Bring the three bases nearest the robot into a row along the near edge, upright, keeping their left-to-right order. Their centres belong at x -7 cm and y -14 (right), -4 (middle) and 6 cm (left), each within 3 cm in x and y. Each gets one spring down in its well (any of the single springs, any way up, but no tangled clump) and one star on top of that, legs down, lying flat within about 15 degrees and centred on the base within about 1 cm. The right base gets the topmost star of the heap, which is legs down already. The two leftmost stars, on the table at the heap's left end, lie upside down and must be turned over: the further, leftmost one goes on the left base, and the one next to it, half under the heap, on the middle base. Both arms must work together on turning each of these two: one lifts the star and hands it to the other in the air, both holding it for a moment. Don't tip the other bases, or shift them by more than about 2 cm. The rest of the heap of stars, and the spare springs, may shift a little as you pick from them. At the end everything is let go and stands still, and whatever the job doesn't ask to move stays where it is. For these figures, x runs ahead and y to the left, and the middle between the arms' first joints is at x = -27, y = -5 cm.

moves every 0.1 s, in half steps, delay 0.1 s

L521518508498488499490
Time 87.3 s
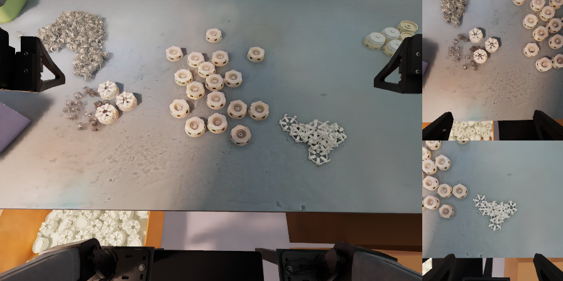C564 R572562306499589546600503497092 L425560307501588548600501497092

L544536514495478496490
L556546521495468496494
L551542525498458496500
L545540530501450498500
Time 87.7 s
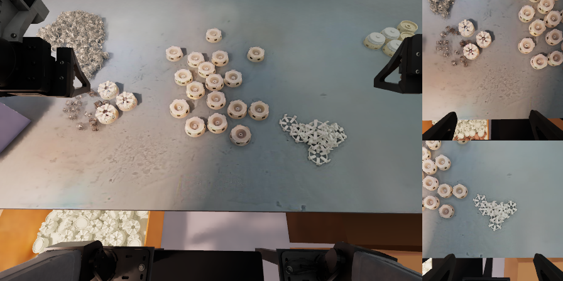C564 R572562306499589546600503497092 L434567308501590543600499500083

L541542532501448498500
L541548535500448497500
L541552535500446497500
L543550533500448497500
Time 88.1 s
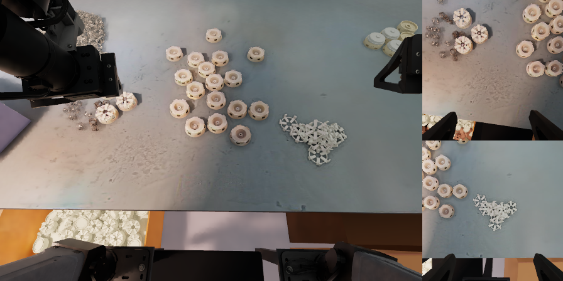C564 R572562306499589546600503497092 L445576312493592538598499521083

L544554532500448497500
L545556530500448497500
L546560528498450499500
L529542521500460500500
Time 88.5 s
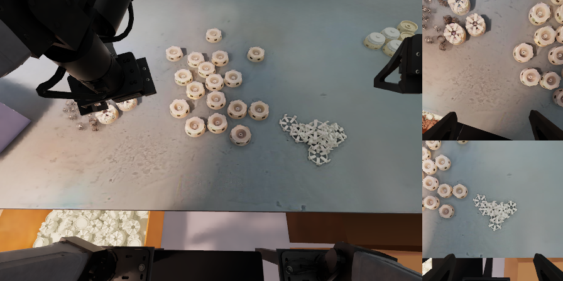C564 R572562306499589546600503497092 L454584315489594533593498537083

L526544522502462501500
L529546521502460501500
L541560522500460500500
L532550518499468502500
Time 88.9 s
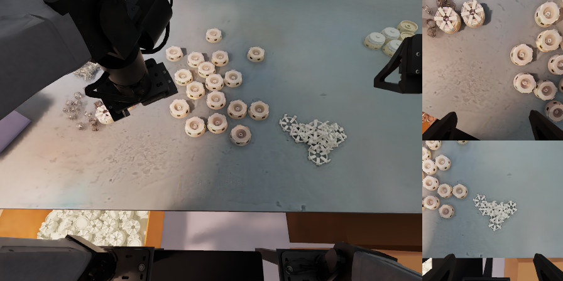C564 R572562306499589546600503497092 L461592318485595529586498552083

L530548519500466500500
L532548521502464501500
L542558523499462502500
L534542522502470501500
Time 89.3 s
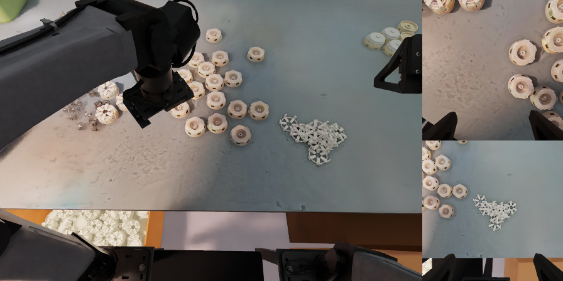C564 R572562306499589546600503497092 L467603319482596522578500563083

L534538525504470501500
L537538527504468501500
L545548527502466501500
L536544521500472500500
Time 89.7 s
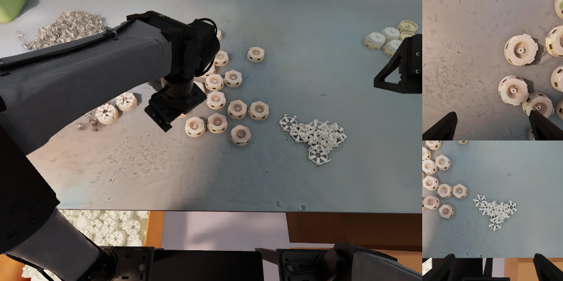C564 R572562306499589546600503497092 L476613323480596518567500574083

L528536515500474500500
L525524513501476498500
L529524514501478498500
L527526507497482500500
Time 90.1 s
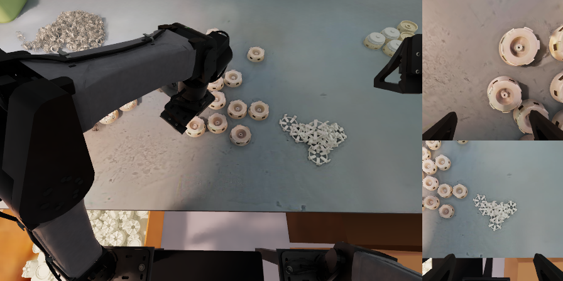C564 R572562306499589546600503497092 L480619326478596516559500581083

L522524504497484500500
L518518503497488500500
L514512501497488500500
L515512503497490500500
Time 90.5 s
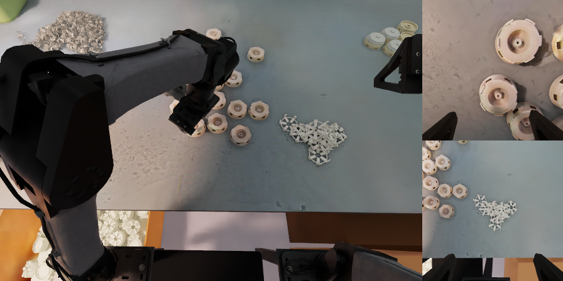C564 R572562306499589546600503497092 L482622327478596514555500584083

L514514501497490500500
L514516498494492501500
L512512497496492502500
L510506497496494502500
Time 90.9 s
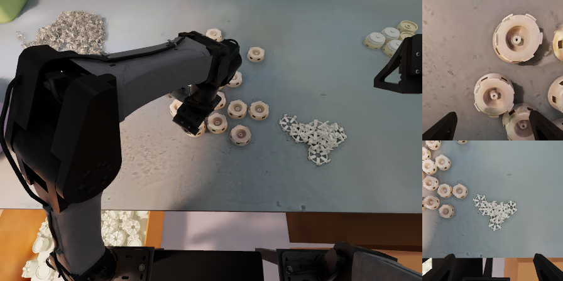C564 R572562306499589546600503497092 L484624328478597513552500586083

L504502495
L502500494
L502502494
L502502494
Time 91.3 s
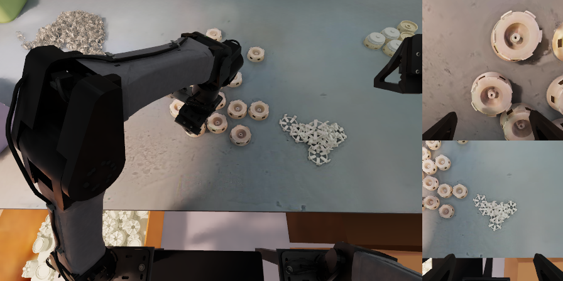C564 R572562306499589546600503497092 L485625328478597514551499586083

L502500494
L500502493
L500502493
L500502493
L500502493
L500502493
L500502493
L500502493
L499502492495498504500
L495502489495500504500
L494500488495500504500
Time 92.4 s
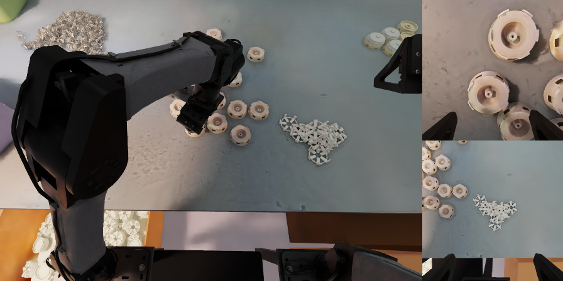C564 R572562306499589546600503497092 L486625328478597513550499586083

L494500491
L495500494
L495500494
L496500495
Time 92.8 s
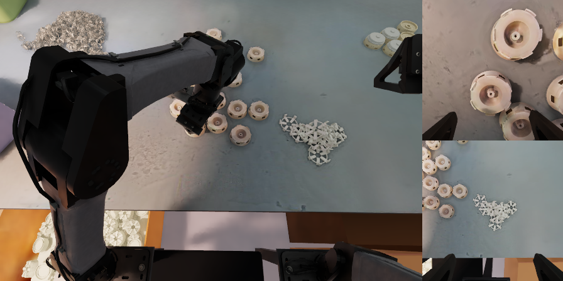C564 R572562306499589546600503497092 L485625328478597513550500587083

L496500495
L496500495
L496500495
L496500495
L496500495
L498500496
L498500496
L492516501
L485528507
L483534507
L484540508
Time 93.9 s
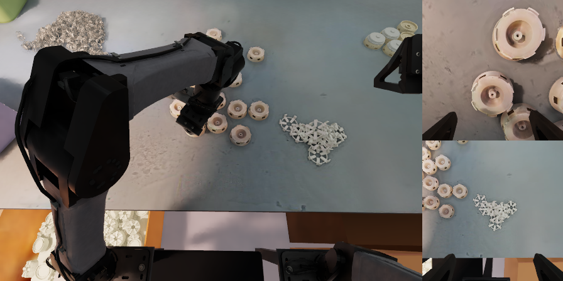C564 R572562306499589546600503497092 L485626327477597512550501587083

L485542507
L487540508
L488532506
L489528505
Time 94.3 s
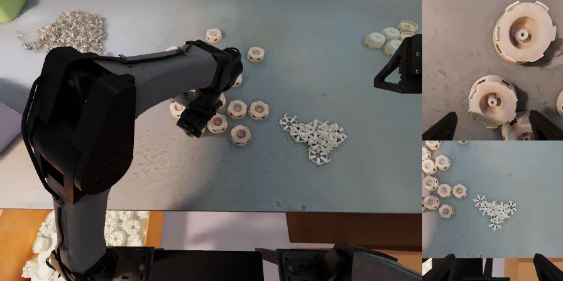C564 R572562306499589546600503497092 L485630328477597511550502587083

L489528505
L488532503
L488534503
L488530503
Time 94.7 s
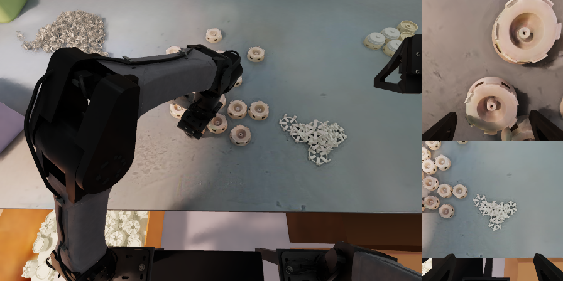C564 R572562306499589546600503497092 L485632328477597512550501587083

L488522503
L488516503
L488514503
L487516501
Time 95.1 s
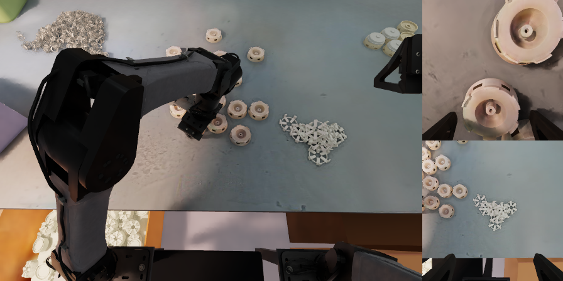C564 R572562306499589546600503497092 L485633328477597512550501587083

L487514501
L487514501
L487514501
L487514501
L486514502
L487514501
L487514501
L487514501
L487514501
L487514501
L489512502
L495506504
L498502503
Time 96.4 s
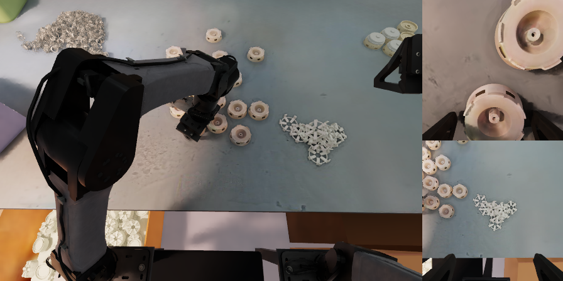C564 R572562306499589546600503497092 L483635328477597511550502587083

hold
hold
hold
R500500500500500500494 L498502499500502500494
R500500500500500500494 L498500499500500500494
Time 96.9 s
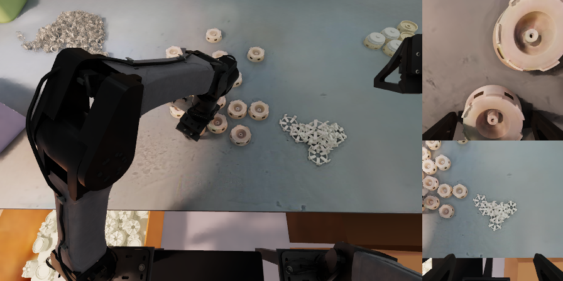C564 R572562306499589546600503497091 L483635328477597512550501586082

R500500500500500500491 L500500500500500500488
R500500500500500500494 L500498503500500500488
L500498503500500500488
L500496503500500500488
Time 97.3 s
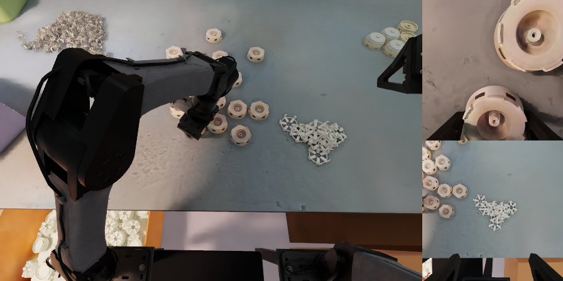C564 R572562306499589546600503497082 L483636328477597512550502586066

L500498503500500500488
L500498503500500500488
L500498503500500500494
L500496503500500500494
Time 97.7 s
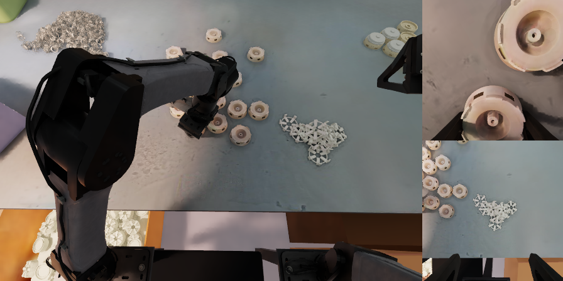C564 R572562306499589546600503497082 L483636328477597512550502586062

L500498503500500500494
L500496503500500500504
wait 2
R476518505497498500500 L500482503
R455538512496496499500 L500466503
R438556514491496499500 L500452503
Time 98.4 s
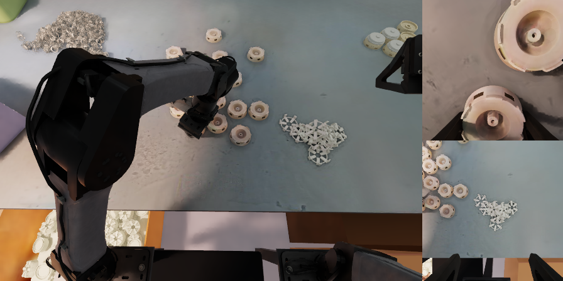C564 R570563306497589545600504498082 L483635328477597512550502586062

R457540511 L502452501
R464532516501506496500 L499446492500502500500
R460536518501506496500 L494442484500504500500
R449548520498504496500 L495430479501506498500
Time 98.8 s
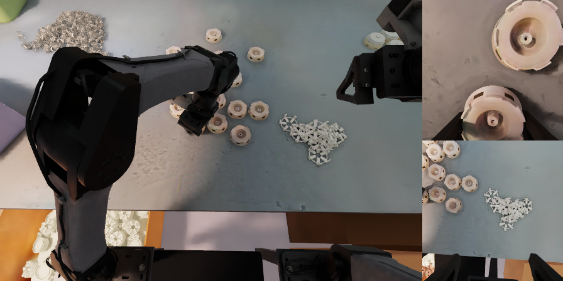C564 R559572308495592539600504504082 L483633328476597510551503586062

R461536516 L497428483504506498500
R466540520501506496500 L494432464504514498500
R464550523498506496500 L488444442504524498500
R454564523496504495500 L479454423501530498500
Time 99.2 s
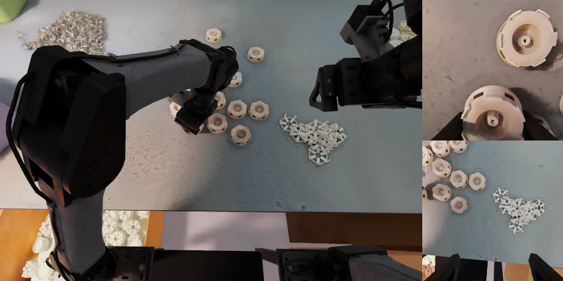C564 R552578309494593537600504506082 L481628325477597511553503585062

R463552520498504496500 L494460444505528496500
R465552521498504496500 L503462455509530494500
R464554523498504496500 L504470454510532493500
R452568525496502495500 L497474436507534493500
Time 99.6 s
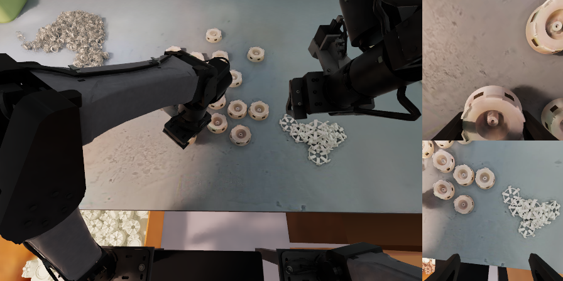C564 R543587311494594534600503509082 L477626313477597511565507576062

R464558519496504495500 L503470455510528493500
R466558520498504496500 L506474457511530491500
R466558523500504497500 L504480454511532491500
R458572521498502496500 L497486436507534493500
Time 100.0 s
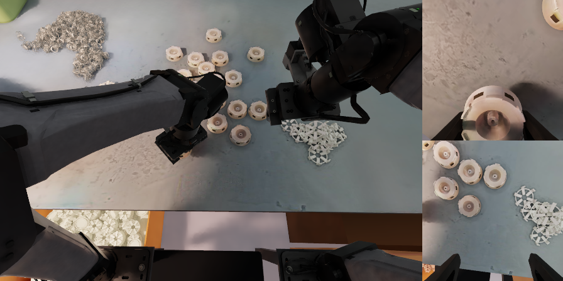C564 R536596313494595531599503511082 L474625303479597515575506566062

R467560515498504496500 L501482454509528491500
R467560518498504496500 L505484459510528490500
R466560520498504496500 L503492455509530491500
R458574521496502495500 L498498442507534493500
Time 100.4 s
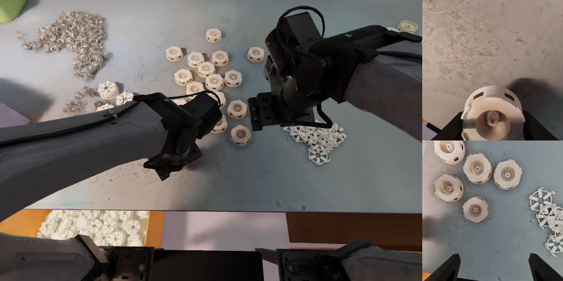C564 R529604314494596528599503513082 L471625295482597517583506556062

R469566512496502495500 L503494458509528491500
R472562512498502496500 L509500477509520491500
R473554513500504497500 L513506492509512491500
R469556515498502496500 L512512494507510490500
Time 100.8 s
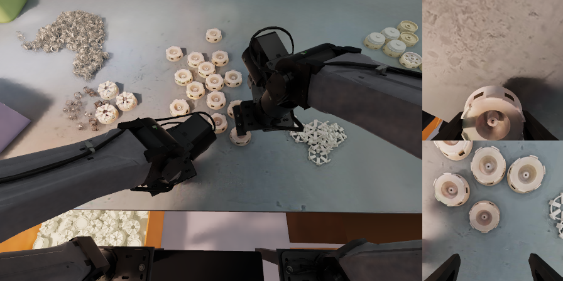C564 R523614316493597525599503515082 L469627287484597519589506545062

R474556508496502495500 L512510494507508490500
R483546507497502493500 L514506498509506491500
R488534506 L517498500510506490500
R496522505501504496500 L518500503510504490500
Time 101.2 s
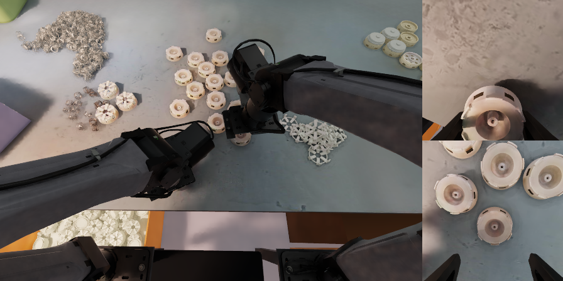C564 R518621318493597523599503516082 L468631285484597519590506543062

R503516502501504496500 L514504505509504491500
R507512500499504494500 L515506506509504491500
R508514499499504494500 L515504506507502493500
R510514497497504493500 L514506505507502493500
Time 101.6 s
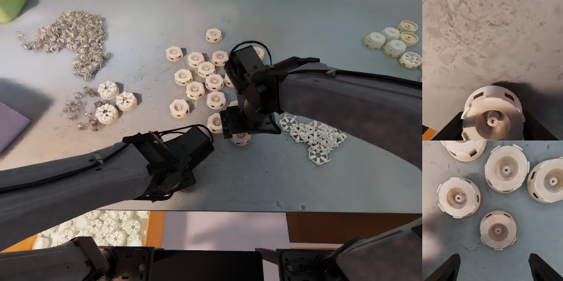C564 R517621318493597524599503516082 L469633285486597520590504543062

R510514497497504493500 L512510504505502494500
R510514497497504493500 L510512503504502495500
R510514497497504493500 L510508503504502495500
R510514497497504493500 L510502503504502495500
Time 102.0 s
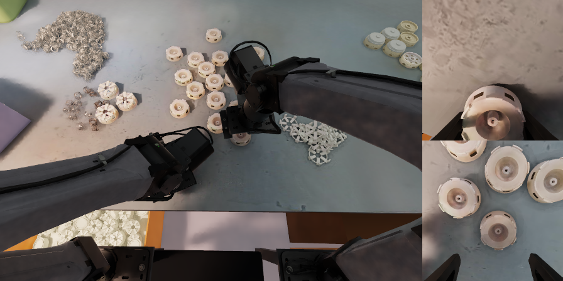C564 R517621318493597524599503516082 L469634285486597521590504543062

R508512496499504494500 L510498503504502495500
R507506497 L509498501504502495500
R505504496 L509498501505502496500
R502502497 L509498501
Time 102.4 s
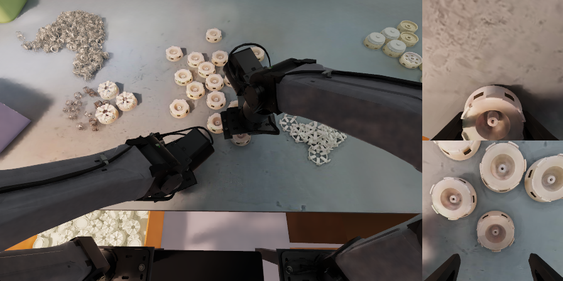C564 R517623319495597524599502514082 L469635285487597521590503542062

R502504497 L507498500
R502504497 L507496500
R502504497 L507498500
R502502497 L507496500
R501504496 L509496501
R501502496 L509496501
R501502496 L507496500
L509496501
L509496501
L507496500
L507496500
L509496501
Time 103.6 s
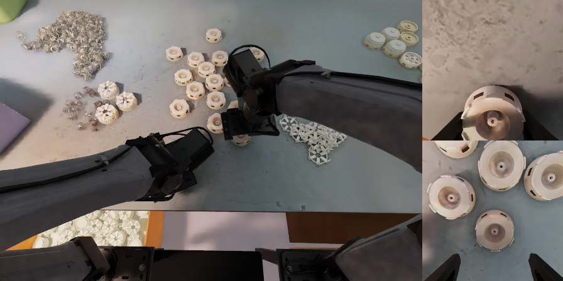C564 R518623318496597524599501514082 L469635285487597521590503542062

L509496501
L509496501
L509496501
L509496501
L507496500
L503496502
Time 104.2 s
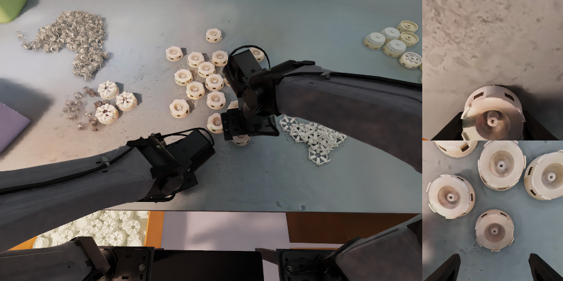C564 R518623318496597524599501514082 L470635285488597522591502541062

L500496503
L500494503
L500494503
L502494504
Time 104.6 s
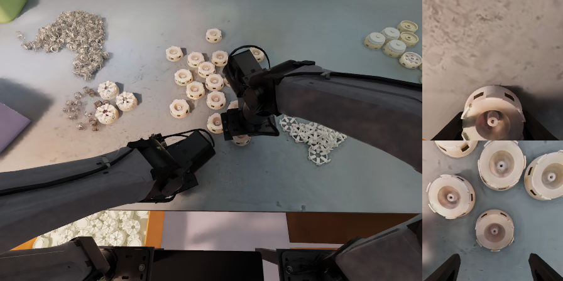C564 R518623318496597524599501514082 L470635285488597522591502541062

L502494504
R500506507 L502494504501500498521
R499516514 L500494503501500498521
R499524519 L502494504501500498514
R499534519 L502494504
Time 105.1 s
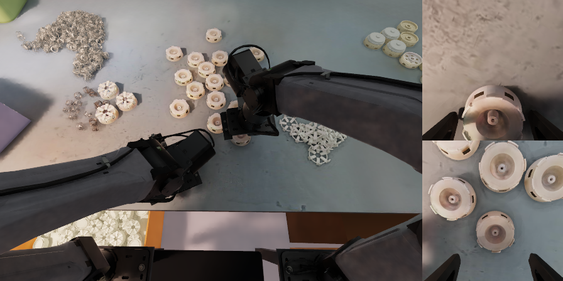C564 R517623319495597525599501514082 L470635285488597522591502541081

R498538516 L500470503
R499536514 L502444504
R502534511 L489422509
R504532508 L477406518502504497500
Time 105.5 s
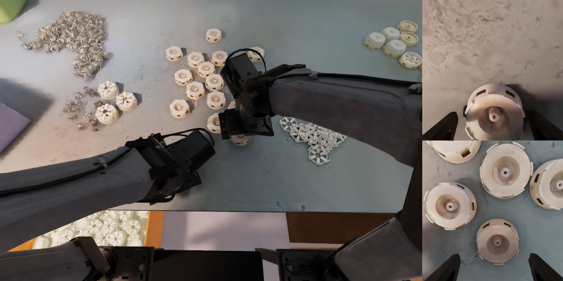C564 R516628321495597525599501514082 L471631285489597522591501541081

R506530505 L446422523500508500500
R506528505 L424444524498512503500
R506526505 L415460525495518504500
R506524505 L441470517496518502500
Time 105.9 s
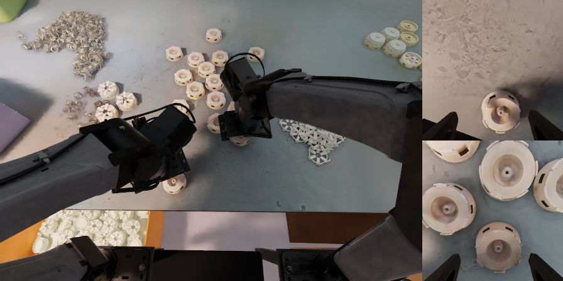C564 R516630321495597525599501514082 L463623290490596525591499541081

R508524503 L444472516496522502500
R508524503 L442472520496524499500
R508526503 L427468529497522498500
R508524503 L446470523498520499500
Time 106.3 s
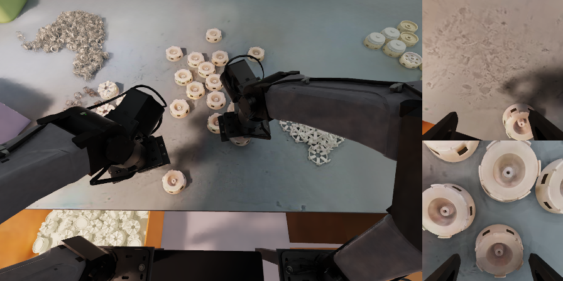C564 R516631321495597526599502514082 L449621295490597522593502536081

R508526503 L453468528501524498500
R509526501 L451466534502526497500
R509528501 L434464544504524495500
R509524501 L450468538505520496500
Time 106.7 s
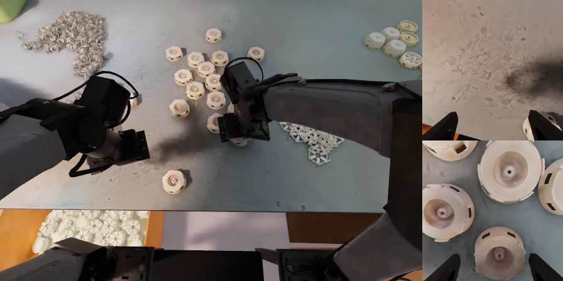C564 R516633321495597526599502514082 L440619298490597522595502531081

R508520503 L455478539504524495500
R508516503 L451484541504526495500
R509516501 L433484548504524495500
R509516501 L448480544507522497500
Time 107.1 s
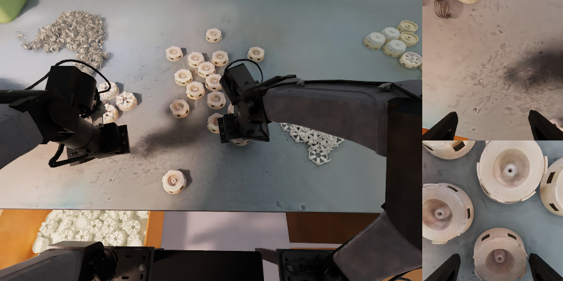C564 R516633321495596526599502514082 L428618301492598519597503525081

R509516501 L451482551510524497500
R509516501 L446486555511524495500
R509516501 L430490563511522495500
R509516501494498498500 L445488556512518497500
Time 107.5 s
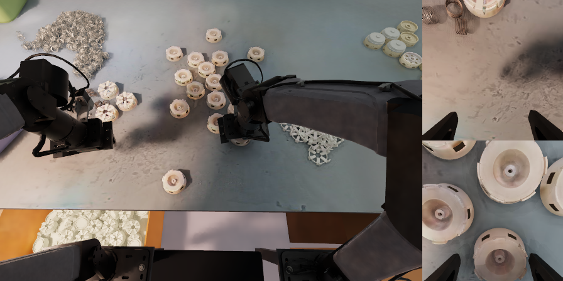C564 R516634321495596526599502514082 L420619305495598518598502518081

R507514500 L448490559514522498500
R506506502 L442492560514522498500
L432494564514522498500
L439492557514518498500
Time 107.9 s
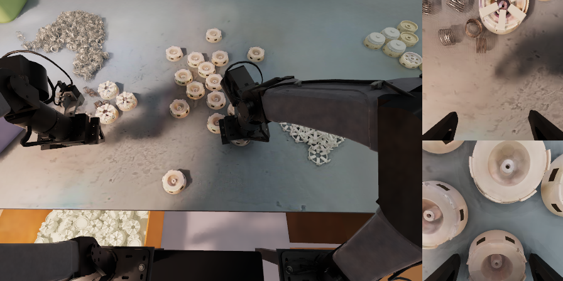C564 R517636321496597524599501514082 L408621310497598518599501511081

L451490551513518499500
L458488548513516499500
L459490547511514498500
L462490542511512498500
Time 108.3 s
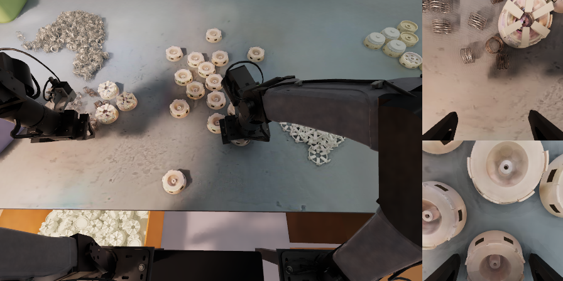C564 R517636321496597524599500514082 L402623314498598519600500506081

R496500499 L468490538512510497500
R496500499 L473488535512508497500
R496498499 L475488534511508498500
R496498499 L478486534511506498500
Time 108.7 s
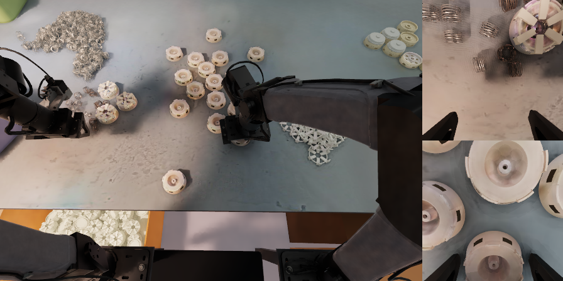C564 R518636321496597524599500514082 L398624316500598519600500502081

R496496499 L478488534511506498500
R496496499 L477488532510506497500
R496498499 L479488529510504497500
R496496499 L486486527510504497500
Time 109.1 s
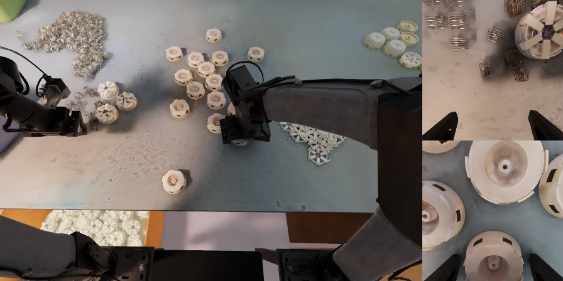C564 R518636321496597524599500514082 L395624318500598520600500500081

R496496499 L492486521510502497500
R496496499 L493486520510502497500
R496498499 L493486520510502497500
R496496499 L493486520510502497500
R496496499 L493486520510500497500
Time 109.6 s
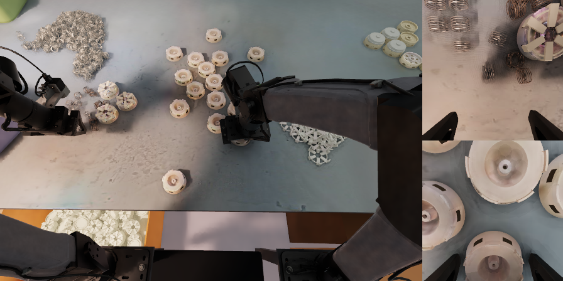C564 R518636321496597524599500514082 L395624318500598520600500499081

R497496500 L493486520510500497500
R497496500 L493486520510500497500
R497496500 L493486520510500497500
R497496500 L493486520510500497500
R497496500 L493486520510500497500
R497496500 L493486520510500497500
R497496500 L494490515507500497500
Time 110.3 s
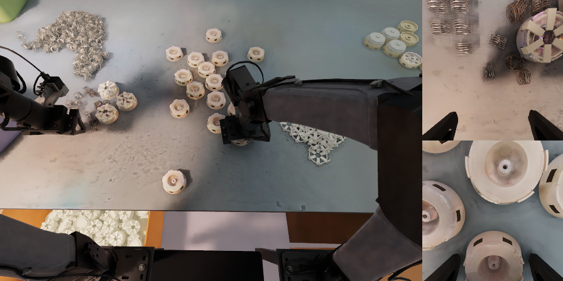C564 R518636321496597524599500514082 L394623320501597523600499499081

R496496502 L499496509
R496496502 L499500504
R498496503
R497498500
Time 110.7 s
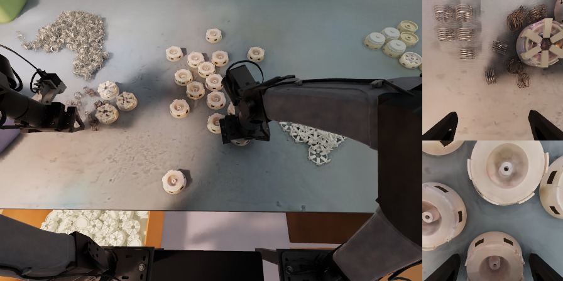C564 R517636322496597524599501514082 L394622321501597524600499499081

hold
R499498502502500501494 L499506509500494500494
R499498502500500500494 L498510516500488500494
R499498502500500500488 L498514523500482500488
R500498500500500500488 L497514525502478501488
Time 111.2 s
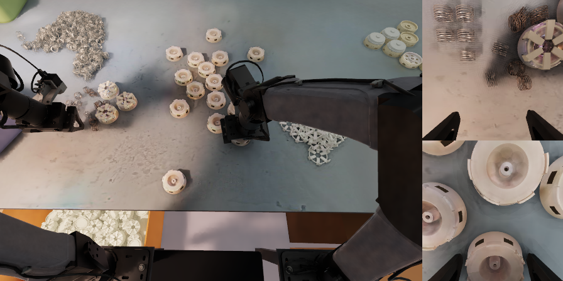C564 R517635322496597524599501514074 L394624321502597524600498501074

R499498502500500500488 L497514528500474503488
R500500500500500500488 L497512528500474503488
R500476500500500500488 L496514526499472504488
R497452500500500500488 L492516521499470504488
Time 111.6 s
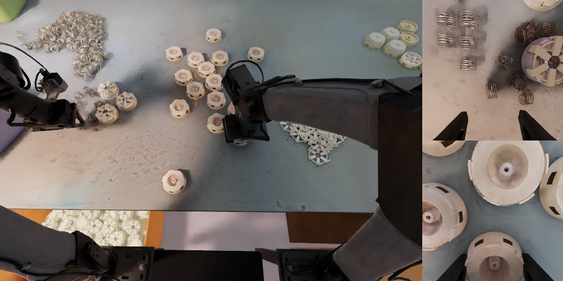C564 R517635322496597524599501514064 L394626325501597524599496511054

R499432492502500501494 L493516517498476506488
R500418483502500501494 L493514513498482506488
R507426449502500501494 L493510510500488507488
R507436426504500501504 L494508508500490507489
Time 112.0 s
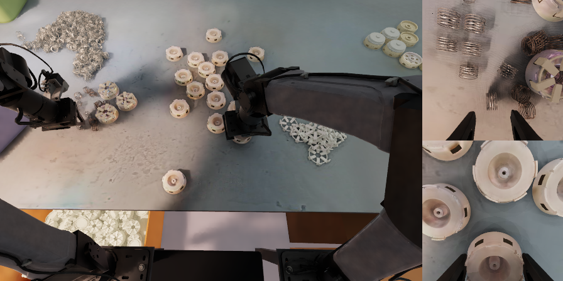C564 R517630321496597523599500514064 L394629327500597524598496518039

R508452407 L494508505500492507494
R511480389 L496512502498494506500
R515496387 L497514500496494505500
R519500395500506497500 L500516497496494505500
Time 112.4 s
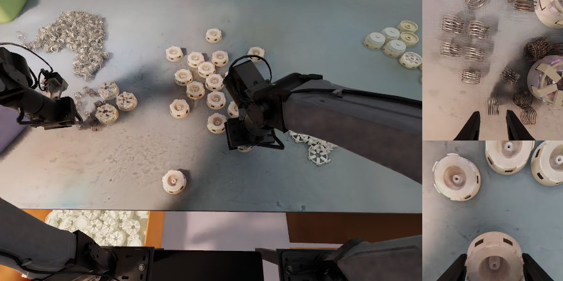C564 R518623307494597524599502517064 L393629328499597526598496519031

R519506398501506498500 L500518497496494505500
R521508406502508497500 L501518496496494505500
R521514416502508497500 L502520494495494504500
R519510440505508496500 L501520491495494504500
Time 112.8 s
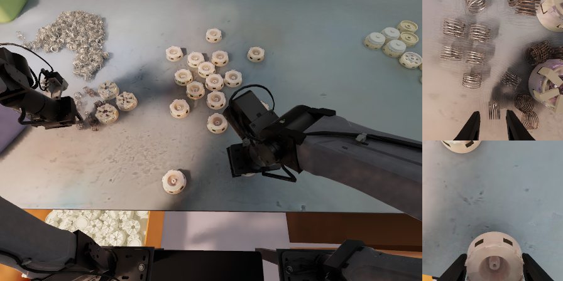C564 R518625292493597521598503518064 L393630329498596527598497519031

R519520460508508496500 L503522490492494504500
R516526477508508496500 L504522488494496505500
R516532484508508496500 L504522488492496504500
R508526496511506498500 L504522488493496503500
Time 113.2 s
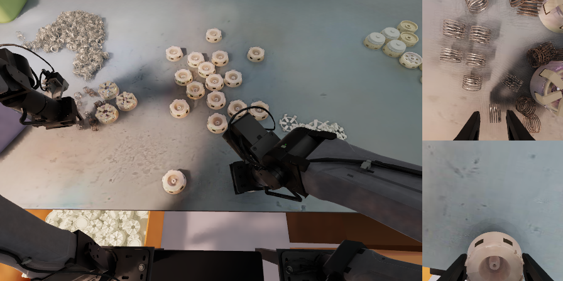C564 R520628286495598519599502517064 L393630330498596527598497520031

R503522502512506501500 L505526486493496503500
R502520504512504501500 L505526486493496503500
R504520505511504498500 L505526486492494504500
R505524504510504497500 L504528484492494504500
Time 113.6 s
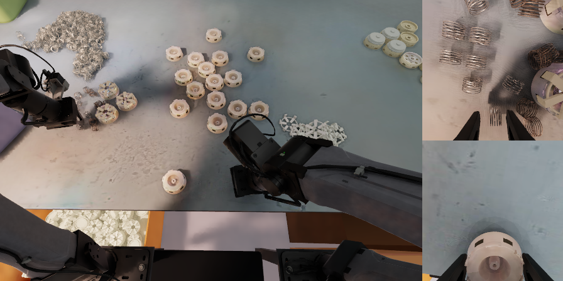C564 R520631285494598521599503516064 L392631330498596527598497519031

R505526504508504496500 L506530482492494504500
R506524502508504496500 L506530482493496503500
R509518501508504496500 L506526482493496503500
R509512501508504496500 L506524485493496503500
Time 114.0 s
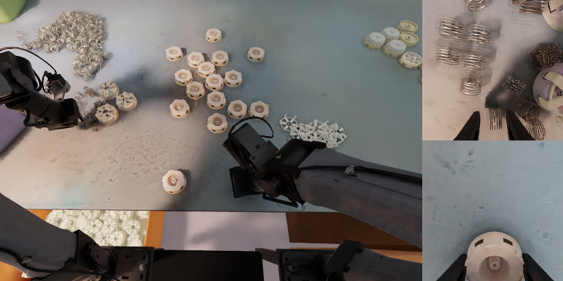C564 R520634286494598521599503515064 L393632330498596527598497520031

R509510501508504496500 L504520484492496504500
R510508500508504496500 L504520484492494504500
R510510500506504495500 L504520484490494503500
R511510498505504496500 L506520482490496503500
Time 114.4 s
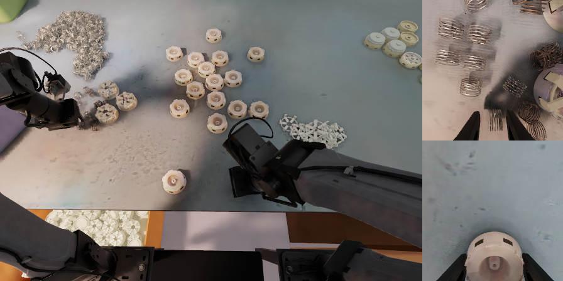C564 R520634286494597521599503515064 L393633330497596527598497520031

R511510498505502496500 L507520483492496501500
R510508497506502495500 L506518485493496503500
R510508497506502495500 L504518484493496503500
R510508497506502495500 L504518484492496504500
R511508498506502495500 L504518484492496504500
R511508498505502496500 L504518484492494504500
R511508498505504496500 L506518482492496504500
R510508497506502495500 L507518483493496503500
R510508497506502495500 L507518483493496503500
R510508497505502496500 L507518483493496503500
R510508500505502496500 L504518484492496504500
R511508498506502495500 L504516484492496504500
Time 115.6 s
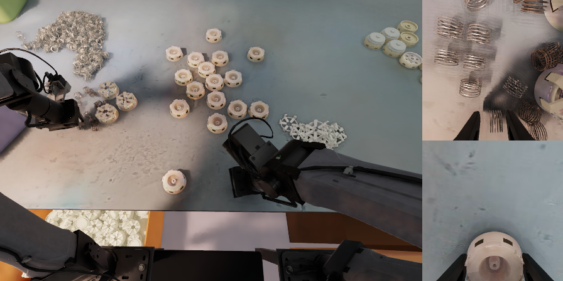C564 R520634286494597521599503515064 L393633330498596527598497520031

R510508497506502495500 L505514486493496503500
R510508497505502496500 L504512488493496503500
R511508498505504496500 L504512488494494501500
R511508498506502495500 L504512488494496501500
R510508497506502495500 L504512488494496501500
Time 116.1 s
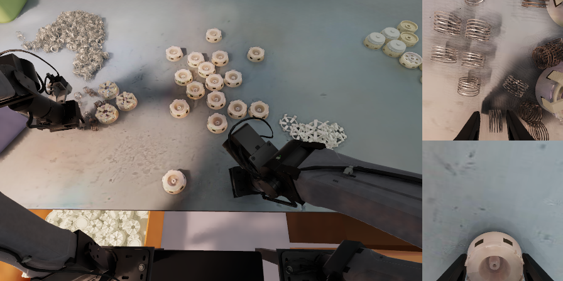C564 R520634286494597521599503515064 L393634329497596526598498520031

R510508497506502495500 L504512488494496501500
R511508498506502495500 L504512488494496501500
R511508498505504496500 L504512488494496501500
R511508498505502496500 L504512488494496501500
R511508498506502495500 L504512488494496501500
R510508497506502495500 L503510490494496501500
R510508497505502496500 L503508492
R511508498506502495500 L501504496
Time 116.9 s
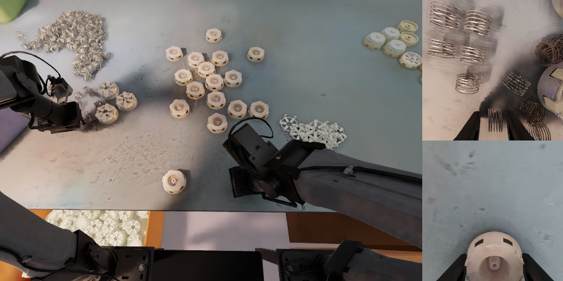C564 R520634286494597521599503515064 L393635328496597525598498521031

R511508498506502495500 L501502496
R510508497505502496500 L502502497
R510508497505504496500 L502502497
R511510498506502495500 L502502497
R511508498506502495500 L502502497
R511508498505504496500 L501502496
R511508498505504496500 L501502496
R510508497506502495500 L501502496
R510508497506502495500 L502502497
R511508498505502496500 L502502497
R511508498505504496500 L502502497
R510508497506502495500 L501502496
R510508497506502495500 L501502496
R511508498505502496500 L501502496
R511508498505504496500
R511508498506502495500
R510508497506502495500
R510508497506502495500
R511508498505504496500
R511508498505504496500
R511508498506502495500
R510508497506502495518 L501500498500500500495
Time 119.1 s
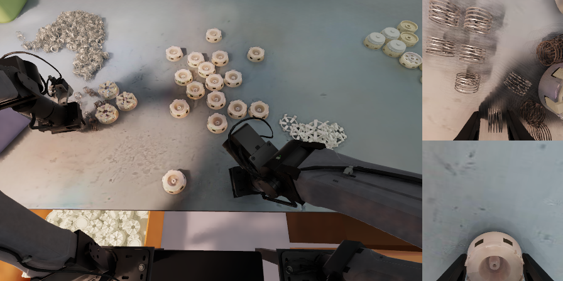C564 R520634286494597521599503515064 L393635328496597524598499522031

R510508497506502495518 L501502498500500500495
R511508498505502496512 L500500500500500500493
R511508498506502495500 L499498502500500500493
R511508498506502495500 L499498502502500501493
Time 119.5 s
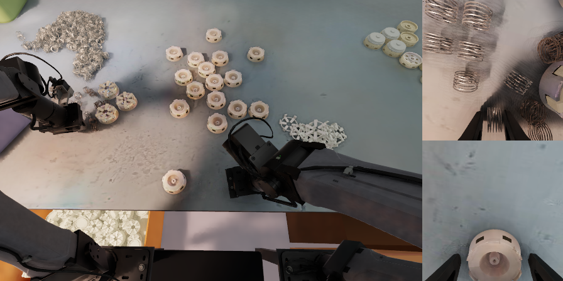C564 R520634286494597521599503515080 L394635328496597523598498522022

R510508497505502496500 L498498503502500501493
R511508498505504496500 L498498503502500501493
R511508498506502495500 L498496503502500501493
R510508497506502495500 L499496504502500501494
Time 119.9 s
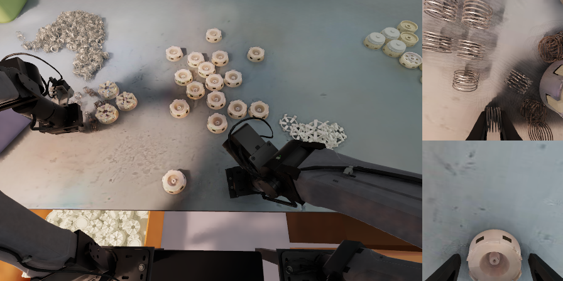C564 R520634286494597521599503515080 L394635327496597523598499522014

R510508497505502496500 L499496504502500501495
R511510498505504496500 L499496504502500501495
R511508498506504495500 L499496504502500501495
R510508497506502495500 L499496504502500501506
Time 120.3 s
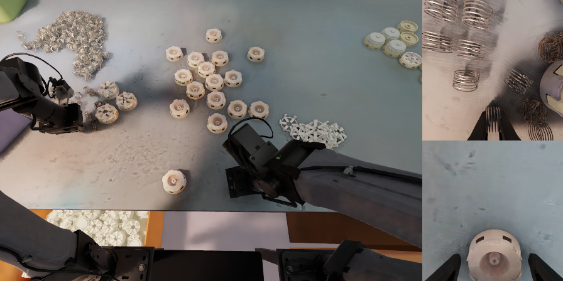C564 R520634286494597521599503515081 L394636327496597523598499522013

R510508497506502495500 L499496504
R511484498506502495500 L499496504
R511460498506504495500 L499496504
R505438511505504496500 L499472504
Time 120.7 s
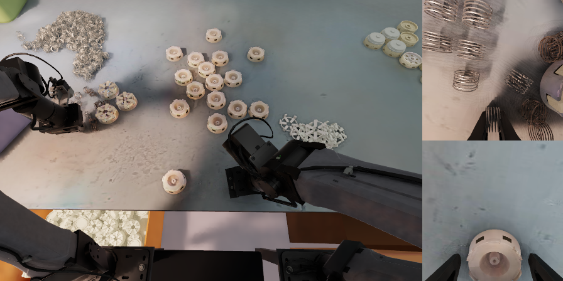C564 R520634285494598521599502515081 L394636327496597523598499522013

R494416525508506499500 L499450504
R485424548508508499500 L499436504
R482446559506510495500 L500422507
R484468567501512491500 L503416507506500502500
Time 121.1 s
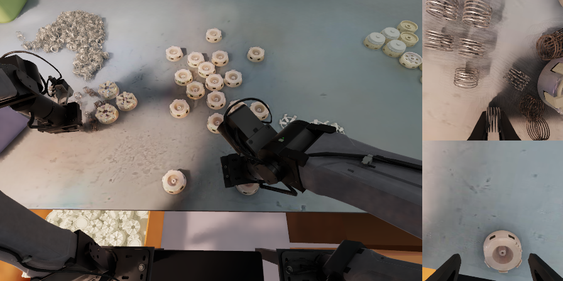C564 R515622293491596525599506515081 L394633327497598521598498522013

R497490545498512489500 L504426505506500502500
R498494548500512490500 L526434492506500502500
R493490554501512491500 L548442475506500502500
R482486576503514492500 L567442465
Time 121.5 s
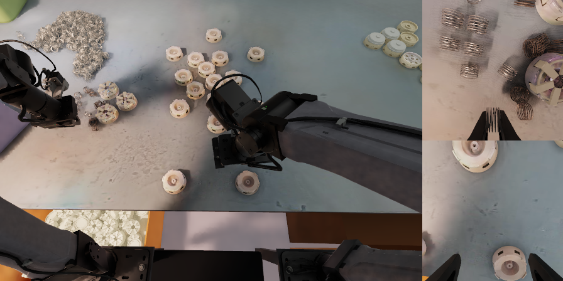C564 R511621300493597523599504512081 L396627327496597522598499522013

R490490559503514492500 L552456466
R492498556503514492500 L550464465
R492506556501514491500 L554472460
R482510573501516491500 L568472453
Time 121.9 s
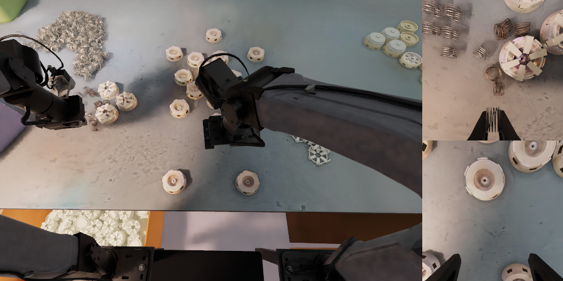C564 R506620311494597524600505508081 L405622322496597523598499520013

R492506556501514491500 L551470467
R493508554503514492500 L548470468
R493510557501514491500 L551474460502494501500
R483516574501516491500 L567476452
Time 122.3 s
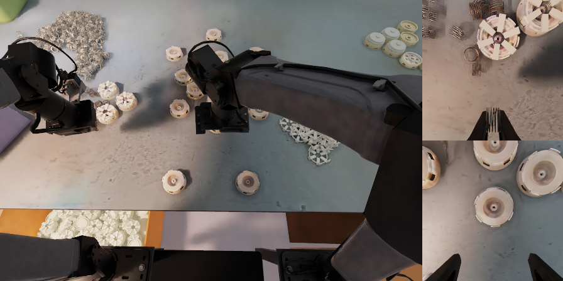C564 R501621321495597524600505504081 L415620317496597523598499520013

R493516557501514491500 L551476463
R508510526500512490500 L547480462503494502500
R520502500500510490500 L550484457502492501500
R518498498501508491500 L566486449502494501500
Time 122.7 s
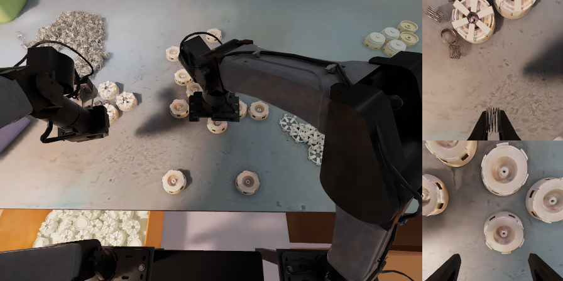C564 R497624329496597524600504501081 L425618312496597524598499519013

R516498502503508492500 L549484463
R516498502503506492500 L544488463502492501500
R516498502503506492500 L548492458502490501500
R516498502503506492500 L562496448500492503500
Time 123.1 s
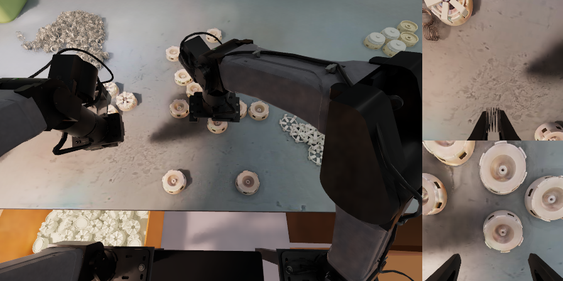C564 R497624329496597523600504500081 L436617306496597524598500519013

R516498502503506492500 L569496446502492501500
R516498502503506492500 L565498448502490501500
R514498501502506494500 L562502448502488501500
R510498500501504496500 L536500464502488501500
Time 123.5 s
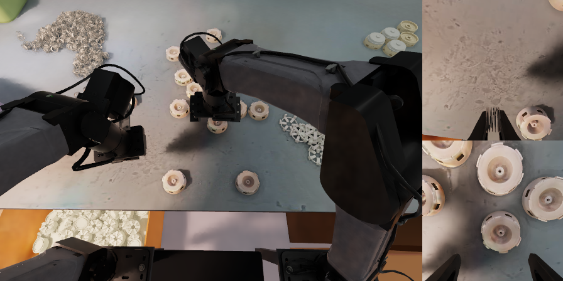C564 R498624329498597524600502499081 L450618298497597523599500516013

R507498500 L535500466502486501500
R506498499 L540502462503486502500
R504498501 L552504456503490502500
L536502464502490501500
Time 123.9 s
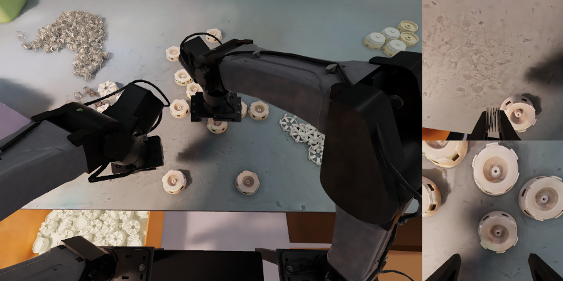C564 R499624329499597524600501498081 L460620292496597523599500516013

L522500474503488502500
L518502478503488502500
L520504475502492504500
L516504477500492503500
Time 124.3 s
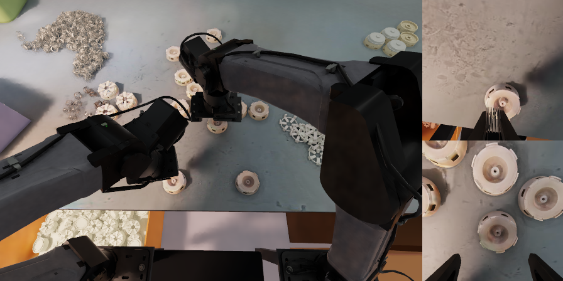C564 R499624329499597524600501498081 L466620289497597524598499518013

L507506483499492504500
L502506487499492504500
L501504488501494506500
L502502487501494506500
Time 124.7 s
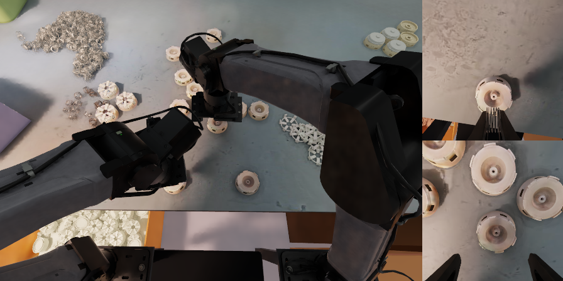C564 R499624329500597524600501498081 L470621286497597524598498520013

L503502490501496506500
L501502491501496506500
L496502495501496506500
L492498497501496506500
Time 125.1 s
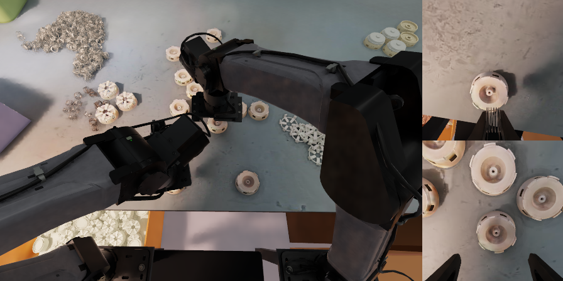C564 R499624329500597524600501498081 L472621284496597524598499520013

L490498500
L490496500
L490496500
L490496500
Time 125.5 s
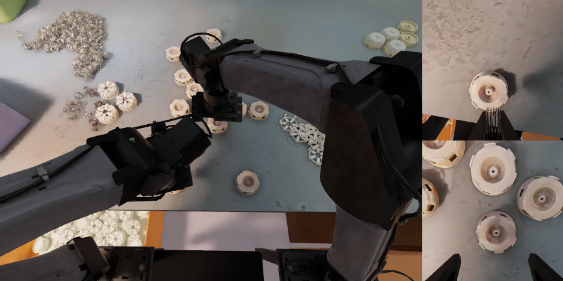C564 R499624329500597524600501498081 L472622284496597524598499521013

L490496500
L490496500
L490496500
L490496500
L493496500
L493496500
L497496500
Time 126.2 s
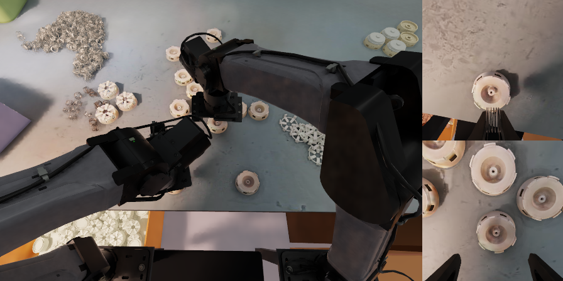C564 R499624329500597524600501498081 L471622284494597524598501522013

L499496502
L500496500
L502496501
L502496501
L502496501
L502496501
L502496501
L500496503
L500496503
L500496503
L500496503
L500496503
R501516508 L500510507
R504530518 L499524512
R504530518 L499524512
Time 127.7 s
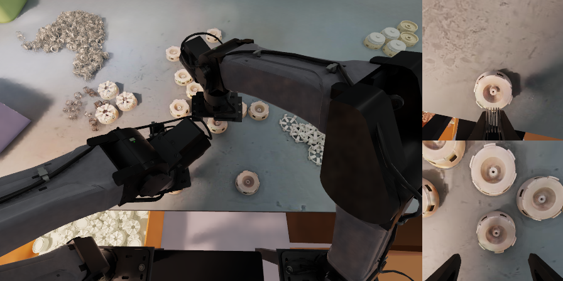C564 R499624329500597524600501498081 L470622284493597524598502522013

R504542515 L499530509
R498552513 L499530509
R495552511 L500528507
R497556508 L500528507
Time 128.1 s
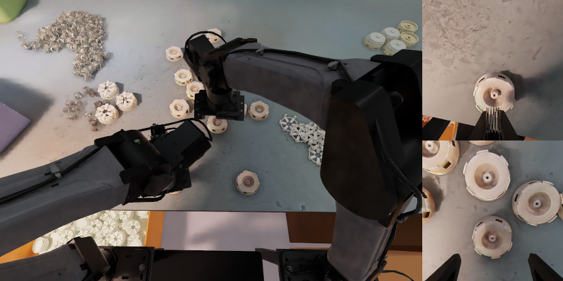C564 R501625331500597525600501496081 L470625284492597523597503522013

R498556503 L500528507
R499558502 L500528507
R500564497495496496500 L498528506
R502566494495496496500 L500526507
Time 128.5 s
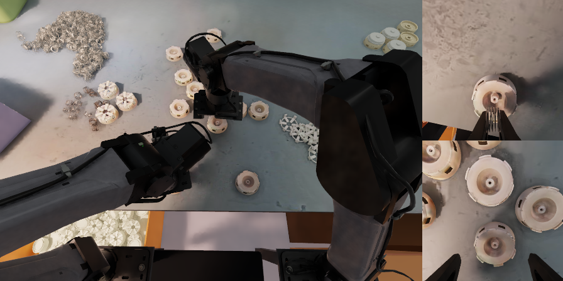C564 R500626333499596526600502495081 L470627284492597523597503522013

R503568492495496496500 L501526506
R503562492495496496500 L501524506
R502554494495496496500 L499520504
R502548494495496496500 L499516504
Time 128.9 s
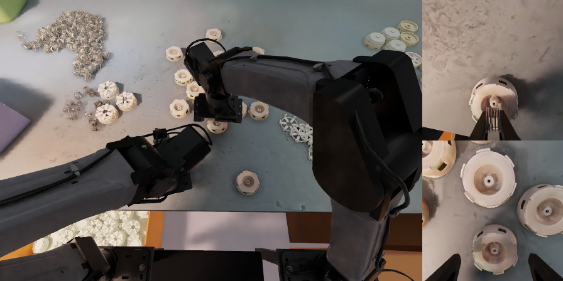C564 R500629333499597526600502495081 L470629284492597523597503522013

R503546492495496496500 L499512504
R503546492495496496500 L498512503
R503546492495496496500 L498512503
R503546492495496496500 L498512503
R503546492495496496500 L498512503
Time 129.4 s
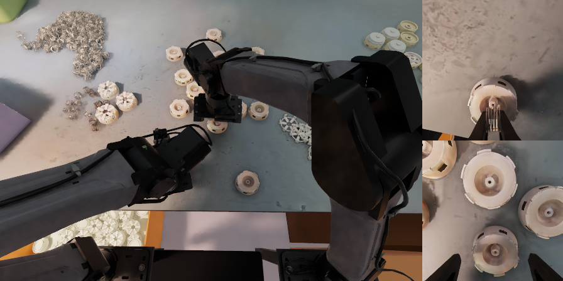C564 R500630333499597526600502495081 L470630284493597524597502522013

R504540491495496496500 L498512503
R502524494 L498512503
R499506502 L496510502
R498498503 L499506502
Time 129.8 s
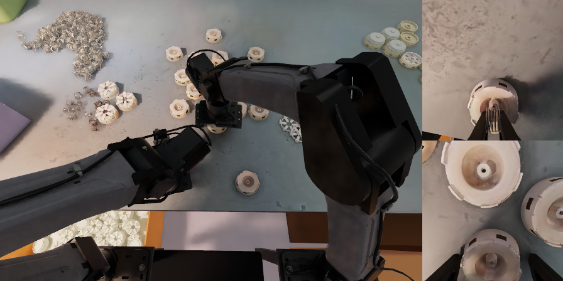C564 R501636332501597523600500496081 L470631285493597524597502522013

R496498502
hold
hold
hold
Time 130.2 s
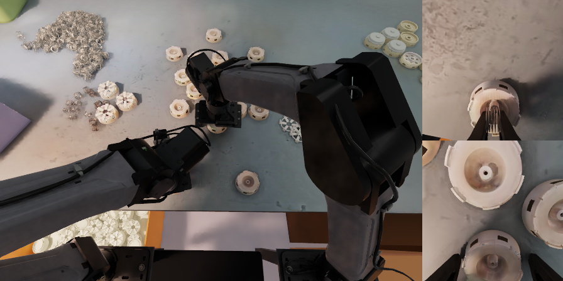C564 R500636332501597524600500497081 L470631285493597524598502522013

R500498500500498500494 L501502498498502499523
R499498502500498500494 L501502498498500499523
R498498499500500500488 L501502498498500499515
R498498499500500500488 L501500498
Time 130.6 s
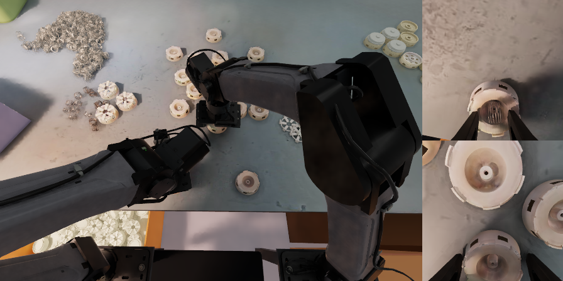C564 R500636332501597524600500497072 L470631285493597524598502521035

R498498499500500500488
R500498500500500500488
R500498500500500500488
R498498499500500500488
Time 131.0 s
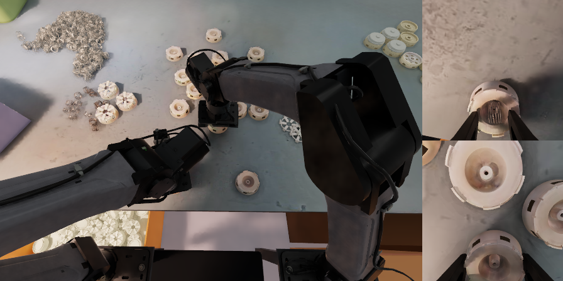C564 R500636332501597524600500497064 L470631285493597524598502521035

R497498500500500500494
R500498500500500500494
R500498500500500500494
R498498499500500500504
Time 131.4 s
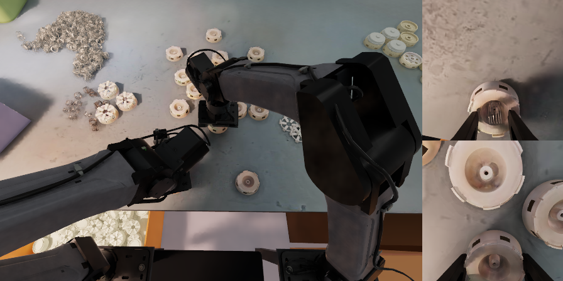C564 R500636332501597524600500497064 L470631285493597524598502522035

L501478498
L500454500
R500480500 L477444515501502498500
R499462502 L455434529502504497500
R499452502 L446444527501506498500
R497438498 L440456526499512502500
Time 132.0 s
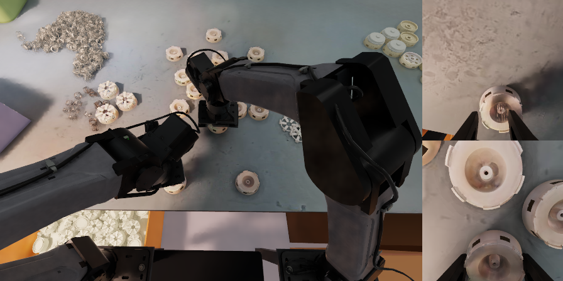C564 R500635332501597524600500497064 L465626288494597525597500524035

R497428490 L441462527497516500500
R497422483 L435462535500516500500
R494422456 L435460539501518498500
R488418435506500505500 L438458542502520497500
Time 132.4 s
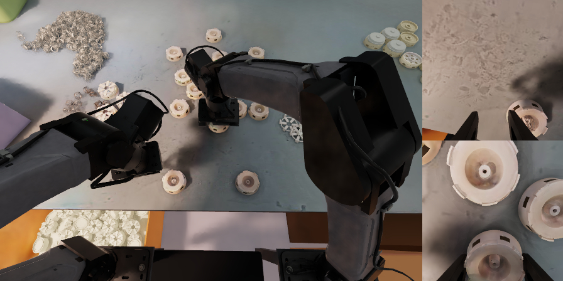C564 R501632331502598521600498497064 L451622294493597523597502523035

R486422413506500505500 L441458541502520497500
R486440399505502504500 L440462543504522498500
R489456399 L440468543502522497500
R496468403502506501500 L440474543501522498500
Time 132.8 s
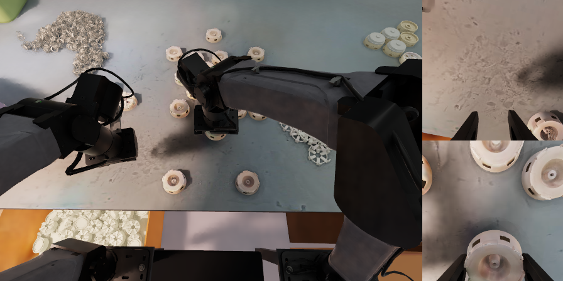C564 R499626319500597523600500500064 L440619300493597524598501521035

R495470408505506504500 L438478544501522498500
R491470410506508505500 L439480547502522497500
R490472411508508506500 L438480549502520497500
R488476415508508506500 L437484553504520498500
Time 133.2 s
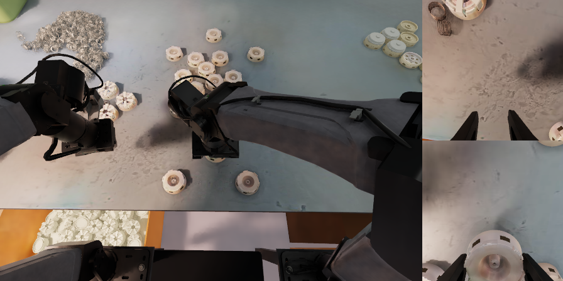C564 R498627301503598520600497501064 L425618306495597522599502516035

R488484417510508507500 L439488554505520496500
R488488420510508507500 L437490553505518496500
R491498444510508507500 L435492556507518497500
R491506471509510509500 L434492561508518499500
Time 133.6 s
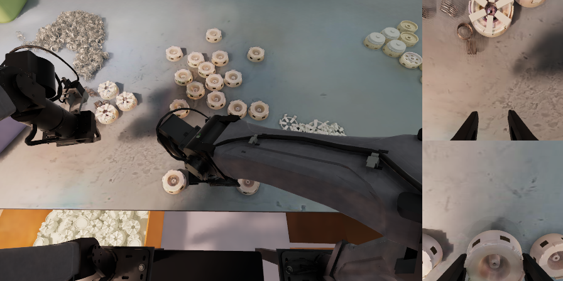C564 R497629287504598521600496502064 L413619311497598520599501512035

R493512490509510509500 L434494561510518497500
R494508498509508509500 L432496564510516497500
R493506500507506507500 L432498564511516498500
R494504501506504505500 L436498562511516498500
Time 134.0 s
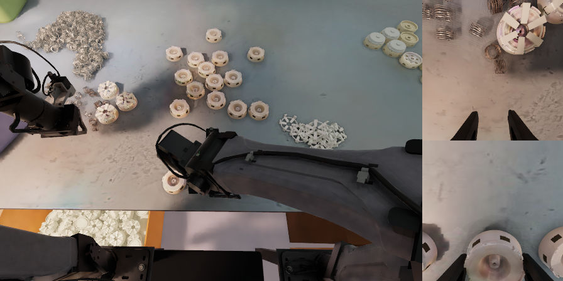C564 R497633286502598522600498499064 L401621318499598520600500508035

R494500501506504505500 L457494550510514500500
R498502499506504502500 L464492546510512500500
R500502497 L471492543508510499500
R501502496 L470494542510508497500
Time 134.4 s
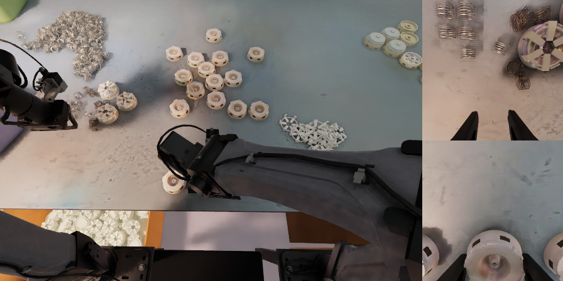C564 R496634287500597524600500498064 L393622322499598521600500503035

R501504496 L470496535507506497500
R502504494 L479494529507506497500
R502504494 L485492528507506497500
R502504494 L488492526505506496500
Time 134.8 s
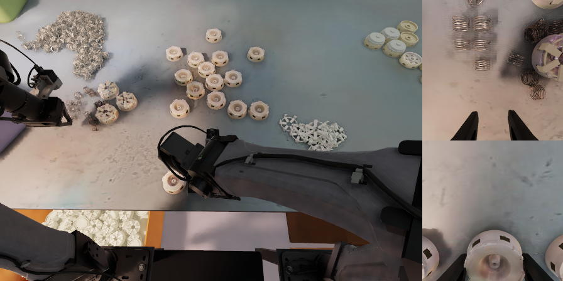C564 R496634287500597524600501498064 L389623325499598522600501502035

R503504492 L487492525505504496500
R503504492 L487494525505504496500
R503504492 L489494522505504496500
R502502494 L495494521504504495500
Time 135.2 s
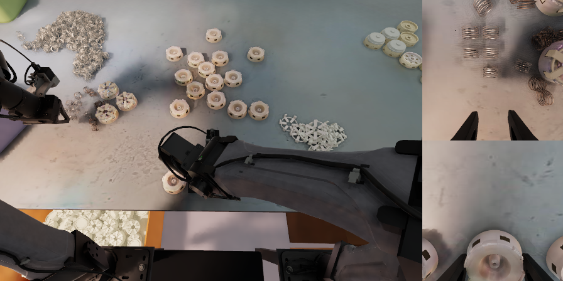C564 R496635287500597524600501497064 L386623327499597523600501501035

R502500494 L500492517504504495500
R503500492 L504492515504502495500
R503500492 L505492511504502495500
R503500492 L506492509504502495500
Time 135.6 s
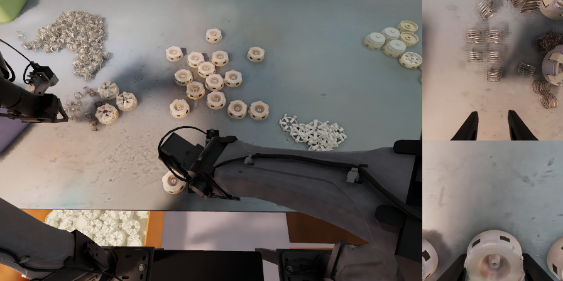C564 R496635287500597524600501497064 L385624328499597523600502500035

R503500492 L505492511504502495500
R503500492 L506492509504502495500
R502500494 L506492509504502495500
L506492512504502495500
L507492510504502495500
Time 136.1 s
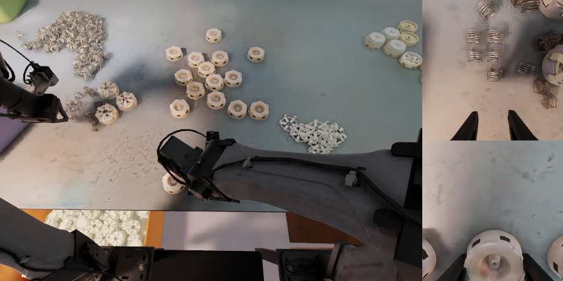C564 R496635286500597525600500497064 L385624328499597523600502500035

L506492509504500495500
L506492509504500495500
L506492509504500495500
L506492509504500495500
L507492510504500495500
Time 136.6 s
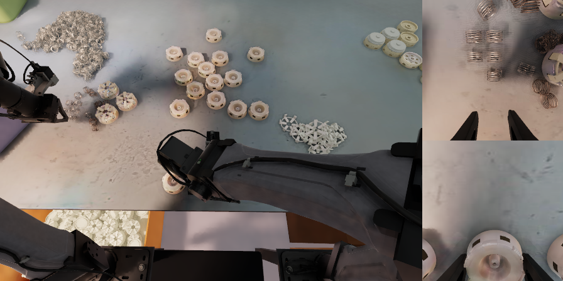C564 R496635286501597525600500497064 L385624328499597523600501500035

L506492509
L504494508
L503494507
L503494507
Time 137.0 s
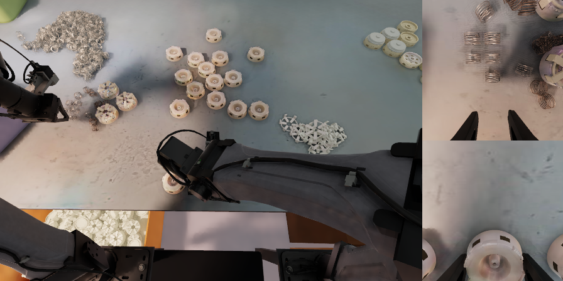C564 R496635286501597525600500497064 L385623329500597524600500499035

L503494507
L503494507
L503494507
L501496506
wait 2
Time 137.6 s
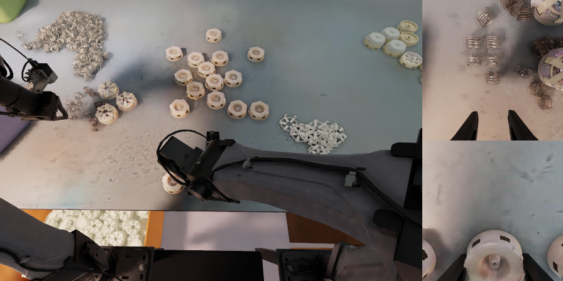C564 R496635286501597525600500497064 L385622330500597526600500499035

L503504500
L503504500
hold
hold
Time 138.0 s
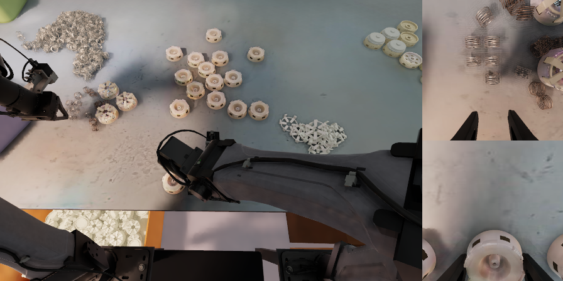C564 R496635286501597525600500497064 L385623329501597525600500499035

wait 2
L500514520
L500526537
L500532542500496500500
L503534534
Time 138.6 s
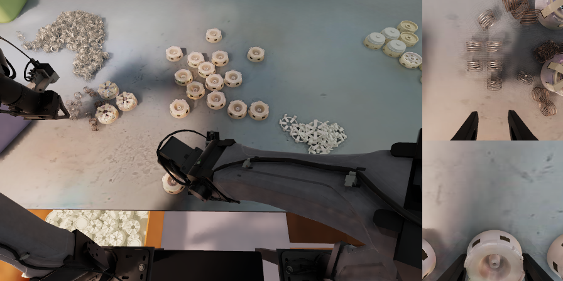C564 R496635286501597525600500497064 L385626332502597523600498500035

L502528528
L495518524505498504500
L492516524506498505500
L492516521506500505500
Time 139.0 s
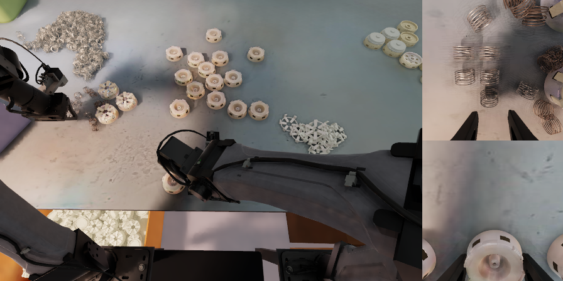C564 R496635286501597525600500497064 L386630333503598521600496501035

L493516520508500506500
L496518516506500505500
L496520512505500506500
L500526507
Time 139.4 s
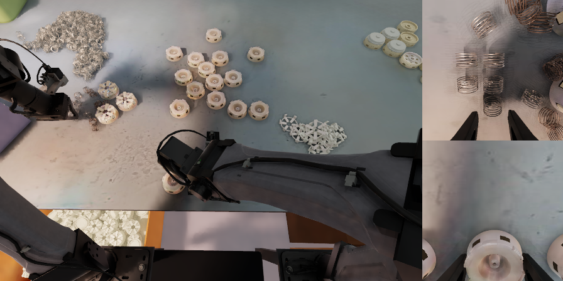C564 R496635286501597525600500497064 L385632335502597523600497502035

L502528504
L503528500
L504524498
L504520498
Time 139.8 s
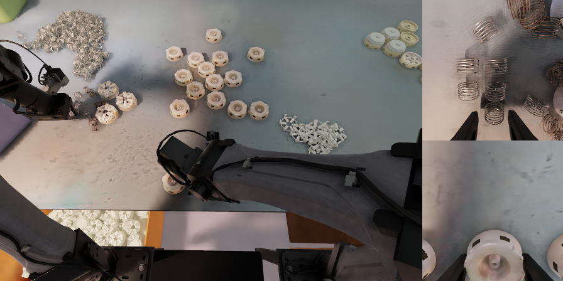C564 R496635286501597525600500497064 L385633336502597524600498502035

L504518498
L504518498
L504518495
L504518495
L504518495
L504518495
L504518495
L502514497
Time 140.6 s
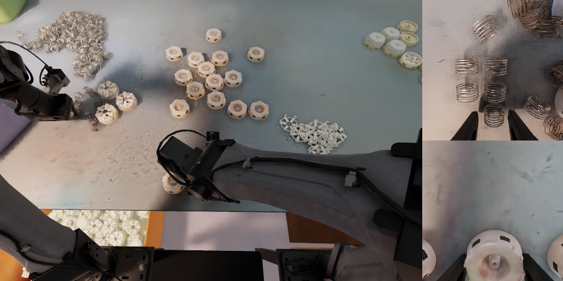C564 R496635286501597525600500497064 L385634336502597524600498502035

L499506502
L496502502
L496502499
L496502499
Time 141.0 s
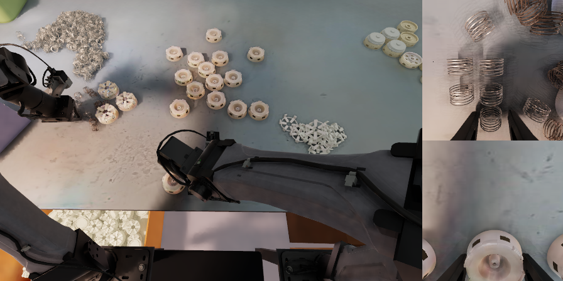C564 R496635286501597525600500497064 L386635336502597525600498501035

L497502498
L497502498
L497502498
L497502498
L497502498
L497502498
L497502498
hold
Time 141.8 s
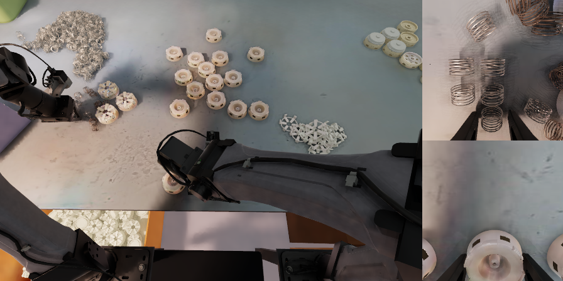C564 R496635286501597525600500497064 L385635336501597524600499501035

hold
hold
hold
R500500500500500500518 L500500500501500498495
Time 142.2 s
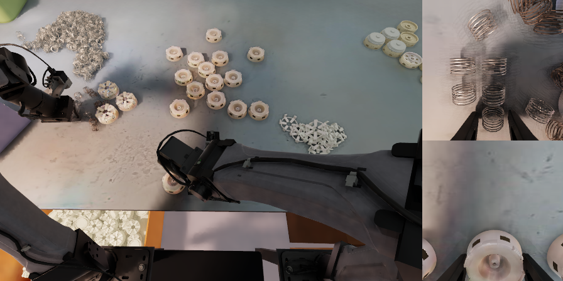C564 R496635286501597525600500497064 L385635336500597524600499502035

R500500500500500500518 L500500500501500498495
R500500500500500500512 L500500500501500498493
L500500500501500498493
L500500500501500498493
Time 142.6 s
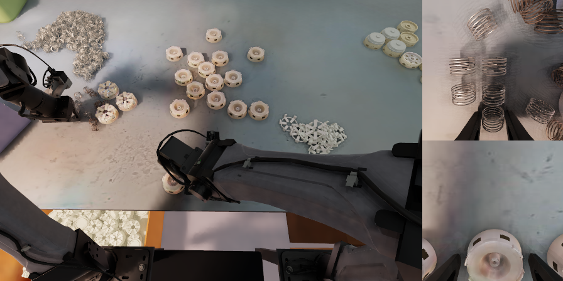C564 R496635286501597525600500497080 L385635336500597524600499502027

L500500500501500498493
L500498500501500498493
L500498500501502498493
L502498501501502498493
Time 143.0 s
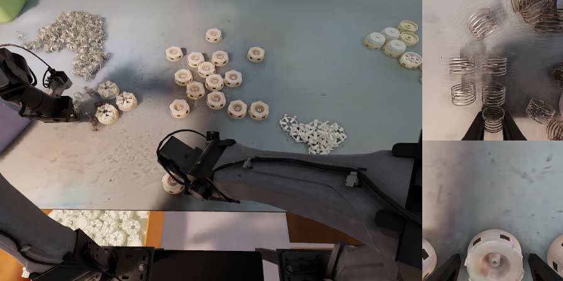C564 R496635286501597525600500497080 L385635336500597524600499502020

L502498501500502500495
L502498501501502498495
L502498501501502498506
hold
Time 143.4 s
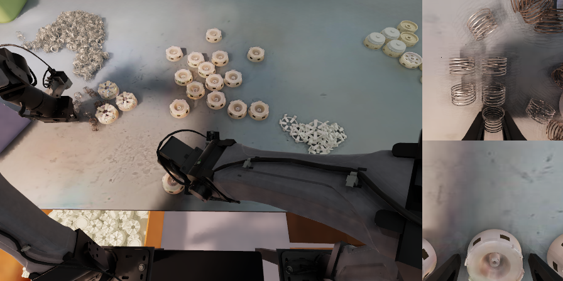C564 R496635286500597525600500497080 L385635336500597524600499502020

R500474500
R500450500
R509430504498494499500 L502474501
R517418510498490496500 L502448501
R542430520494476491500 L510428500
R569446527490464483500 L516406499
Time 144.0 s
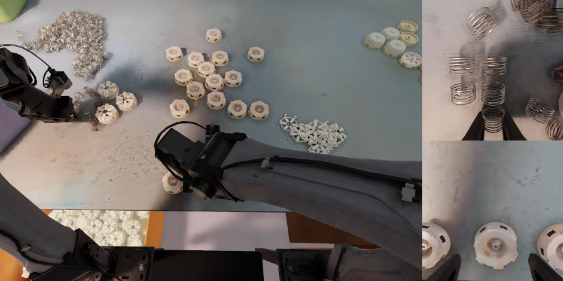C564 R497625287497596527600502501080 L385634336501597523600499502020

R567468524488468482500 L516410499
R560476516487464483500 L540414489
R550480509488460486500 L563424484506500502500
R554478514487460488500 L588434474
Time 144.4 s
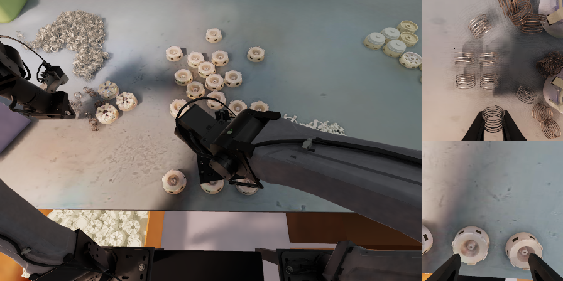C564 R506621292502596526599495512080 L388628335501597523600499501020

R543482509487468491500 L570450474
R545486506485466489500 L564458472
R545488506485464489500 L562462468502494504500
R553482511484462491500 L574462462502494504500
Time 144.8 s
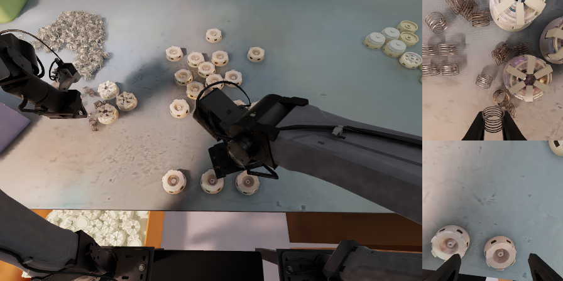C564 R513618296504597525596489526080 L400625331503597523600497499020

R541484508487468493500 L558458478505496506500
R540486506486466492500 L554456480508496506500
R540486506486464492500 L555460475505494506500
R549484513486462492500 L567464469505494506500
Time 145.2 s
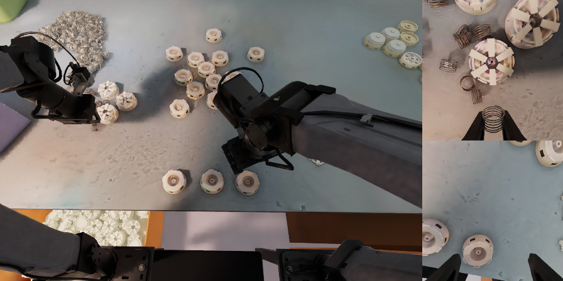C564 R522616299507597523590484541080 L413623325504598521600496499020

R537482510488468496500 L556462481508494506500
R535482510488466496500 L552464479508492506500
R535482513488464496500 L554466477508490506500
R545480520488462496500 L565466471507492507500
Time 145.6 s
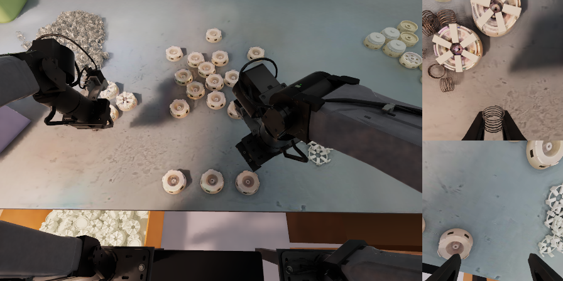C564 R531615301509597520582481553080 L424621320504598521600497498020

R532480518490468500500 L553466481508494506500
R529480518491466499500 L550468482508492506500
R530482519491464499500 L550472475505490506500
R542482523491462499500 L563474467505490506500
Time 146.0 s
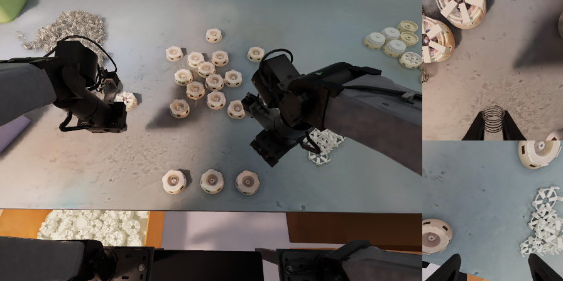C564 R537614304511597519575479563080 L434620318504598522600497497020

R530482519492468501500 L551472473506492505500
R530486519490466500500 L548474471506490505500
R531486522490464500500 L549476469504488505500
R541490525490462497500 L563478464503490507500
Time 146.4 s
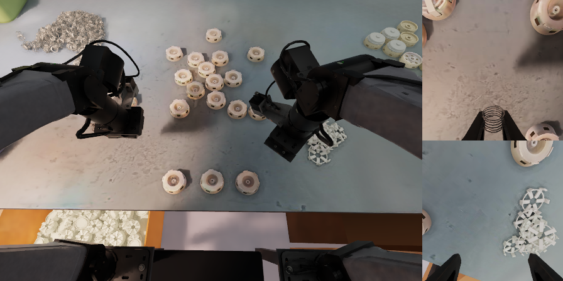C564 R545613307513597519565477573080 L446619314504597522600497497020

R530494519490468500500 L548478471504490505500
R528500520488466499500 L543480467504488505500
R532502523488464499500 L545480466504488505500
R542504530490462497500 L558480460505490506500
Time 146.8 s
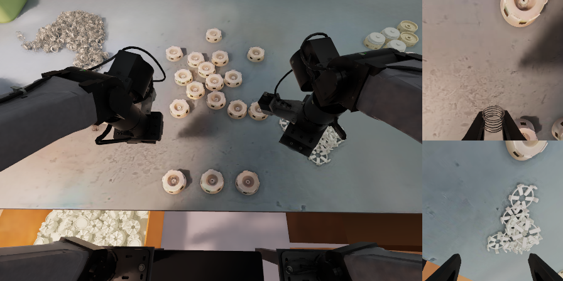C564 R552612310515597519553476581080 L457619310503597523600497497020

R530506527488468499500 L545480468505490506500
R531508529490466500500 L541482470505488506500
R533506536491464499500 L542484469505486506500
R544508539491462499500 L556484467505488506500
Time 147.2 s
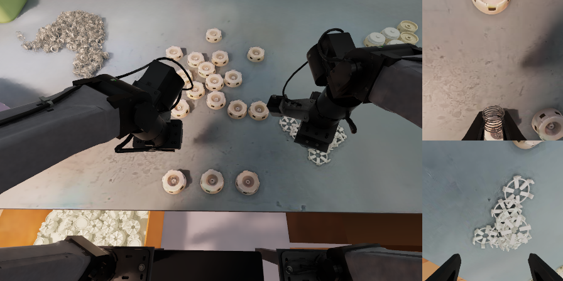C564 R559612312517597517540478589080 L469619305503597523600497497020

R531508535493468500500 L543486474504490505500
R526510536494470501500 L541488480504488505500
R526512539494470501500 L549486483505488506500
R533516543496470499500 L567484482506490505500
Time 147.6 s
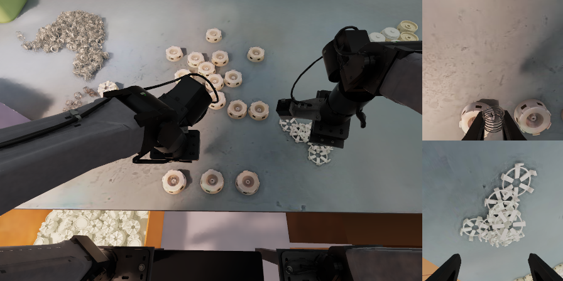C564 R567613314519597515525481595080 L479620299502598522600498498020

R526514539497476500500 L554480487506492505500
R514522535499482504500 L549482491506490505500
R508530533501488506500 L551484487508488506500
R507540532500492507500 L564486482508490506500
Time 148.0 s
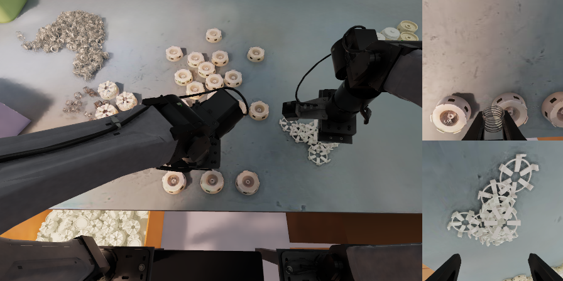C564 R570615317519597516516481597080 L490621295502598521600498498020

R504540525500496507500 L552484486508492506500
R501534516497496508500 L550484489508490506500
R499528509496498509500 L553484489508490506500
R499526504494498508500 L561486484508490506500
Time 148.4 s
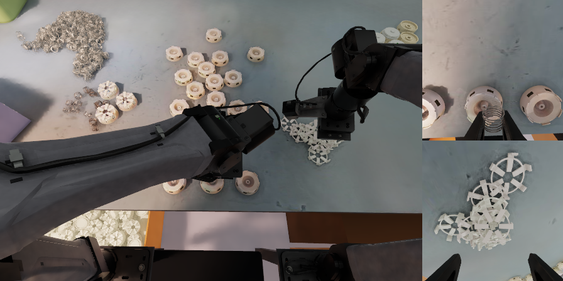C564 R571616320520596518515479597080 L500622291502598521600499498020

R498528503494498508500 L551484485506494505500
R496528502494498508500 L538484488506492505500
R496528502494498508500 L529482494508492506500
R497528500491498509500 L528484495508492506500
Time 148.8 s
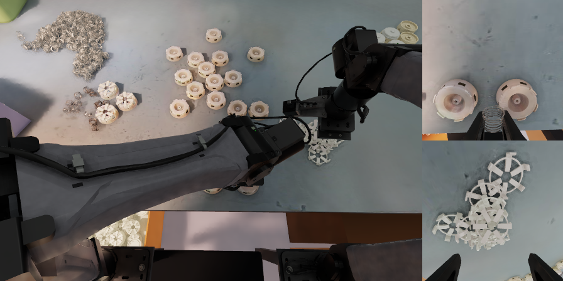C564 R571616320520596519515478597080 L511623287502598521600498499020

R497526500491498509500 L525484493508494506500
R497526500491500509500 L517482497508494506500
R497526500493500510500 L512480501508494506500
R497524500493500510500 L509480504508496506500
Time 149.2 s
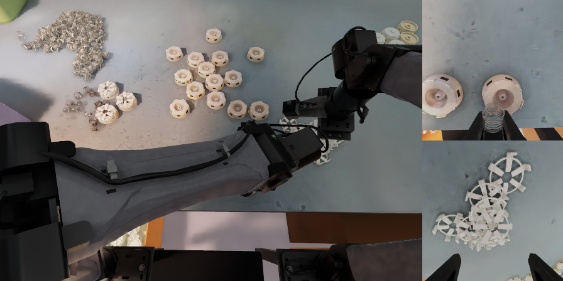C564 R571616320520596518514479597080 L516624285502598521600498499020

R496524502493500510500 L508482503508496506500
R496524502493500510500 L508482503507496507500
R496524502494500508500 L507482500507498507500
R496524502494500508500 L505482504508498506500
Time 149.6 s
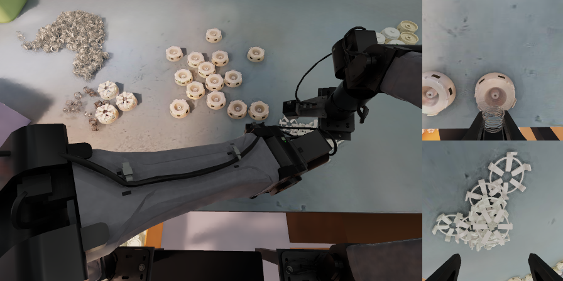C564 R571616320520596518515479597081 L519624284502598521600498500020

R496524502493498510500 L496480505510498507500
R496524502493498510500 L493480507510496507500
R496524502493500510500 L491480509509498509500
R496524502493500510500 L493480510507498507500
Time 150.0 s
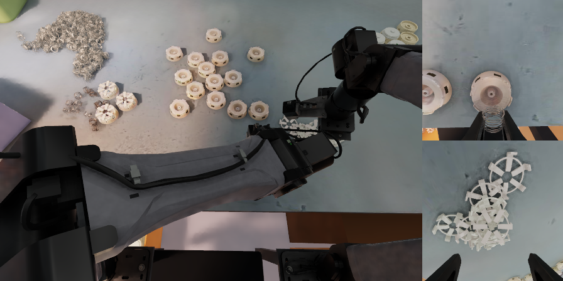C564 R571616320520596518514479597081 L520624283502598522600498500020

R496524502493500510500 L494480508508498506500
R496524502493500510500 L491482509508498506500
R496524502493500510500 L491482509508498506500
R496524502493500510500 L491482509508498506500
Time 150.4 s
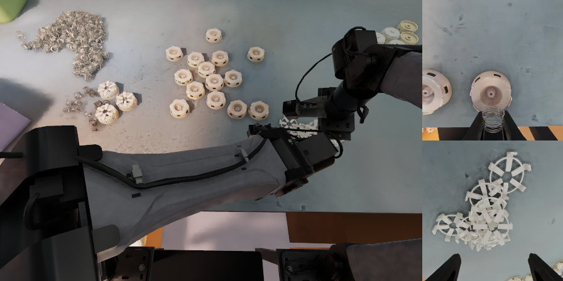C564 R572617320520596518515479597081 L520624283501598522600498500020

R496520502494498508500 L491482509508498506500
R495510504498498506500 L491482509508498506500
R494500505 L491482509508498506500
R495498506 L494482508506498505500
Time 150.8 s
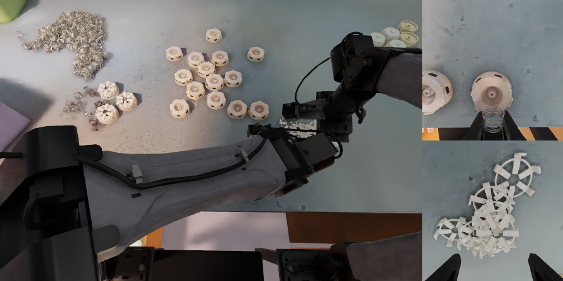C564 R571620320517597515515483597081 L519624284500597523600500501020

R496498505 L496484505505500504500
R496498505 L496490502
R496498505 L496494499
R496498505 L498494499
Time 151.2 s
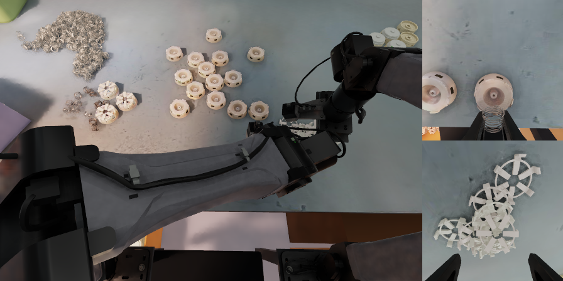C564 R571620320517597515515483597081 L519623284499597524600501501020

R496498505 L500494500
R496498505 L500494500
R498498503 L500494500
R499498504 L500494500
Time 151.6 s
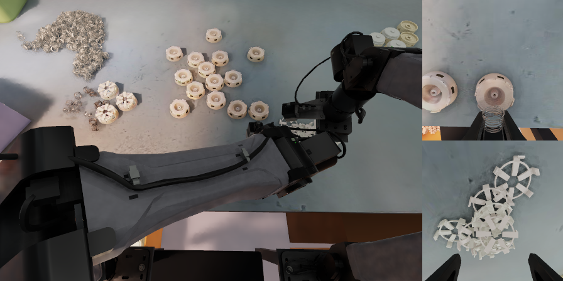C564 R571620320516598515515483597081 L519623284499597524600501501020

L500494500
L500494500
L500494500
L500494500
L500494500
R498510506502500501495 L503506502
R497520510503502502495 L505516504
R497528510503502502495 L505524504
R498532506 L505530504
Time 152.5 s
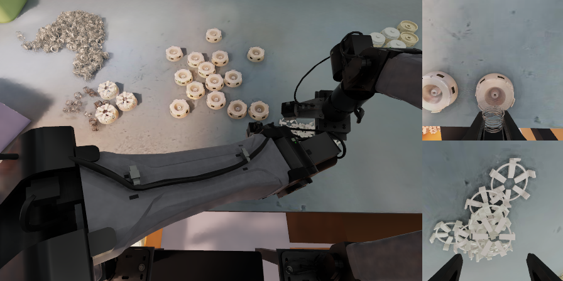C564 R571621322515597517515481597076 L519623284498597524600502501020

R500532497 L506532505
R500532493 L505534504
R500524490 L500532503
R501524491 L497534500
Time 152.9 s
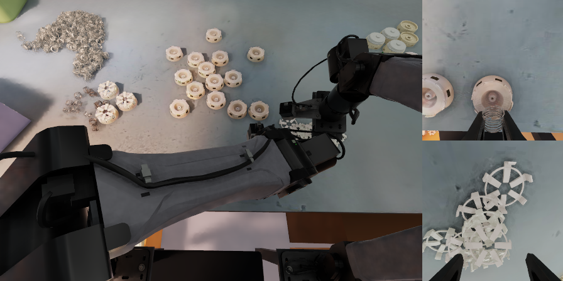C564 R571624324515597518515479597075 L520625285499597525600501501020

R503524490 L497534500
R502524487 L497532500
R502526487 L499534502
R502528487 L499534502
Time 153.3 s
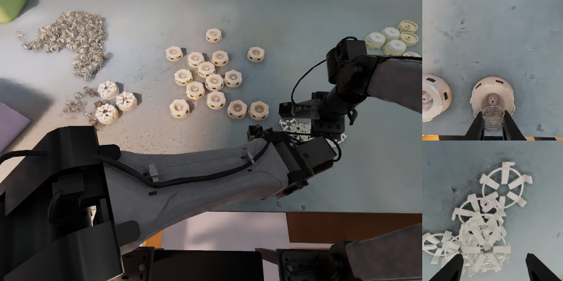C564 R571625324515597519515479597075 L520627285499597525600501501020

R502526487 L499532502
R502522484 L497528500
R501518486 L497522500
R501516486 L497520500
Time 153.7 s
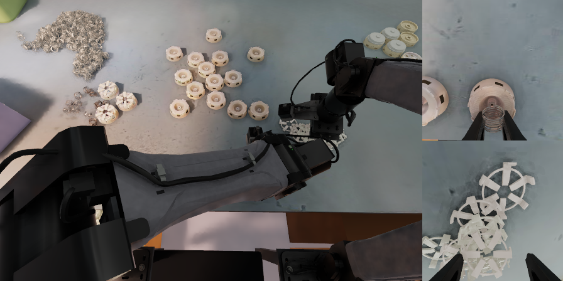C564 R571626324515597519515479597075 L520629285499597525600501501020

R502516484 L496520499
R502516484 L496520499
R500516483 L496520499
R500516483 L496520499
R500516483 L496520499
R500516483 L496516499
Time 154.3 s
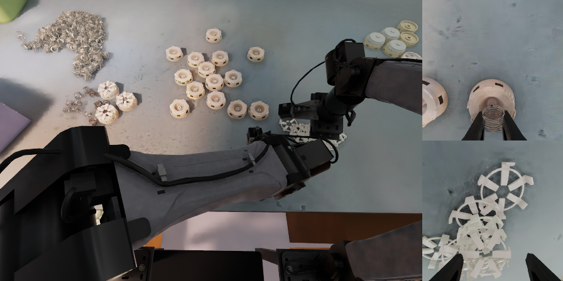C564 R571626325515597519516479596075 L520630285499597525600501501020

R500516483 L499510502
R501514486 L502504501
R501508491
R502504497
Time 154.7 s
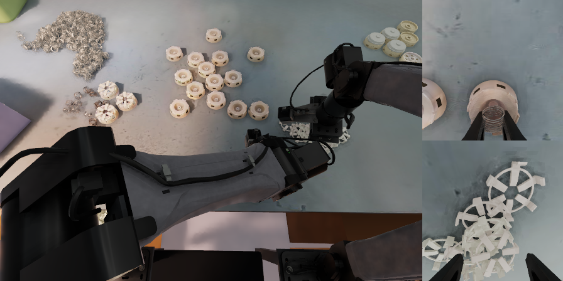C564 R571628323515597517516481597075 L519631285499597525600501501020

hold
hold
hold
hold
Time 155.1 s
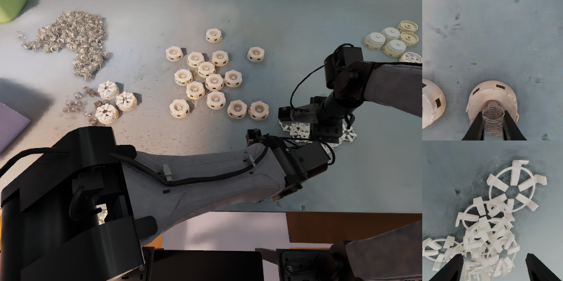C564 R571628323515597517516481597075 L520631285499597525600501501020

R500502497500500500506 L497502500500500500516
R500500497500500500506 L497500500500500500516
L498500499500500500511
hold
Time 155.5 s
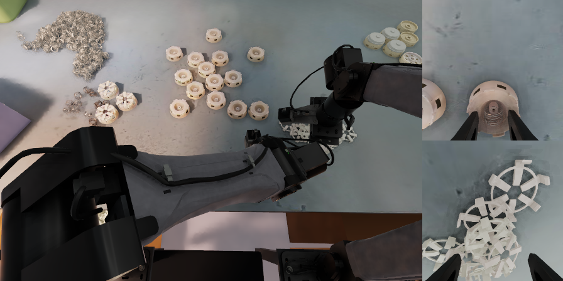C564 R571628322515597517516481597080 L519631285499597525600501501035

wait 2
R503478502499502502500
R506458505
R512456511491508513500 L499474502
R515456513482514522500 L499450502
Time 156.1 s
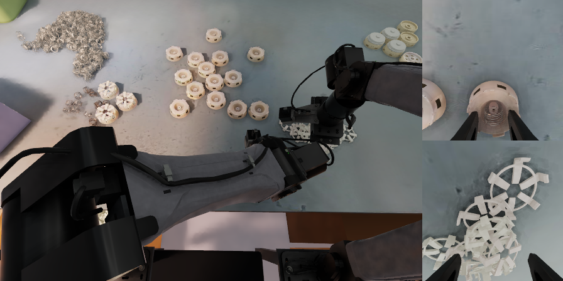C564 R572626323514598516517481597080 L519631285498597525600501501035

R516470509476516527500 L472442512500502500500
R510488493469516529500 L445436522501504498500
R501494481468512527500 L431434527501508498500
R498490482470512528500 L413444531500510500500
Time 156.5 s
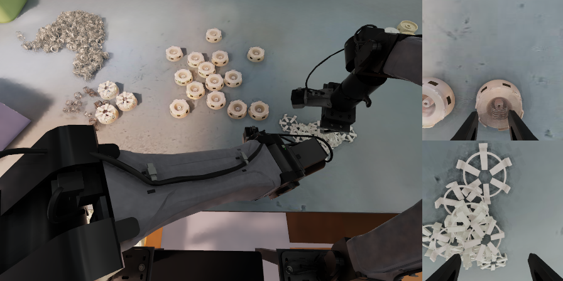C564 R576623328505599509526490596080 L516628286498597525600501501035

R499484484473512527500 L413456531498512499500
R501484488473514527500 L410468526497516500500
R497486483478510521500 L441472517497514498500
R490488480481506516500 L450468518499516494500
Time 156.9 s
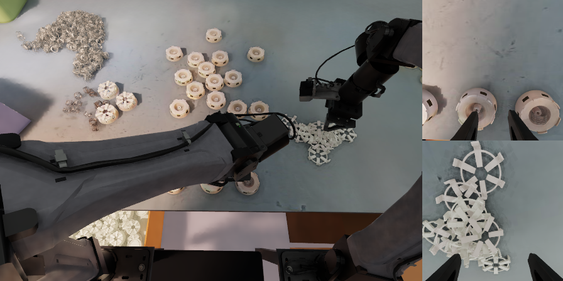C564 R579623329494600500532501595080 L501623291496597525600504500035

R483488476485504511500 L449468520499518492500
R487486481488502506500 L432468522499518492500
R491488486489502505500 L452468522499514492500
R491488489492502504500 L456470520499518492500
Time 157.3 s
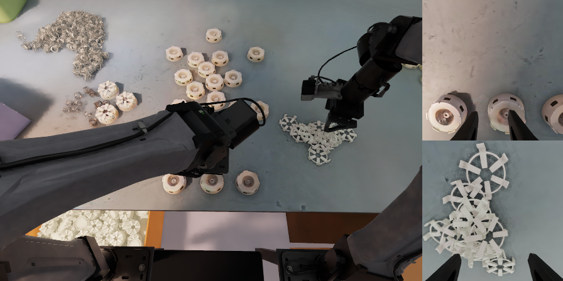C564 R578623328490599497533506594080 L489621295496597525600505497035

R493488490492502504500 L452474519499520492500
R493488490492502504500 L435474522497520490500
R493488490492502504500 L453472520500516490500
R493488490492502504500 L458472521501518488500
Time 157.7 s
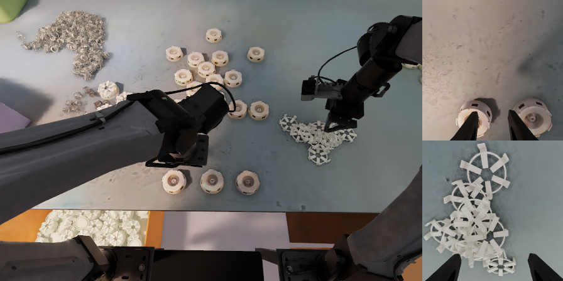C564 R578623328490599496533507594080 L477619300496597524600505495035

R493488490492502504500 L454476519500520490500
R493488490492502504500 L437476526500520490500
R493490490493502503500 L455476522503516490500
R493496490493502503500 L459478520503520490500
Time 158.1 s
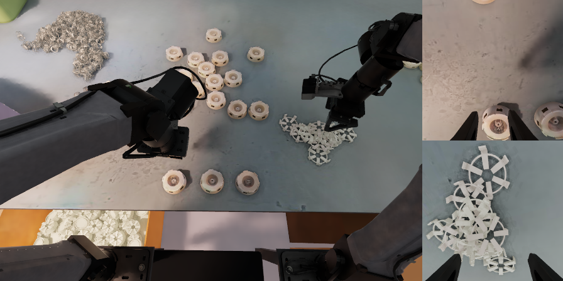C564 R578622327489599495533508594080 L466618304497597523600505492035

R494500491 L456480520503522490500
R496500495 L440478528504522488500
R497498498 L455478524505518489500
L461478524507522487500
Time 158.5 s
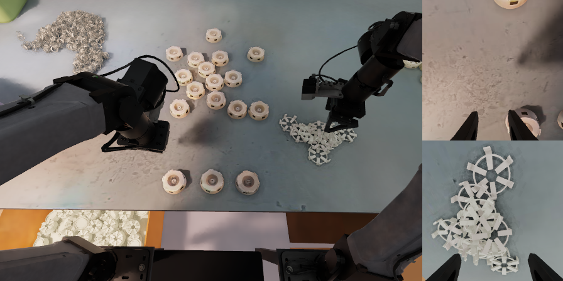C564 R578622327489599494534510594080 L455618307497598521599505489035

L459480527507524487500
L441482534507522487500
L459480530508518489500
L465482531508522489500
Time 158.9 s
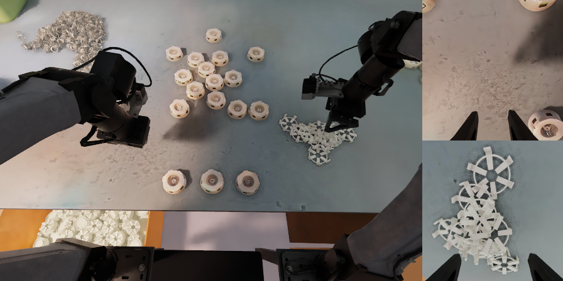C564 R578622327489599493534510594080 L444618309499598520599504485035

L460484538508524489500
L443484548508522489500
L460482545510518490500
L464478550513522489500
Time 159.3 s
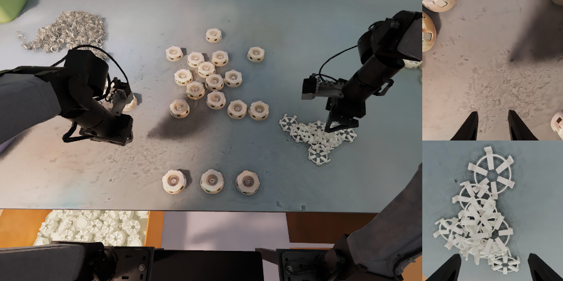C564 R578621326489599493534511593080 L435620311501598518598502481035

L458480551513522489500
L440482556513522489500
L456482547513518492500
L459482547513520492500
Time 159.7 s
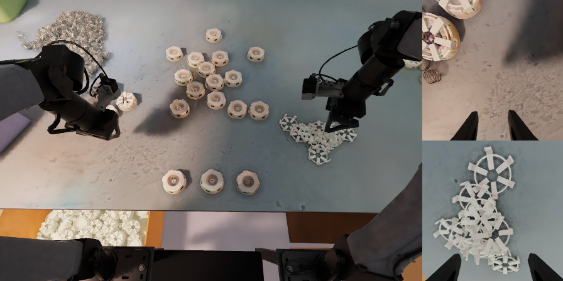C564 R578621326489599493534511593080 L425621315503598517597501478035

L454482550514522491500
L436484558513520489500
L450484545511516491500
L456484544511518491500
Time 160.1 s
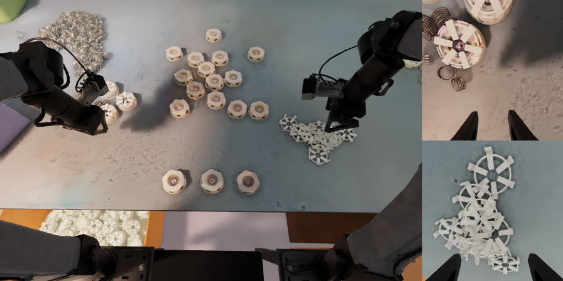C564 R578621326489599493534511593080 L413622321504598518596501474035

L453486545511520491500
L442486550511520491500
L450488538511516491500
L463486530510516490500
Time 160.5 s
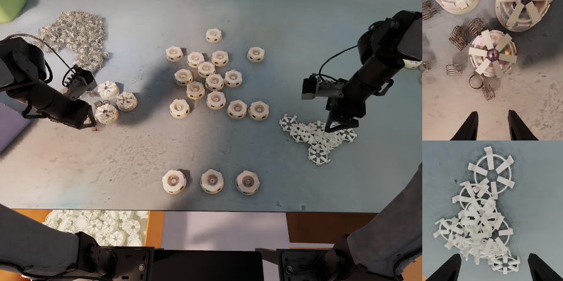C564 R578621326489599493534511593080 L405623325504598520595502469035

L475484528508516489500
L475484531508516489500
L478486524507512490500
L484486516505512489500
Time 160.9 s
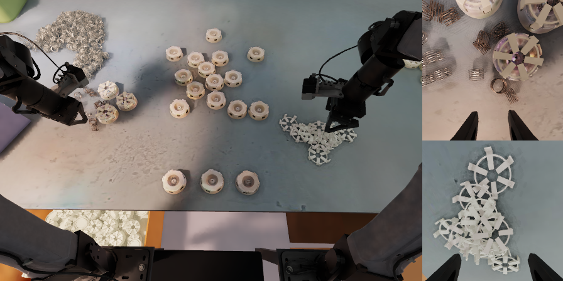C564 R578621326489599493534511593080 L397624329505598521594503466035

L491484516505510489500
L493484517505510489500
L494484515505508489500
L492486514507508487500
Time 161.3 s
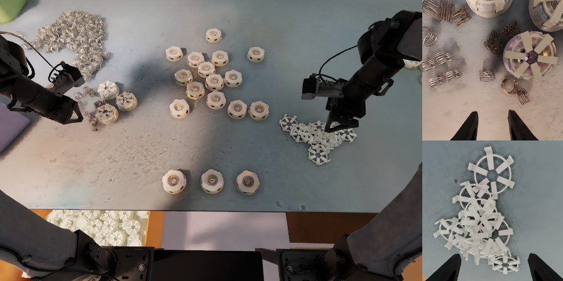C564 R578621326489599493534511593080 L394624330505598520593503464035

L492486514507508487500
L496484512507508487500
L505482511505508489500
L510482510505506489500
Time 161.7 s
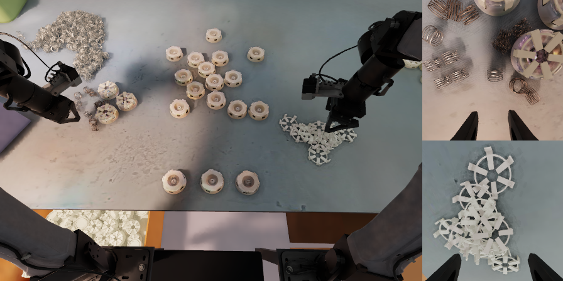C564 R578621326489599493534511593080 L392625331506598520593502463035

L510482510505506489500
L510482510505506489500
L509482511507506490500
L509484511507506490500
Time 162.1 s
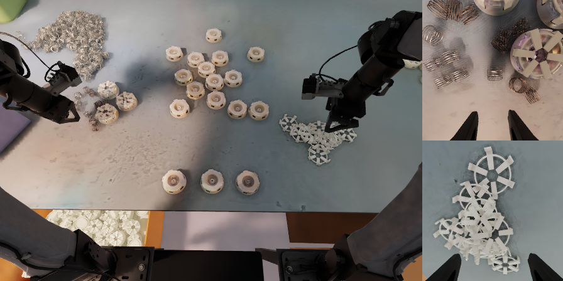C564 R578621326489599493534511593080 L392625331506598520593502462035

L510484510507506490500
L509484511507506490500
L510484510507506490500
L510484510507506490500
L510484510507506490500
L509484511507504490500
L510484510507504490500
L507484510507504490500
L507484510506504492500
L506484509506504492500
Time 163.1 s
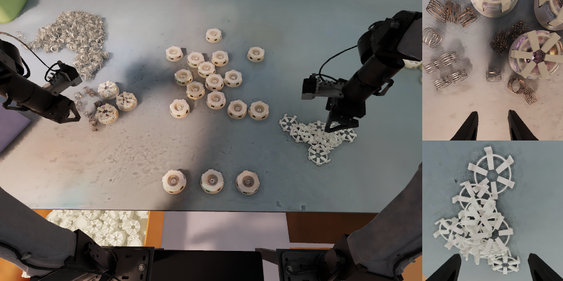C564 R578621326489599493534511593080 L393624331507598521592501462035

L506484509506504492500
L507486507504504491500
L505486506504502491500
L505486506506502492500
L505488506503502492500
L505488506503502492500
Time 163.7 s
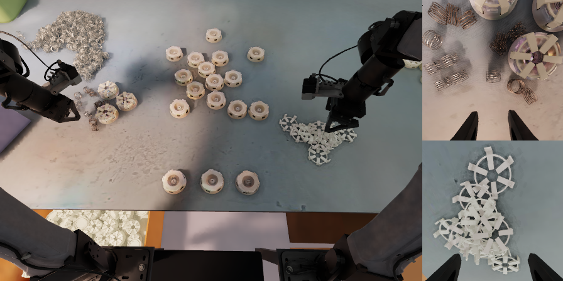C564 R578621326489599493534511593080 L393624331508598521592501461035

L505488506503502492500
L505490506505502494500
L505490506505502494500
L504492505505502494500
L504492505505502494500
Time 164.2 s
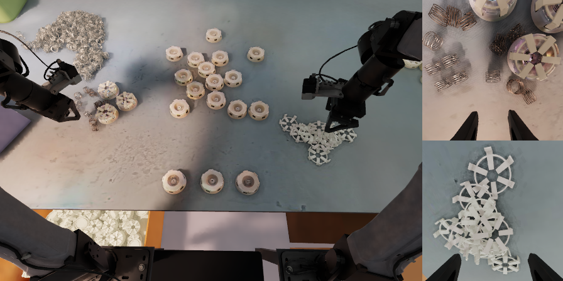C564 R578621326489599493534511593080 L393624332508597521592501461035

L502492504505502494500
L502492504504502495500
L502492504504502495500
L504492505504502495500
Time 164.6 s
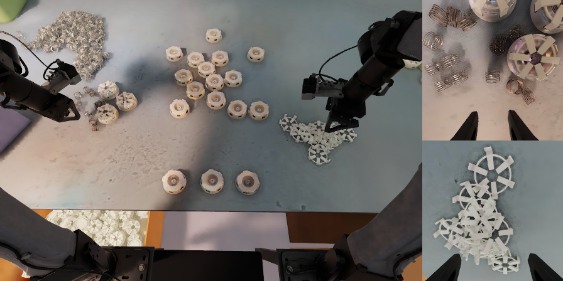C564 R578621326489599493534511593080 L393624332509597521592500461035

L504492505504502495500
R500506500493500503495 L497494518504486495496
R499512502488500503495 L492496531504470495500
R497516500481500506494 L486498544504456495500
R493518493477500508500 L482498549502446497500
R492516487474500508500 L478498551503442500500
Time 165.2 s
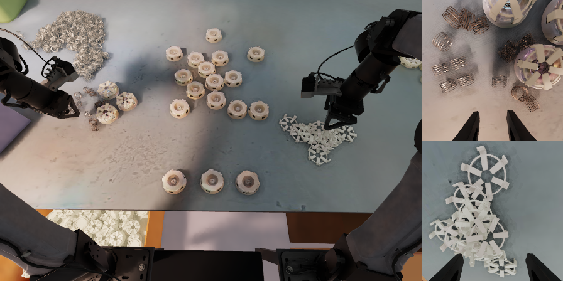C564 R578624329487598488534516593073 L391624335508597522597498476032

R490514483473500510500 L479498554503440502500
R491512481474500508500 L477498552503438502500
R491510479477500508500 L474500553503438502500
R492506477481500506500 L473500555503438502500
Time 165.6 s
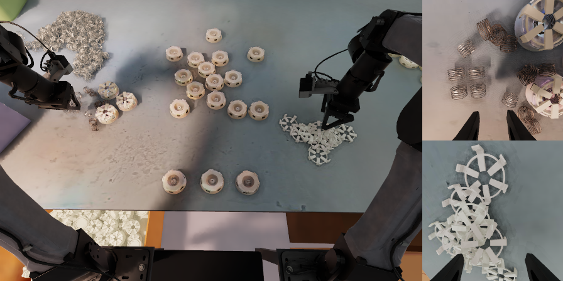C564 R578627330484597480534525591073 L390625341503597522600498498032

R492502477486500505500 L473498552503438502500
R492502480490500503500 L477500550503436502500
R493504483493500503500 L477500545502436504500
R493506483493500503500 L478500544500436503500
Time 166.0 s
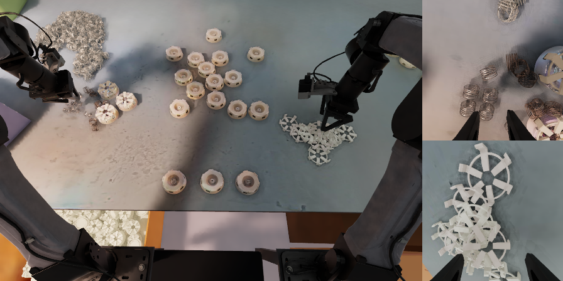C564 R578628329483596476533528590073 L386626349495597524597498526032

R491508481493500503500 L478502541499436502500
R491510481493500503500 L478508534499440502500
R491512481493500503500 L482514524497444500500
R491514479493500503500 L487522511496460502500
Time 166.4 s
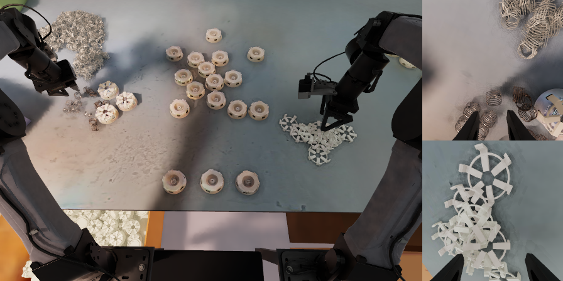C564 R577628329483596476533529590073 L383627357488597522585498553032

R490516480493500503500 L491526506496474502500
R491516481493500503500 L496526499498484503500
R492514487 L496524502499490504500
R492516487 L498522503499492504500
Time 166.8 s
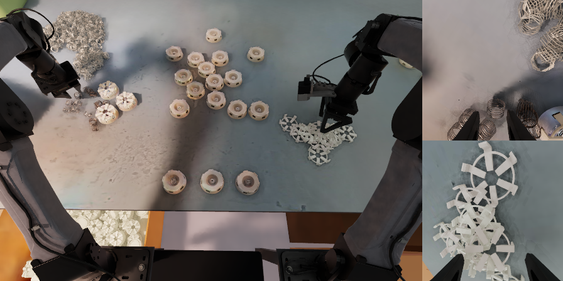C564 R577628328482595475533530589073 L383630357487597519579499561032

R492516487 L499528502499494504500
R492518487 L498532503
R493518490 L498534503
R493518490 L496530505
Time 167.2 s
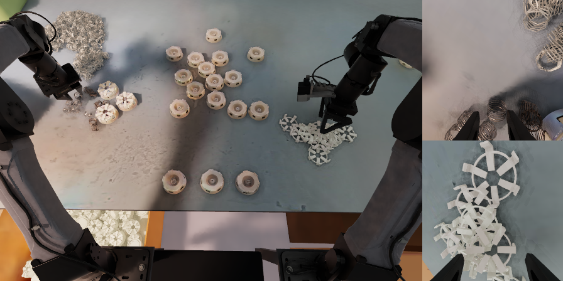C564 R577629327482595474533531589073 L383632356487598518579499562032

R493516490 L495524506
R493516490 L495518506
R493514490 L495516506
R494514491 L496514505
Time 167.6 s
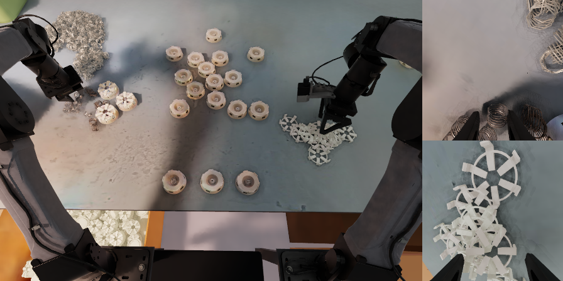C564 R577629327482595474533531589073 L383634357487597518579499562032

R494514491 L496516505
R495510494 L498516503
R495508496 L498516503
R495508496 L498516503
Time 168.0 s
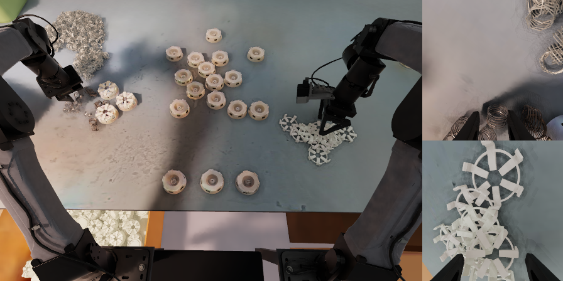C564 R577630326482595473533531589073 L383634357487597518579499562032

R496508495 L498514503
R496508495 L498514503
R496508495 L498512503
R496508495 L498508503
R496506495 L498504503
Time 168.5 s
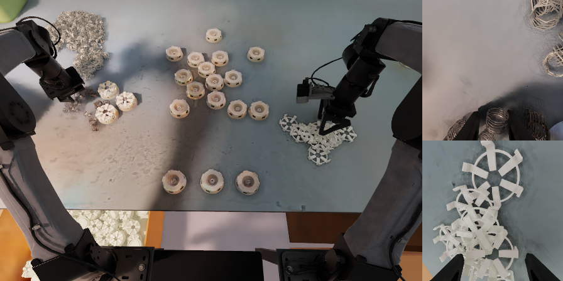C564 R577630326482595473533531589073 L383635357485597518578500563032

R495506496
R495504496
R495504496
R498504496
R498504496
R498504496
R498504496
R498504496
R498504496
hold
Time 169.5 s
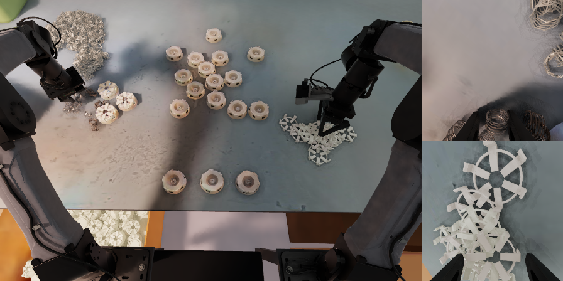C564 R576631326482594473533532589073 L383635357485597518578500563032

hold
hold
hold
R499498502501500498495
R499498502501500498495
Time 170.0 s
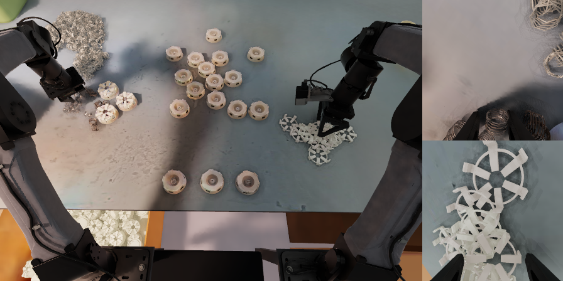C564 R576631326482594472533532589071 L383635357485597518578500563032

R500498500500500500495
R502496501500500500495
R503496500500500500495
R502496501500500500495
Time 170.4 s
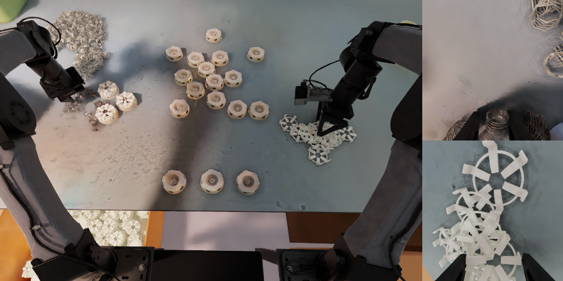C564 R576631326482594473533532589064 L383635357485597518578500563032

R502496501500500500495
R502496501500500500495
R502496501500500500495
R502496501500500500495
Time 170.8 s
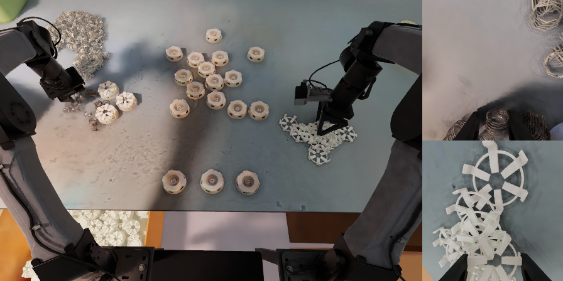C564 R576631326482594473533532589061 L383635357485597518578500563032

R502496501500500500495
R502496501500500500508
R502496501
R502496501
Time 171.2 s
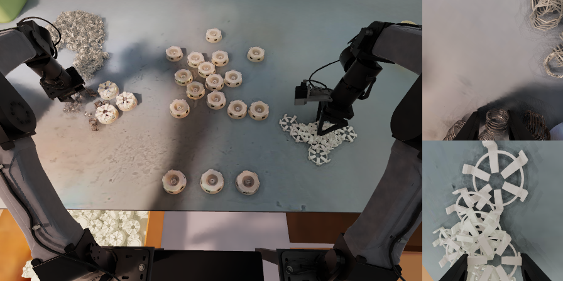C564 R576631326482594473533532589060 L383635357485597518578500563032

R502496501
hold
hold
hold
hold
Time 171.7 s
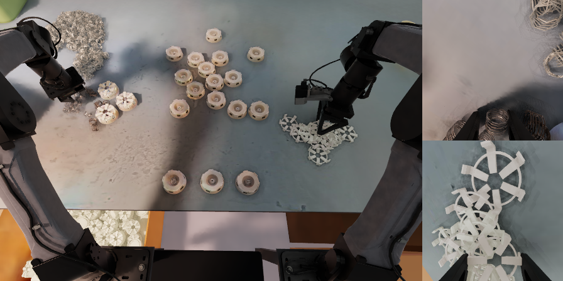C564 R576631326482595473533531589060 L383635357485597518578500563032

hold
R501500496
R501500496
hold
hold
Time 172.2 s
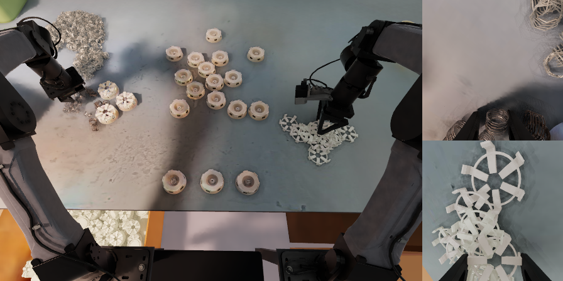C564 R576631326482595473533532589060 L383635357485597518578500563032

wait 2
L497502500500500500495
L496502502500500500495
L497502500500500500493
L497502500500500500493
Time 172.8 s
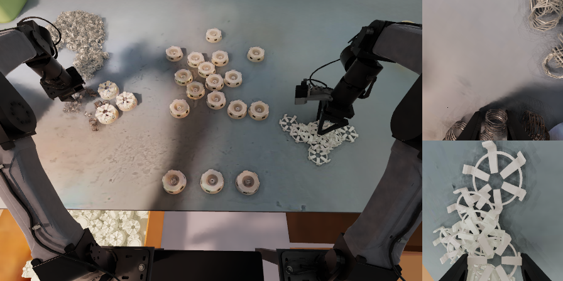C564 R576631326482594473533532589060 L383636357485597518578500563026

L496502499500500500493
L497502498500500500493
L497502498500500500493
L497502498500500500495
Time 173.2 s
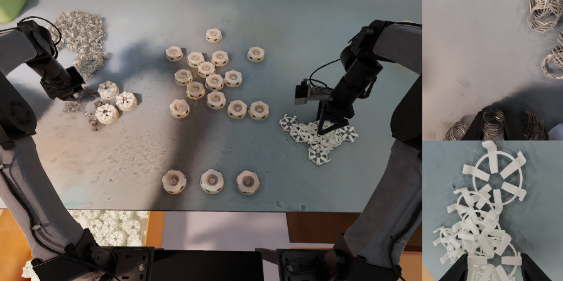C564 R576631326482594473533532589061 L383636357485597519578500563021

L497502498500500500495
L497502498500500500506
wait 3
L498478499
L498454499
L502432497
L505410496
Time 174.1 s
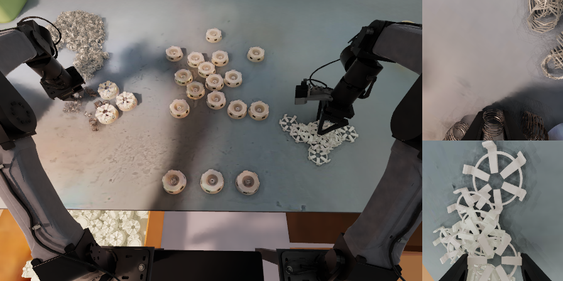C564 R576631326482594473533532589061 L383635357485597519578500563021

L530412479500504500500
L554420463500506500500
L575422451502508501500
L584420452506510502500
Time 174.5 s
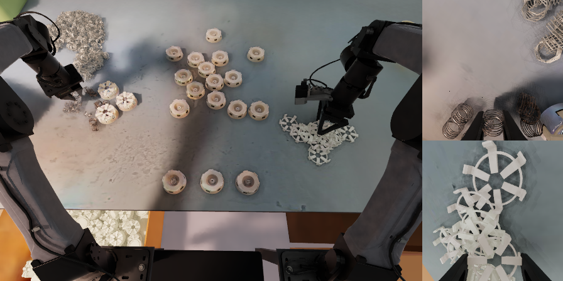C564 R576631326482594473533532589061 L389631352487598514579502561021

L581422460510508503500
L573428467512506504500
L543438484514504505500
L545442486515504503500
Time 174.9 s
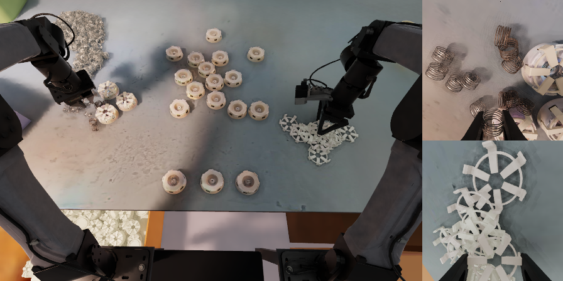C564 R576631326482594473533532589061 L401626344488598513582502557021

L550444479515504503500
L567442465512504504500
L552440483513504502500
L552440486515504503500
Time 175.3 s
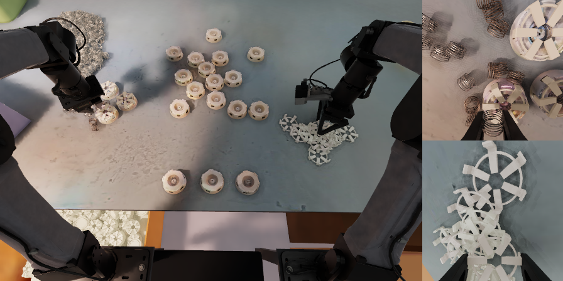C564 R576631326482594473533532589061 L410625338488598514584503554021

L552446479513504502500
L566452459509504501500
L576448459510506503500
L577448462512506501500
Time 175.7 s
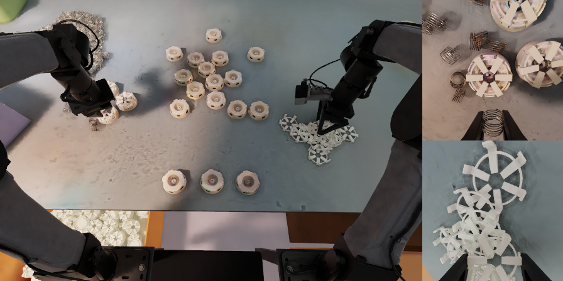C564 R576631326482594473533532589061 L421623331488598515587503549021

L572450461512504501500
L546456477512500501500
L548460475512500501500
L552464469510502500500
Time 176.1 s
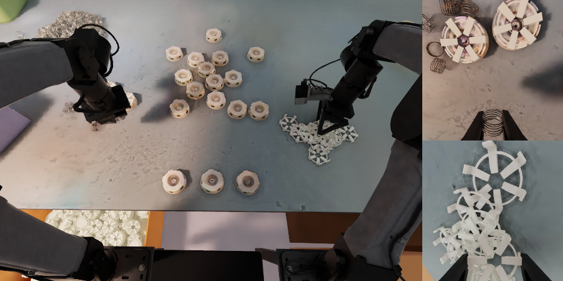C564 R576631326482594473533532589061 L430621326489598517589502546021

L569464456509504501500
L551462473510502500500
L550462472510500500500
L550468465507500500500
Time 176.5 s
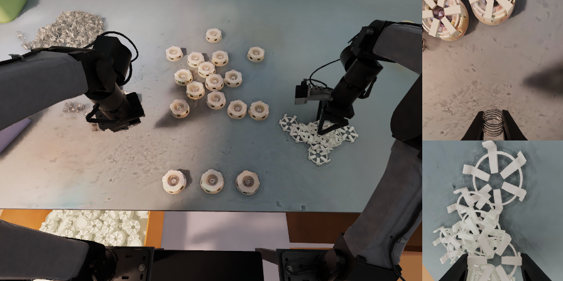C564 R576631326482594473533532589061 L440620321489598518591502542021

L562472451507502500500
L550470465507502500500
L547470465507500500500
L549472463506500499500
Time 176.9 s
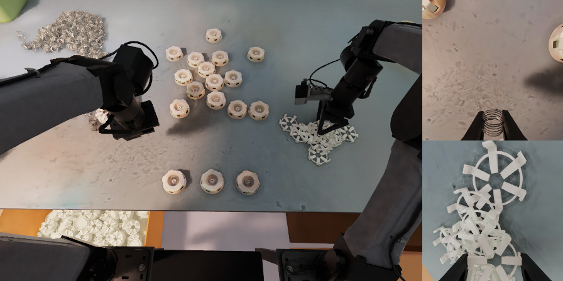C564 R576631326482594473533532589061 L450620315490598520592502539021

L561476450
L547474462
L542476462506498499500
L546478457504500501500
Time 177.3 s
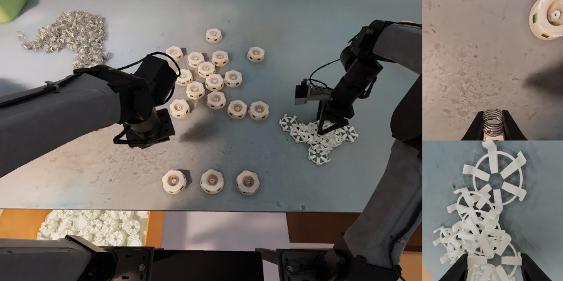C564 R576631326482594473533532589061 L460620310491597521593501536021

L559480446504502501500
L545478458
L539478459503498500500
L540480458503498500500
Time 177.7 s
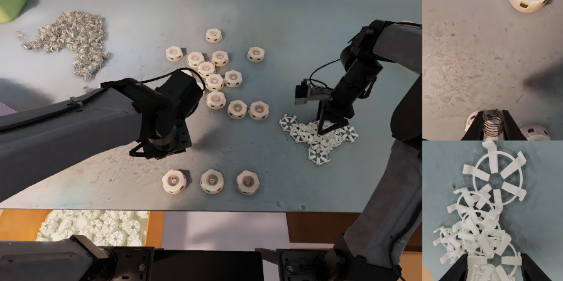C564 R576631326482594473533532589061 L470621304492597522595501532021

L555484448502500501500
L537484455
L533488457500498503500
L537490455499498504500
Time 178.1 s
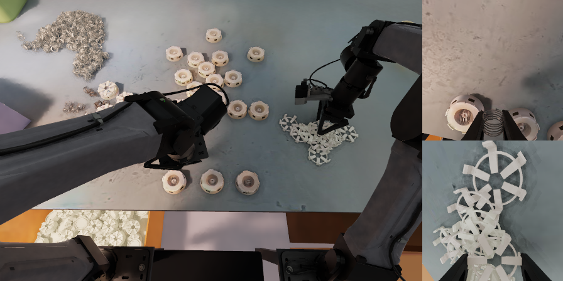C564 R576631326482594473533532589061 L479621298494597524596499528021

L546492450499500504500
L538492458
L528488471499498504500
L525482479
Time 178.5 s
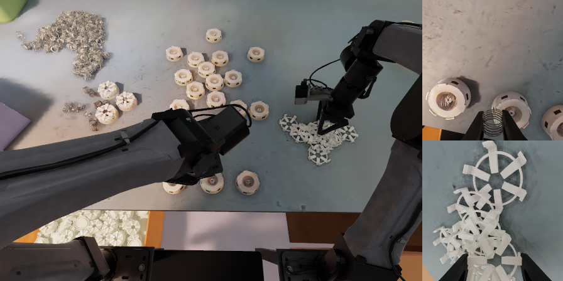C564 R576631326482594473533532589061 L487623290494597523597500526021

L528480481
L528478481503500502500
L519478487
L513476489
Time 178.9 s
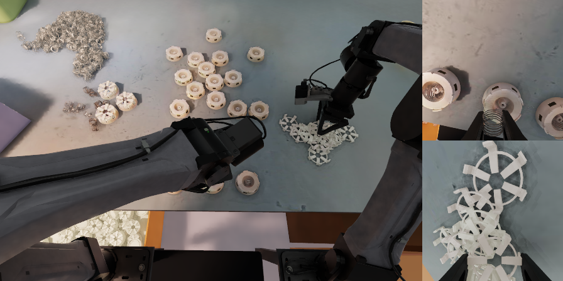C564 R576631326482594473533532589061 L492624287494597523597500525021

L513476492
L513476492500500503500
L511476491
L510478490
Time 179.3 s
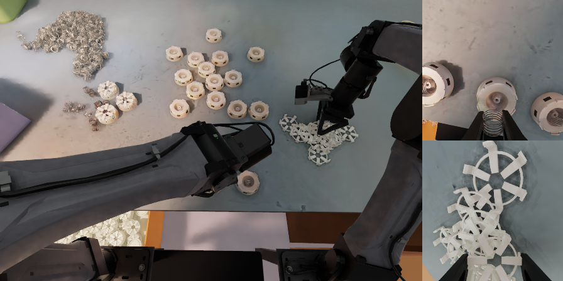C564 R576631326482594473533532589061 L495624286494597524597500525021

L506476492
L502476494
L498476499
L497476498
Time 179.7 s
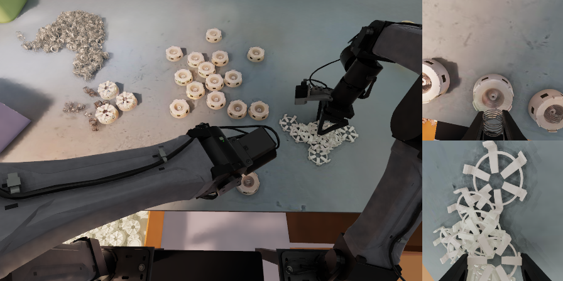C564 R576631326482594473533532589061 L496624285494597524597500525021

L497476498
L497476498
L497476498
L497476498
L496480499
L494486498
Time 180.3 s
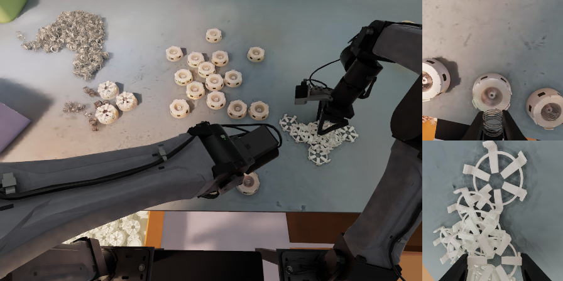C564 R576631326482594473533532589061 L496622285494597524597500525021

L492492497
L494492498
L497492500
L498492499
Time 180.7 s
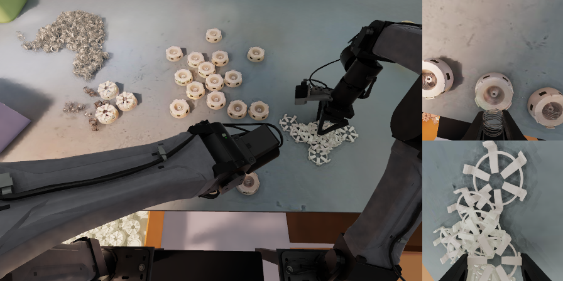C564 R576631326482594473533532589061 L496622285493597523597501525021

L500492500
L500492500
L499492502
L499492502
L499492502
L499492502
L499494502
L500494500
L500494500
L500494500
L500494500
L501508506
L502520511
L502522511
L503530510
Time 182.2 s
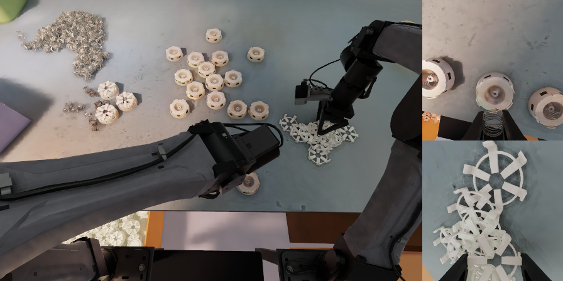C564 R576631326482594473533532589061 L496622285493597524597501525021

L501536508
L498542506
L495544504
L495540504
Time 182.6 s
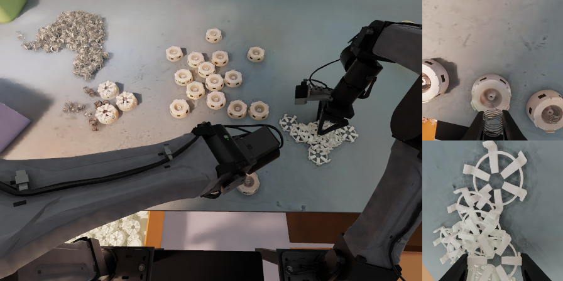C564 R576631326482594473533532589061 L497624285493597524597501525021

L496538505
L496538505
L495538504
L493534503
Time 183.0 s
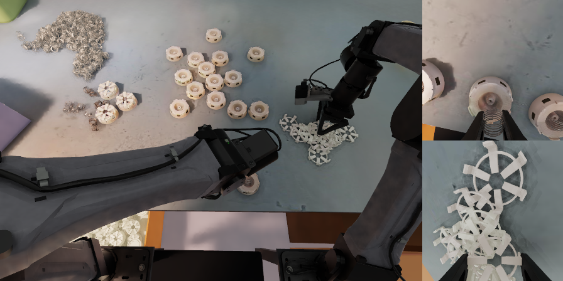C564 R576631326482594473533532589061 L497627285493597524597501525021

L493528503
L493524503
L493522503
L492522501
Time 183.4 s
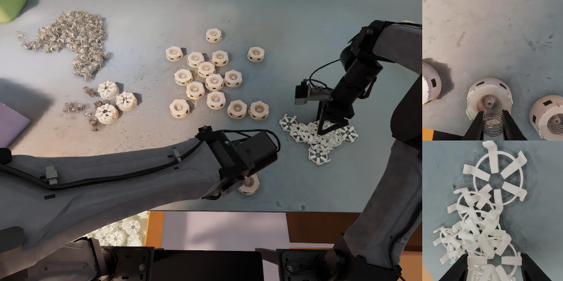C564 R576631326482594473533532589061 L497628285494597524597500525021

L492518501
L493514503
L493512503
L493512503
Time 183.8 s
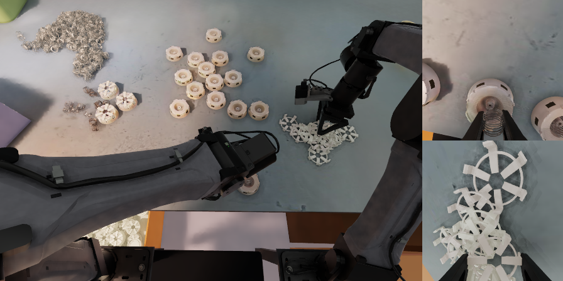C564 R576631326482594473533532589061 L497629285493597524597500525021

L493512503
L493512503
L493512503
L493512503
L493512500
L496508499
L500504500
hold
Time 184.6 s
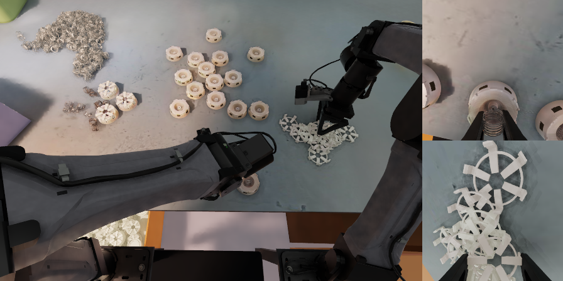C564 R576631326482594473533532589061 L496631285493597524597501526021

R498484503 L500502500500502500540
R495468506 L500500500500502500540
R494452508 L500500500500502500540
R492440514 L500500500500502500524
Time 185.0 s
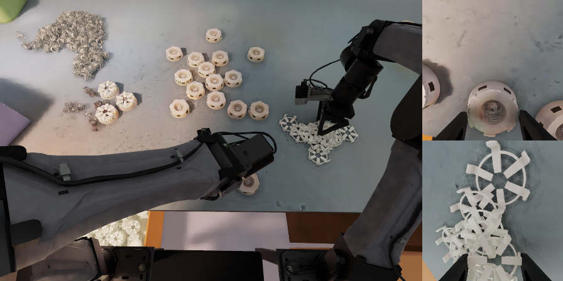C564 R576629326482594472533533588061 L496631286493597524597501526068

R477438498507508500500 L499476502500502500516
R459438478510514503500 L497452500
R441442455515522503500 L493438507499504492500
R433438456528528503500 L488428513500504480500
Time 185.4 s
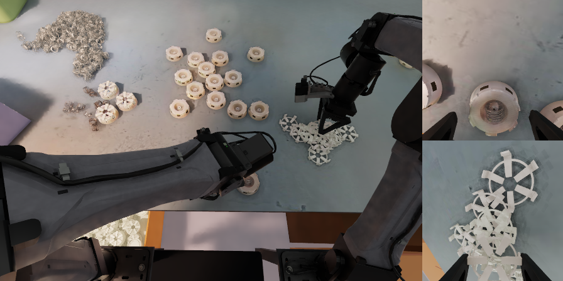C564 R573626322481593469534536587061 L495630286492597523597502525083

R432444471536532501500 L487424515500506473500
R433458484539534504500 L485432511496508468500
R432468488541536505500 L483448503493512465500
R434474489540536506500 L483458503490514463500
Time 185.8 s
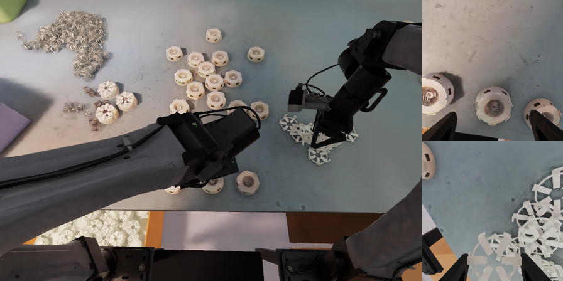C564 R563620309478595477543531585061 L492620291503597526596490527083

R432474488540536506500 L491454506490516459500
R433474491543536506500 L501448508494518454500
R433476491541536508500 L506448509498518452500
R431478490541538508500 L507446507499520450500
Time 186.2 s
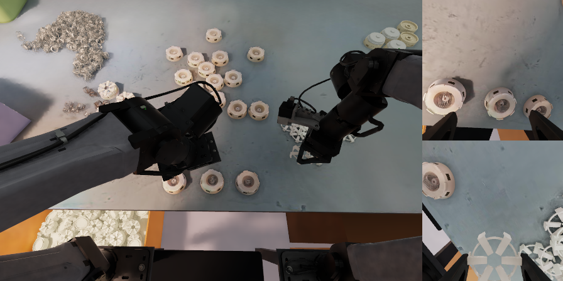C564 R551619297476597490555522580061 L484615294518596521593476527083

R430480491542538510500 L507444510499520450500
R429482493541538512500 L509444511500520448500
R429482493541540512500 L511442513500520448500
R429484496541542512500 L512440511501522447500
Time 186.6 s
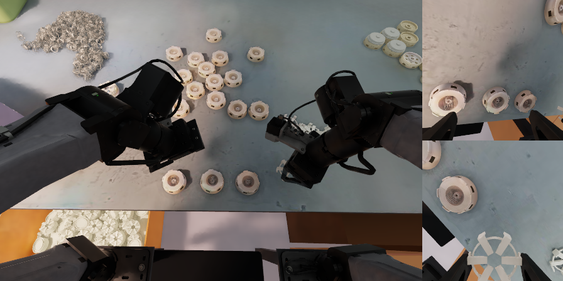C564 R541620287475597503565514575061 L480611298535592519588461528083

R433486494541542512500 L513438509504522446500
R436486496541544512500 L512434511507522446500
R437484499541546512500 L513430512507522446500
R436482500541548512500 L513428512507522446500
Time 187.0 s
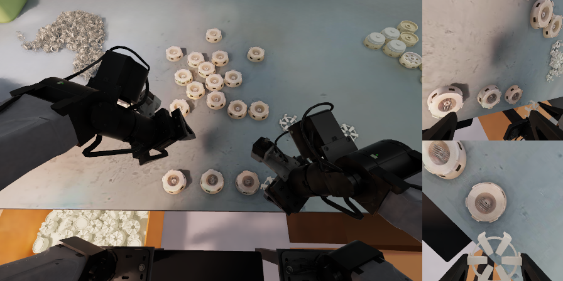C564 R532622277475596513571509570061 L476608301550585516580447528083

R455478522535542513500 L508422516509522440500
R472472542531538515500 L504418522505522435500
R485468556527534517500 L509428514507522446500
R483468552526522516500 L512426511507522446500
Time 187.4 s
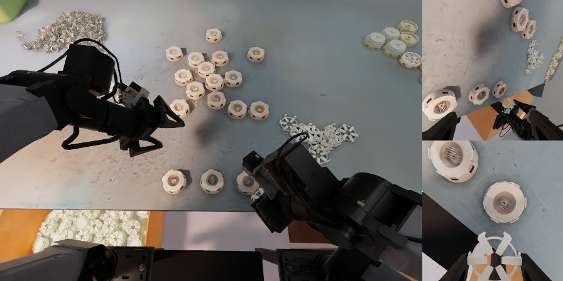C564 R527624272479595521578503563061 L472603305567572515568432527083

R482470546524514515500 L515426506507522449500
R480470545524510515500 L510426510507518449500
R480470542524510515500 L511434505508514459500
R480470542524510515500 L514436501506514460500
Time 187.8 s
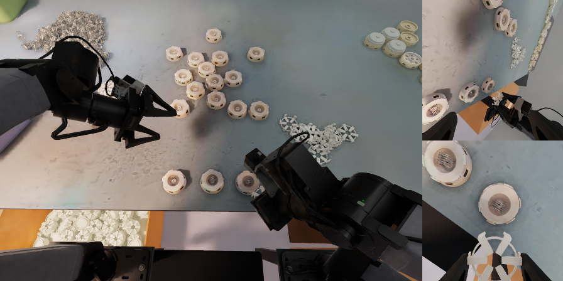C564 R528623273479595523580503560061 L469599309579560512557421524083

R480470542524510515500 L513436502507512463500
R480470542524508515500 L508438506507510463500
R480470542524508515500 L506442505506510465500
R480470542524508515500 L508442503506510465500
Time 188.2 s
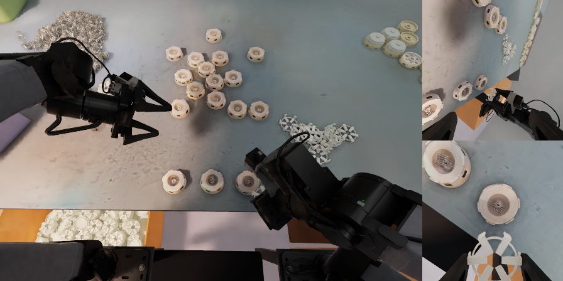C564 R528623273480595523581503559061 L468596310585552510549416523083

R480470542524508515500 L508442506506508465500
R480470542524506515500 L508442503505506466500
R480470542524506515500 L510444503505504472500
R480472538522506514500 L512448501506504475500
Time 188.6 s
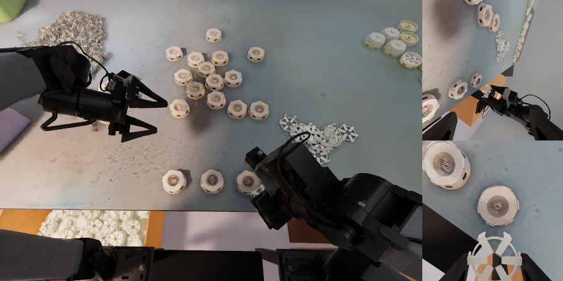C564 R527623274478594525581503559061 L467595311589546508543412522083

R483476534519506511500 L514452501506504477500
R484476533519506511500 L513454502505502479500
R482476532517506510500 L513456502504502481500
R482476532516506512500 L513456502504500481500
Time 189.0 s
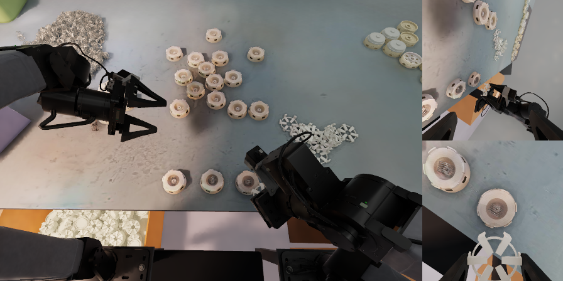C564 R527623274479594526581502558061 L467594311589544507542412521083

R482478532516504512500 L512456504504500481500
R482476532516504512500 L512456504504500481500
R481476530516504512500 L512456504504500481500
R481476530516504512500 L512456504504500481500
R481478530516504512500 L512456504504500481500
R481478530516504512500 L512456504504500481500
R481476530516504512500 L510460503504500484500
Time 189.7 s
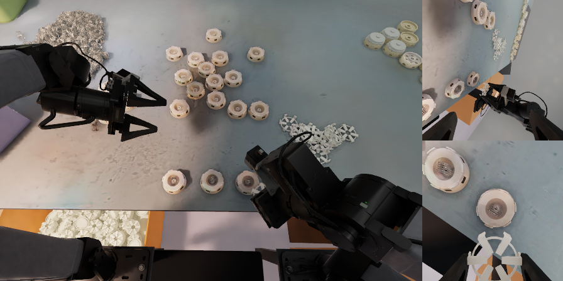C564 R527623274479594526582502558061 L467593311590543507541411521083

R481476530516504512500 L509470501503500485500
R481476530516504512500 L506480499503500490500
R481476530516504512500 L506484499501500491500
R481476530516504512500 L506486499502500494500
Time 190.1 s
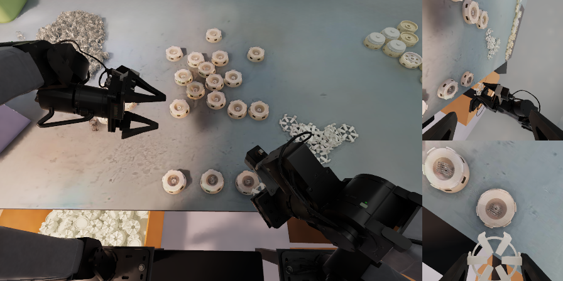C564 R527623274479594526582502558061 L468591311592539507537409520083

R483478527516504512500 L504486501502500494500
R486482522513502509500 L503488500
R491488516508502506500 L503488500
R495494511505502504500 L503488500
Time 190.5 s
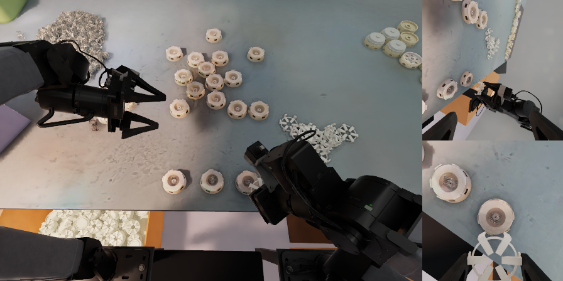C564 R525621277475592531582503557061 L468590311592539507537409520083

R496494509 L503488500
R497494508 L504488501
R497496508 L503488500
R497496508 L503490500
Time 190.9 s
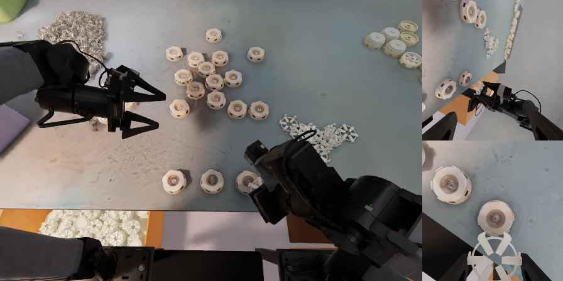C564 R525620277475591532582503557061 L468590311592537507535409520083

R497496508 L503492500
R497496508 L502492501
R497496508 L502494501
R498496506 L502494501
R498496506 L502494501
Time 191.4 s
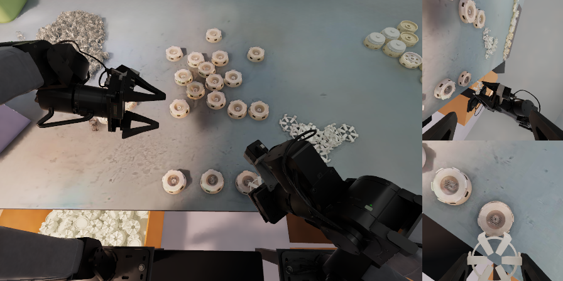C564 R525620277475591532582503557061 L469590311593537507535409520083

R486510522 L502494501
R479520536 L502494501
R479522536 L502494501
R479524536504500501500 L502494501
R480518535506498502500 L500494500
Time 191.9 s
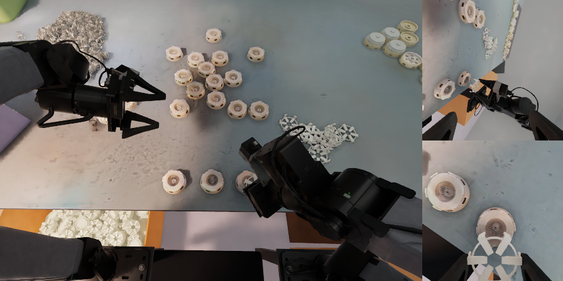C564 R523623280476592531583503556061 L469589311593537507535408520083

R481520533506498502500 L501496498
R488520526
R494520518
R498520513
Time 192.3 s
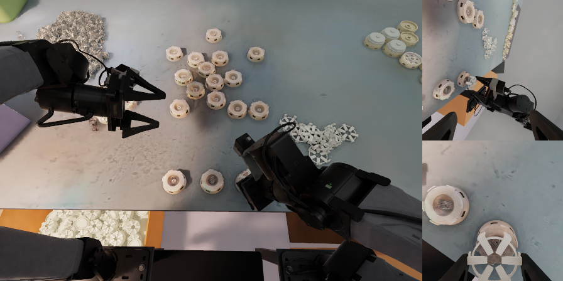C564 R520625284474591533583503556061 L469589311593536508534408520083

R501524508
R503526507
R502526504
R502526504
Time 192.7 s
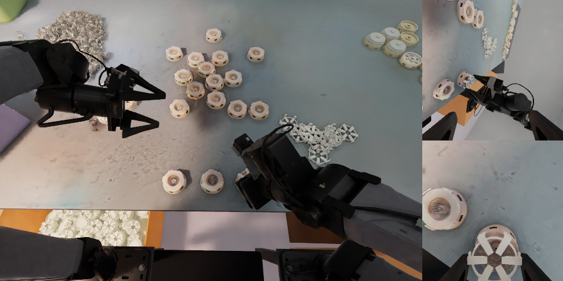C564 R520628285474590534583503556061 L469589311593536508534408520083

R502520504
R502514504
R502508504
R503510502
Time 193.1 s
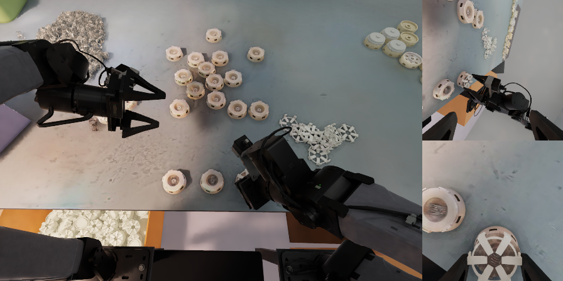C564 R519630285474590534583503556061 L469589311593536508534408520083

R504510501
R504508501
R504508501
R506508499
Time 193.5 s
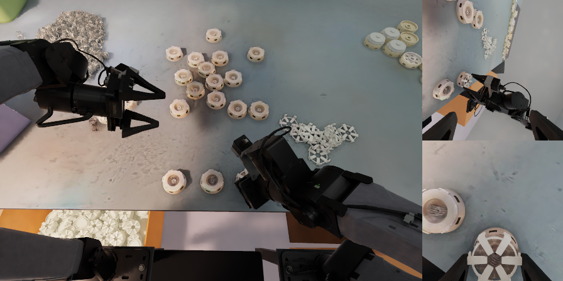C564 R519630286474590535583502556061 L469589311593536508534408519083

R506508499
R504508501
R504508498
R504508498
R504508498
R504508498
R504508498
R503506500
R503504500
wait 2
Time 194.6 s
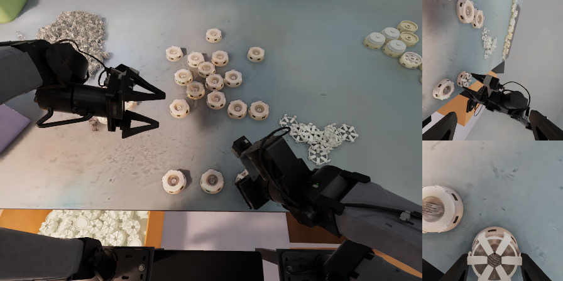C564 R520631285474591534582502557061 L469589311593536508534408520083

hold
R502500501500500500514
R500500500500500500514
R500500500500500500509
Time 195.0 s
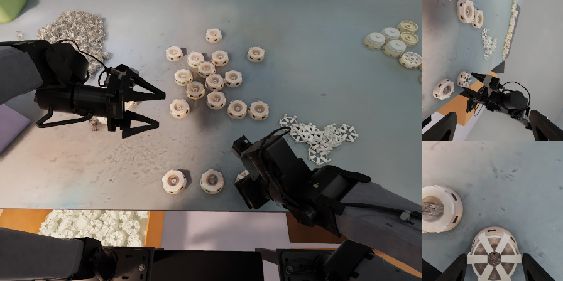C564 R520631286475591534582502557074 L469589311593536508534408520083

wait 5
R500476500
R500452500
R518438520495504496500
R533426543492508497500
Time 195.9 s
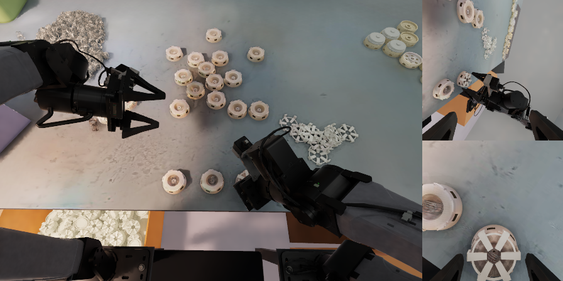C564 R521629286476591533583502556074 L469589311593536508534408520083

R537438544491508496500
R543462536483504493500
R543482529474500491500
R549482538471502492500
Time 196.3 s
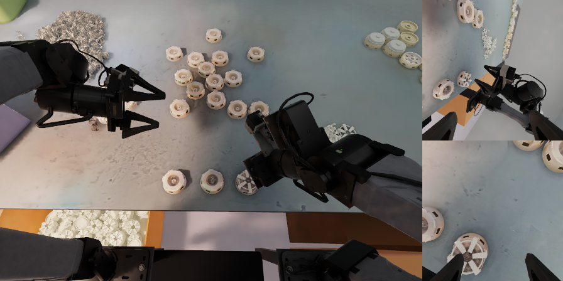C564 R528621296482592535587499549074 L469589311593536508534408520083

R530480524480498498500
R527480524478496499500
R532486528477498498500
R544486544474504498500
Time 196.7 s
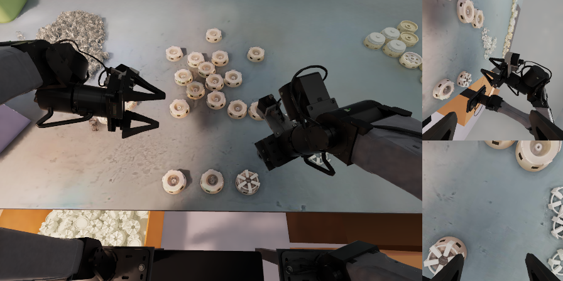C564 R536620304488595528589498545074 L469589311593536508534408520083

R529486531480502500500
R527490527480500500500
R530496527476500500500
R543500543474504498500
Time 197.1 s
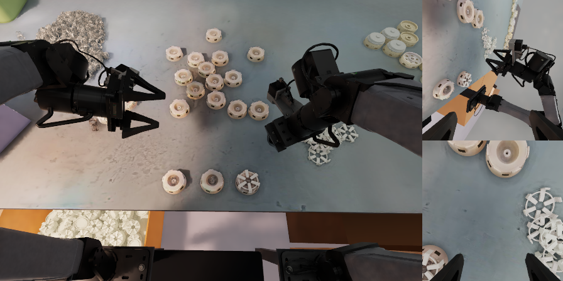C564 R543619313492597522591498541074 L469589311593536508534408520083

R532498528480504500500
R530498524478504499500
R529498518478504499500
R533500529477504498500
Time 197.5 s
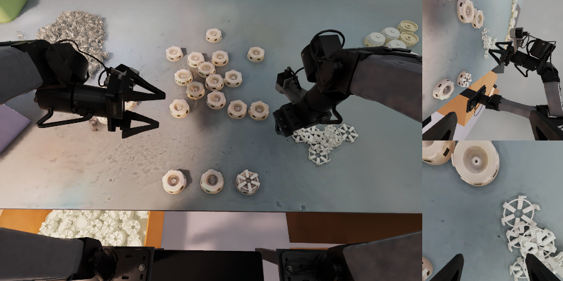C564 R550621321495599516593499537074 L469589311593536508534408520083

R534504522480504498500
R524502508480502498500
R515506496481502499500
R510508493484500498500
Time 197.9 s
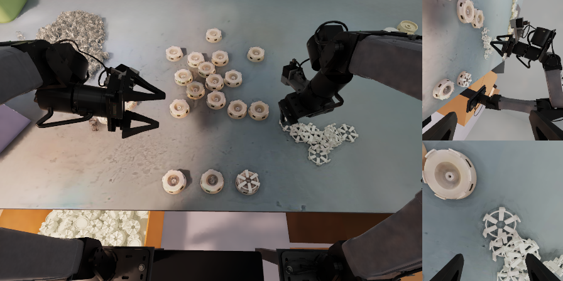C564 R555622328496599511594500534074 L469589311593536508534408520083

R508512489486500499500
R507510490487500498500
R507510493488502499500
R507510497491502499500
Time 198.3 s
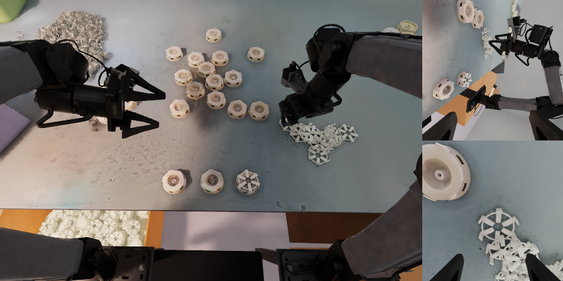C564 R556625328497600508594501533074 L469589311593536508534408520083

R508508499491502499500
R506504502493502500500
R504500501
R503496502
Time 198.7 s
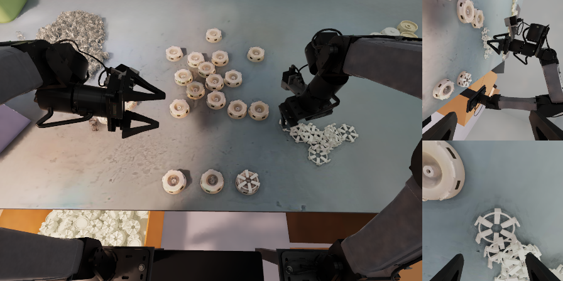C564 R557628328497600505595501533074 L469589311593536508534408520083

R500492503
R500492503
R500492503
R500492503
R500492503
R501494498
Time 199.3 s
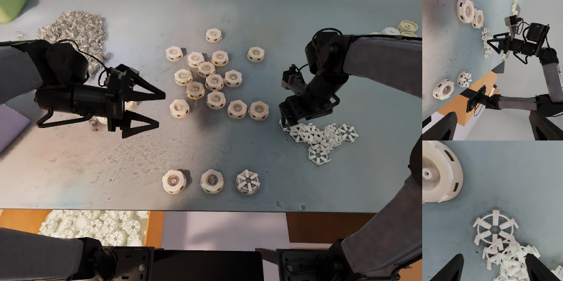C564 R557627329497600506595501532074 L469589311593536508534408519083

R500498490493500500500
R501502486493500500500
R499502487
R500502490
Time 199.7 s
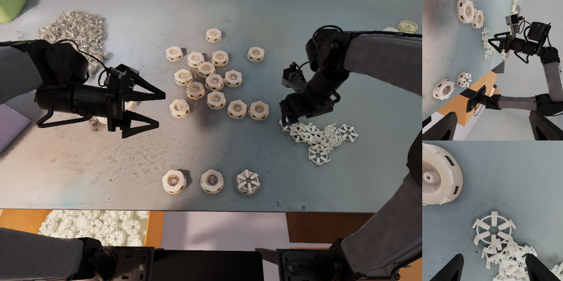C564 R557627329497600505595501532074 L469589311593536508534408519083

R499502492
R499502492
R499502492
R499502492
R499502492
R500502493
R500502493
R499502494
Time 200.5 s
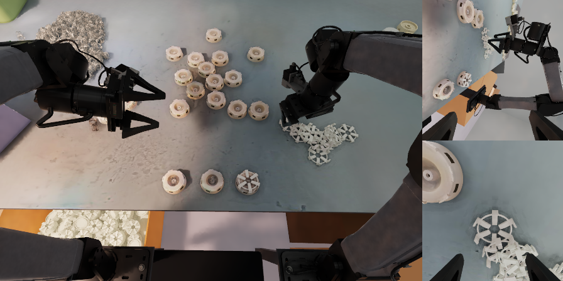C564 R557627329497600504595501532074 L469589311593536508534408519083

R499502494
R499502494
R501502496
R501502496
R501502496
R496514505498502499495
R495526514498504499495
R497524515
R495522521
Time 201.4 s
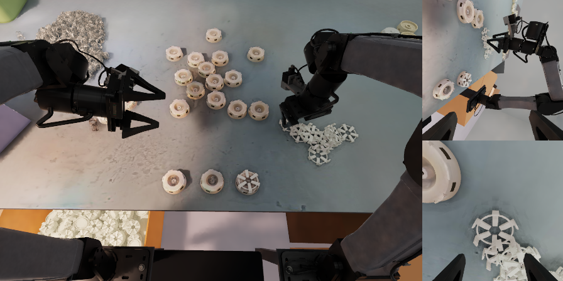C564 R557630328498600500595502532070 L469589311593536508534408519083

R493516527507506500500
R493510530510506500500
R495514528510506500500
R493514527512504501500
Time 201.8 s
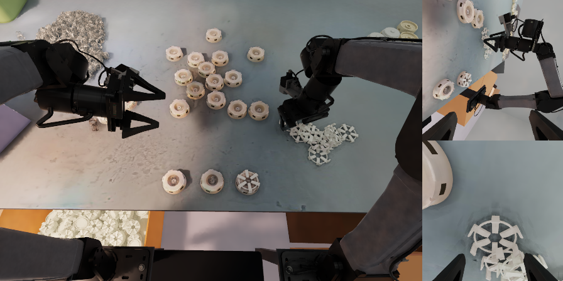C564 R557632328498600499595503531070 L469589311593536508534408519083

R494512525510504500500
R494516523509502501500
R493518517507502500500
R494520515507502500500
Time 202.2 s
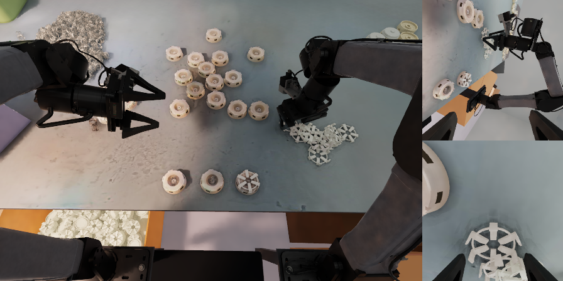C564 R557634329498600500595502531070 L469589311593536508534408519083

R493520513507502500500
R495518511507502500500
R493518507
R495516504
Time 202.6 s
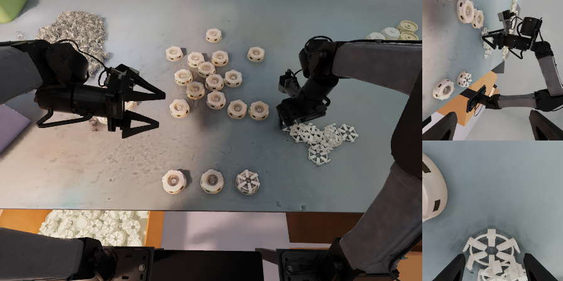C564 R557635331498600502595502531070 L469589311593536508534408519083

R493516503
R494514501
R494516501
R494514501
R494514501
R494514501
R494514501
R494514501
R494512501
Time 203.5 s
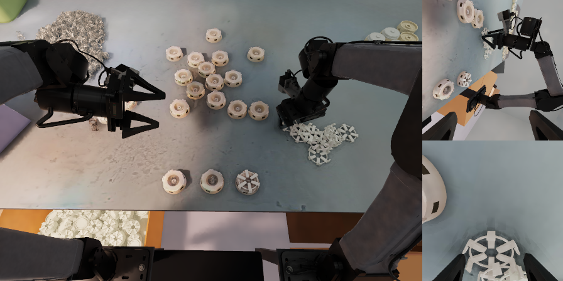C564 R557635331498600503595501531070 L469589311593536508534408519083

R496508502
R495506504
R494506501
R496504499
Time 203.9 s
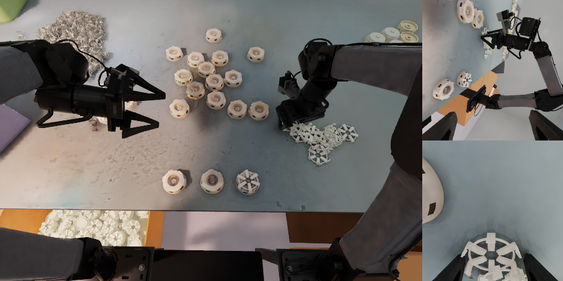C564 R557636331498600503595501530070 L469589311593536508534408519083

R498504499
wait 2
R496502499
R496502499
hold
R498502499500500500495
R498502499500500500495
R498502499499500502494
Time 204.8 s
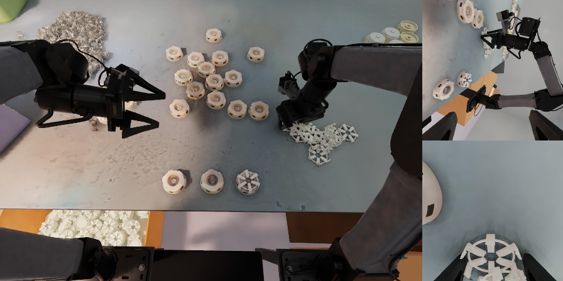C564 R557636331498600503596501530065 L469589311593536508534408519083

R497502498499500502494
R497502498499500502494
R496502499499500502494
R496502499499500502494
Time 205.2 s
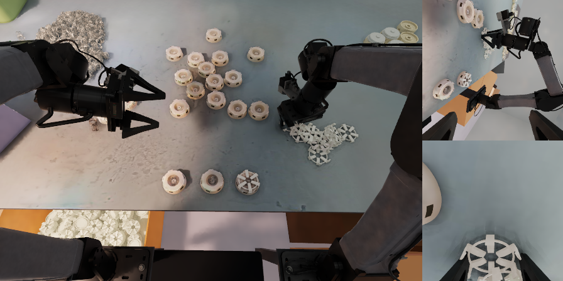C564 R557636331498600504596501530057 L469589311593536508534408519083

R496502499499500502494
R497502500499500502494
R496502499499500502494
R496500499499500502494
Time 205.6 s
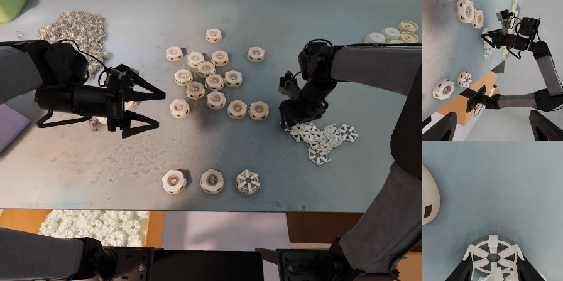C564 R558636331498600504596500529050 L469589311593536508534408519083

R496500499499500502494
R496500499499500502494
R496500499499500502495
R496500499499500502507
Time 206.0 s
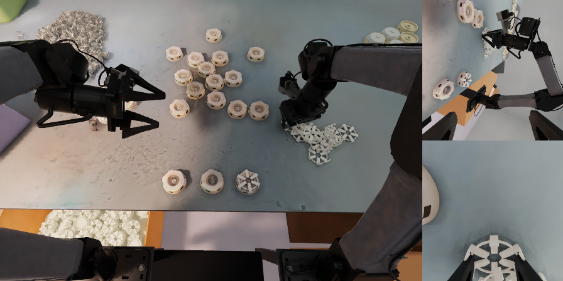C564 R558636331499600504596500529048 L469589311593536508534408519083

R496500499
R496500499
R496500499
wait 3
R491498509 L530498502494496491500
R486496517 L560498502487494481500
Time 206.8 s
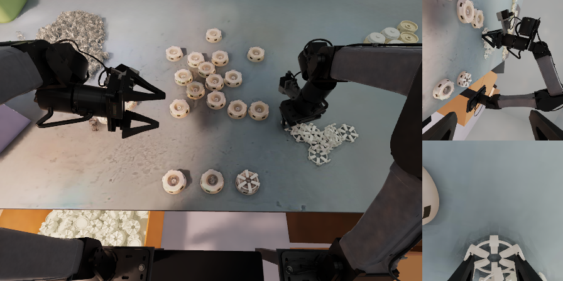C564 R558636331499600504596500529048 L469589311593536508534408520083

R484494518 L562496500487494481500
R485492521 L572486510488492476500
R486488522 L574480524490486473500
R489488519 L562480523493488475500
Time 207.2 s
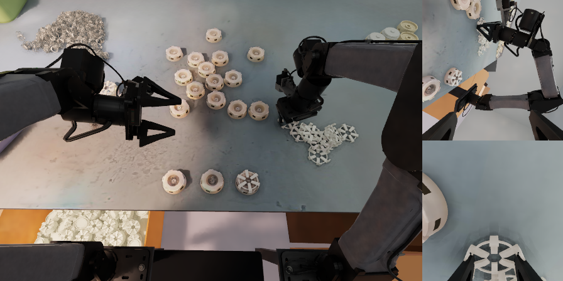C564 R555636334499600503596500529048 L480592307596528507525409533083

R490468517 L572470530493488473500
R491448513 L579464535495486469500
R493444513 L568464529499488474500
R488434503504498508500 L547464531504486481500
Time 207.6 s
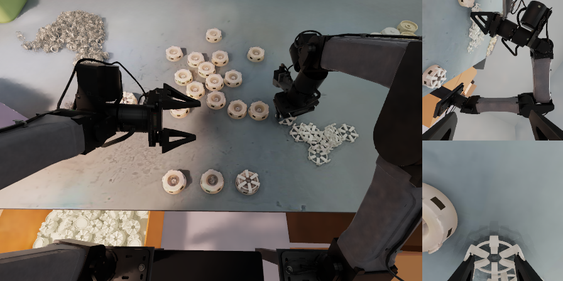C564 R553634337499600503596500529048 L489592307598520507515410541083

R481430492506496512500 L523470536507486487500
R467422481514492525500 L506480536509486494500
R454408479526488536500 L502490531508488499500
R444398472534484545500 L501500526507488500500
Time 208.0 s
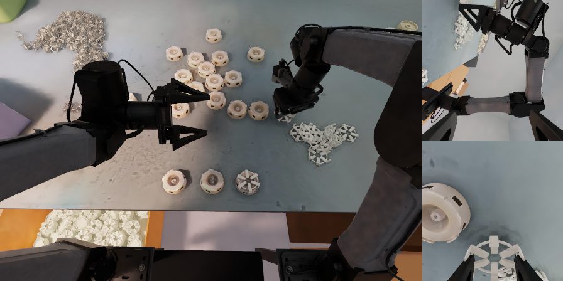C564 R550629335492600503595507530048 L493588308599513508508409541083

R439398478541482549500 L501502526506488502500
R435406488545480550500 L501504526506490502500
R434410492547480551500 L501506523506490502500
R436412493549480552500 L501506523506490502500
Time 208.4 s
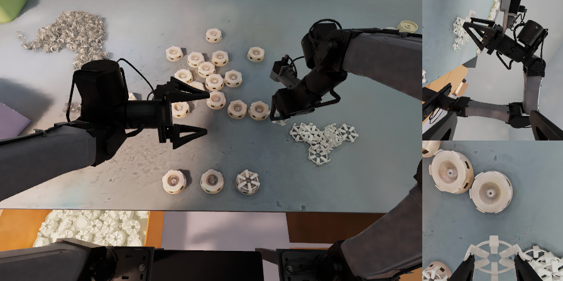C564 R541620327470595513590523537048 L493588308599512509508409542083

R436408496550480553500 L501506523506490502500
R440406498553480553500 L501506523506490502500
R441406497553480553500 L501506523506490502500
R442406495553480553500 L502506518504492501500
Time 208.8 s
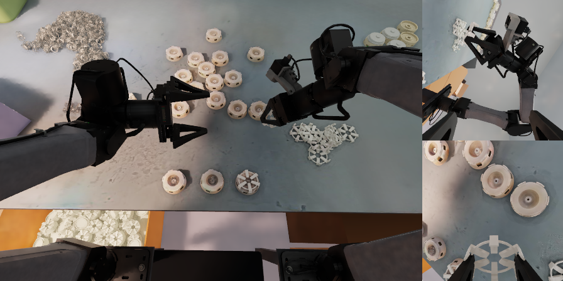C564 R532614323449583522580537547048 L493588309599512510507409541083

R442406495555480554500 L501504516503492502500
R442406495556482555500 L501506516503494502500
R441404492556482555500 L501506516503494502500
R440402491556482555500 L502506514503494502500
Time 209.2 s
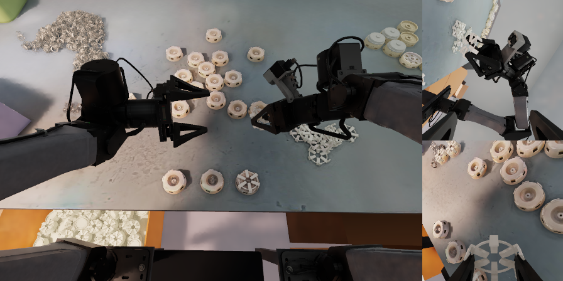C564 R524609318430566528567547557048 L493588309599512511507409541083

R440398491556482555500 L502506514503494502500
R438398487558482557500 L502506514503494502500
R436398483558480557500 L502506514503494502500
R454404492553484543500 L502506514503494502500
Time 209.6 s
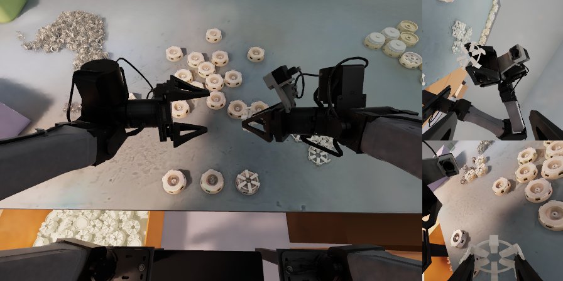C564 R517606315418546532555552565048 L493588309599512511507409541083

R460400494552486540500 L502504511
R465400494552488537500 L501502508
R464410484550486536500 L501498506
R475418487543488529500 L499496504
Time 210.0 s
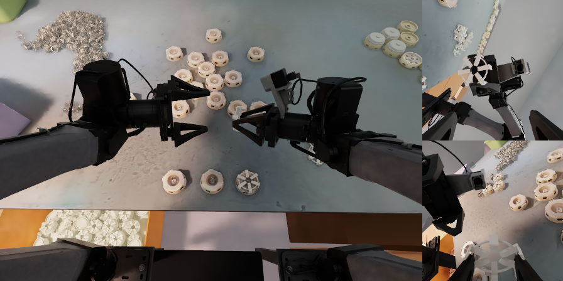C564 R510601313410528533543553573048 L493589310598514513507409542083

R480424490541490525500 L500496503
R483436490536492521500 L500496503
R482446484532490521500 L500496503
R484450484530492519500 L500496503
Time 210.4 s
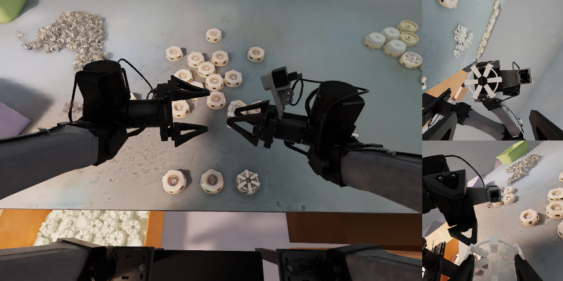C564 R506596312406514532535550579048 L493589310598514513507409542083

R487448483533492519500 L500496503
R488448482533492519500 L500496503
R490448483533492516500 L500496503
R494450484528494513500 L500496503
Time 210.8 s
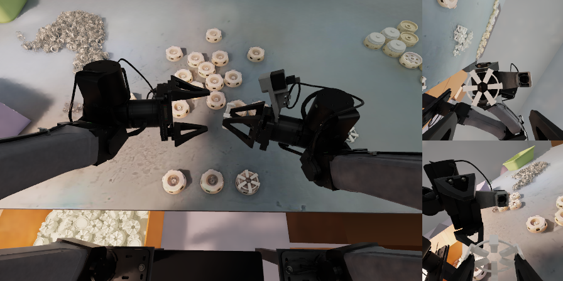C564 R504595312405507531530549581048 L493589311598514513507409541083

R498454486526496509500
R502460487524498508500
R502466487521498505500
R504470488519498504500
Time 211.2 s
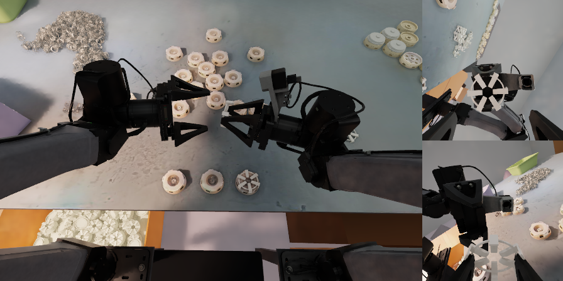C564 R503592311405503530528547583048 L494589311598513513507409540083

R504472488520498502500
R504472488520498502500
R504472488520498502500
R504472488518498503500
R504472488518498503500
R503474490518498503500
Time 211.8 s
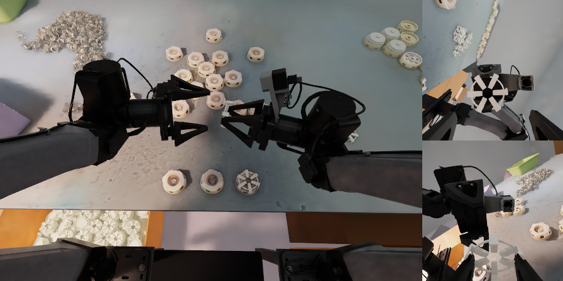C564 R503592311405503530528547584048 L494589311598513513507409540083

R501472491518498503500
R503472492518498503500
R503474492518498503500
R503474492516498502500
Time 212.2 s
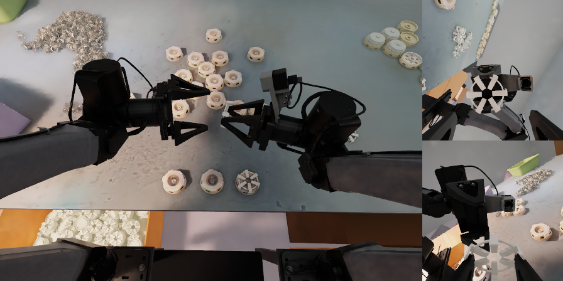C564 R503592311405502530527546584048 L494589311598513513507408540083

R503476492516500502500
R503476492516500502500
R503476492516500502500
R503476492516500502500
R503476492516500502500
R503476492516500502500
R502476494516500502500
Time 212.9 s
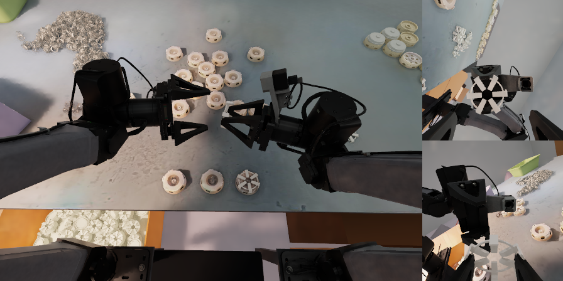C564 R503592310405502530527546585048 L494588311598513513507408540083

R504478495513500502500
R502482497512500501500
R502488497507500500500
R501490498507500500500
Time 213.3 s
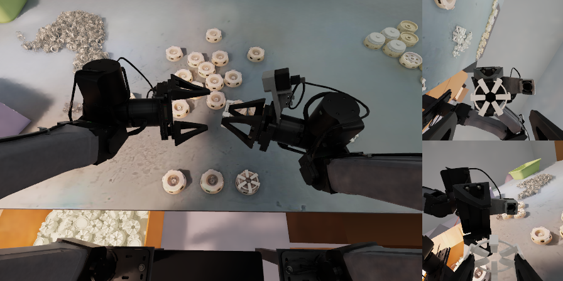C564 R503590310405500530527543586048 L494588311598513513507408540083

R501490498
R501490498
R501492498
R501492498
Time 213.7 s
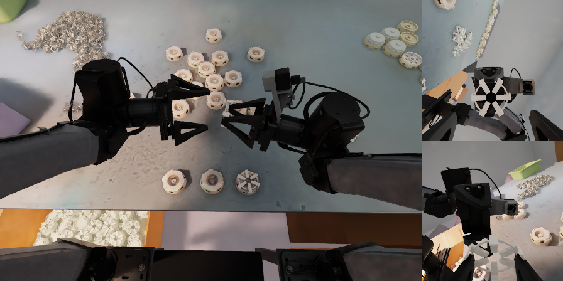C564 R503590310405500530527542587048 L494588311598513513507408540083

R501492498 L513502499
R501492498 L523502499
R501492498 L533502499
R501492498 L534500500
R501492498 L522498504
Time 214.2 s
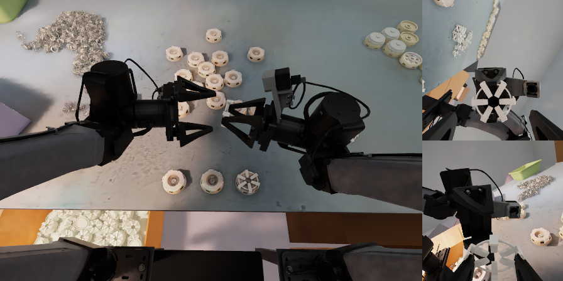C564 R503590310405500530527542587048 L497589310598514512508408539083

R501494498 L519496504
R501494498 L518496503
L514496501
L516496499
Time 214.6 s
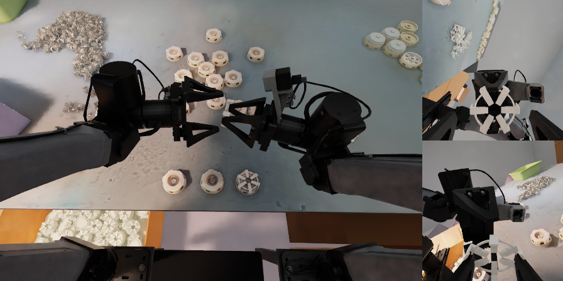C564 R503589310405499530527541587048 L501589310598514512508408538083

L513496499
L514496498
L515496496
L517498497
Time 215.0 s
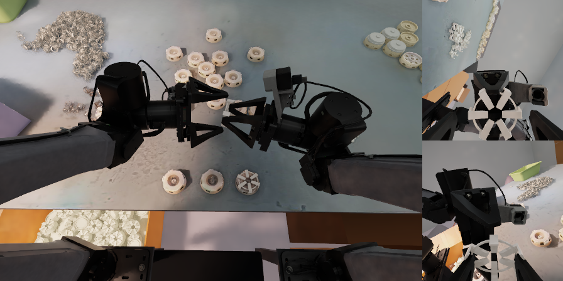C564 R503589310405499530527540587048 L503589310598514513508408538083

L514498498
L510498500
L504498501
hold
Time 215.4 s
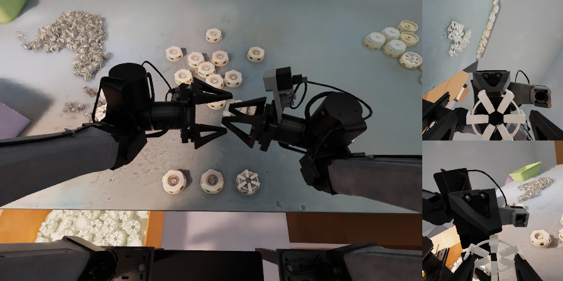C564 R503589310405499530527540587048 L504589309598514512508408538083

hold
hold
hold
hold
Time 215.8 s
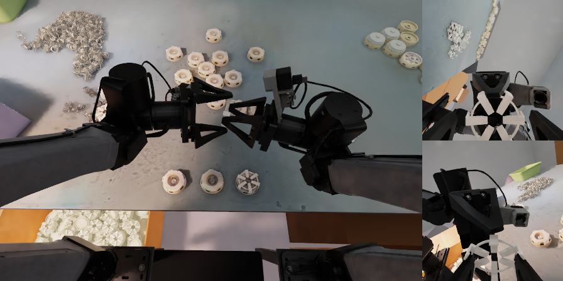C564 R503589310405499530527540588048 L504589309598514513508408539083

hold
L500500500498502499495
L500502500500502500495
L500502500500502500494
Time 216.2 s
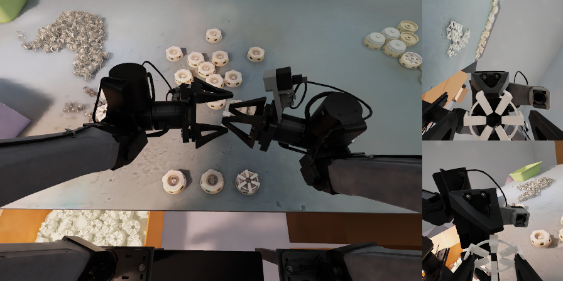C564 R503589310405499530527540588048 L505589309598514513507408540079

L500500500500500500494
L498498499500500500494
L498498499500500500494
L498498499500502500494
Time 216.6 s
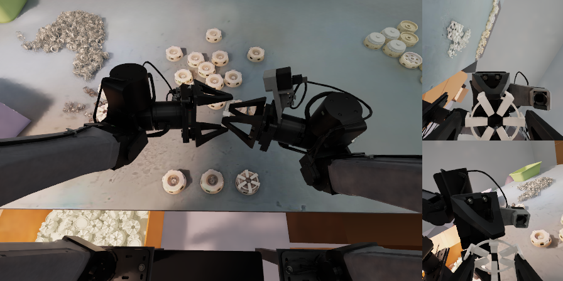C564 R503589310405499530527540588048 L505589309598514513507409540072

L498498499500502500494
L498498499500500500494
L498498499500500500494
L498498499500500500494
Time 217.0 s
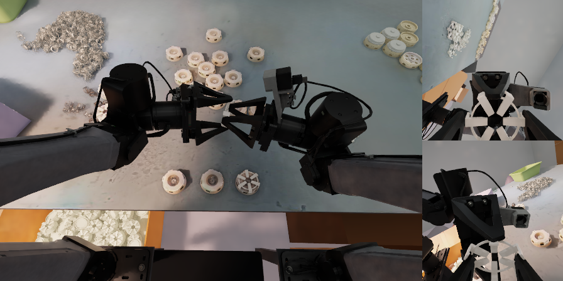C564 R503589310404499530527540588048 L505589309598514513507409540063

L498500499500502500494
L498500499500502500494
L498500499500502500494
L498500499500502500495
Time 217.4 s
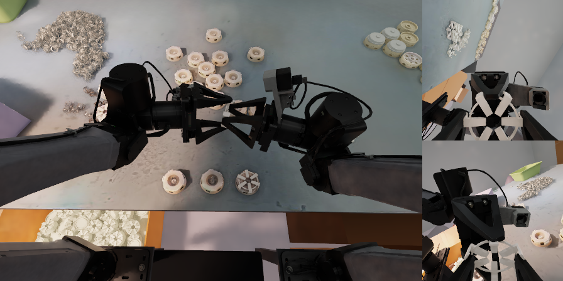C564 R503589310404499530527540588048 L505589309598513513507408540060

L498500499500502500507
hold
hold
hold
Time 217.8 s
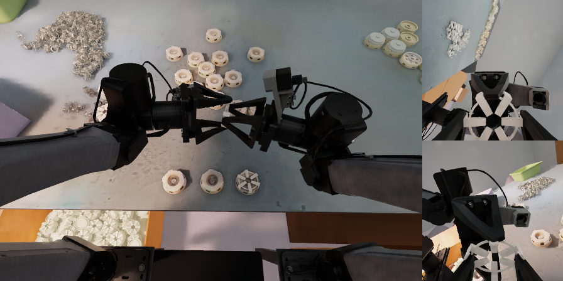C564 R503589310404499530527540588048 L505589309598513513507408540060

hold
R500500503500500500524
R502500501500500500524
R502500501500500500514
hold
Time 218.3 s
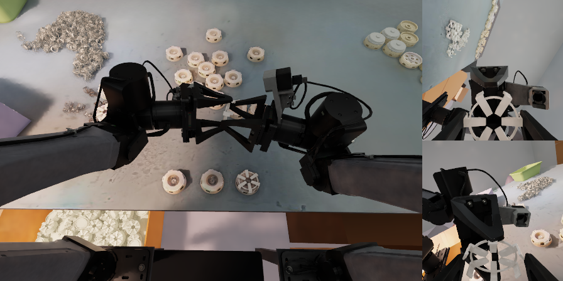C564 R503589310404499530527540588071 L505588309598513512507408539060

L501504498
L500504500
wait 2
R516500494 L488502503
R535500489 L473504507
R552502486 L461506509
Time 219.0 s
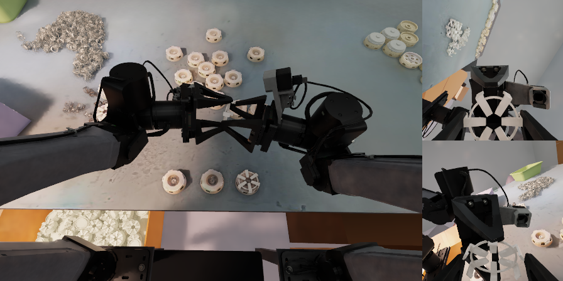C564 R504589309404499529526540588071 L504589309598513512507408539060

R558506485 L456508506
R553512489498492486500 L460514491507504515500
R550518492498486472500 L464520479513508527500
R548522498496482460500 L464522464520512537500
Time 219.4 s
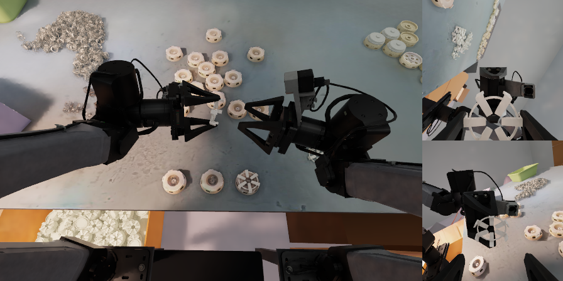C564 R514588309405502530529535589071 L498591311598517513511408538060

R548532505493478455500 L464522454524514542500
R554554500483478448500 L463538446523514546500
R562562496480476442500 L459552444521512550500
R570562491480474436500 L457556444521510552500
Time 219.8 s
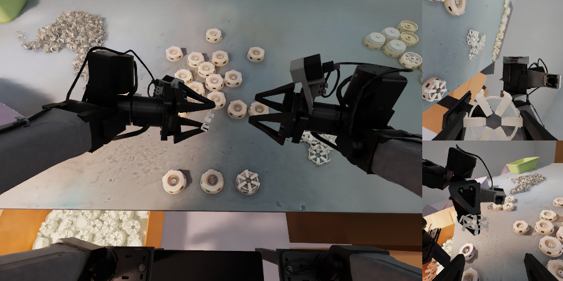C564 R518587313405514527530525592071 L494591307595531509528407525060

R577564486480472429500 L453552446523510554500
R583566481479470423500 L453546449525512555500
R585566475478468420500 L453542449525512555500
R585568468477466419500 L453544449525512555500
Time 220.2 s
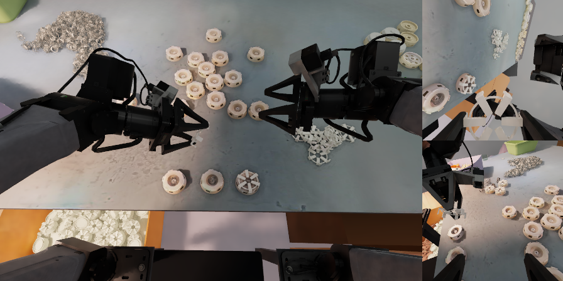C564 R527591319411538524531513594071 L488598301584553510552415511060

R581572460473466424500 L454544447525512555500
R573574454471468430500 L454546447525512555500
R566574454470474439500 L451552448525512555500
R565570465472478443500 L448560445522510555500
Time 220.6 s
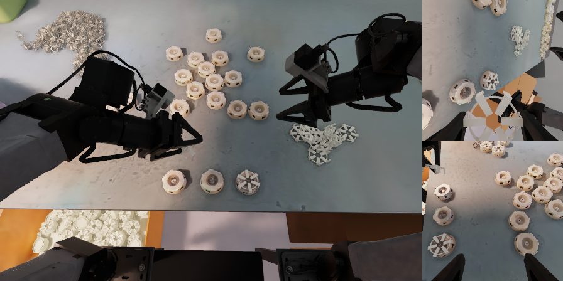C564 R536597321425565515523504597071 L484601296573567513567426496060

R565566475475482445500 L445568443519510556500
R564566480477482446500 L444568445520508558500
R563566481478482445500 L443566449521508557500
R562566483480482446500 L439564451522508558500
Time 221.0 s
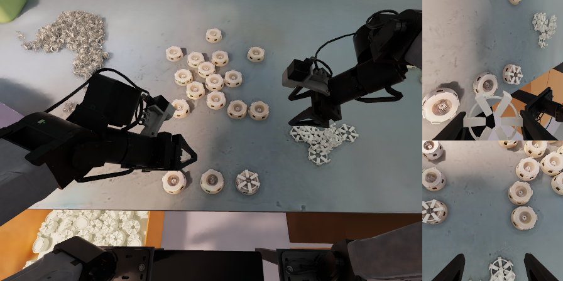C564 R546605322445583510516499599071 L480607290558579518581445482060

R562568486480484446500 L436564456522506558500
R561568487481484444500 L434564458522504558500
R563568494484484444500 L433562459522504558500
R550550496488486459500 L441548472517500544500
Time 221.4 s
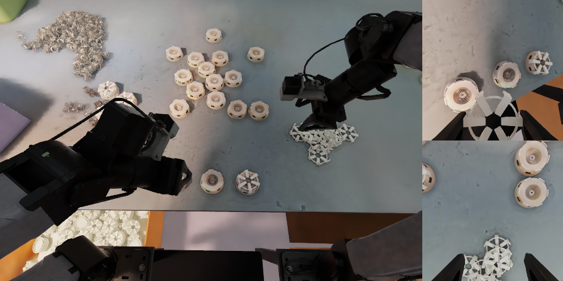C564 R554612322467594504508498600071 L476613283541588524589467470060

R546548498489488460500 L440544477518498543500
R542546496488488462500 L441542480518498543500
R539550494488488462500 L444542475517500542500
R531554488484492471500 L450534484512494531500
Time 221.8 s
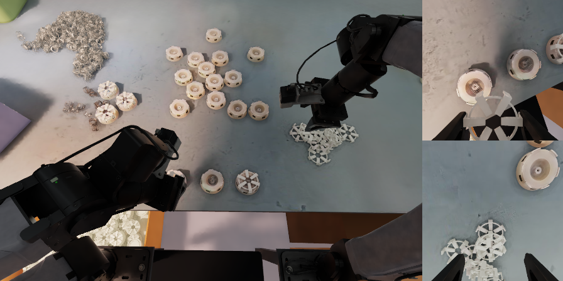C564 R560617325486599506501495600071 L472618278527591531591487461060

R524554483482496480500 L453524493508488523500
R519554477482498487500 L460518498506488516500
R514554471480498490500 L465518494503488512500
R511552471480498493500 L467518494502490511500
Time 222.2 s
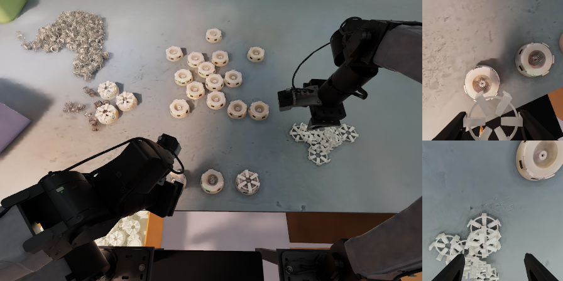C564 R562619327492599507499493600071 L470619279522591535592493461060

R511552471480500493500 L469518492500490510500
R511552471480500493500 L470518491500492510500
R509546470480500493500 L470518491500492510500
R508540469479500495500 L470518491500492510500
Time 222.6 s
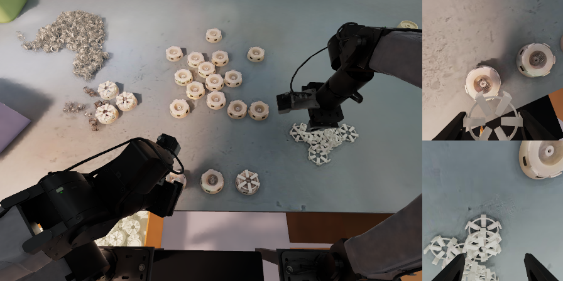C564 R563622327493599507499493600071 L470619279522591535592493461060

R508536469479500495500 L470518491500492510500
R507536466479500495500 L470518491500492510500
R507536466479500495500 L473514493500492510500
R507534466479500495500 L482508497500494507500
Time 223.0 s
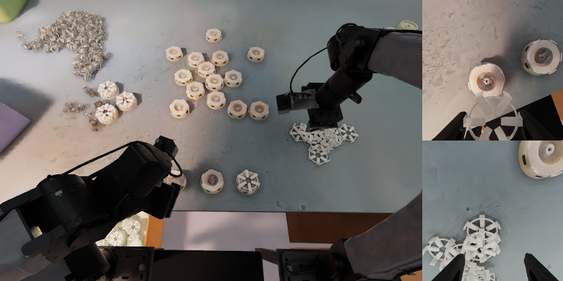C564 R563622327493599508499492600071 L467620278518592536593496463060

R507534466478500496500 L491504499
R506534465478500496500 L496504499
R506534465478500496500 L497504498
R506534465478500496500 L497504498
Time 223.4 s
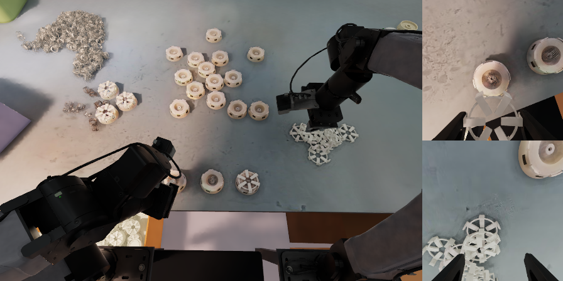C564 R563623327493599508498492600071 L467621278517592536593497464060

R506534465478500496500 L497502498
R505534466478500496500 L497504498
R503534465478500496500 L497504498
R505534466478500496500 L497502498
R506534465479500495500 L498502499
R506534465479500495500 L497504498
R506534465478500496500 L498502499
R507532466478500496500 L498502499
R506532465478500496500
R505532466478500496500
R505532466478500496500
R506532465478502496500
R505532466478500496500
R505532466478500496500
R505532466478500496500
R496544468478504496500 L506512516
R488556469478508496500 L512520531
R488558472481510496500 L520524544504500498500
R489550477485510497500 L525522550508502496500
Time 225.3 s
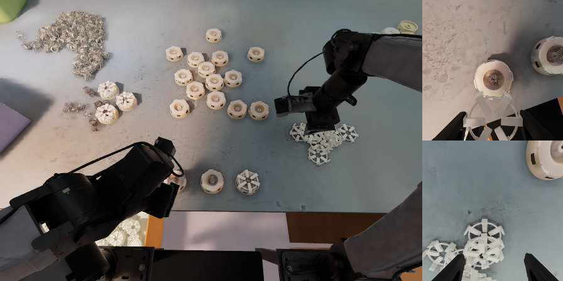C564 R562626326494600504499496600071 L466623279513593534594499466060

R496540482488510496500 L528512547510506493500
R500540483488508496500 L527506544511506491500
R501540481488506496500 L523510536510506493500
R501538478488506496500 L520508527507506493500
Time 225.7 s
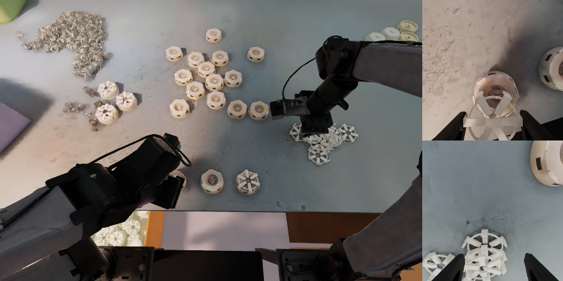C564 R561630326494600504501497600071 L468627283512593535594500467060

R502536477488504496500 L518508520507506493500
R502534477488504496500 L514508518507506493500
R501532478488504496500 L513508517506504495500
R501532478488504496500 L511512515504504495500
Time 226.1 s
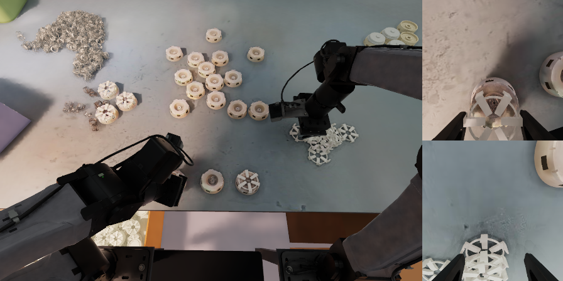C564 R561632326494600504501496600071 L469630284513593535594500466060

R502532477488504496500 L511512515505504494500
R502532477486504495500 L511510513505504494500
R503528475485504497500 L511504513505506494500
R502526477485504497500 L512498514505506494500
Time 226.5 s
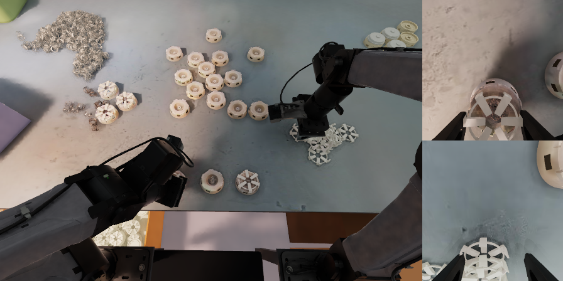C564 R561633326494600504501496600071 L469631284513593536594500467060

R502522477488504496500 L512498511504506495500
R502520477488504496500 L510498510504506495500
R502520477488504496500 L510500510504504495500
R502520477487504498500 L510498510504504495500
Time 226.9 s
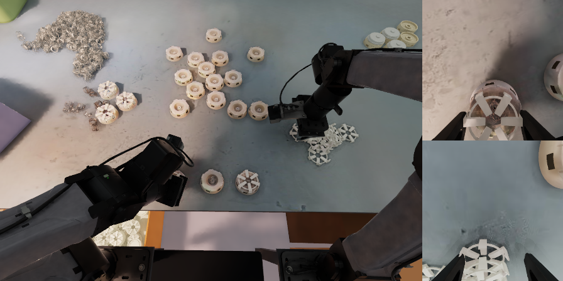C564 R561634327494600504501496600071 L469631285513592536594500466060

R503520475487504498500 L510498510504504495500
R502520477487504498500 L510498510504504495500
R502520474487504498500 L510498510504504495500
R500520476487504498500 L510498510504504495500
R502520474487504498500 L510498510504504495500
R502520474487504498500 L510498510504504495500
R502520474487504498500 L510500507502504497500
R502520474487504498500 L506500505
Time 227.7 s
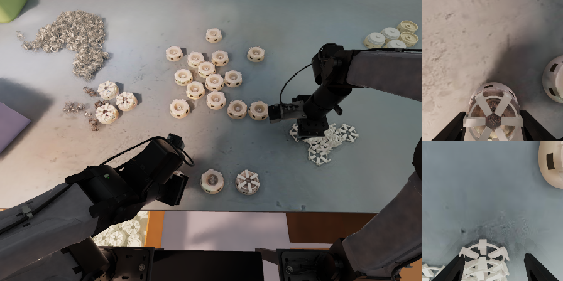C564 R561634327494600504501496600071 L469631286514592537594499466060

R502520474487504498500 L504500501
R502518477488504496500
R501514481490504497500
R501508486492502497500
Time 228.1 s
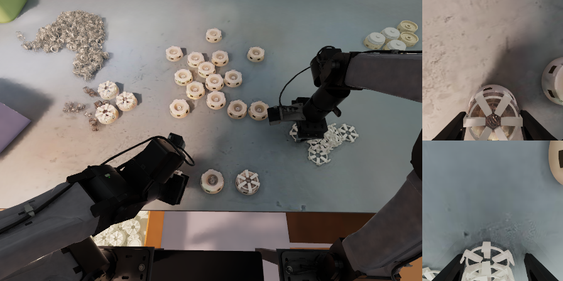C564 R561635325495600502502498600071 L470631286514592538594499465060

R501508486491500499500
R501506486491500499500
R501508486491500499500
R501506486493500500500
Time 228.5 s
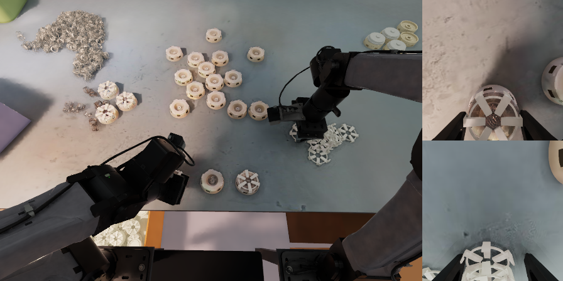C564 R561635325495600502503498600071 L470631286515592537594499465060

R501506486491500499500
R501506486491500499500
R501508486491500499500
R499502484493500500500
R497498483491500499500
R497498483491500499500
R497500483493500500500
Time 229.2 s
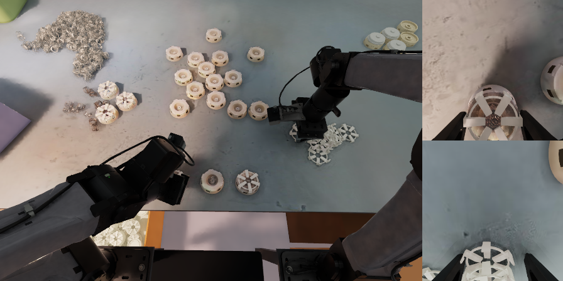C564 R561635325495600502503498600071 L470631286515592537594499465060

R497504483493500500500
R497508483493500500500
R497508483493500500500
R497508483493500500500
R496508485493500500500
R496508485493500500500
R496508485493500500500
R496508485493500500500
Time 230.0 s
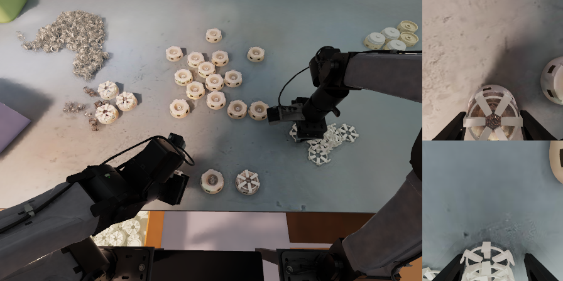C564 R561635325496600502503498600071 L470631286515592537594499465060

R496508485493500500500
R496508485492500501500
R496508485492500501500
R496508485492500501500
R496508485493500503500
R496508485493500503500
R496508485492500501500
R496508485492500501500
R496508485493500503500
R498508486493500503500
R496508485492500501500
R496508485492500501500
R498508486493500503500
R496508485493500503500
R496508485493500503500
R496508485493500503500
R496508485492500501500
R496508485493500503500
R498508486493500503500
R496502485493500503500
R496498485493500503500
R496498485493500503500
R497500483493500503500
R496504485493500503500
R496508485493500503500
R496508485493500503500
R496508485493500503500
R496508485493500503500
R496508485493500503500
R496508485493500503500
R496508485493500503500
R496508485493500503500
R496508485493500503500
R496502485493500503500
R496498485493500503500
R496498485493500503500
R496498485493500503500
R496504485493500503500
R496508485493500503500
R496508485493500503500
R496508485493500503500
R496508485493500503500
R496508485493500503500
R496508485493500503500
R496508485493500503500
R496508485493500503500
R496508485493500503500
R496508485493500503495
R496508485493500503495
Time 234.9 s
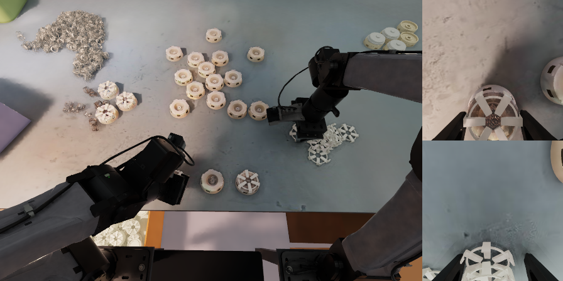C564 R561636325496600501503499600070 L470631286515592537594499465060

R496508485494500501493
R497506488494500501493
R497506490496500502493
R497506493496500502493
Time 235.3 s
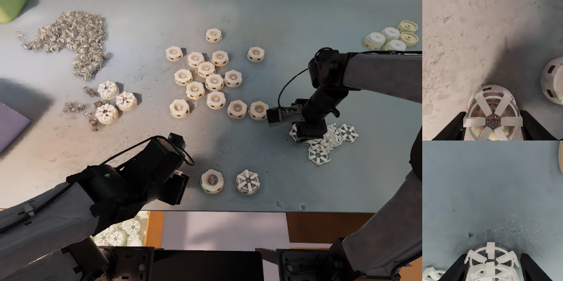C564 R561636324496600500503501600060 L470631286515592537594499465060

R496506495499500502493
R497506498499500502493
R497506500499500502493
R497506498499500502493
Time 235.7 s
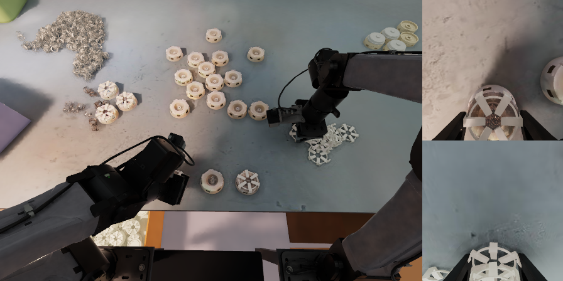C564 R561636323496600499503501600054 L470631286515592537594499465060

R497506498499500502493
R498506496499500502493
R498506496499500502495
R496506495499500502495
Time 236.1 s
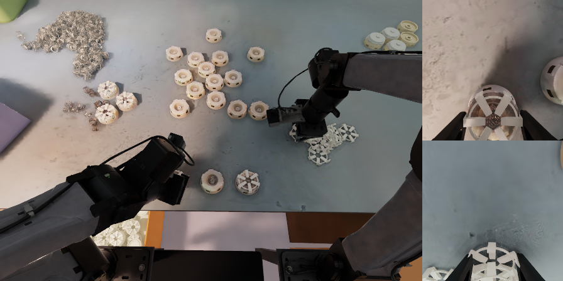C564 R561636324496600499503501600051 L470631286515592537594499465060

R496506495499500502506
R498506496
R496506495
R496506495
R496506495
R496506495
R496506495
R498506496
R496504495499500502517
R496500495499500502517
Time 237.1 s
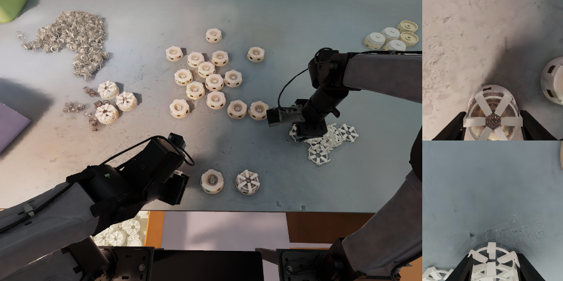C564 R561636324496600500503500600054 L470631286515592537594499465060

R497502493496500502511
R498502486493500503500
R498500486493500503500
R499496487493500503500
R499492487493500503500
R499490487493500503500
R499490487493500503500
R499490487493500503500
R499490487493500503500
R499490487493500503500
R498490489493500503500
R498490489494500501500
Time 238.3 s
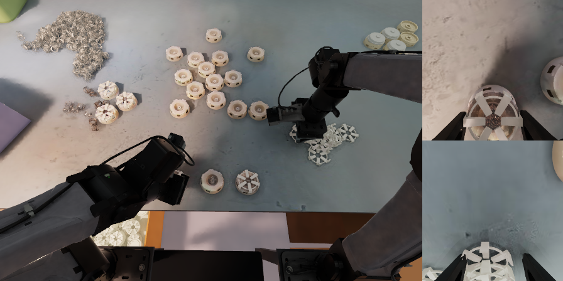C564 R561635325496600501503499600067 L470631286515592537594499465060

R500490490
R499490492
R499490492
R500490493
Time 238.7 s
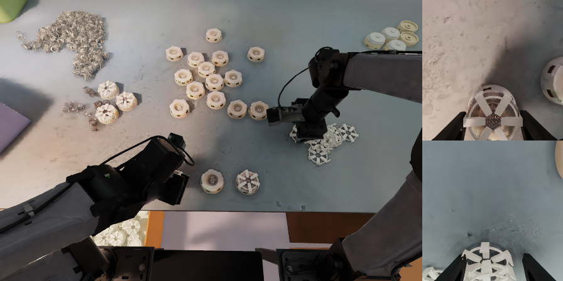C564 R561635324496600500503500600067 L470631286515592537594499465060

R499490494
R499490494
R500490497
R500490500
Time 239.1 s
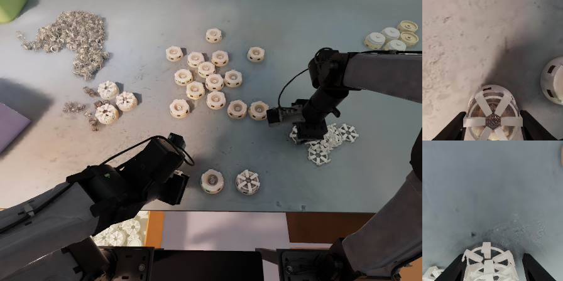C564 R561636323496600499503501600067 L470631286515592537594499465060

R499490502
R499490502
R500490503
R500490503
R500490503
R500490503
R499490502
R499490504
R501490506
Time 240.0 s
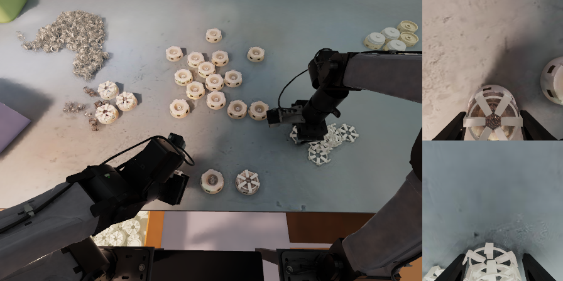C564 R561636322496600498503502600067 L470631286515592537594499465060

R500490507
R500490507
R500490507
R498492503
R494494498502498501500
R492496494
R494496495
R496496499
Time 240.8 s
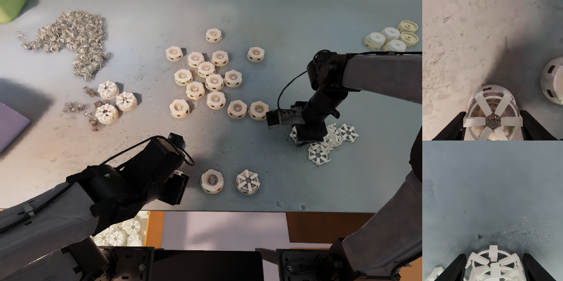C564 R560636321496600496503504600067 L470631286515592537594499465060

R497494500
R497494500
R497494500
R497494500
R496494502
R496494502
R497494500
R497494500
R496494502504498501495
R497494500504498501495
R496494499504498501493
R496494499504498501493
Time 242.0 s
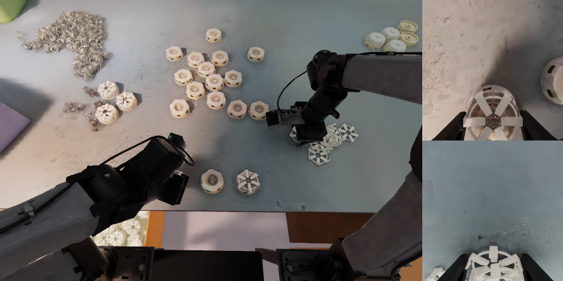C564 R560636322496600497503503600062 L470631286515592537594499465060

R497494498503498502493
R496494495502498501493
R496494495502498501493
R496494495502498501495
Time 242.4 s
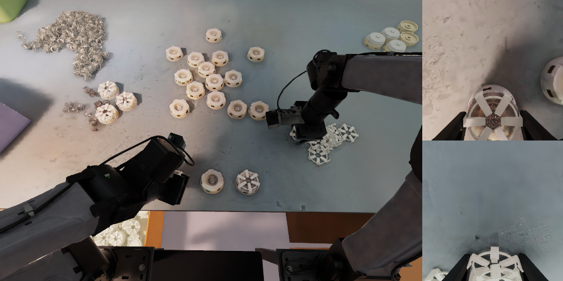C564 R560636322496600498503502600056 L470631286515592537594499465060

R496494495502498501495
R496494495502498501506
R496494495
R496494495
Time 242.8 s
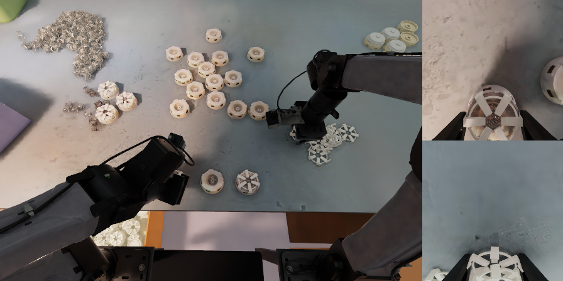C564 R560636322496600498503502600056 L470631286515592537594499465060

R496494495
R497494498
R498494499
R497494500
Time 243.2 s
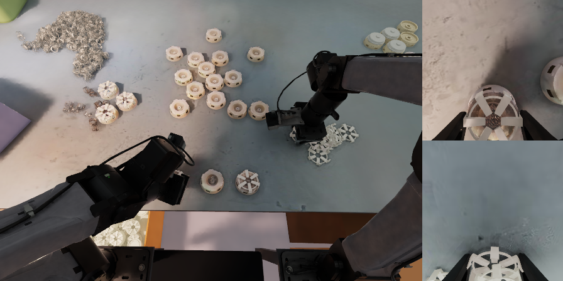C564 R560636321496600498502502600056 L470631286515592537594499465060

R497494500
R497494500
R497494500
R497494500
R497494500
R497494500
R499494502
R499494502
R500494503
R495484504502500518500 L500500500500500500524
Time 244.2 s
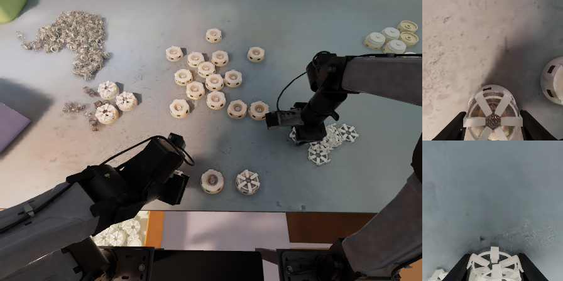C564 R560636321496600498502502600056 L470631286515592537594499465060

R492474504503500534500 L500500500500500500524
R485466504502500548500 L500500500500500500514
R484458508503502557500
R477454511504500560500 L500478500
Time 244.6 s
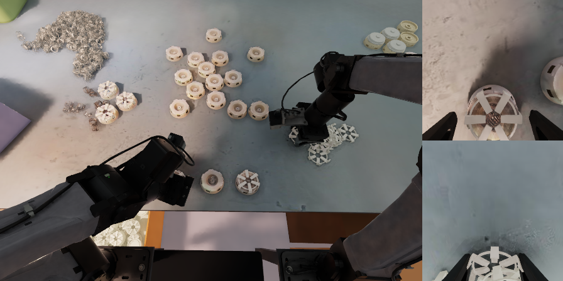C564 R558635319480598496502504600056 L470631286515592537594499465083

R471450516506498561500 L500454500
R468446524508498560500 L500436507496500492500
R471450523508500560500 L501426513491498486500
R470454521506500556500 L497436515482496477500
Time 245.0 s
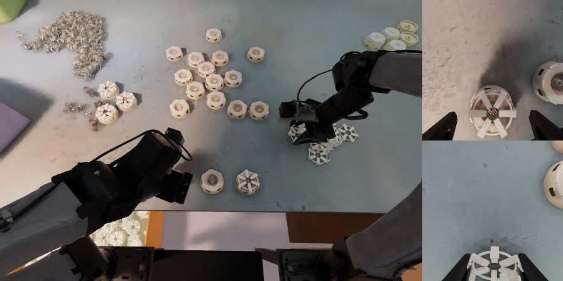C564 R554628319454589498501503600056 L470623289519590539594494467083

R470458518501500553500 L497448510475498470500
R458444514500504552500 L501452508471500462500
R446432510499510553500 L509450509469504458500
R438422504495516551500 L515452506472506457500
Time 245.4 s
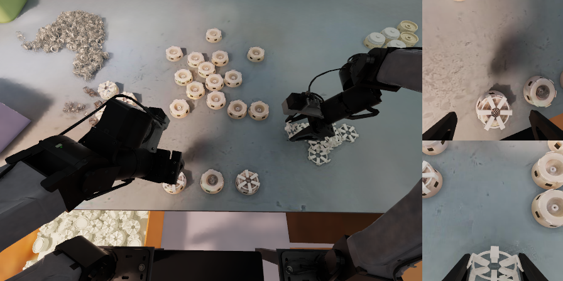C564 R549624319438578497500504600056 L468616293529590534595478476083

R433414504494520550500 L519458504472508460500
R440418501493520544500 L520466497476508465500
R434412496493520544500 L520464500477508464500
R430410494490522545500 L518462503475506462500
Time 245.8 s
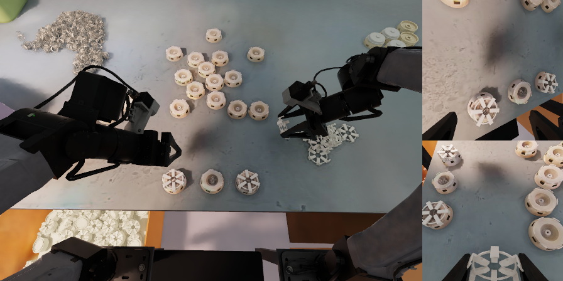C564 R541616318423564499506508600056 L468610297545586526589459482083

R438418497491520540500 L516464504479506465500
R436418500492522541500 L517462507478504462500
R435418508496524544500 L518458506476504461500
R445428512498522540500 L516462504479504465500
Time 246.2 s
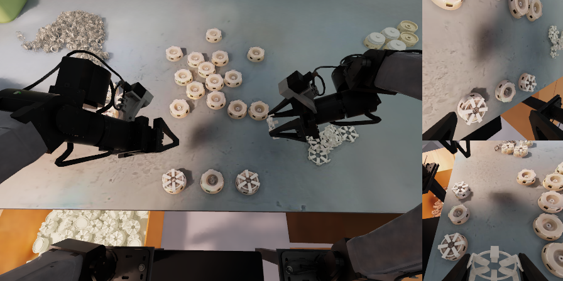C564 R529606313413549501512519597056 L467605300559579519581442490083

R440424518501522543500 L517460507478502462500
R438422522502524546500 L515458506476502458500
R448432521504520540500 L514464505478502462500
R443422528506520544500 L514460508478502459500
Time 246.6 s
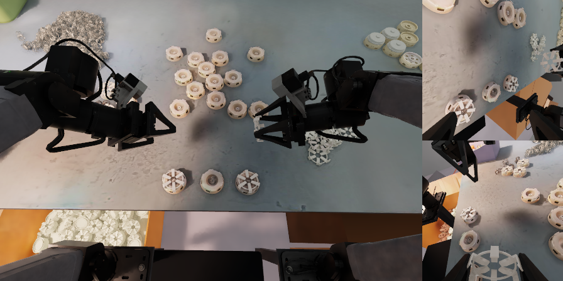C564 R519601308407535507518530594056 L467601305570570516571430497083

R443416535507522545500 L517458507477502456500
R451422531508518540500 L514460508481502462500
R449412530512516541500 L514462505481500464500
R452406529515516541500 L514464501482502467500
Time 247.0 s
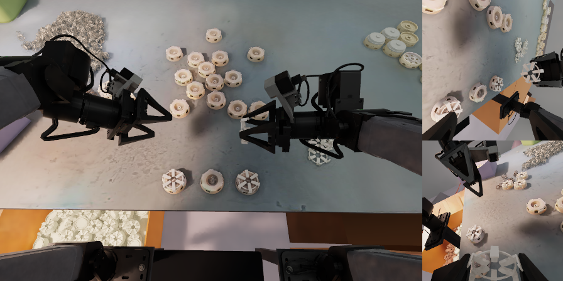C564 R512599308404524514523538590056 L467597307578561513561421503083

R454406526518514537500 L512466504482500467500
R461406524520514534500 L511470505482500470500
R468410527523516529500 L512472501484500474500
R485422534524516522500 L510470503485500472500
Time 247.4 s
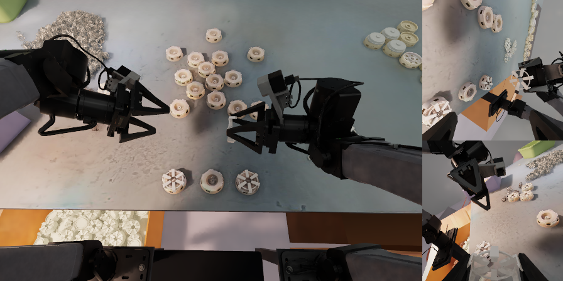C564 R505594307402512516520545587056 L468595309584553511553415509083

R499436536524516515500 L509470504485500472500
R504452535522514511500 L507472507484500471500
R503464530520512507500 L508472506484500471500
R505470528518510506500 L508470506484500471500
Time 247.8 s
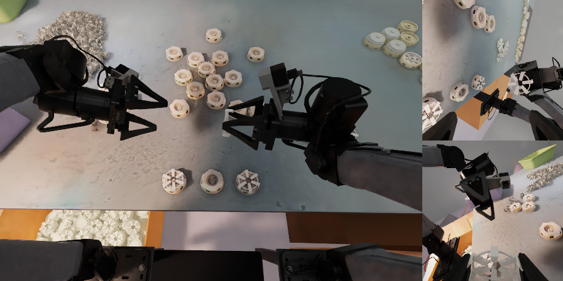C564 R503589307402506519519544588056 L468593310588547510545412513083

R504472525518510503500 L508472503486500475500
R504474525518510503500 L509476501488500479500
R504474525518510503500 L510480497490500483500
R504474525518510503500 L508484496491500486500
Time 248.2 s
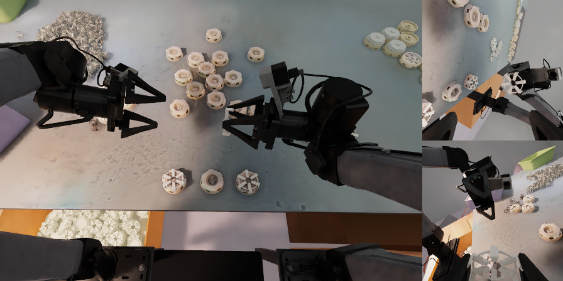C564 R503589308402505519519544588056 L468591311591541509540410516083

R504474525518508503500 L507486497491502489500
R504474525518508503500 L507488497491502489500
R504474525518508503500 L507488497491502489500
R504474525518508503500 L507488497491500489500
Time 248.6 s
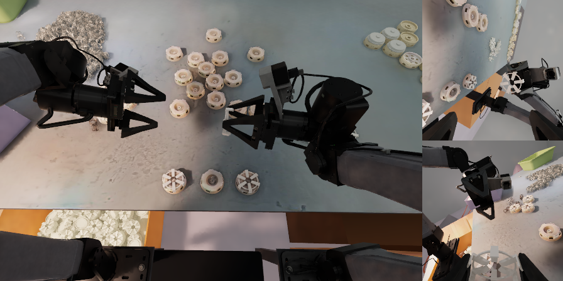C564 R503589308402505519519544588056 L468590311591541509539409516083

R504474525518508503500 L507488497491500489500
R502474524518508503500 L507488497491500489500
R502476521516506504500 L507488497491500489500
R503478517513504502500 L507488497491500489500
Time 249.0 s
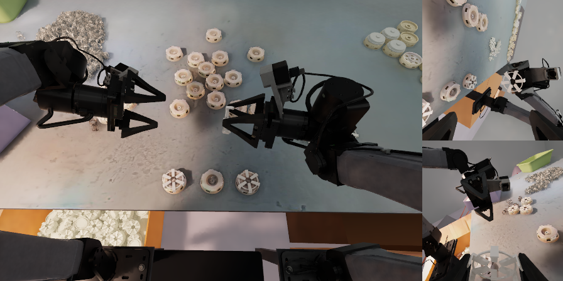C564 R503588309402504521521542588056 L468590311591541509539409516083

R502482514510504503500 L507488497491500489500
R501482513510504503500 L505490496491500491500
R499482512510502503500 L504492498495500494500
R500482510509502501500 L501494498
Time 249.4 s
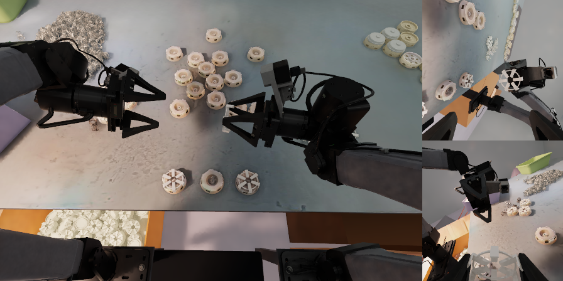C564 R503588309402504522521541589056 L469589311592537508535408519083

R500484510509502501500
R500484510509502501500
R500484510509502501500
R502484511509502501500
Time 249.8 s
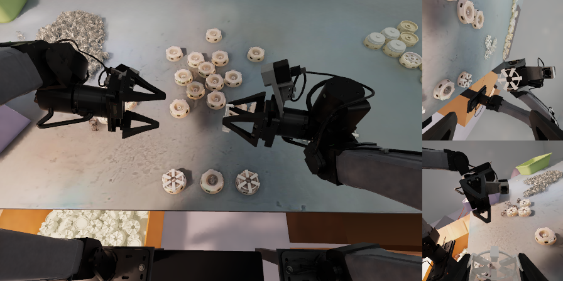C564 R503587309402504522521541589056 L469589311593537508535408519083

R502484511508502503500
R500484510508502503500
R499486509508502503500
R499488509506502502500
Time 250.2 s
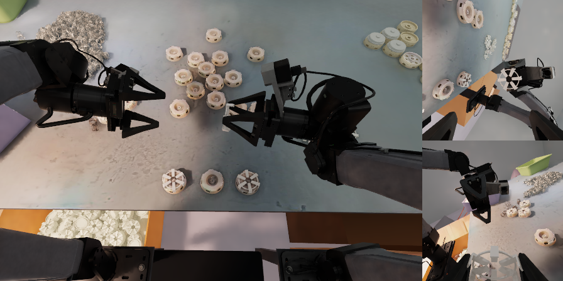C564 R503587309402503522521540589056 L469589311593536508534408520083

R501488508
R501490508
R501490508
R500490507 L532500501493498490500
R500490507 L562500500487494481500
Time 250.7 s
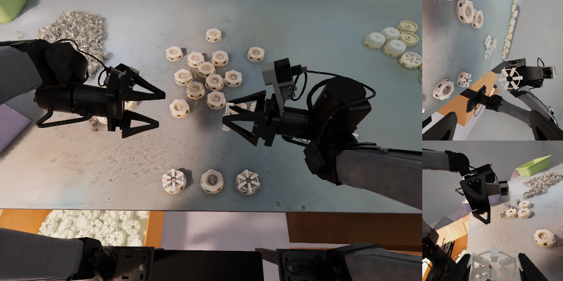C564 R503587310403503522521539589056 L469589311593536508534408520083

R500490507 L563502498487494481500
R500490507 L571492497488492479500
R500490507 L565478512494488478500
R500490507 L564478514494488478500
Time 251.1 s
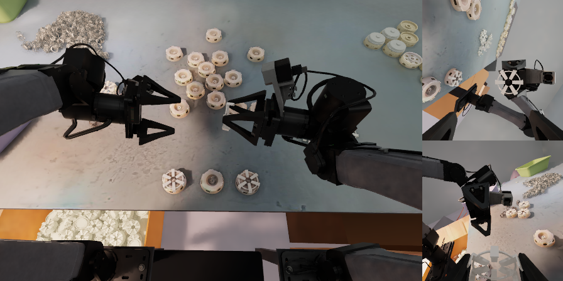C564 R503586310403502523522539590056 L479592309596528507525409532083

R499492504 L549474518498490482500
R500496503 L541470522502490484500
L536468519504490484500
L537472510505492486500
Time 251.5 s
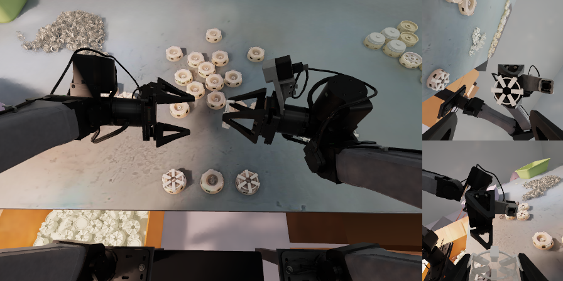C564 R503586310403502523522538590056 L486592310597522508517410539083

L533472506507492487500
L527472510510492490500
L523476509509490491500
L523482509507490493500
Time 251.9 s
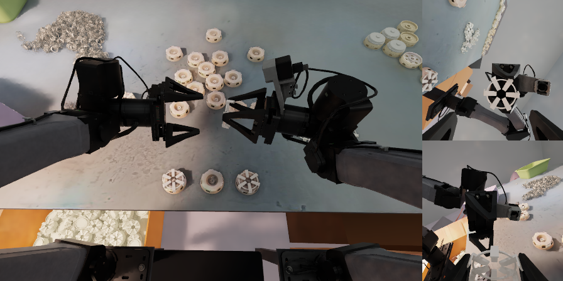C564 R503586310403502523522538590056 L490590310598517508512410541083

L523488509506488495500
L520492510505488496500
L513496512505488496500
L508500513504488498500
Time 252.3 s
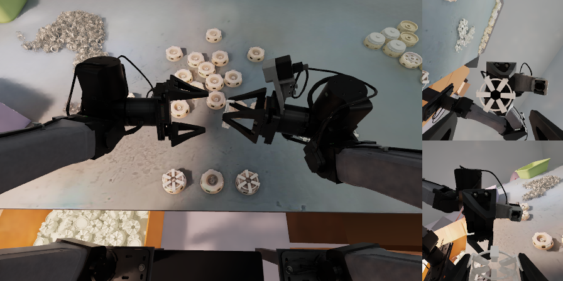C564 R503586311403502523522538590056 L493588310599513508509409541083

L505502511506488499500
L504502508506488499500
L504502508507490500500
L504502508506490502500
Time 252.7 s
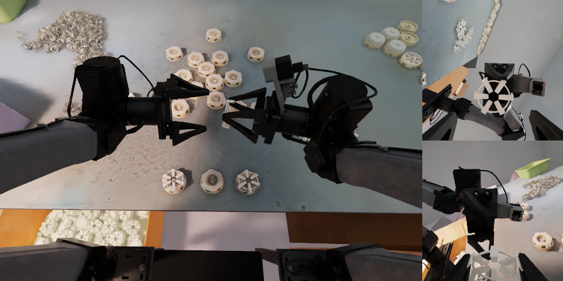C564 R503586311403502523522538590056 L493588310599513509508409542083

L504502508506490502500
L504502508506490502500
L504502508506490502500
L505502506506490502500
L505502506506490502500
L502502504506492499500
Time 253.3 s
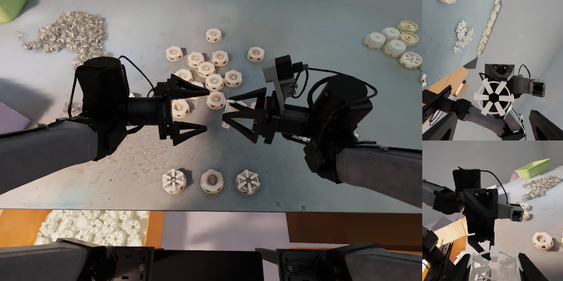C564 R503586311403502523522538590056 L493589310599513510508410542083

L501500506506492499500
L501498506506492499500
L501498506506492499500
L501498506506492499500
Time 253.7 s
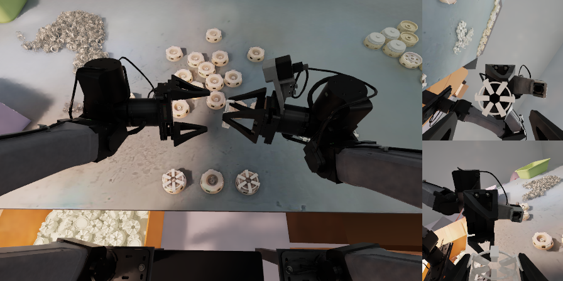C564 R503586311403502523522538590056 L493589310599513510508409542083

L501500506506494499500
L501500506504494501500
L501500506504494501500
L501500506504494501500
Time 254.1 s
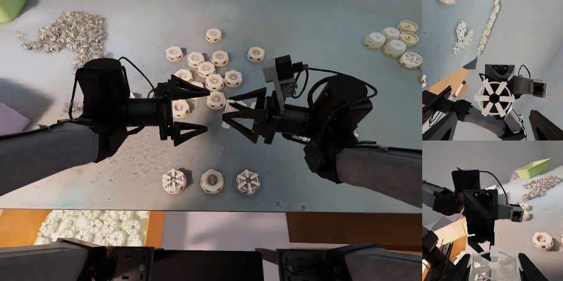C564 R503586311403502523522538590056 L493589310599513510508409541083

L501500506504494501500
L501500506504494501500
L501500506504494501500
L501500506504494501500
L500498503504496501500
hold
L500496500
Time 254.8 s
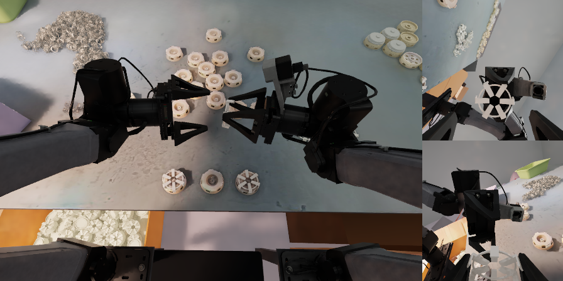C564 R503586311403502523522538590056 L493589311598514512507409541083

L501496498
L512496497
L524496495
L533496492
L532496493
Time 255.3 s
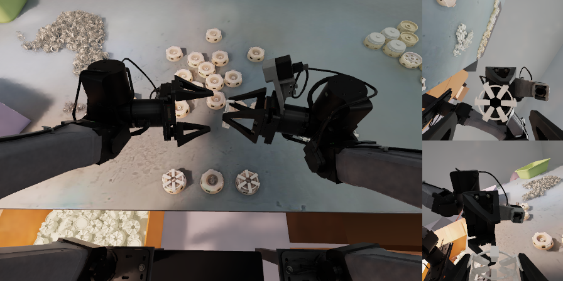C564 R503585311403502523522538590056 L496589310598514512508409540083

L520496500
L516496502
L515498503
L513498502
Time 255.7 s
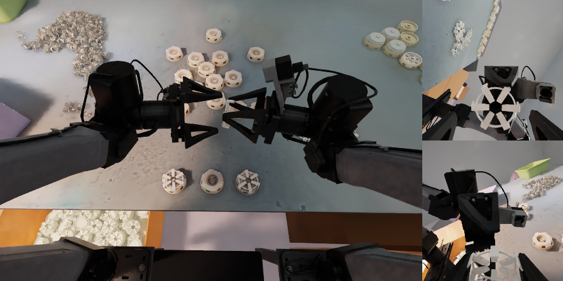C564 R503585311403502523522538590056 L500589309598514512508409540083

L512500501
L512500501
L513500499
L516500499
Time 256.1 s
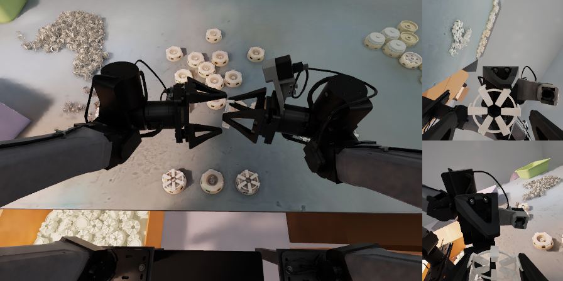C564 R503585311403502523522538590056 L502588308598514512508408539083

L516500499
L514500501
L508502503
L504502505
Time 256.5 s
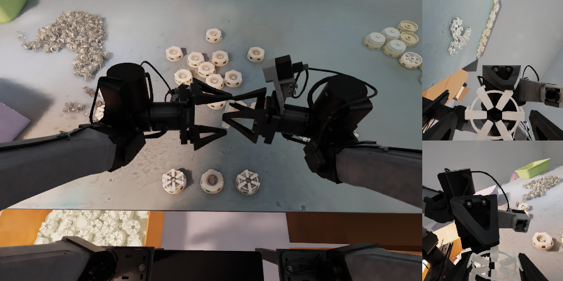C564 R503585311403502523522538590056 L504588308598514512508408539083

L501502506
L499502504
L500502503
L500502503
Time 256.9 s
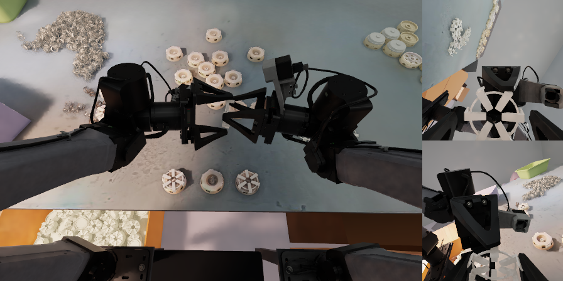C564 R503585311403502523522538590056 L504588308598514512508408539083

L500502503
L500502503
hold
hold
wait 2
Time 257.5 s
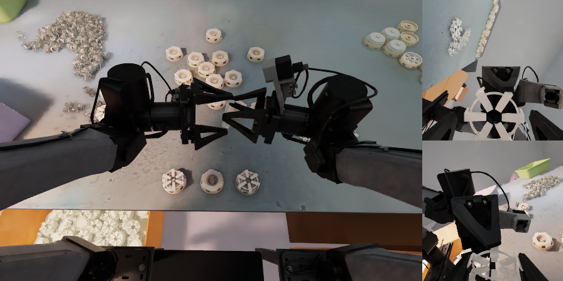C564 R503585311403502523522538590056 L505588308598514513508409540083

hold
hold
L500502500500500500495
L500502500500500500495
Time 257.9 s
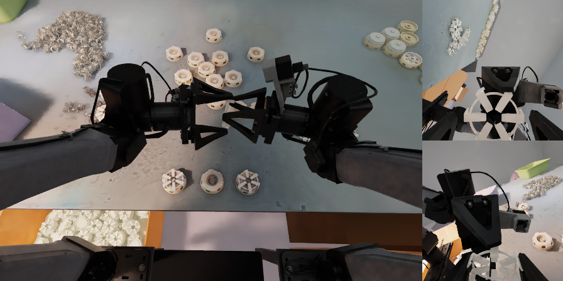C564 R503585311403502523522538590056 L505588308598513513507408540082

L500500500500500500494
L500500500500500500494
L500500500500500500494
L500500500500500500494
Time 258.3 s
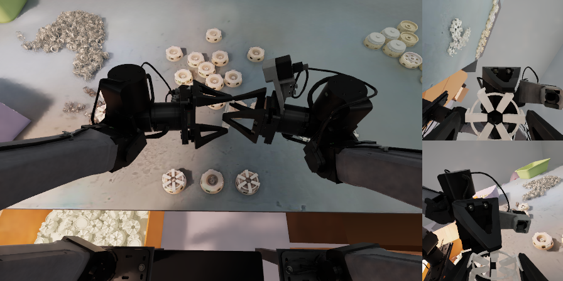C564 R503585311403502523522538590056 L505588308598514513507409540074

L500500500500500500494
L500500500500500500494
L500500500500500500494
L500500500500500500494
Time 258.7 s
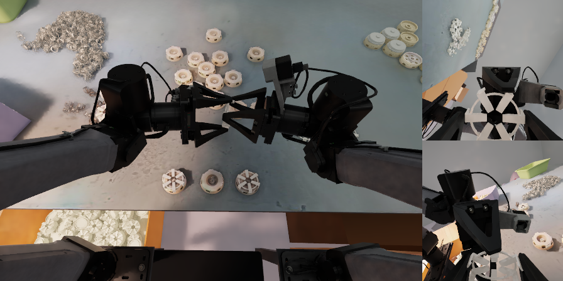C564 R503585311403502523522538590056 L505588308598513513507409540066

L500500500500500500494
L500500500500500500494
L500502500500500500494
L500502500500500500494
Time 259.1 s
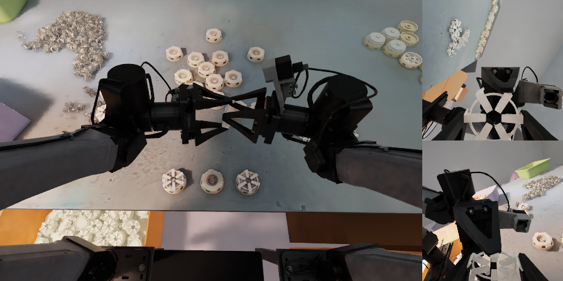C564 R503586311403502523522538590056 L505588308598513513507408539060

L500502500500500500495
L500502500500500500507
hold
hold
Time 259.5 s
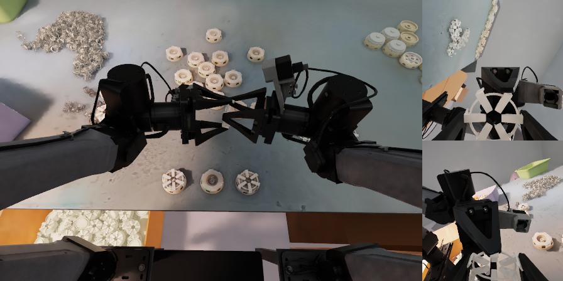C564 R503586311403502523522538590056 L505588308598513513507408539060

hold
hold
R500500500500500500516
R500500500500500500516
R500500500500500500510
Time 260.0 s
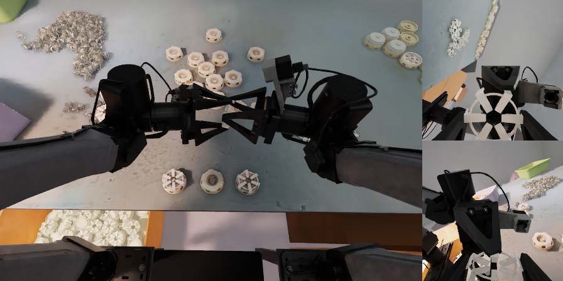C564 R503586311403502523522538590071 L505589308598513513507409540060

hold
L500496500
L500496500
L500496500
L500496500
R518500496 L486496502
R537500490 L474498506
R555500488 L462502505
R562500478 L456506500
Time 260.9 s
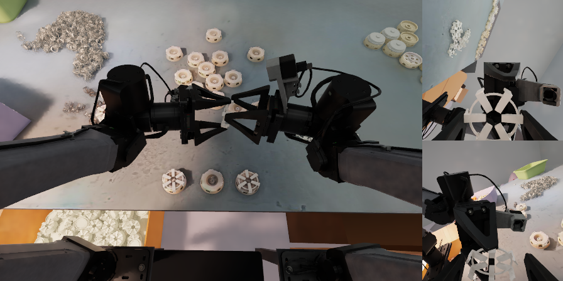C564 R508585313403501526525538589071 L502589310598513515506408540060

R561504467493498485500 L466512483508510516500
R559512463485500472500 L475514472516514529500
R560518464478504462500 L485512459522518538500
R563526471470508456500 L488508459527520541500
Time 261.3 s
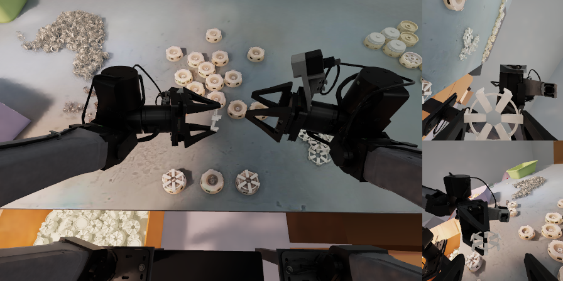C564 R516583313405507530530534589071 L498593308597521514515408537060

R571548467461512452500 L489520457526518546500
R579554463458516445500 L488532455524516549500
R582556458459518441500 L488532452524516549500
R583558454457516440500 L487526453525516550500
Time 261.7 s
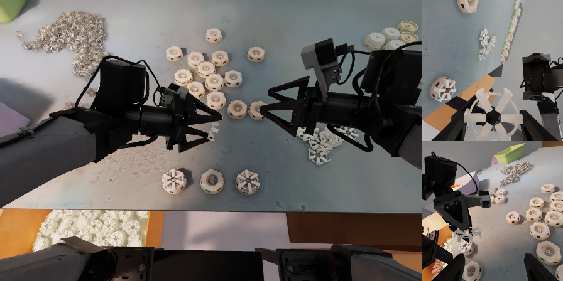C564 R525584315410527535543534584071 L498596303591539510536410524060

R576564449458514442500 L486522458528516550500
R567568448457512447500 L485520459529514548500
R547558452464508464500 L482520463529514548500
R528542461472504480500 L483518466529512548500
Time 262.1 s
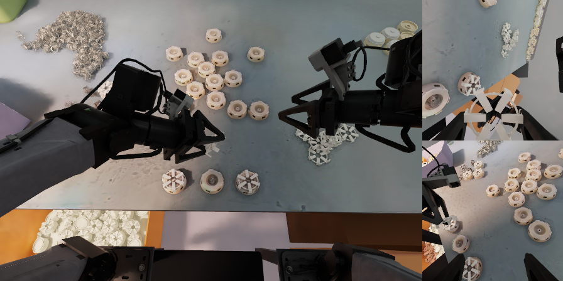C564 R537589313426555539560529574071 L497602297580559509558419509060

R513528465479500492500 L481520469529512548500
R505516472485498497500 L481518472529512548500
R503510475487498501500 L480518473529512548500
R501506478489500502500 L479518475529510548500
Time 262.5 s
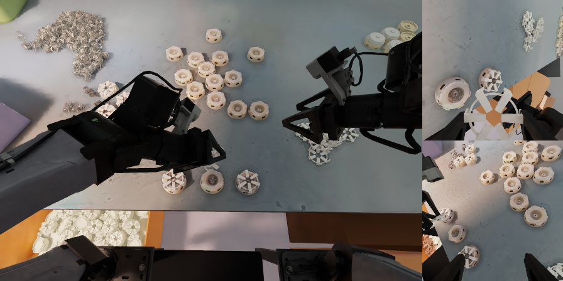C564 R539593311430562537563529572071 L496608290566575511575435494060

R500504480490500503500 L476518475529510548500
R500504480490500503500 L475520477529508548500
R500504480490500503500 L473522476531508549500
R500504480490500503500 L470526476531506549500
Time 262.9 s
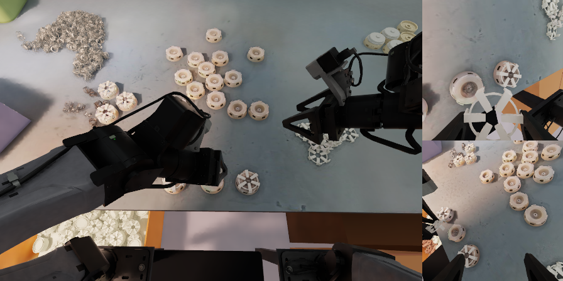C564 R539593311431562536563529572071 L497613284547586518588457478060

R500504480490500503500 L468528479528506547500
R498504479490500503500 L463528483524502545500
R498504479489498505500 L462530488520498541500
R499504477489498505500 L463526493511496533500
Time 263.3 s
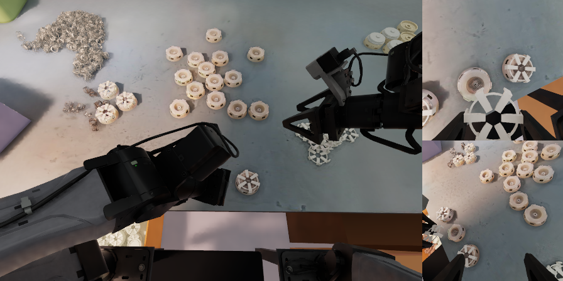C564 R539593311431562536564528572071 L497615280533590528591477466060

R498504479489498505500 L464524496509494529500
R498502479490498503500 L465520494508494526500
R500502480490500503500 L469522488507496527500
R500502480490500503500 L468524487507496527500
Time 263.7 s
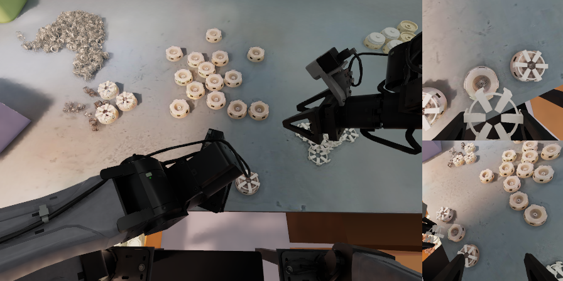C564 R539593311431562536563528572071 L496617279526591533592486464060

R500502480490500503500 L467524488507496527500
R498502479490498503500 L469518492505494524500
R498502479490498503500 L469512495503492520500
R498502482492500504500 L468510499501492516500
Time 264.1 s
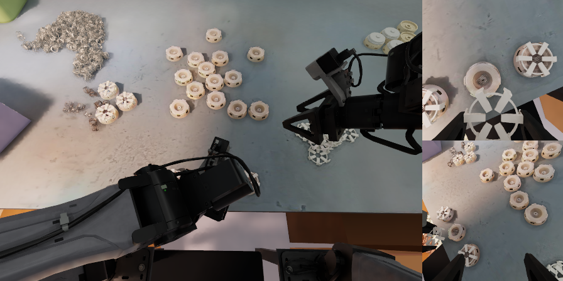C564 R539593311431563536564529572071 L495620277520591535592495461060

R499500484493500503500 L472504502501492513500
R501500486493500503500 L473504500500492510500
R501500486493500503500 L474504498500494510500
R499500484493500503500 L474504498500494510500
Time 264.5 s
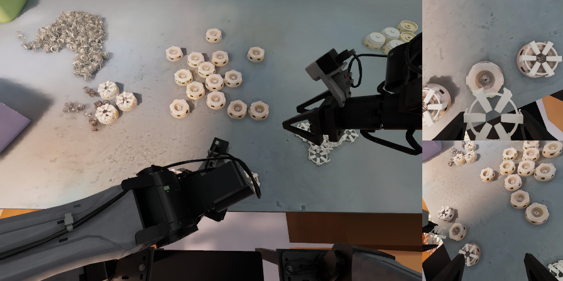C564 R539593311431563535563530571071 L495620277518591537592497462060

R499500484493500503500 L474504498500494510500
R499500487495500504500 L474504498500494510500
R501500486493500503500 L475504497500494510500
R501500486493500503500 L475504497497494510500
R499500487493500503500 L478504496499494509500
R499500487495500504500 L480504498499496509500
R501500486493500503500 L484502498500496507500
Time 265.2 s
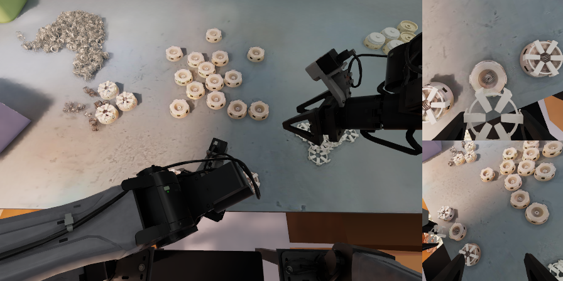C564 R539593311431563535563530571071 L494620277517592537593498463060

R499500487493500503500 L484502498498496506500
R499500487495500504500 L484502498498496506500
R499500487495500504500 L484502498498496506500
R498500486495500504500 L484502498498496506500
R499500484493498503500 L484502498498496506500
R499500484493500503500 L486502499499496504500
R498500486493500503500 L490500500
R499500487495500504500 L494500501
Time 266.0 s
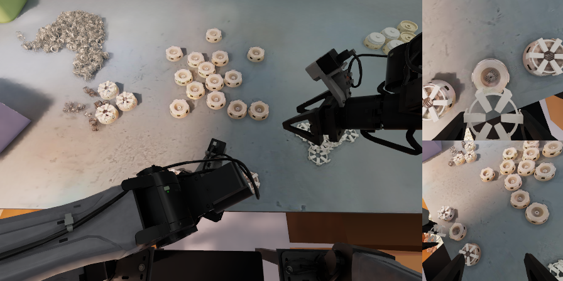C564 R539593311431563535563530571071 L493621277515592536593499464060

R499500487495500504500 L496498502
R499500487495500504500 L496498502
R498500486493498503500 L496498502
R499500484493500503500
R498500486495498504500
R498500489
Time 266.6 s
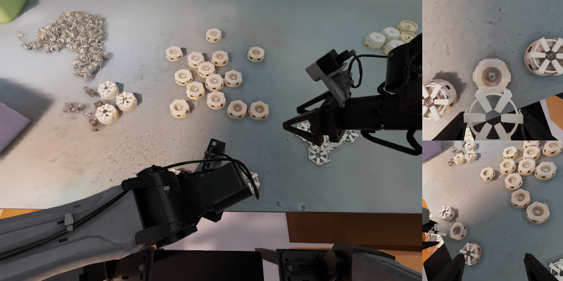C564 R539594310431563535564530571071 L492621277514592536593500464060

R498500489
R498500489
R498500489
R497500490 L508510520500500503500
R495500489 L514520535
R495498489 L516522536
R495500489 L525522538
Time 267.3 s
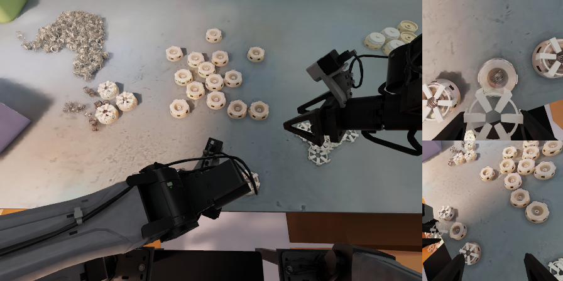C564 R540594310431563535564530571071 L490623279510593536594503467060

R495500489 L536514539504508495500
R495498489 L539514538504508495500
R495500489 L538510532502508494500
R495500489 L538504525503508492500
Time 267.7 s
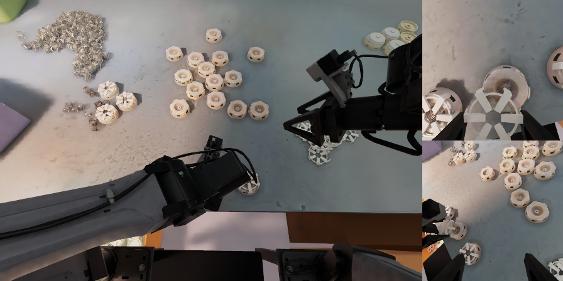C564 R540594310431563535564530571071 L490628282506593535594506468060

R495498489 L540502524504508491500
R495498489 L538504520503508490500
R495500489 L534508517501508491500
R495498489 L531510515501506491500
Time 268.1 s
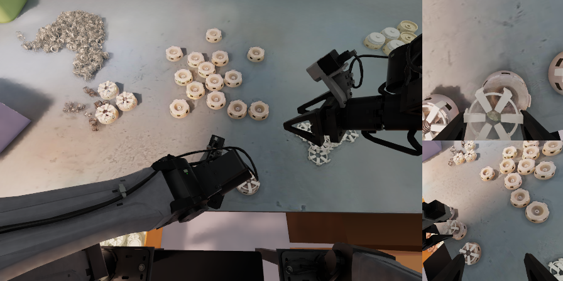C564 R540594310431563535564530571071 L491629284507593536594506467060

R495498489 L529516511500506493500
R495498489 L526512509500506493500
R495498489 L523510506499506494500
R495498489 L518508506499506494500
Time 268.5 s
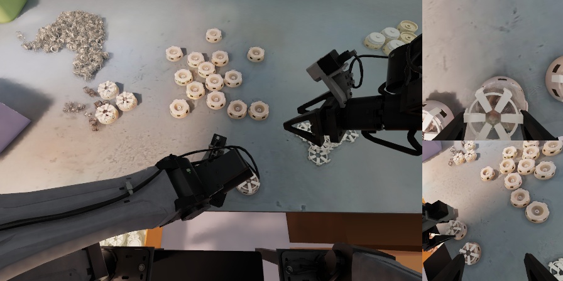C564 R540594310431563535564531571071 L493630285508593537594504467060

R496498492 L516508504500506497500
R496498495 L516510504500506497500
R498496496 L515510503500506497500
R498496499 L515508503500506497500
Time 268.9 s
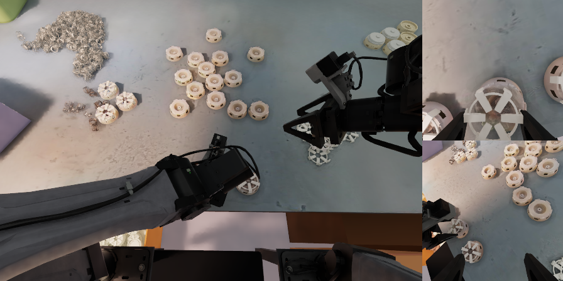C564 R540594309431564533563532571071 L493630285509593537594504467060

R498496499 L515508503500506497500
R497496500 L515508503500506497500
R497496500 L515508503500506497500
R496496499 L515508503500506497500
R497496500 L515508503500506497500
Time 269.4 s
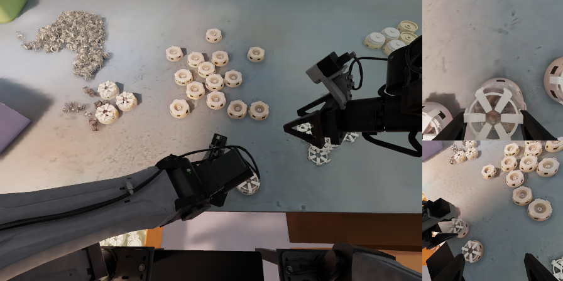C564 R540594309431564533563532571071 L493630285509593537594504467060

R497496500 L513508502500506497500
R496496499 L510506500
R496496499 L507502497
R497496500 L504504498
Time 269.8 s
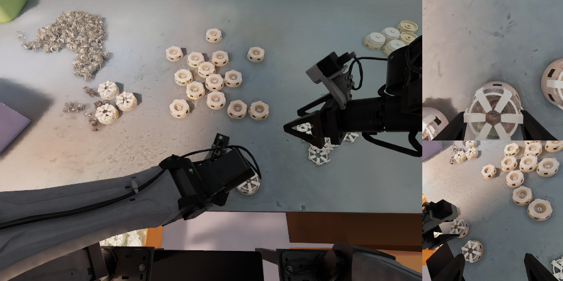C564 R540594309431564533563532571071 L494631286510592538594504466060

R497496500 L502502497
R497496500 L504502495
R496496499 L502502497
R496496499 L502504497
R497496500 L502502497
R497496500 L502502497
R497496500 L502504497
R496496499 L502504497
R496496499 L502504497
R497496500 L501504496
R497496500 L501504496
R497496500 L501502496
R498498499 L502502497
R497498498 L502502497
L502502497
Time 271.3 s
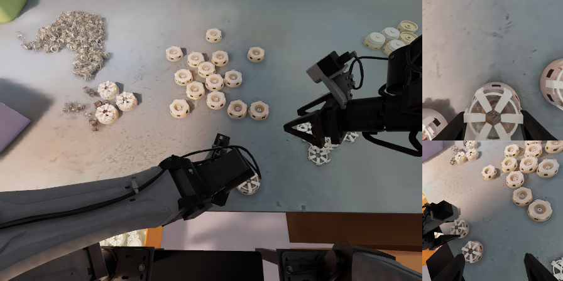C564 R540594309430563534563532571071 L495631286511592538594503465060

L502502497
L502502497
L502502497
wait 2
L500502497497500500515
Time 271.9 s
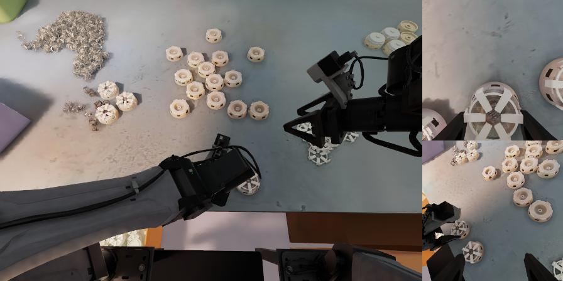C564 R540593309430563534563532571071 L495631285511592537594503465060

L498500499497500500515
L499498502500500500510
L499496502
L498496503
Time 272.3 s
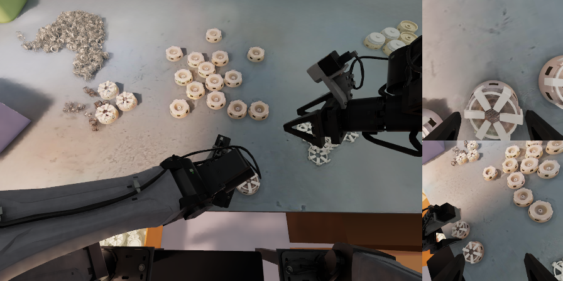C564 R539593309430563533563532571071 L495632285511593536593502464074

L498496503
L498496503
L498496503
L498476503
L498456503
L494434501
L496410502
L481390499502500497500
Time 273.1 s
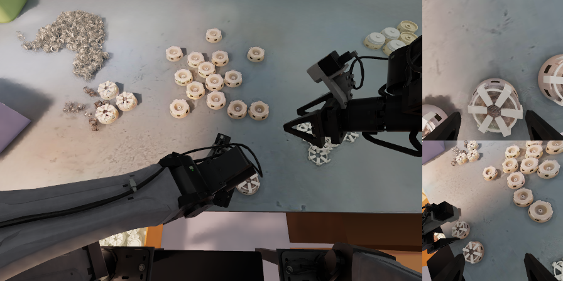C564 R539593309430563533563532571071 L495628285511593535593503464074

L462380495500500497500
L442382485496500499500
L429386479493500503500
L445422477494502505500
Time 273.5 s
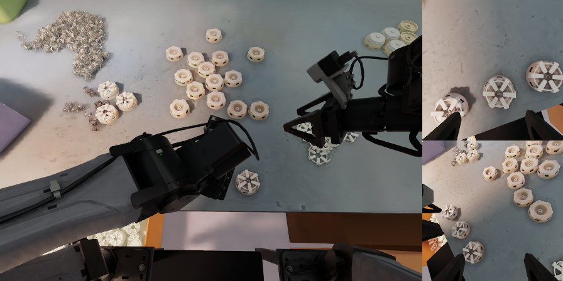C564 R539593309430563533563532571071 L491612286514592537594499465074

L464456479494502505500
L480484483494502505500
L488488489
L495484494
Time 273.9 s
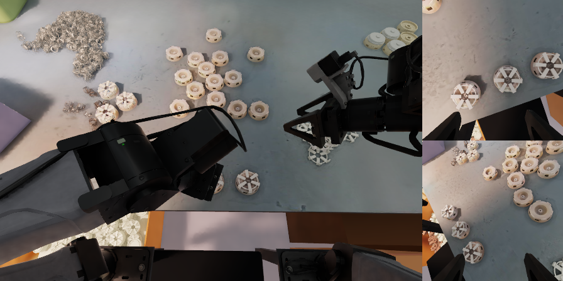C564 R539593309430563533563532571071 L486606283512594533594501465074

L497484498
L498482499
L498482499
L498482499
L500482500
L500482500
L500482500
L500482500
L500482500
L500482500
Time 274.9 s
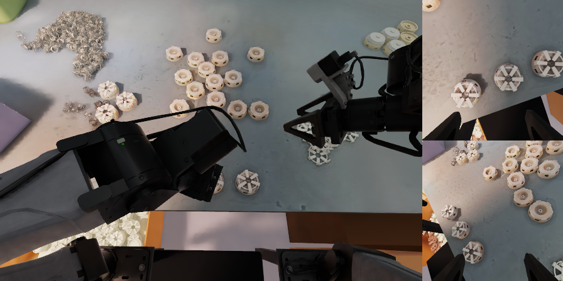C564 R539593309430563533563532571071 L486606283511594533594501465074

L500486500
L500490500
L500492500
L500492500
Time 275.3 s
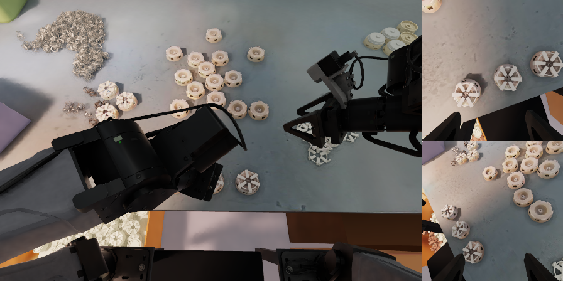C564 R539593309430563533563532571071 L486605283512594533594501465074

L500492500
L500492500
L500492500
L500492500
L502492501
L502496501
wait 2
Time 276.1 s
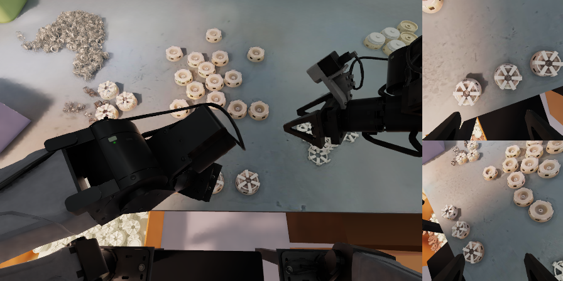C564 R539593309430563533563532571071 L485604283512593533594501465074

hold
hold
hold
hold
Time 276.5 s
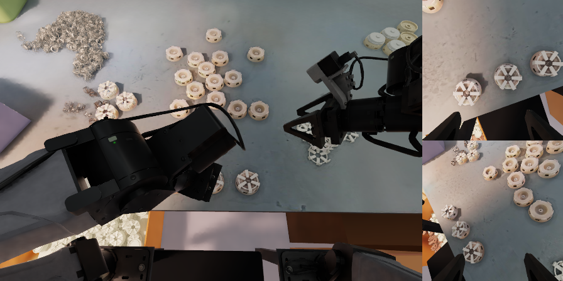C564 R539593309430563533563532571071 L485604283512593533594501465074

hold
hold
hold
hold
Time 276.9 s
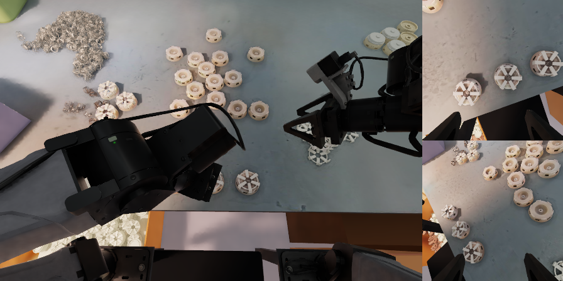C564 R539593309430563533563532571071 L485604283512593533594501465074

hold
hold
hold
hold
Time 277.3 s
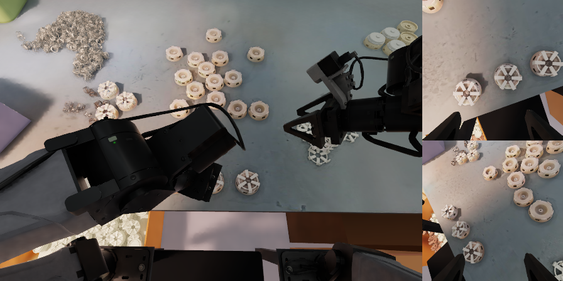C564 R539593309430563533563532571071 L485604283512593533594501465074

done
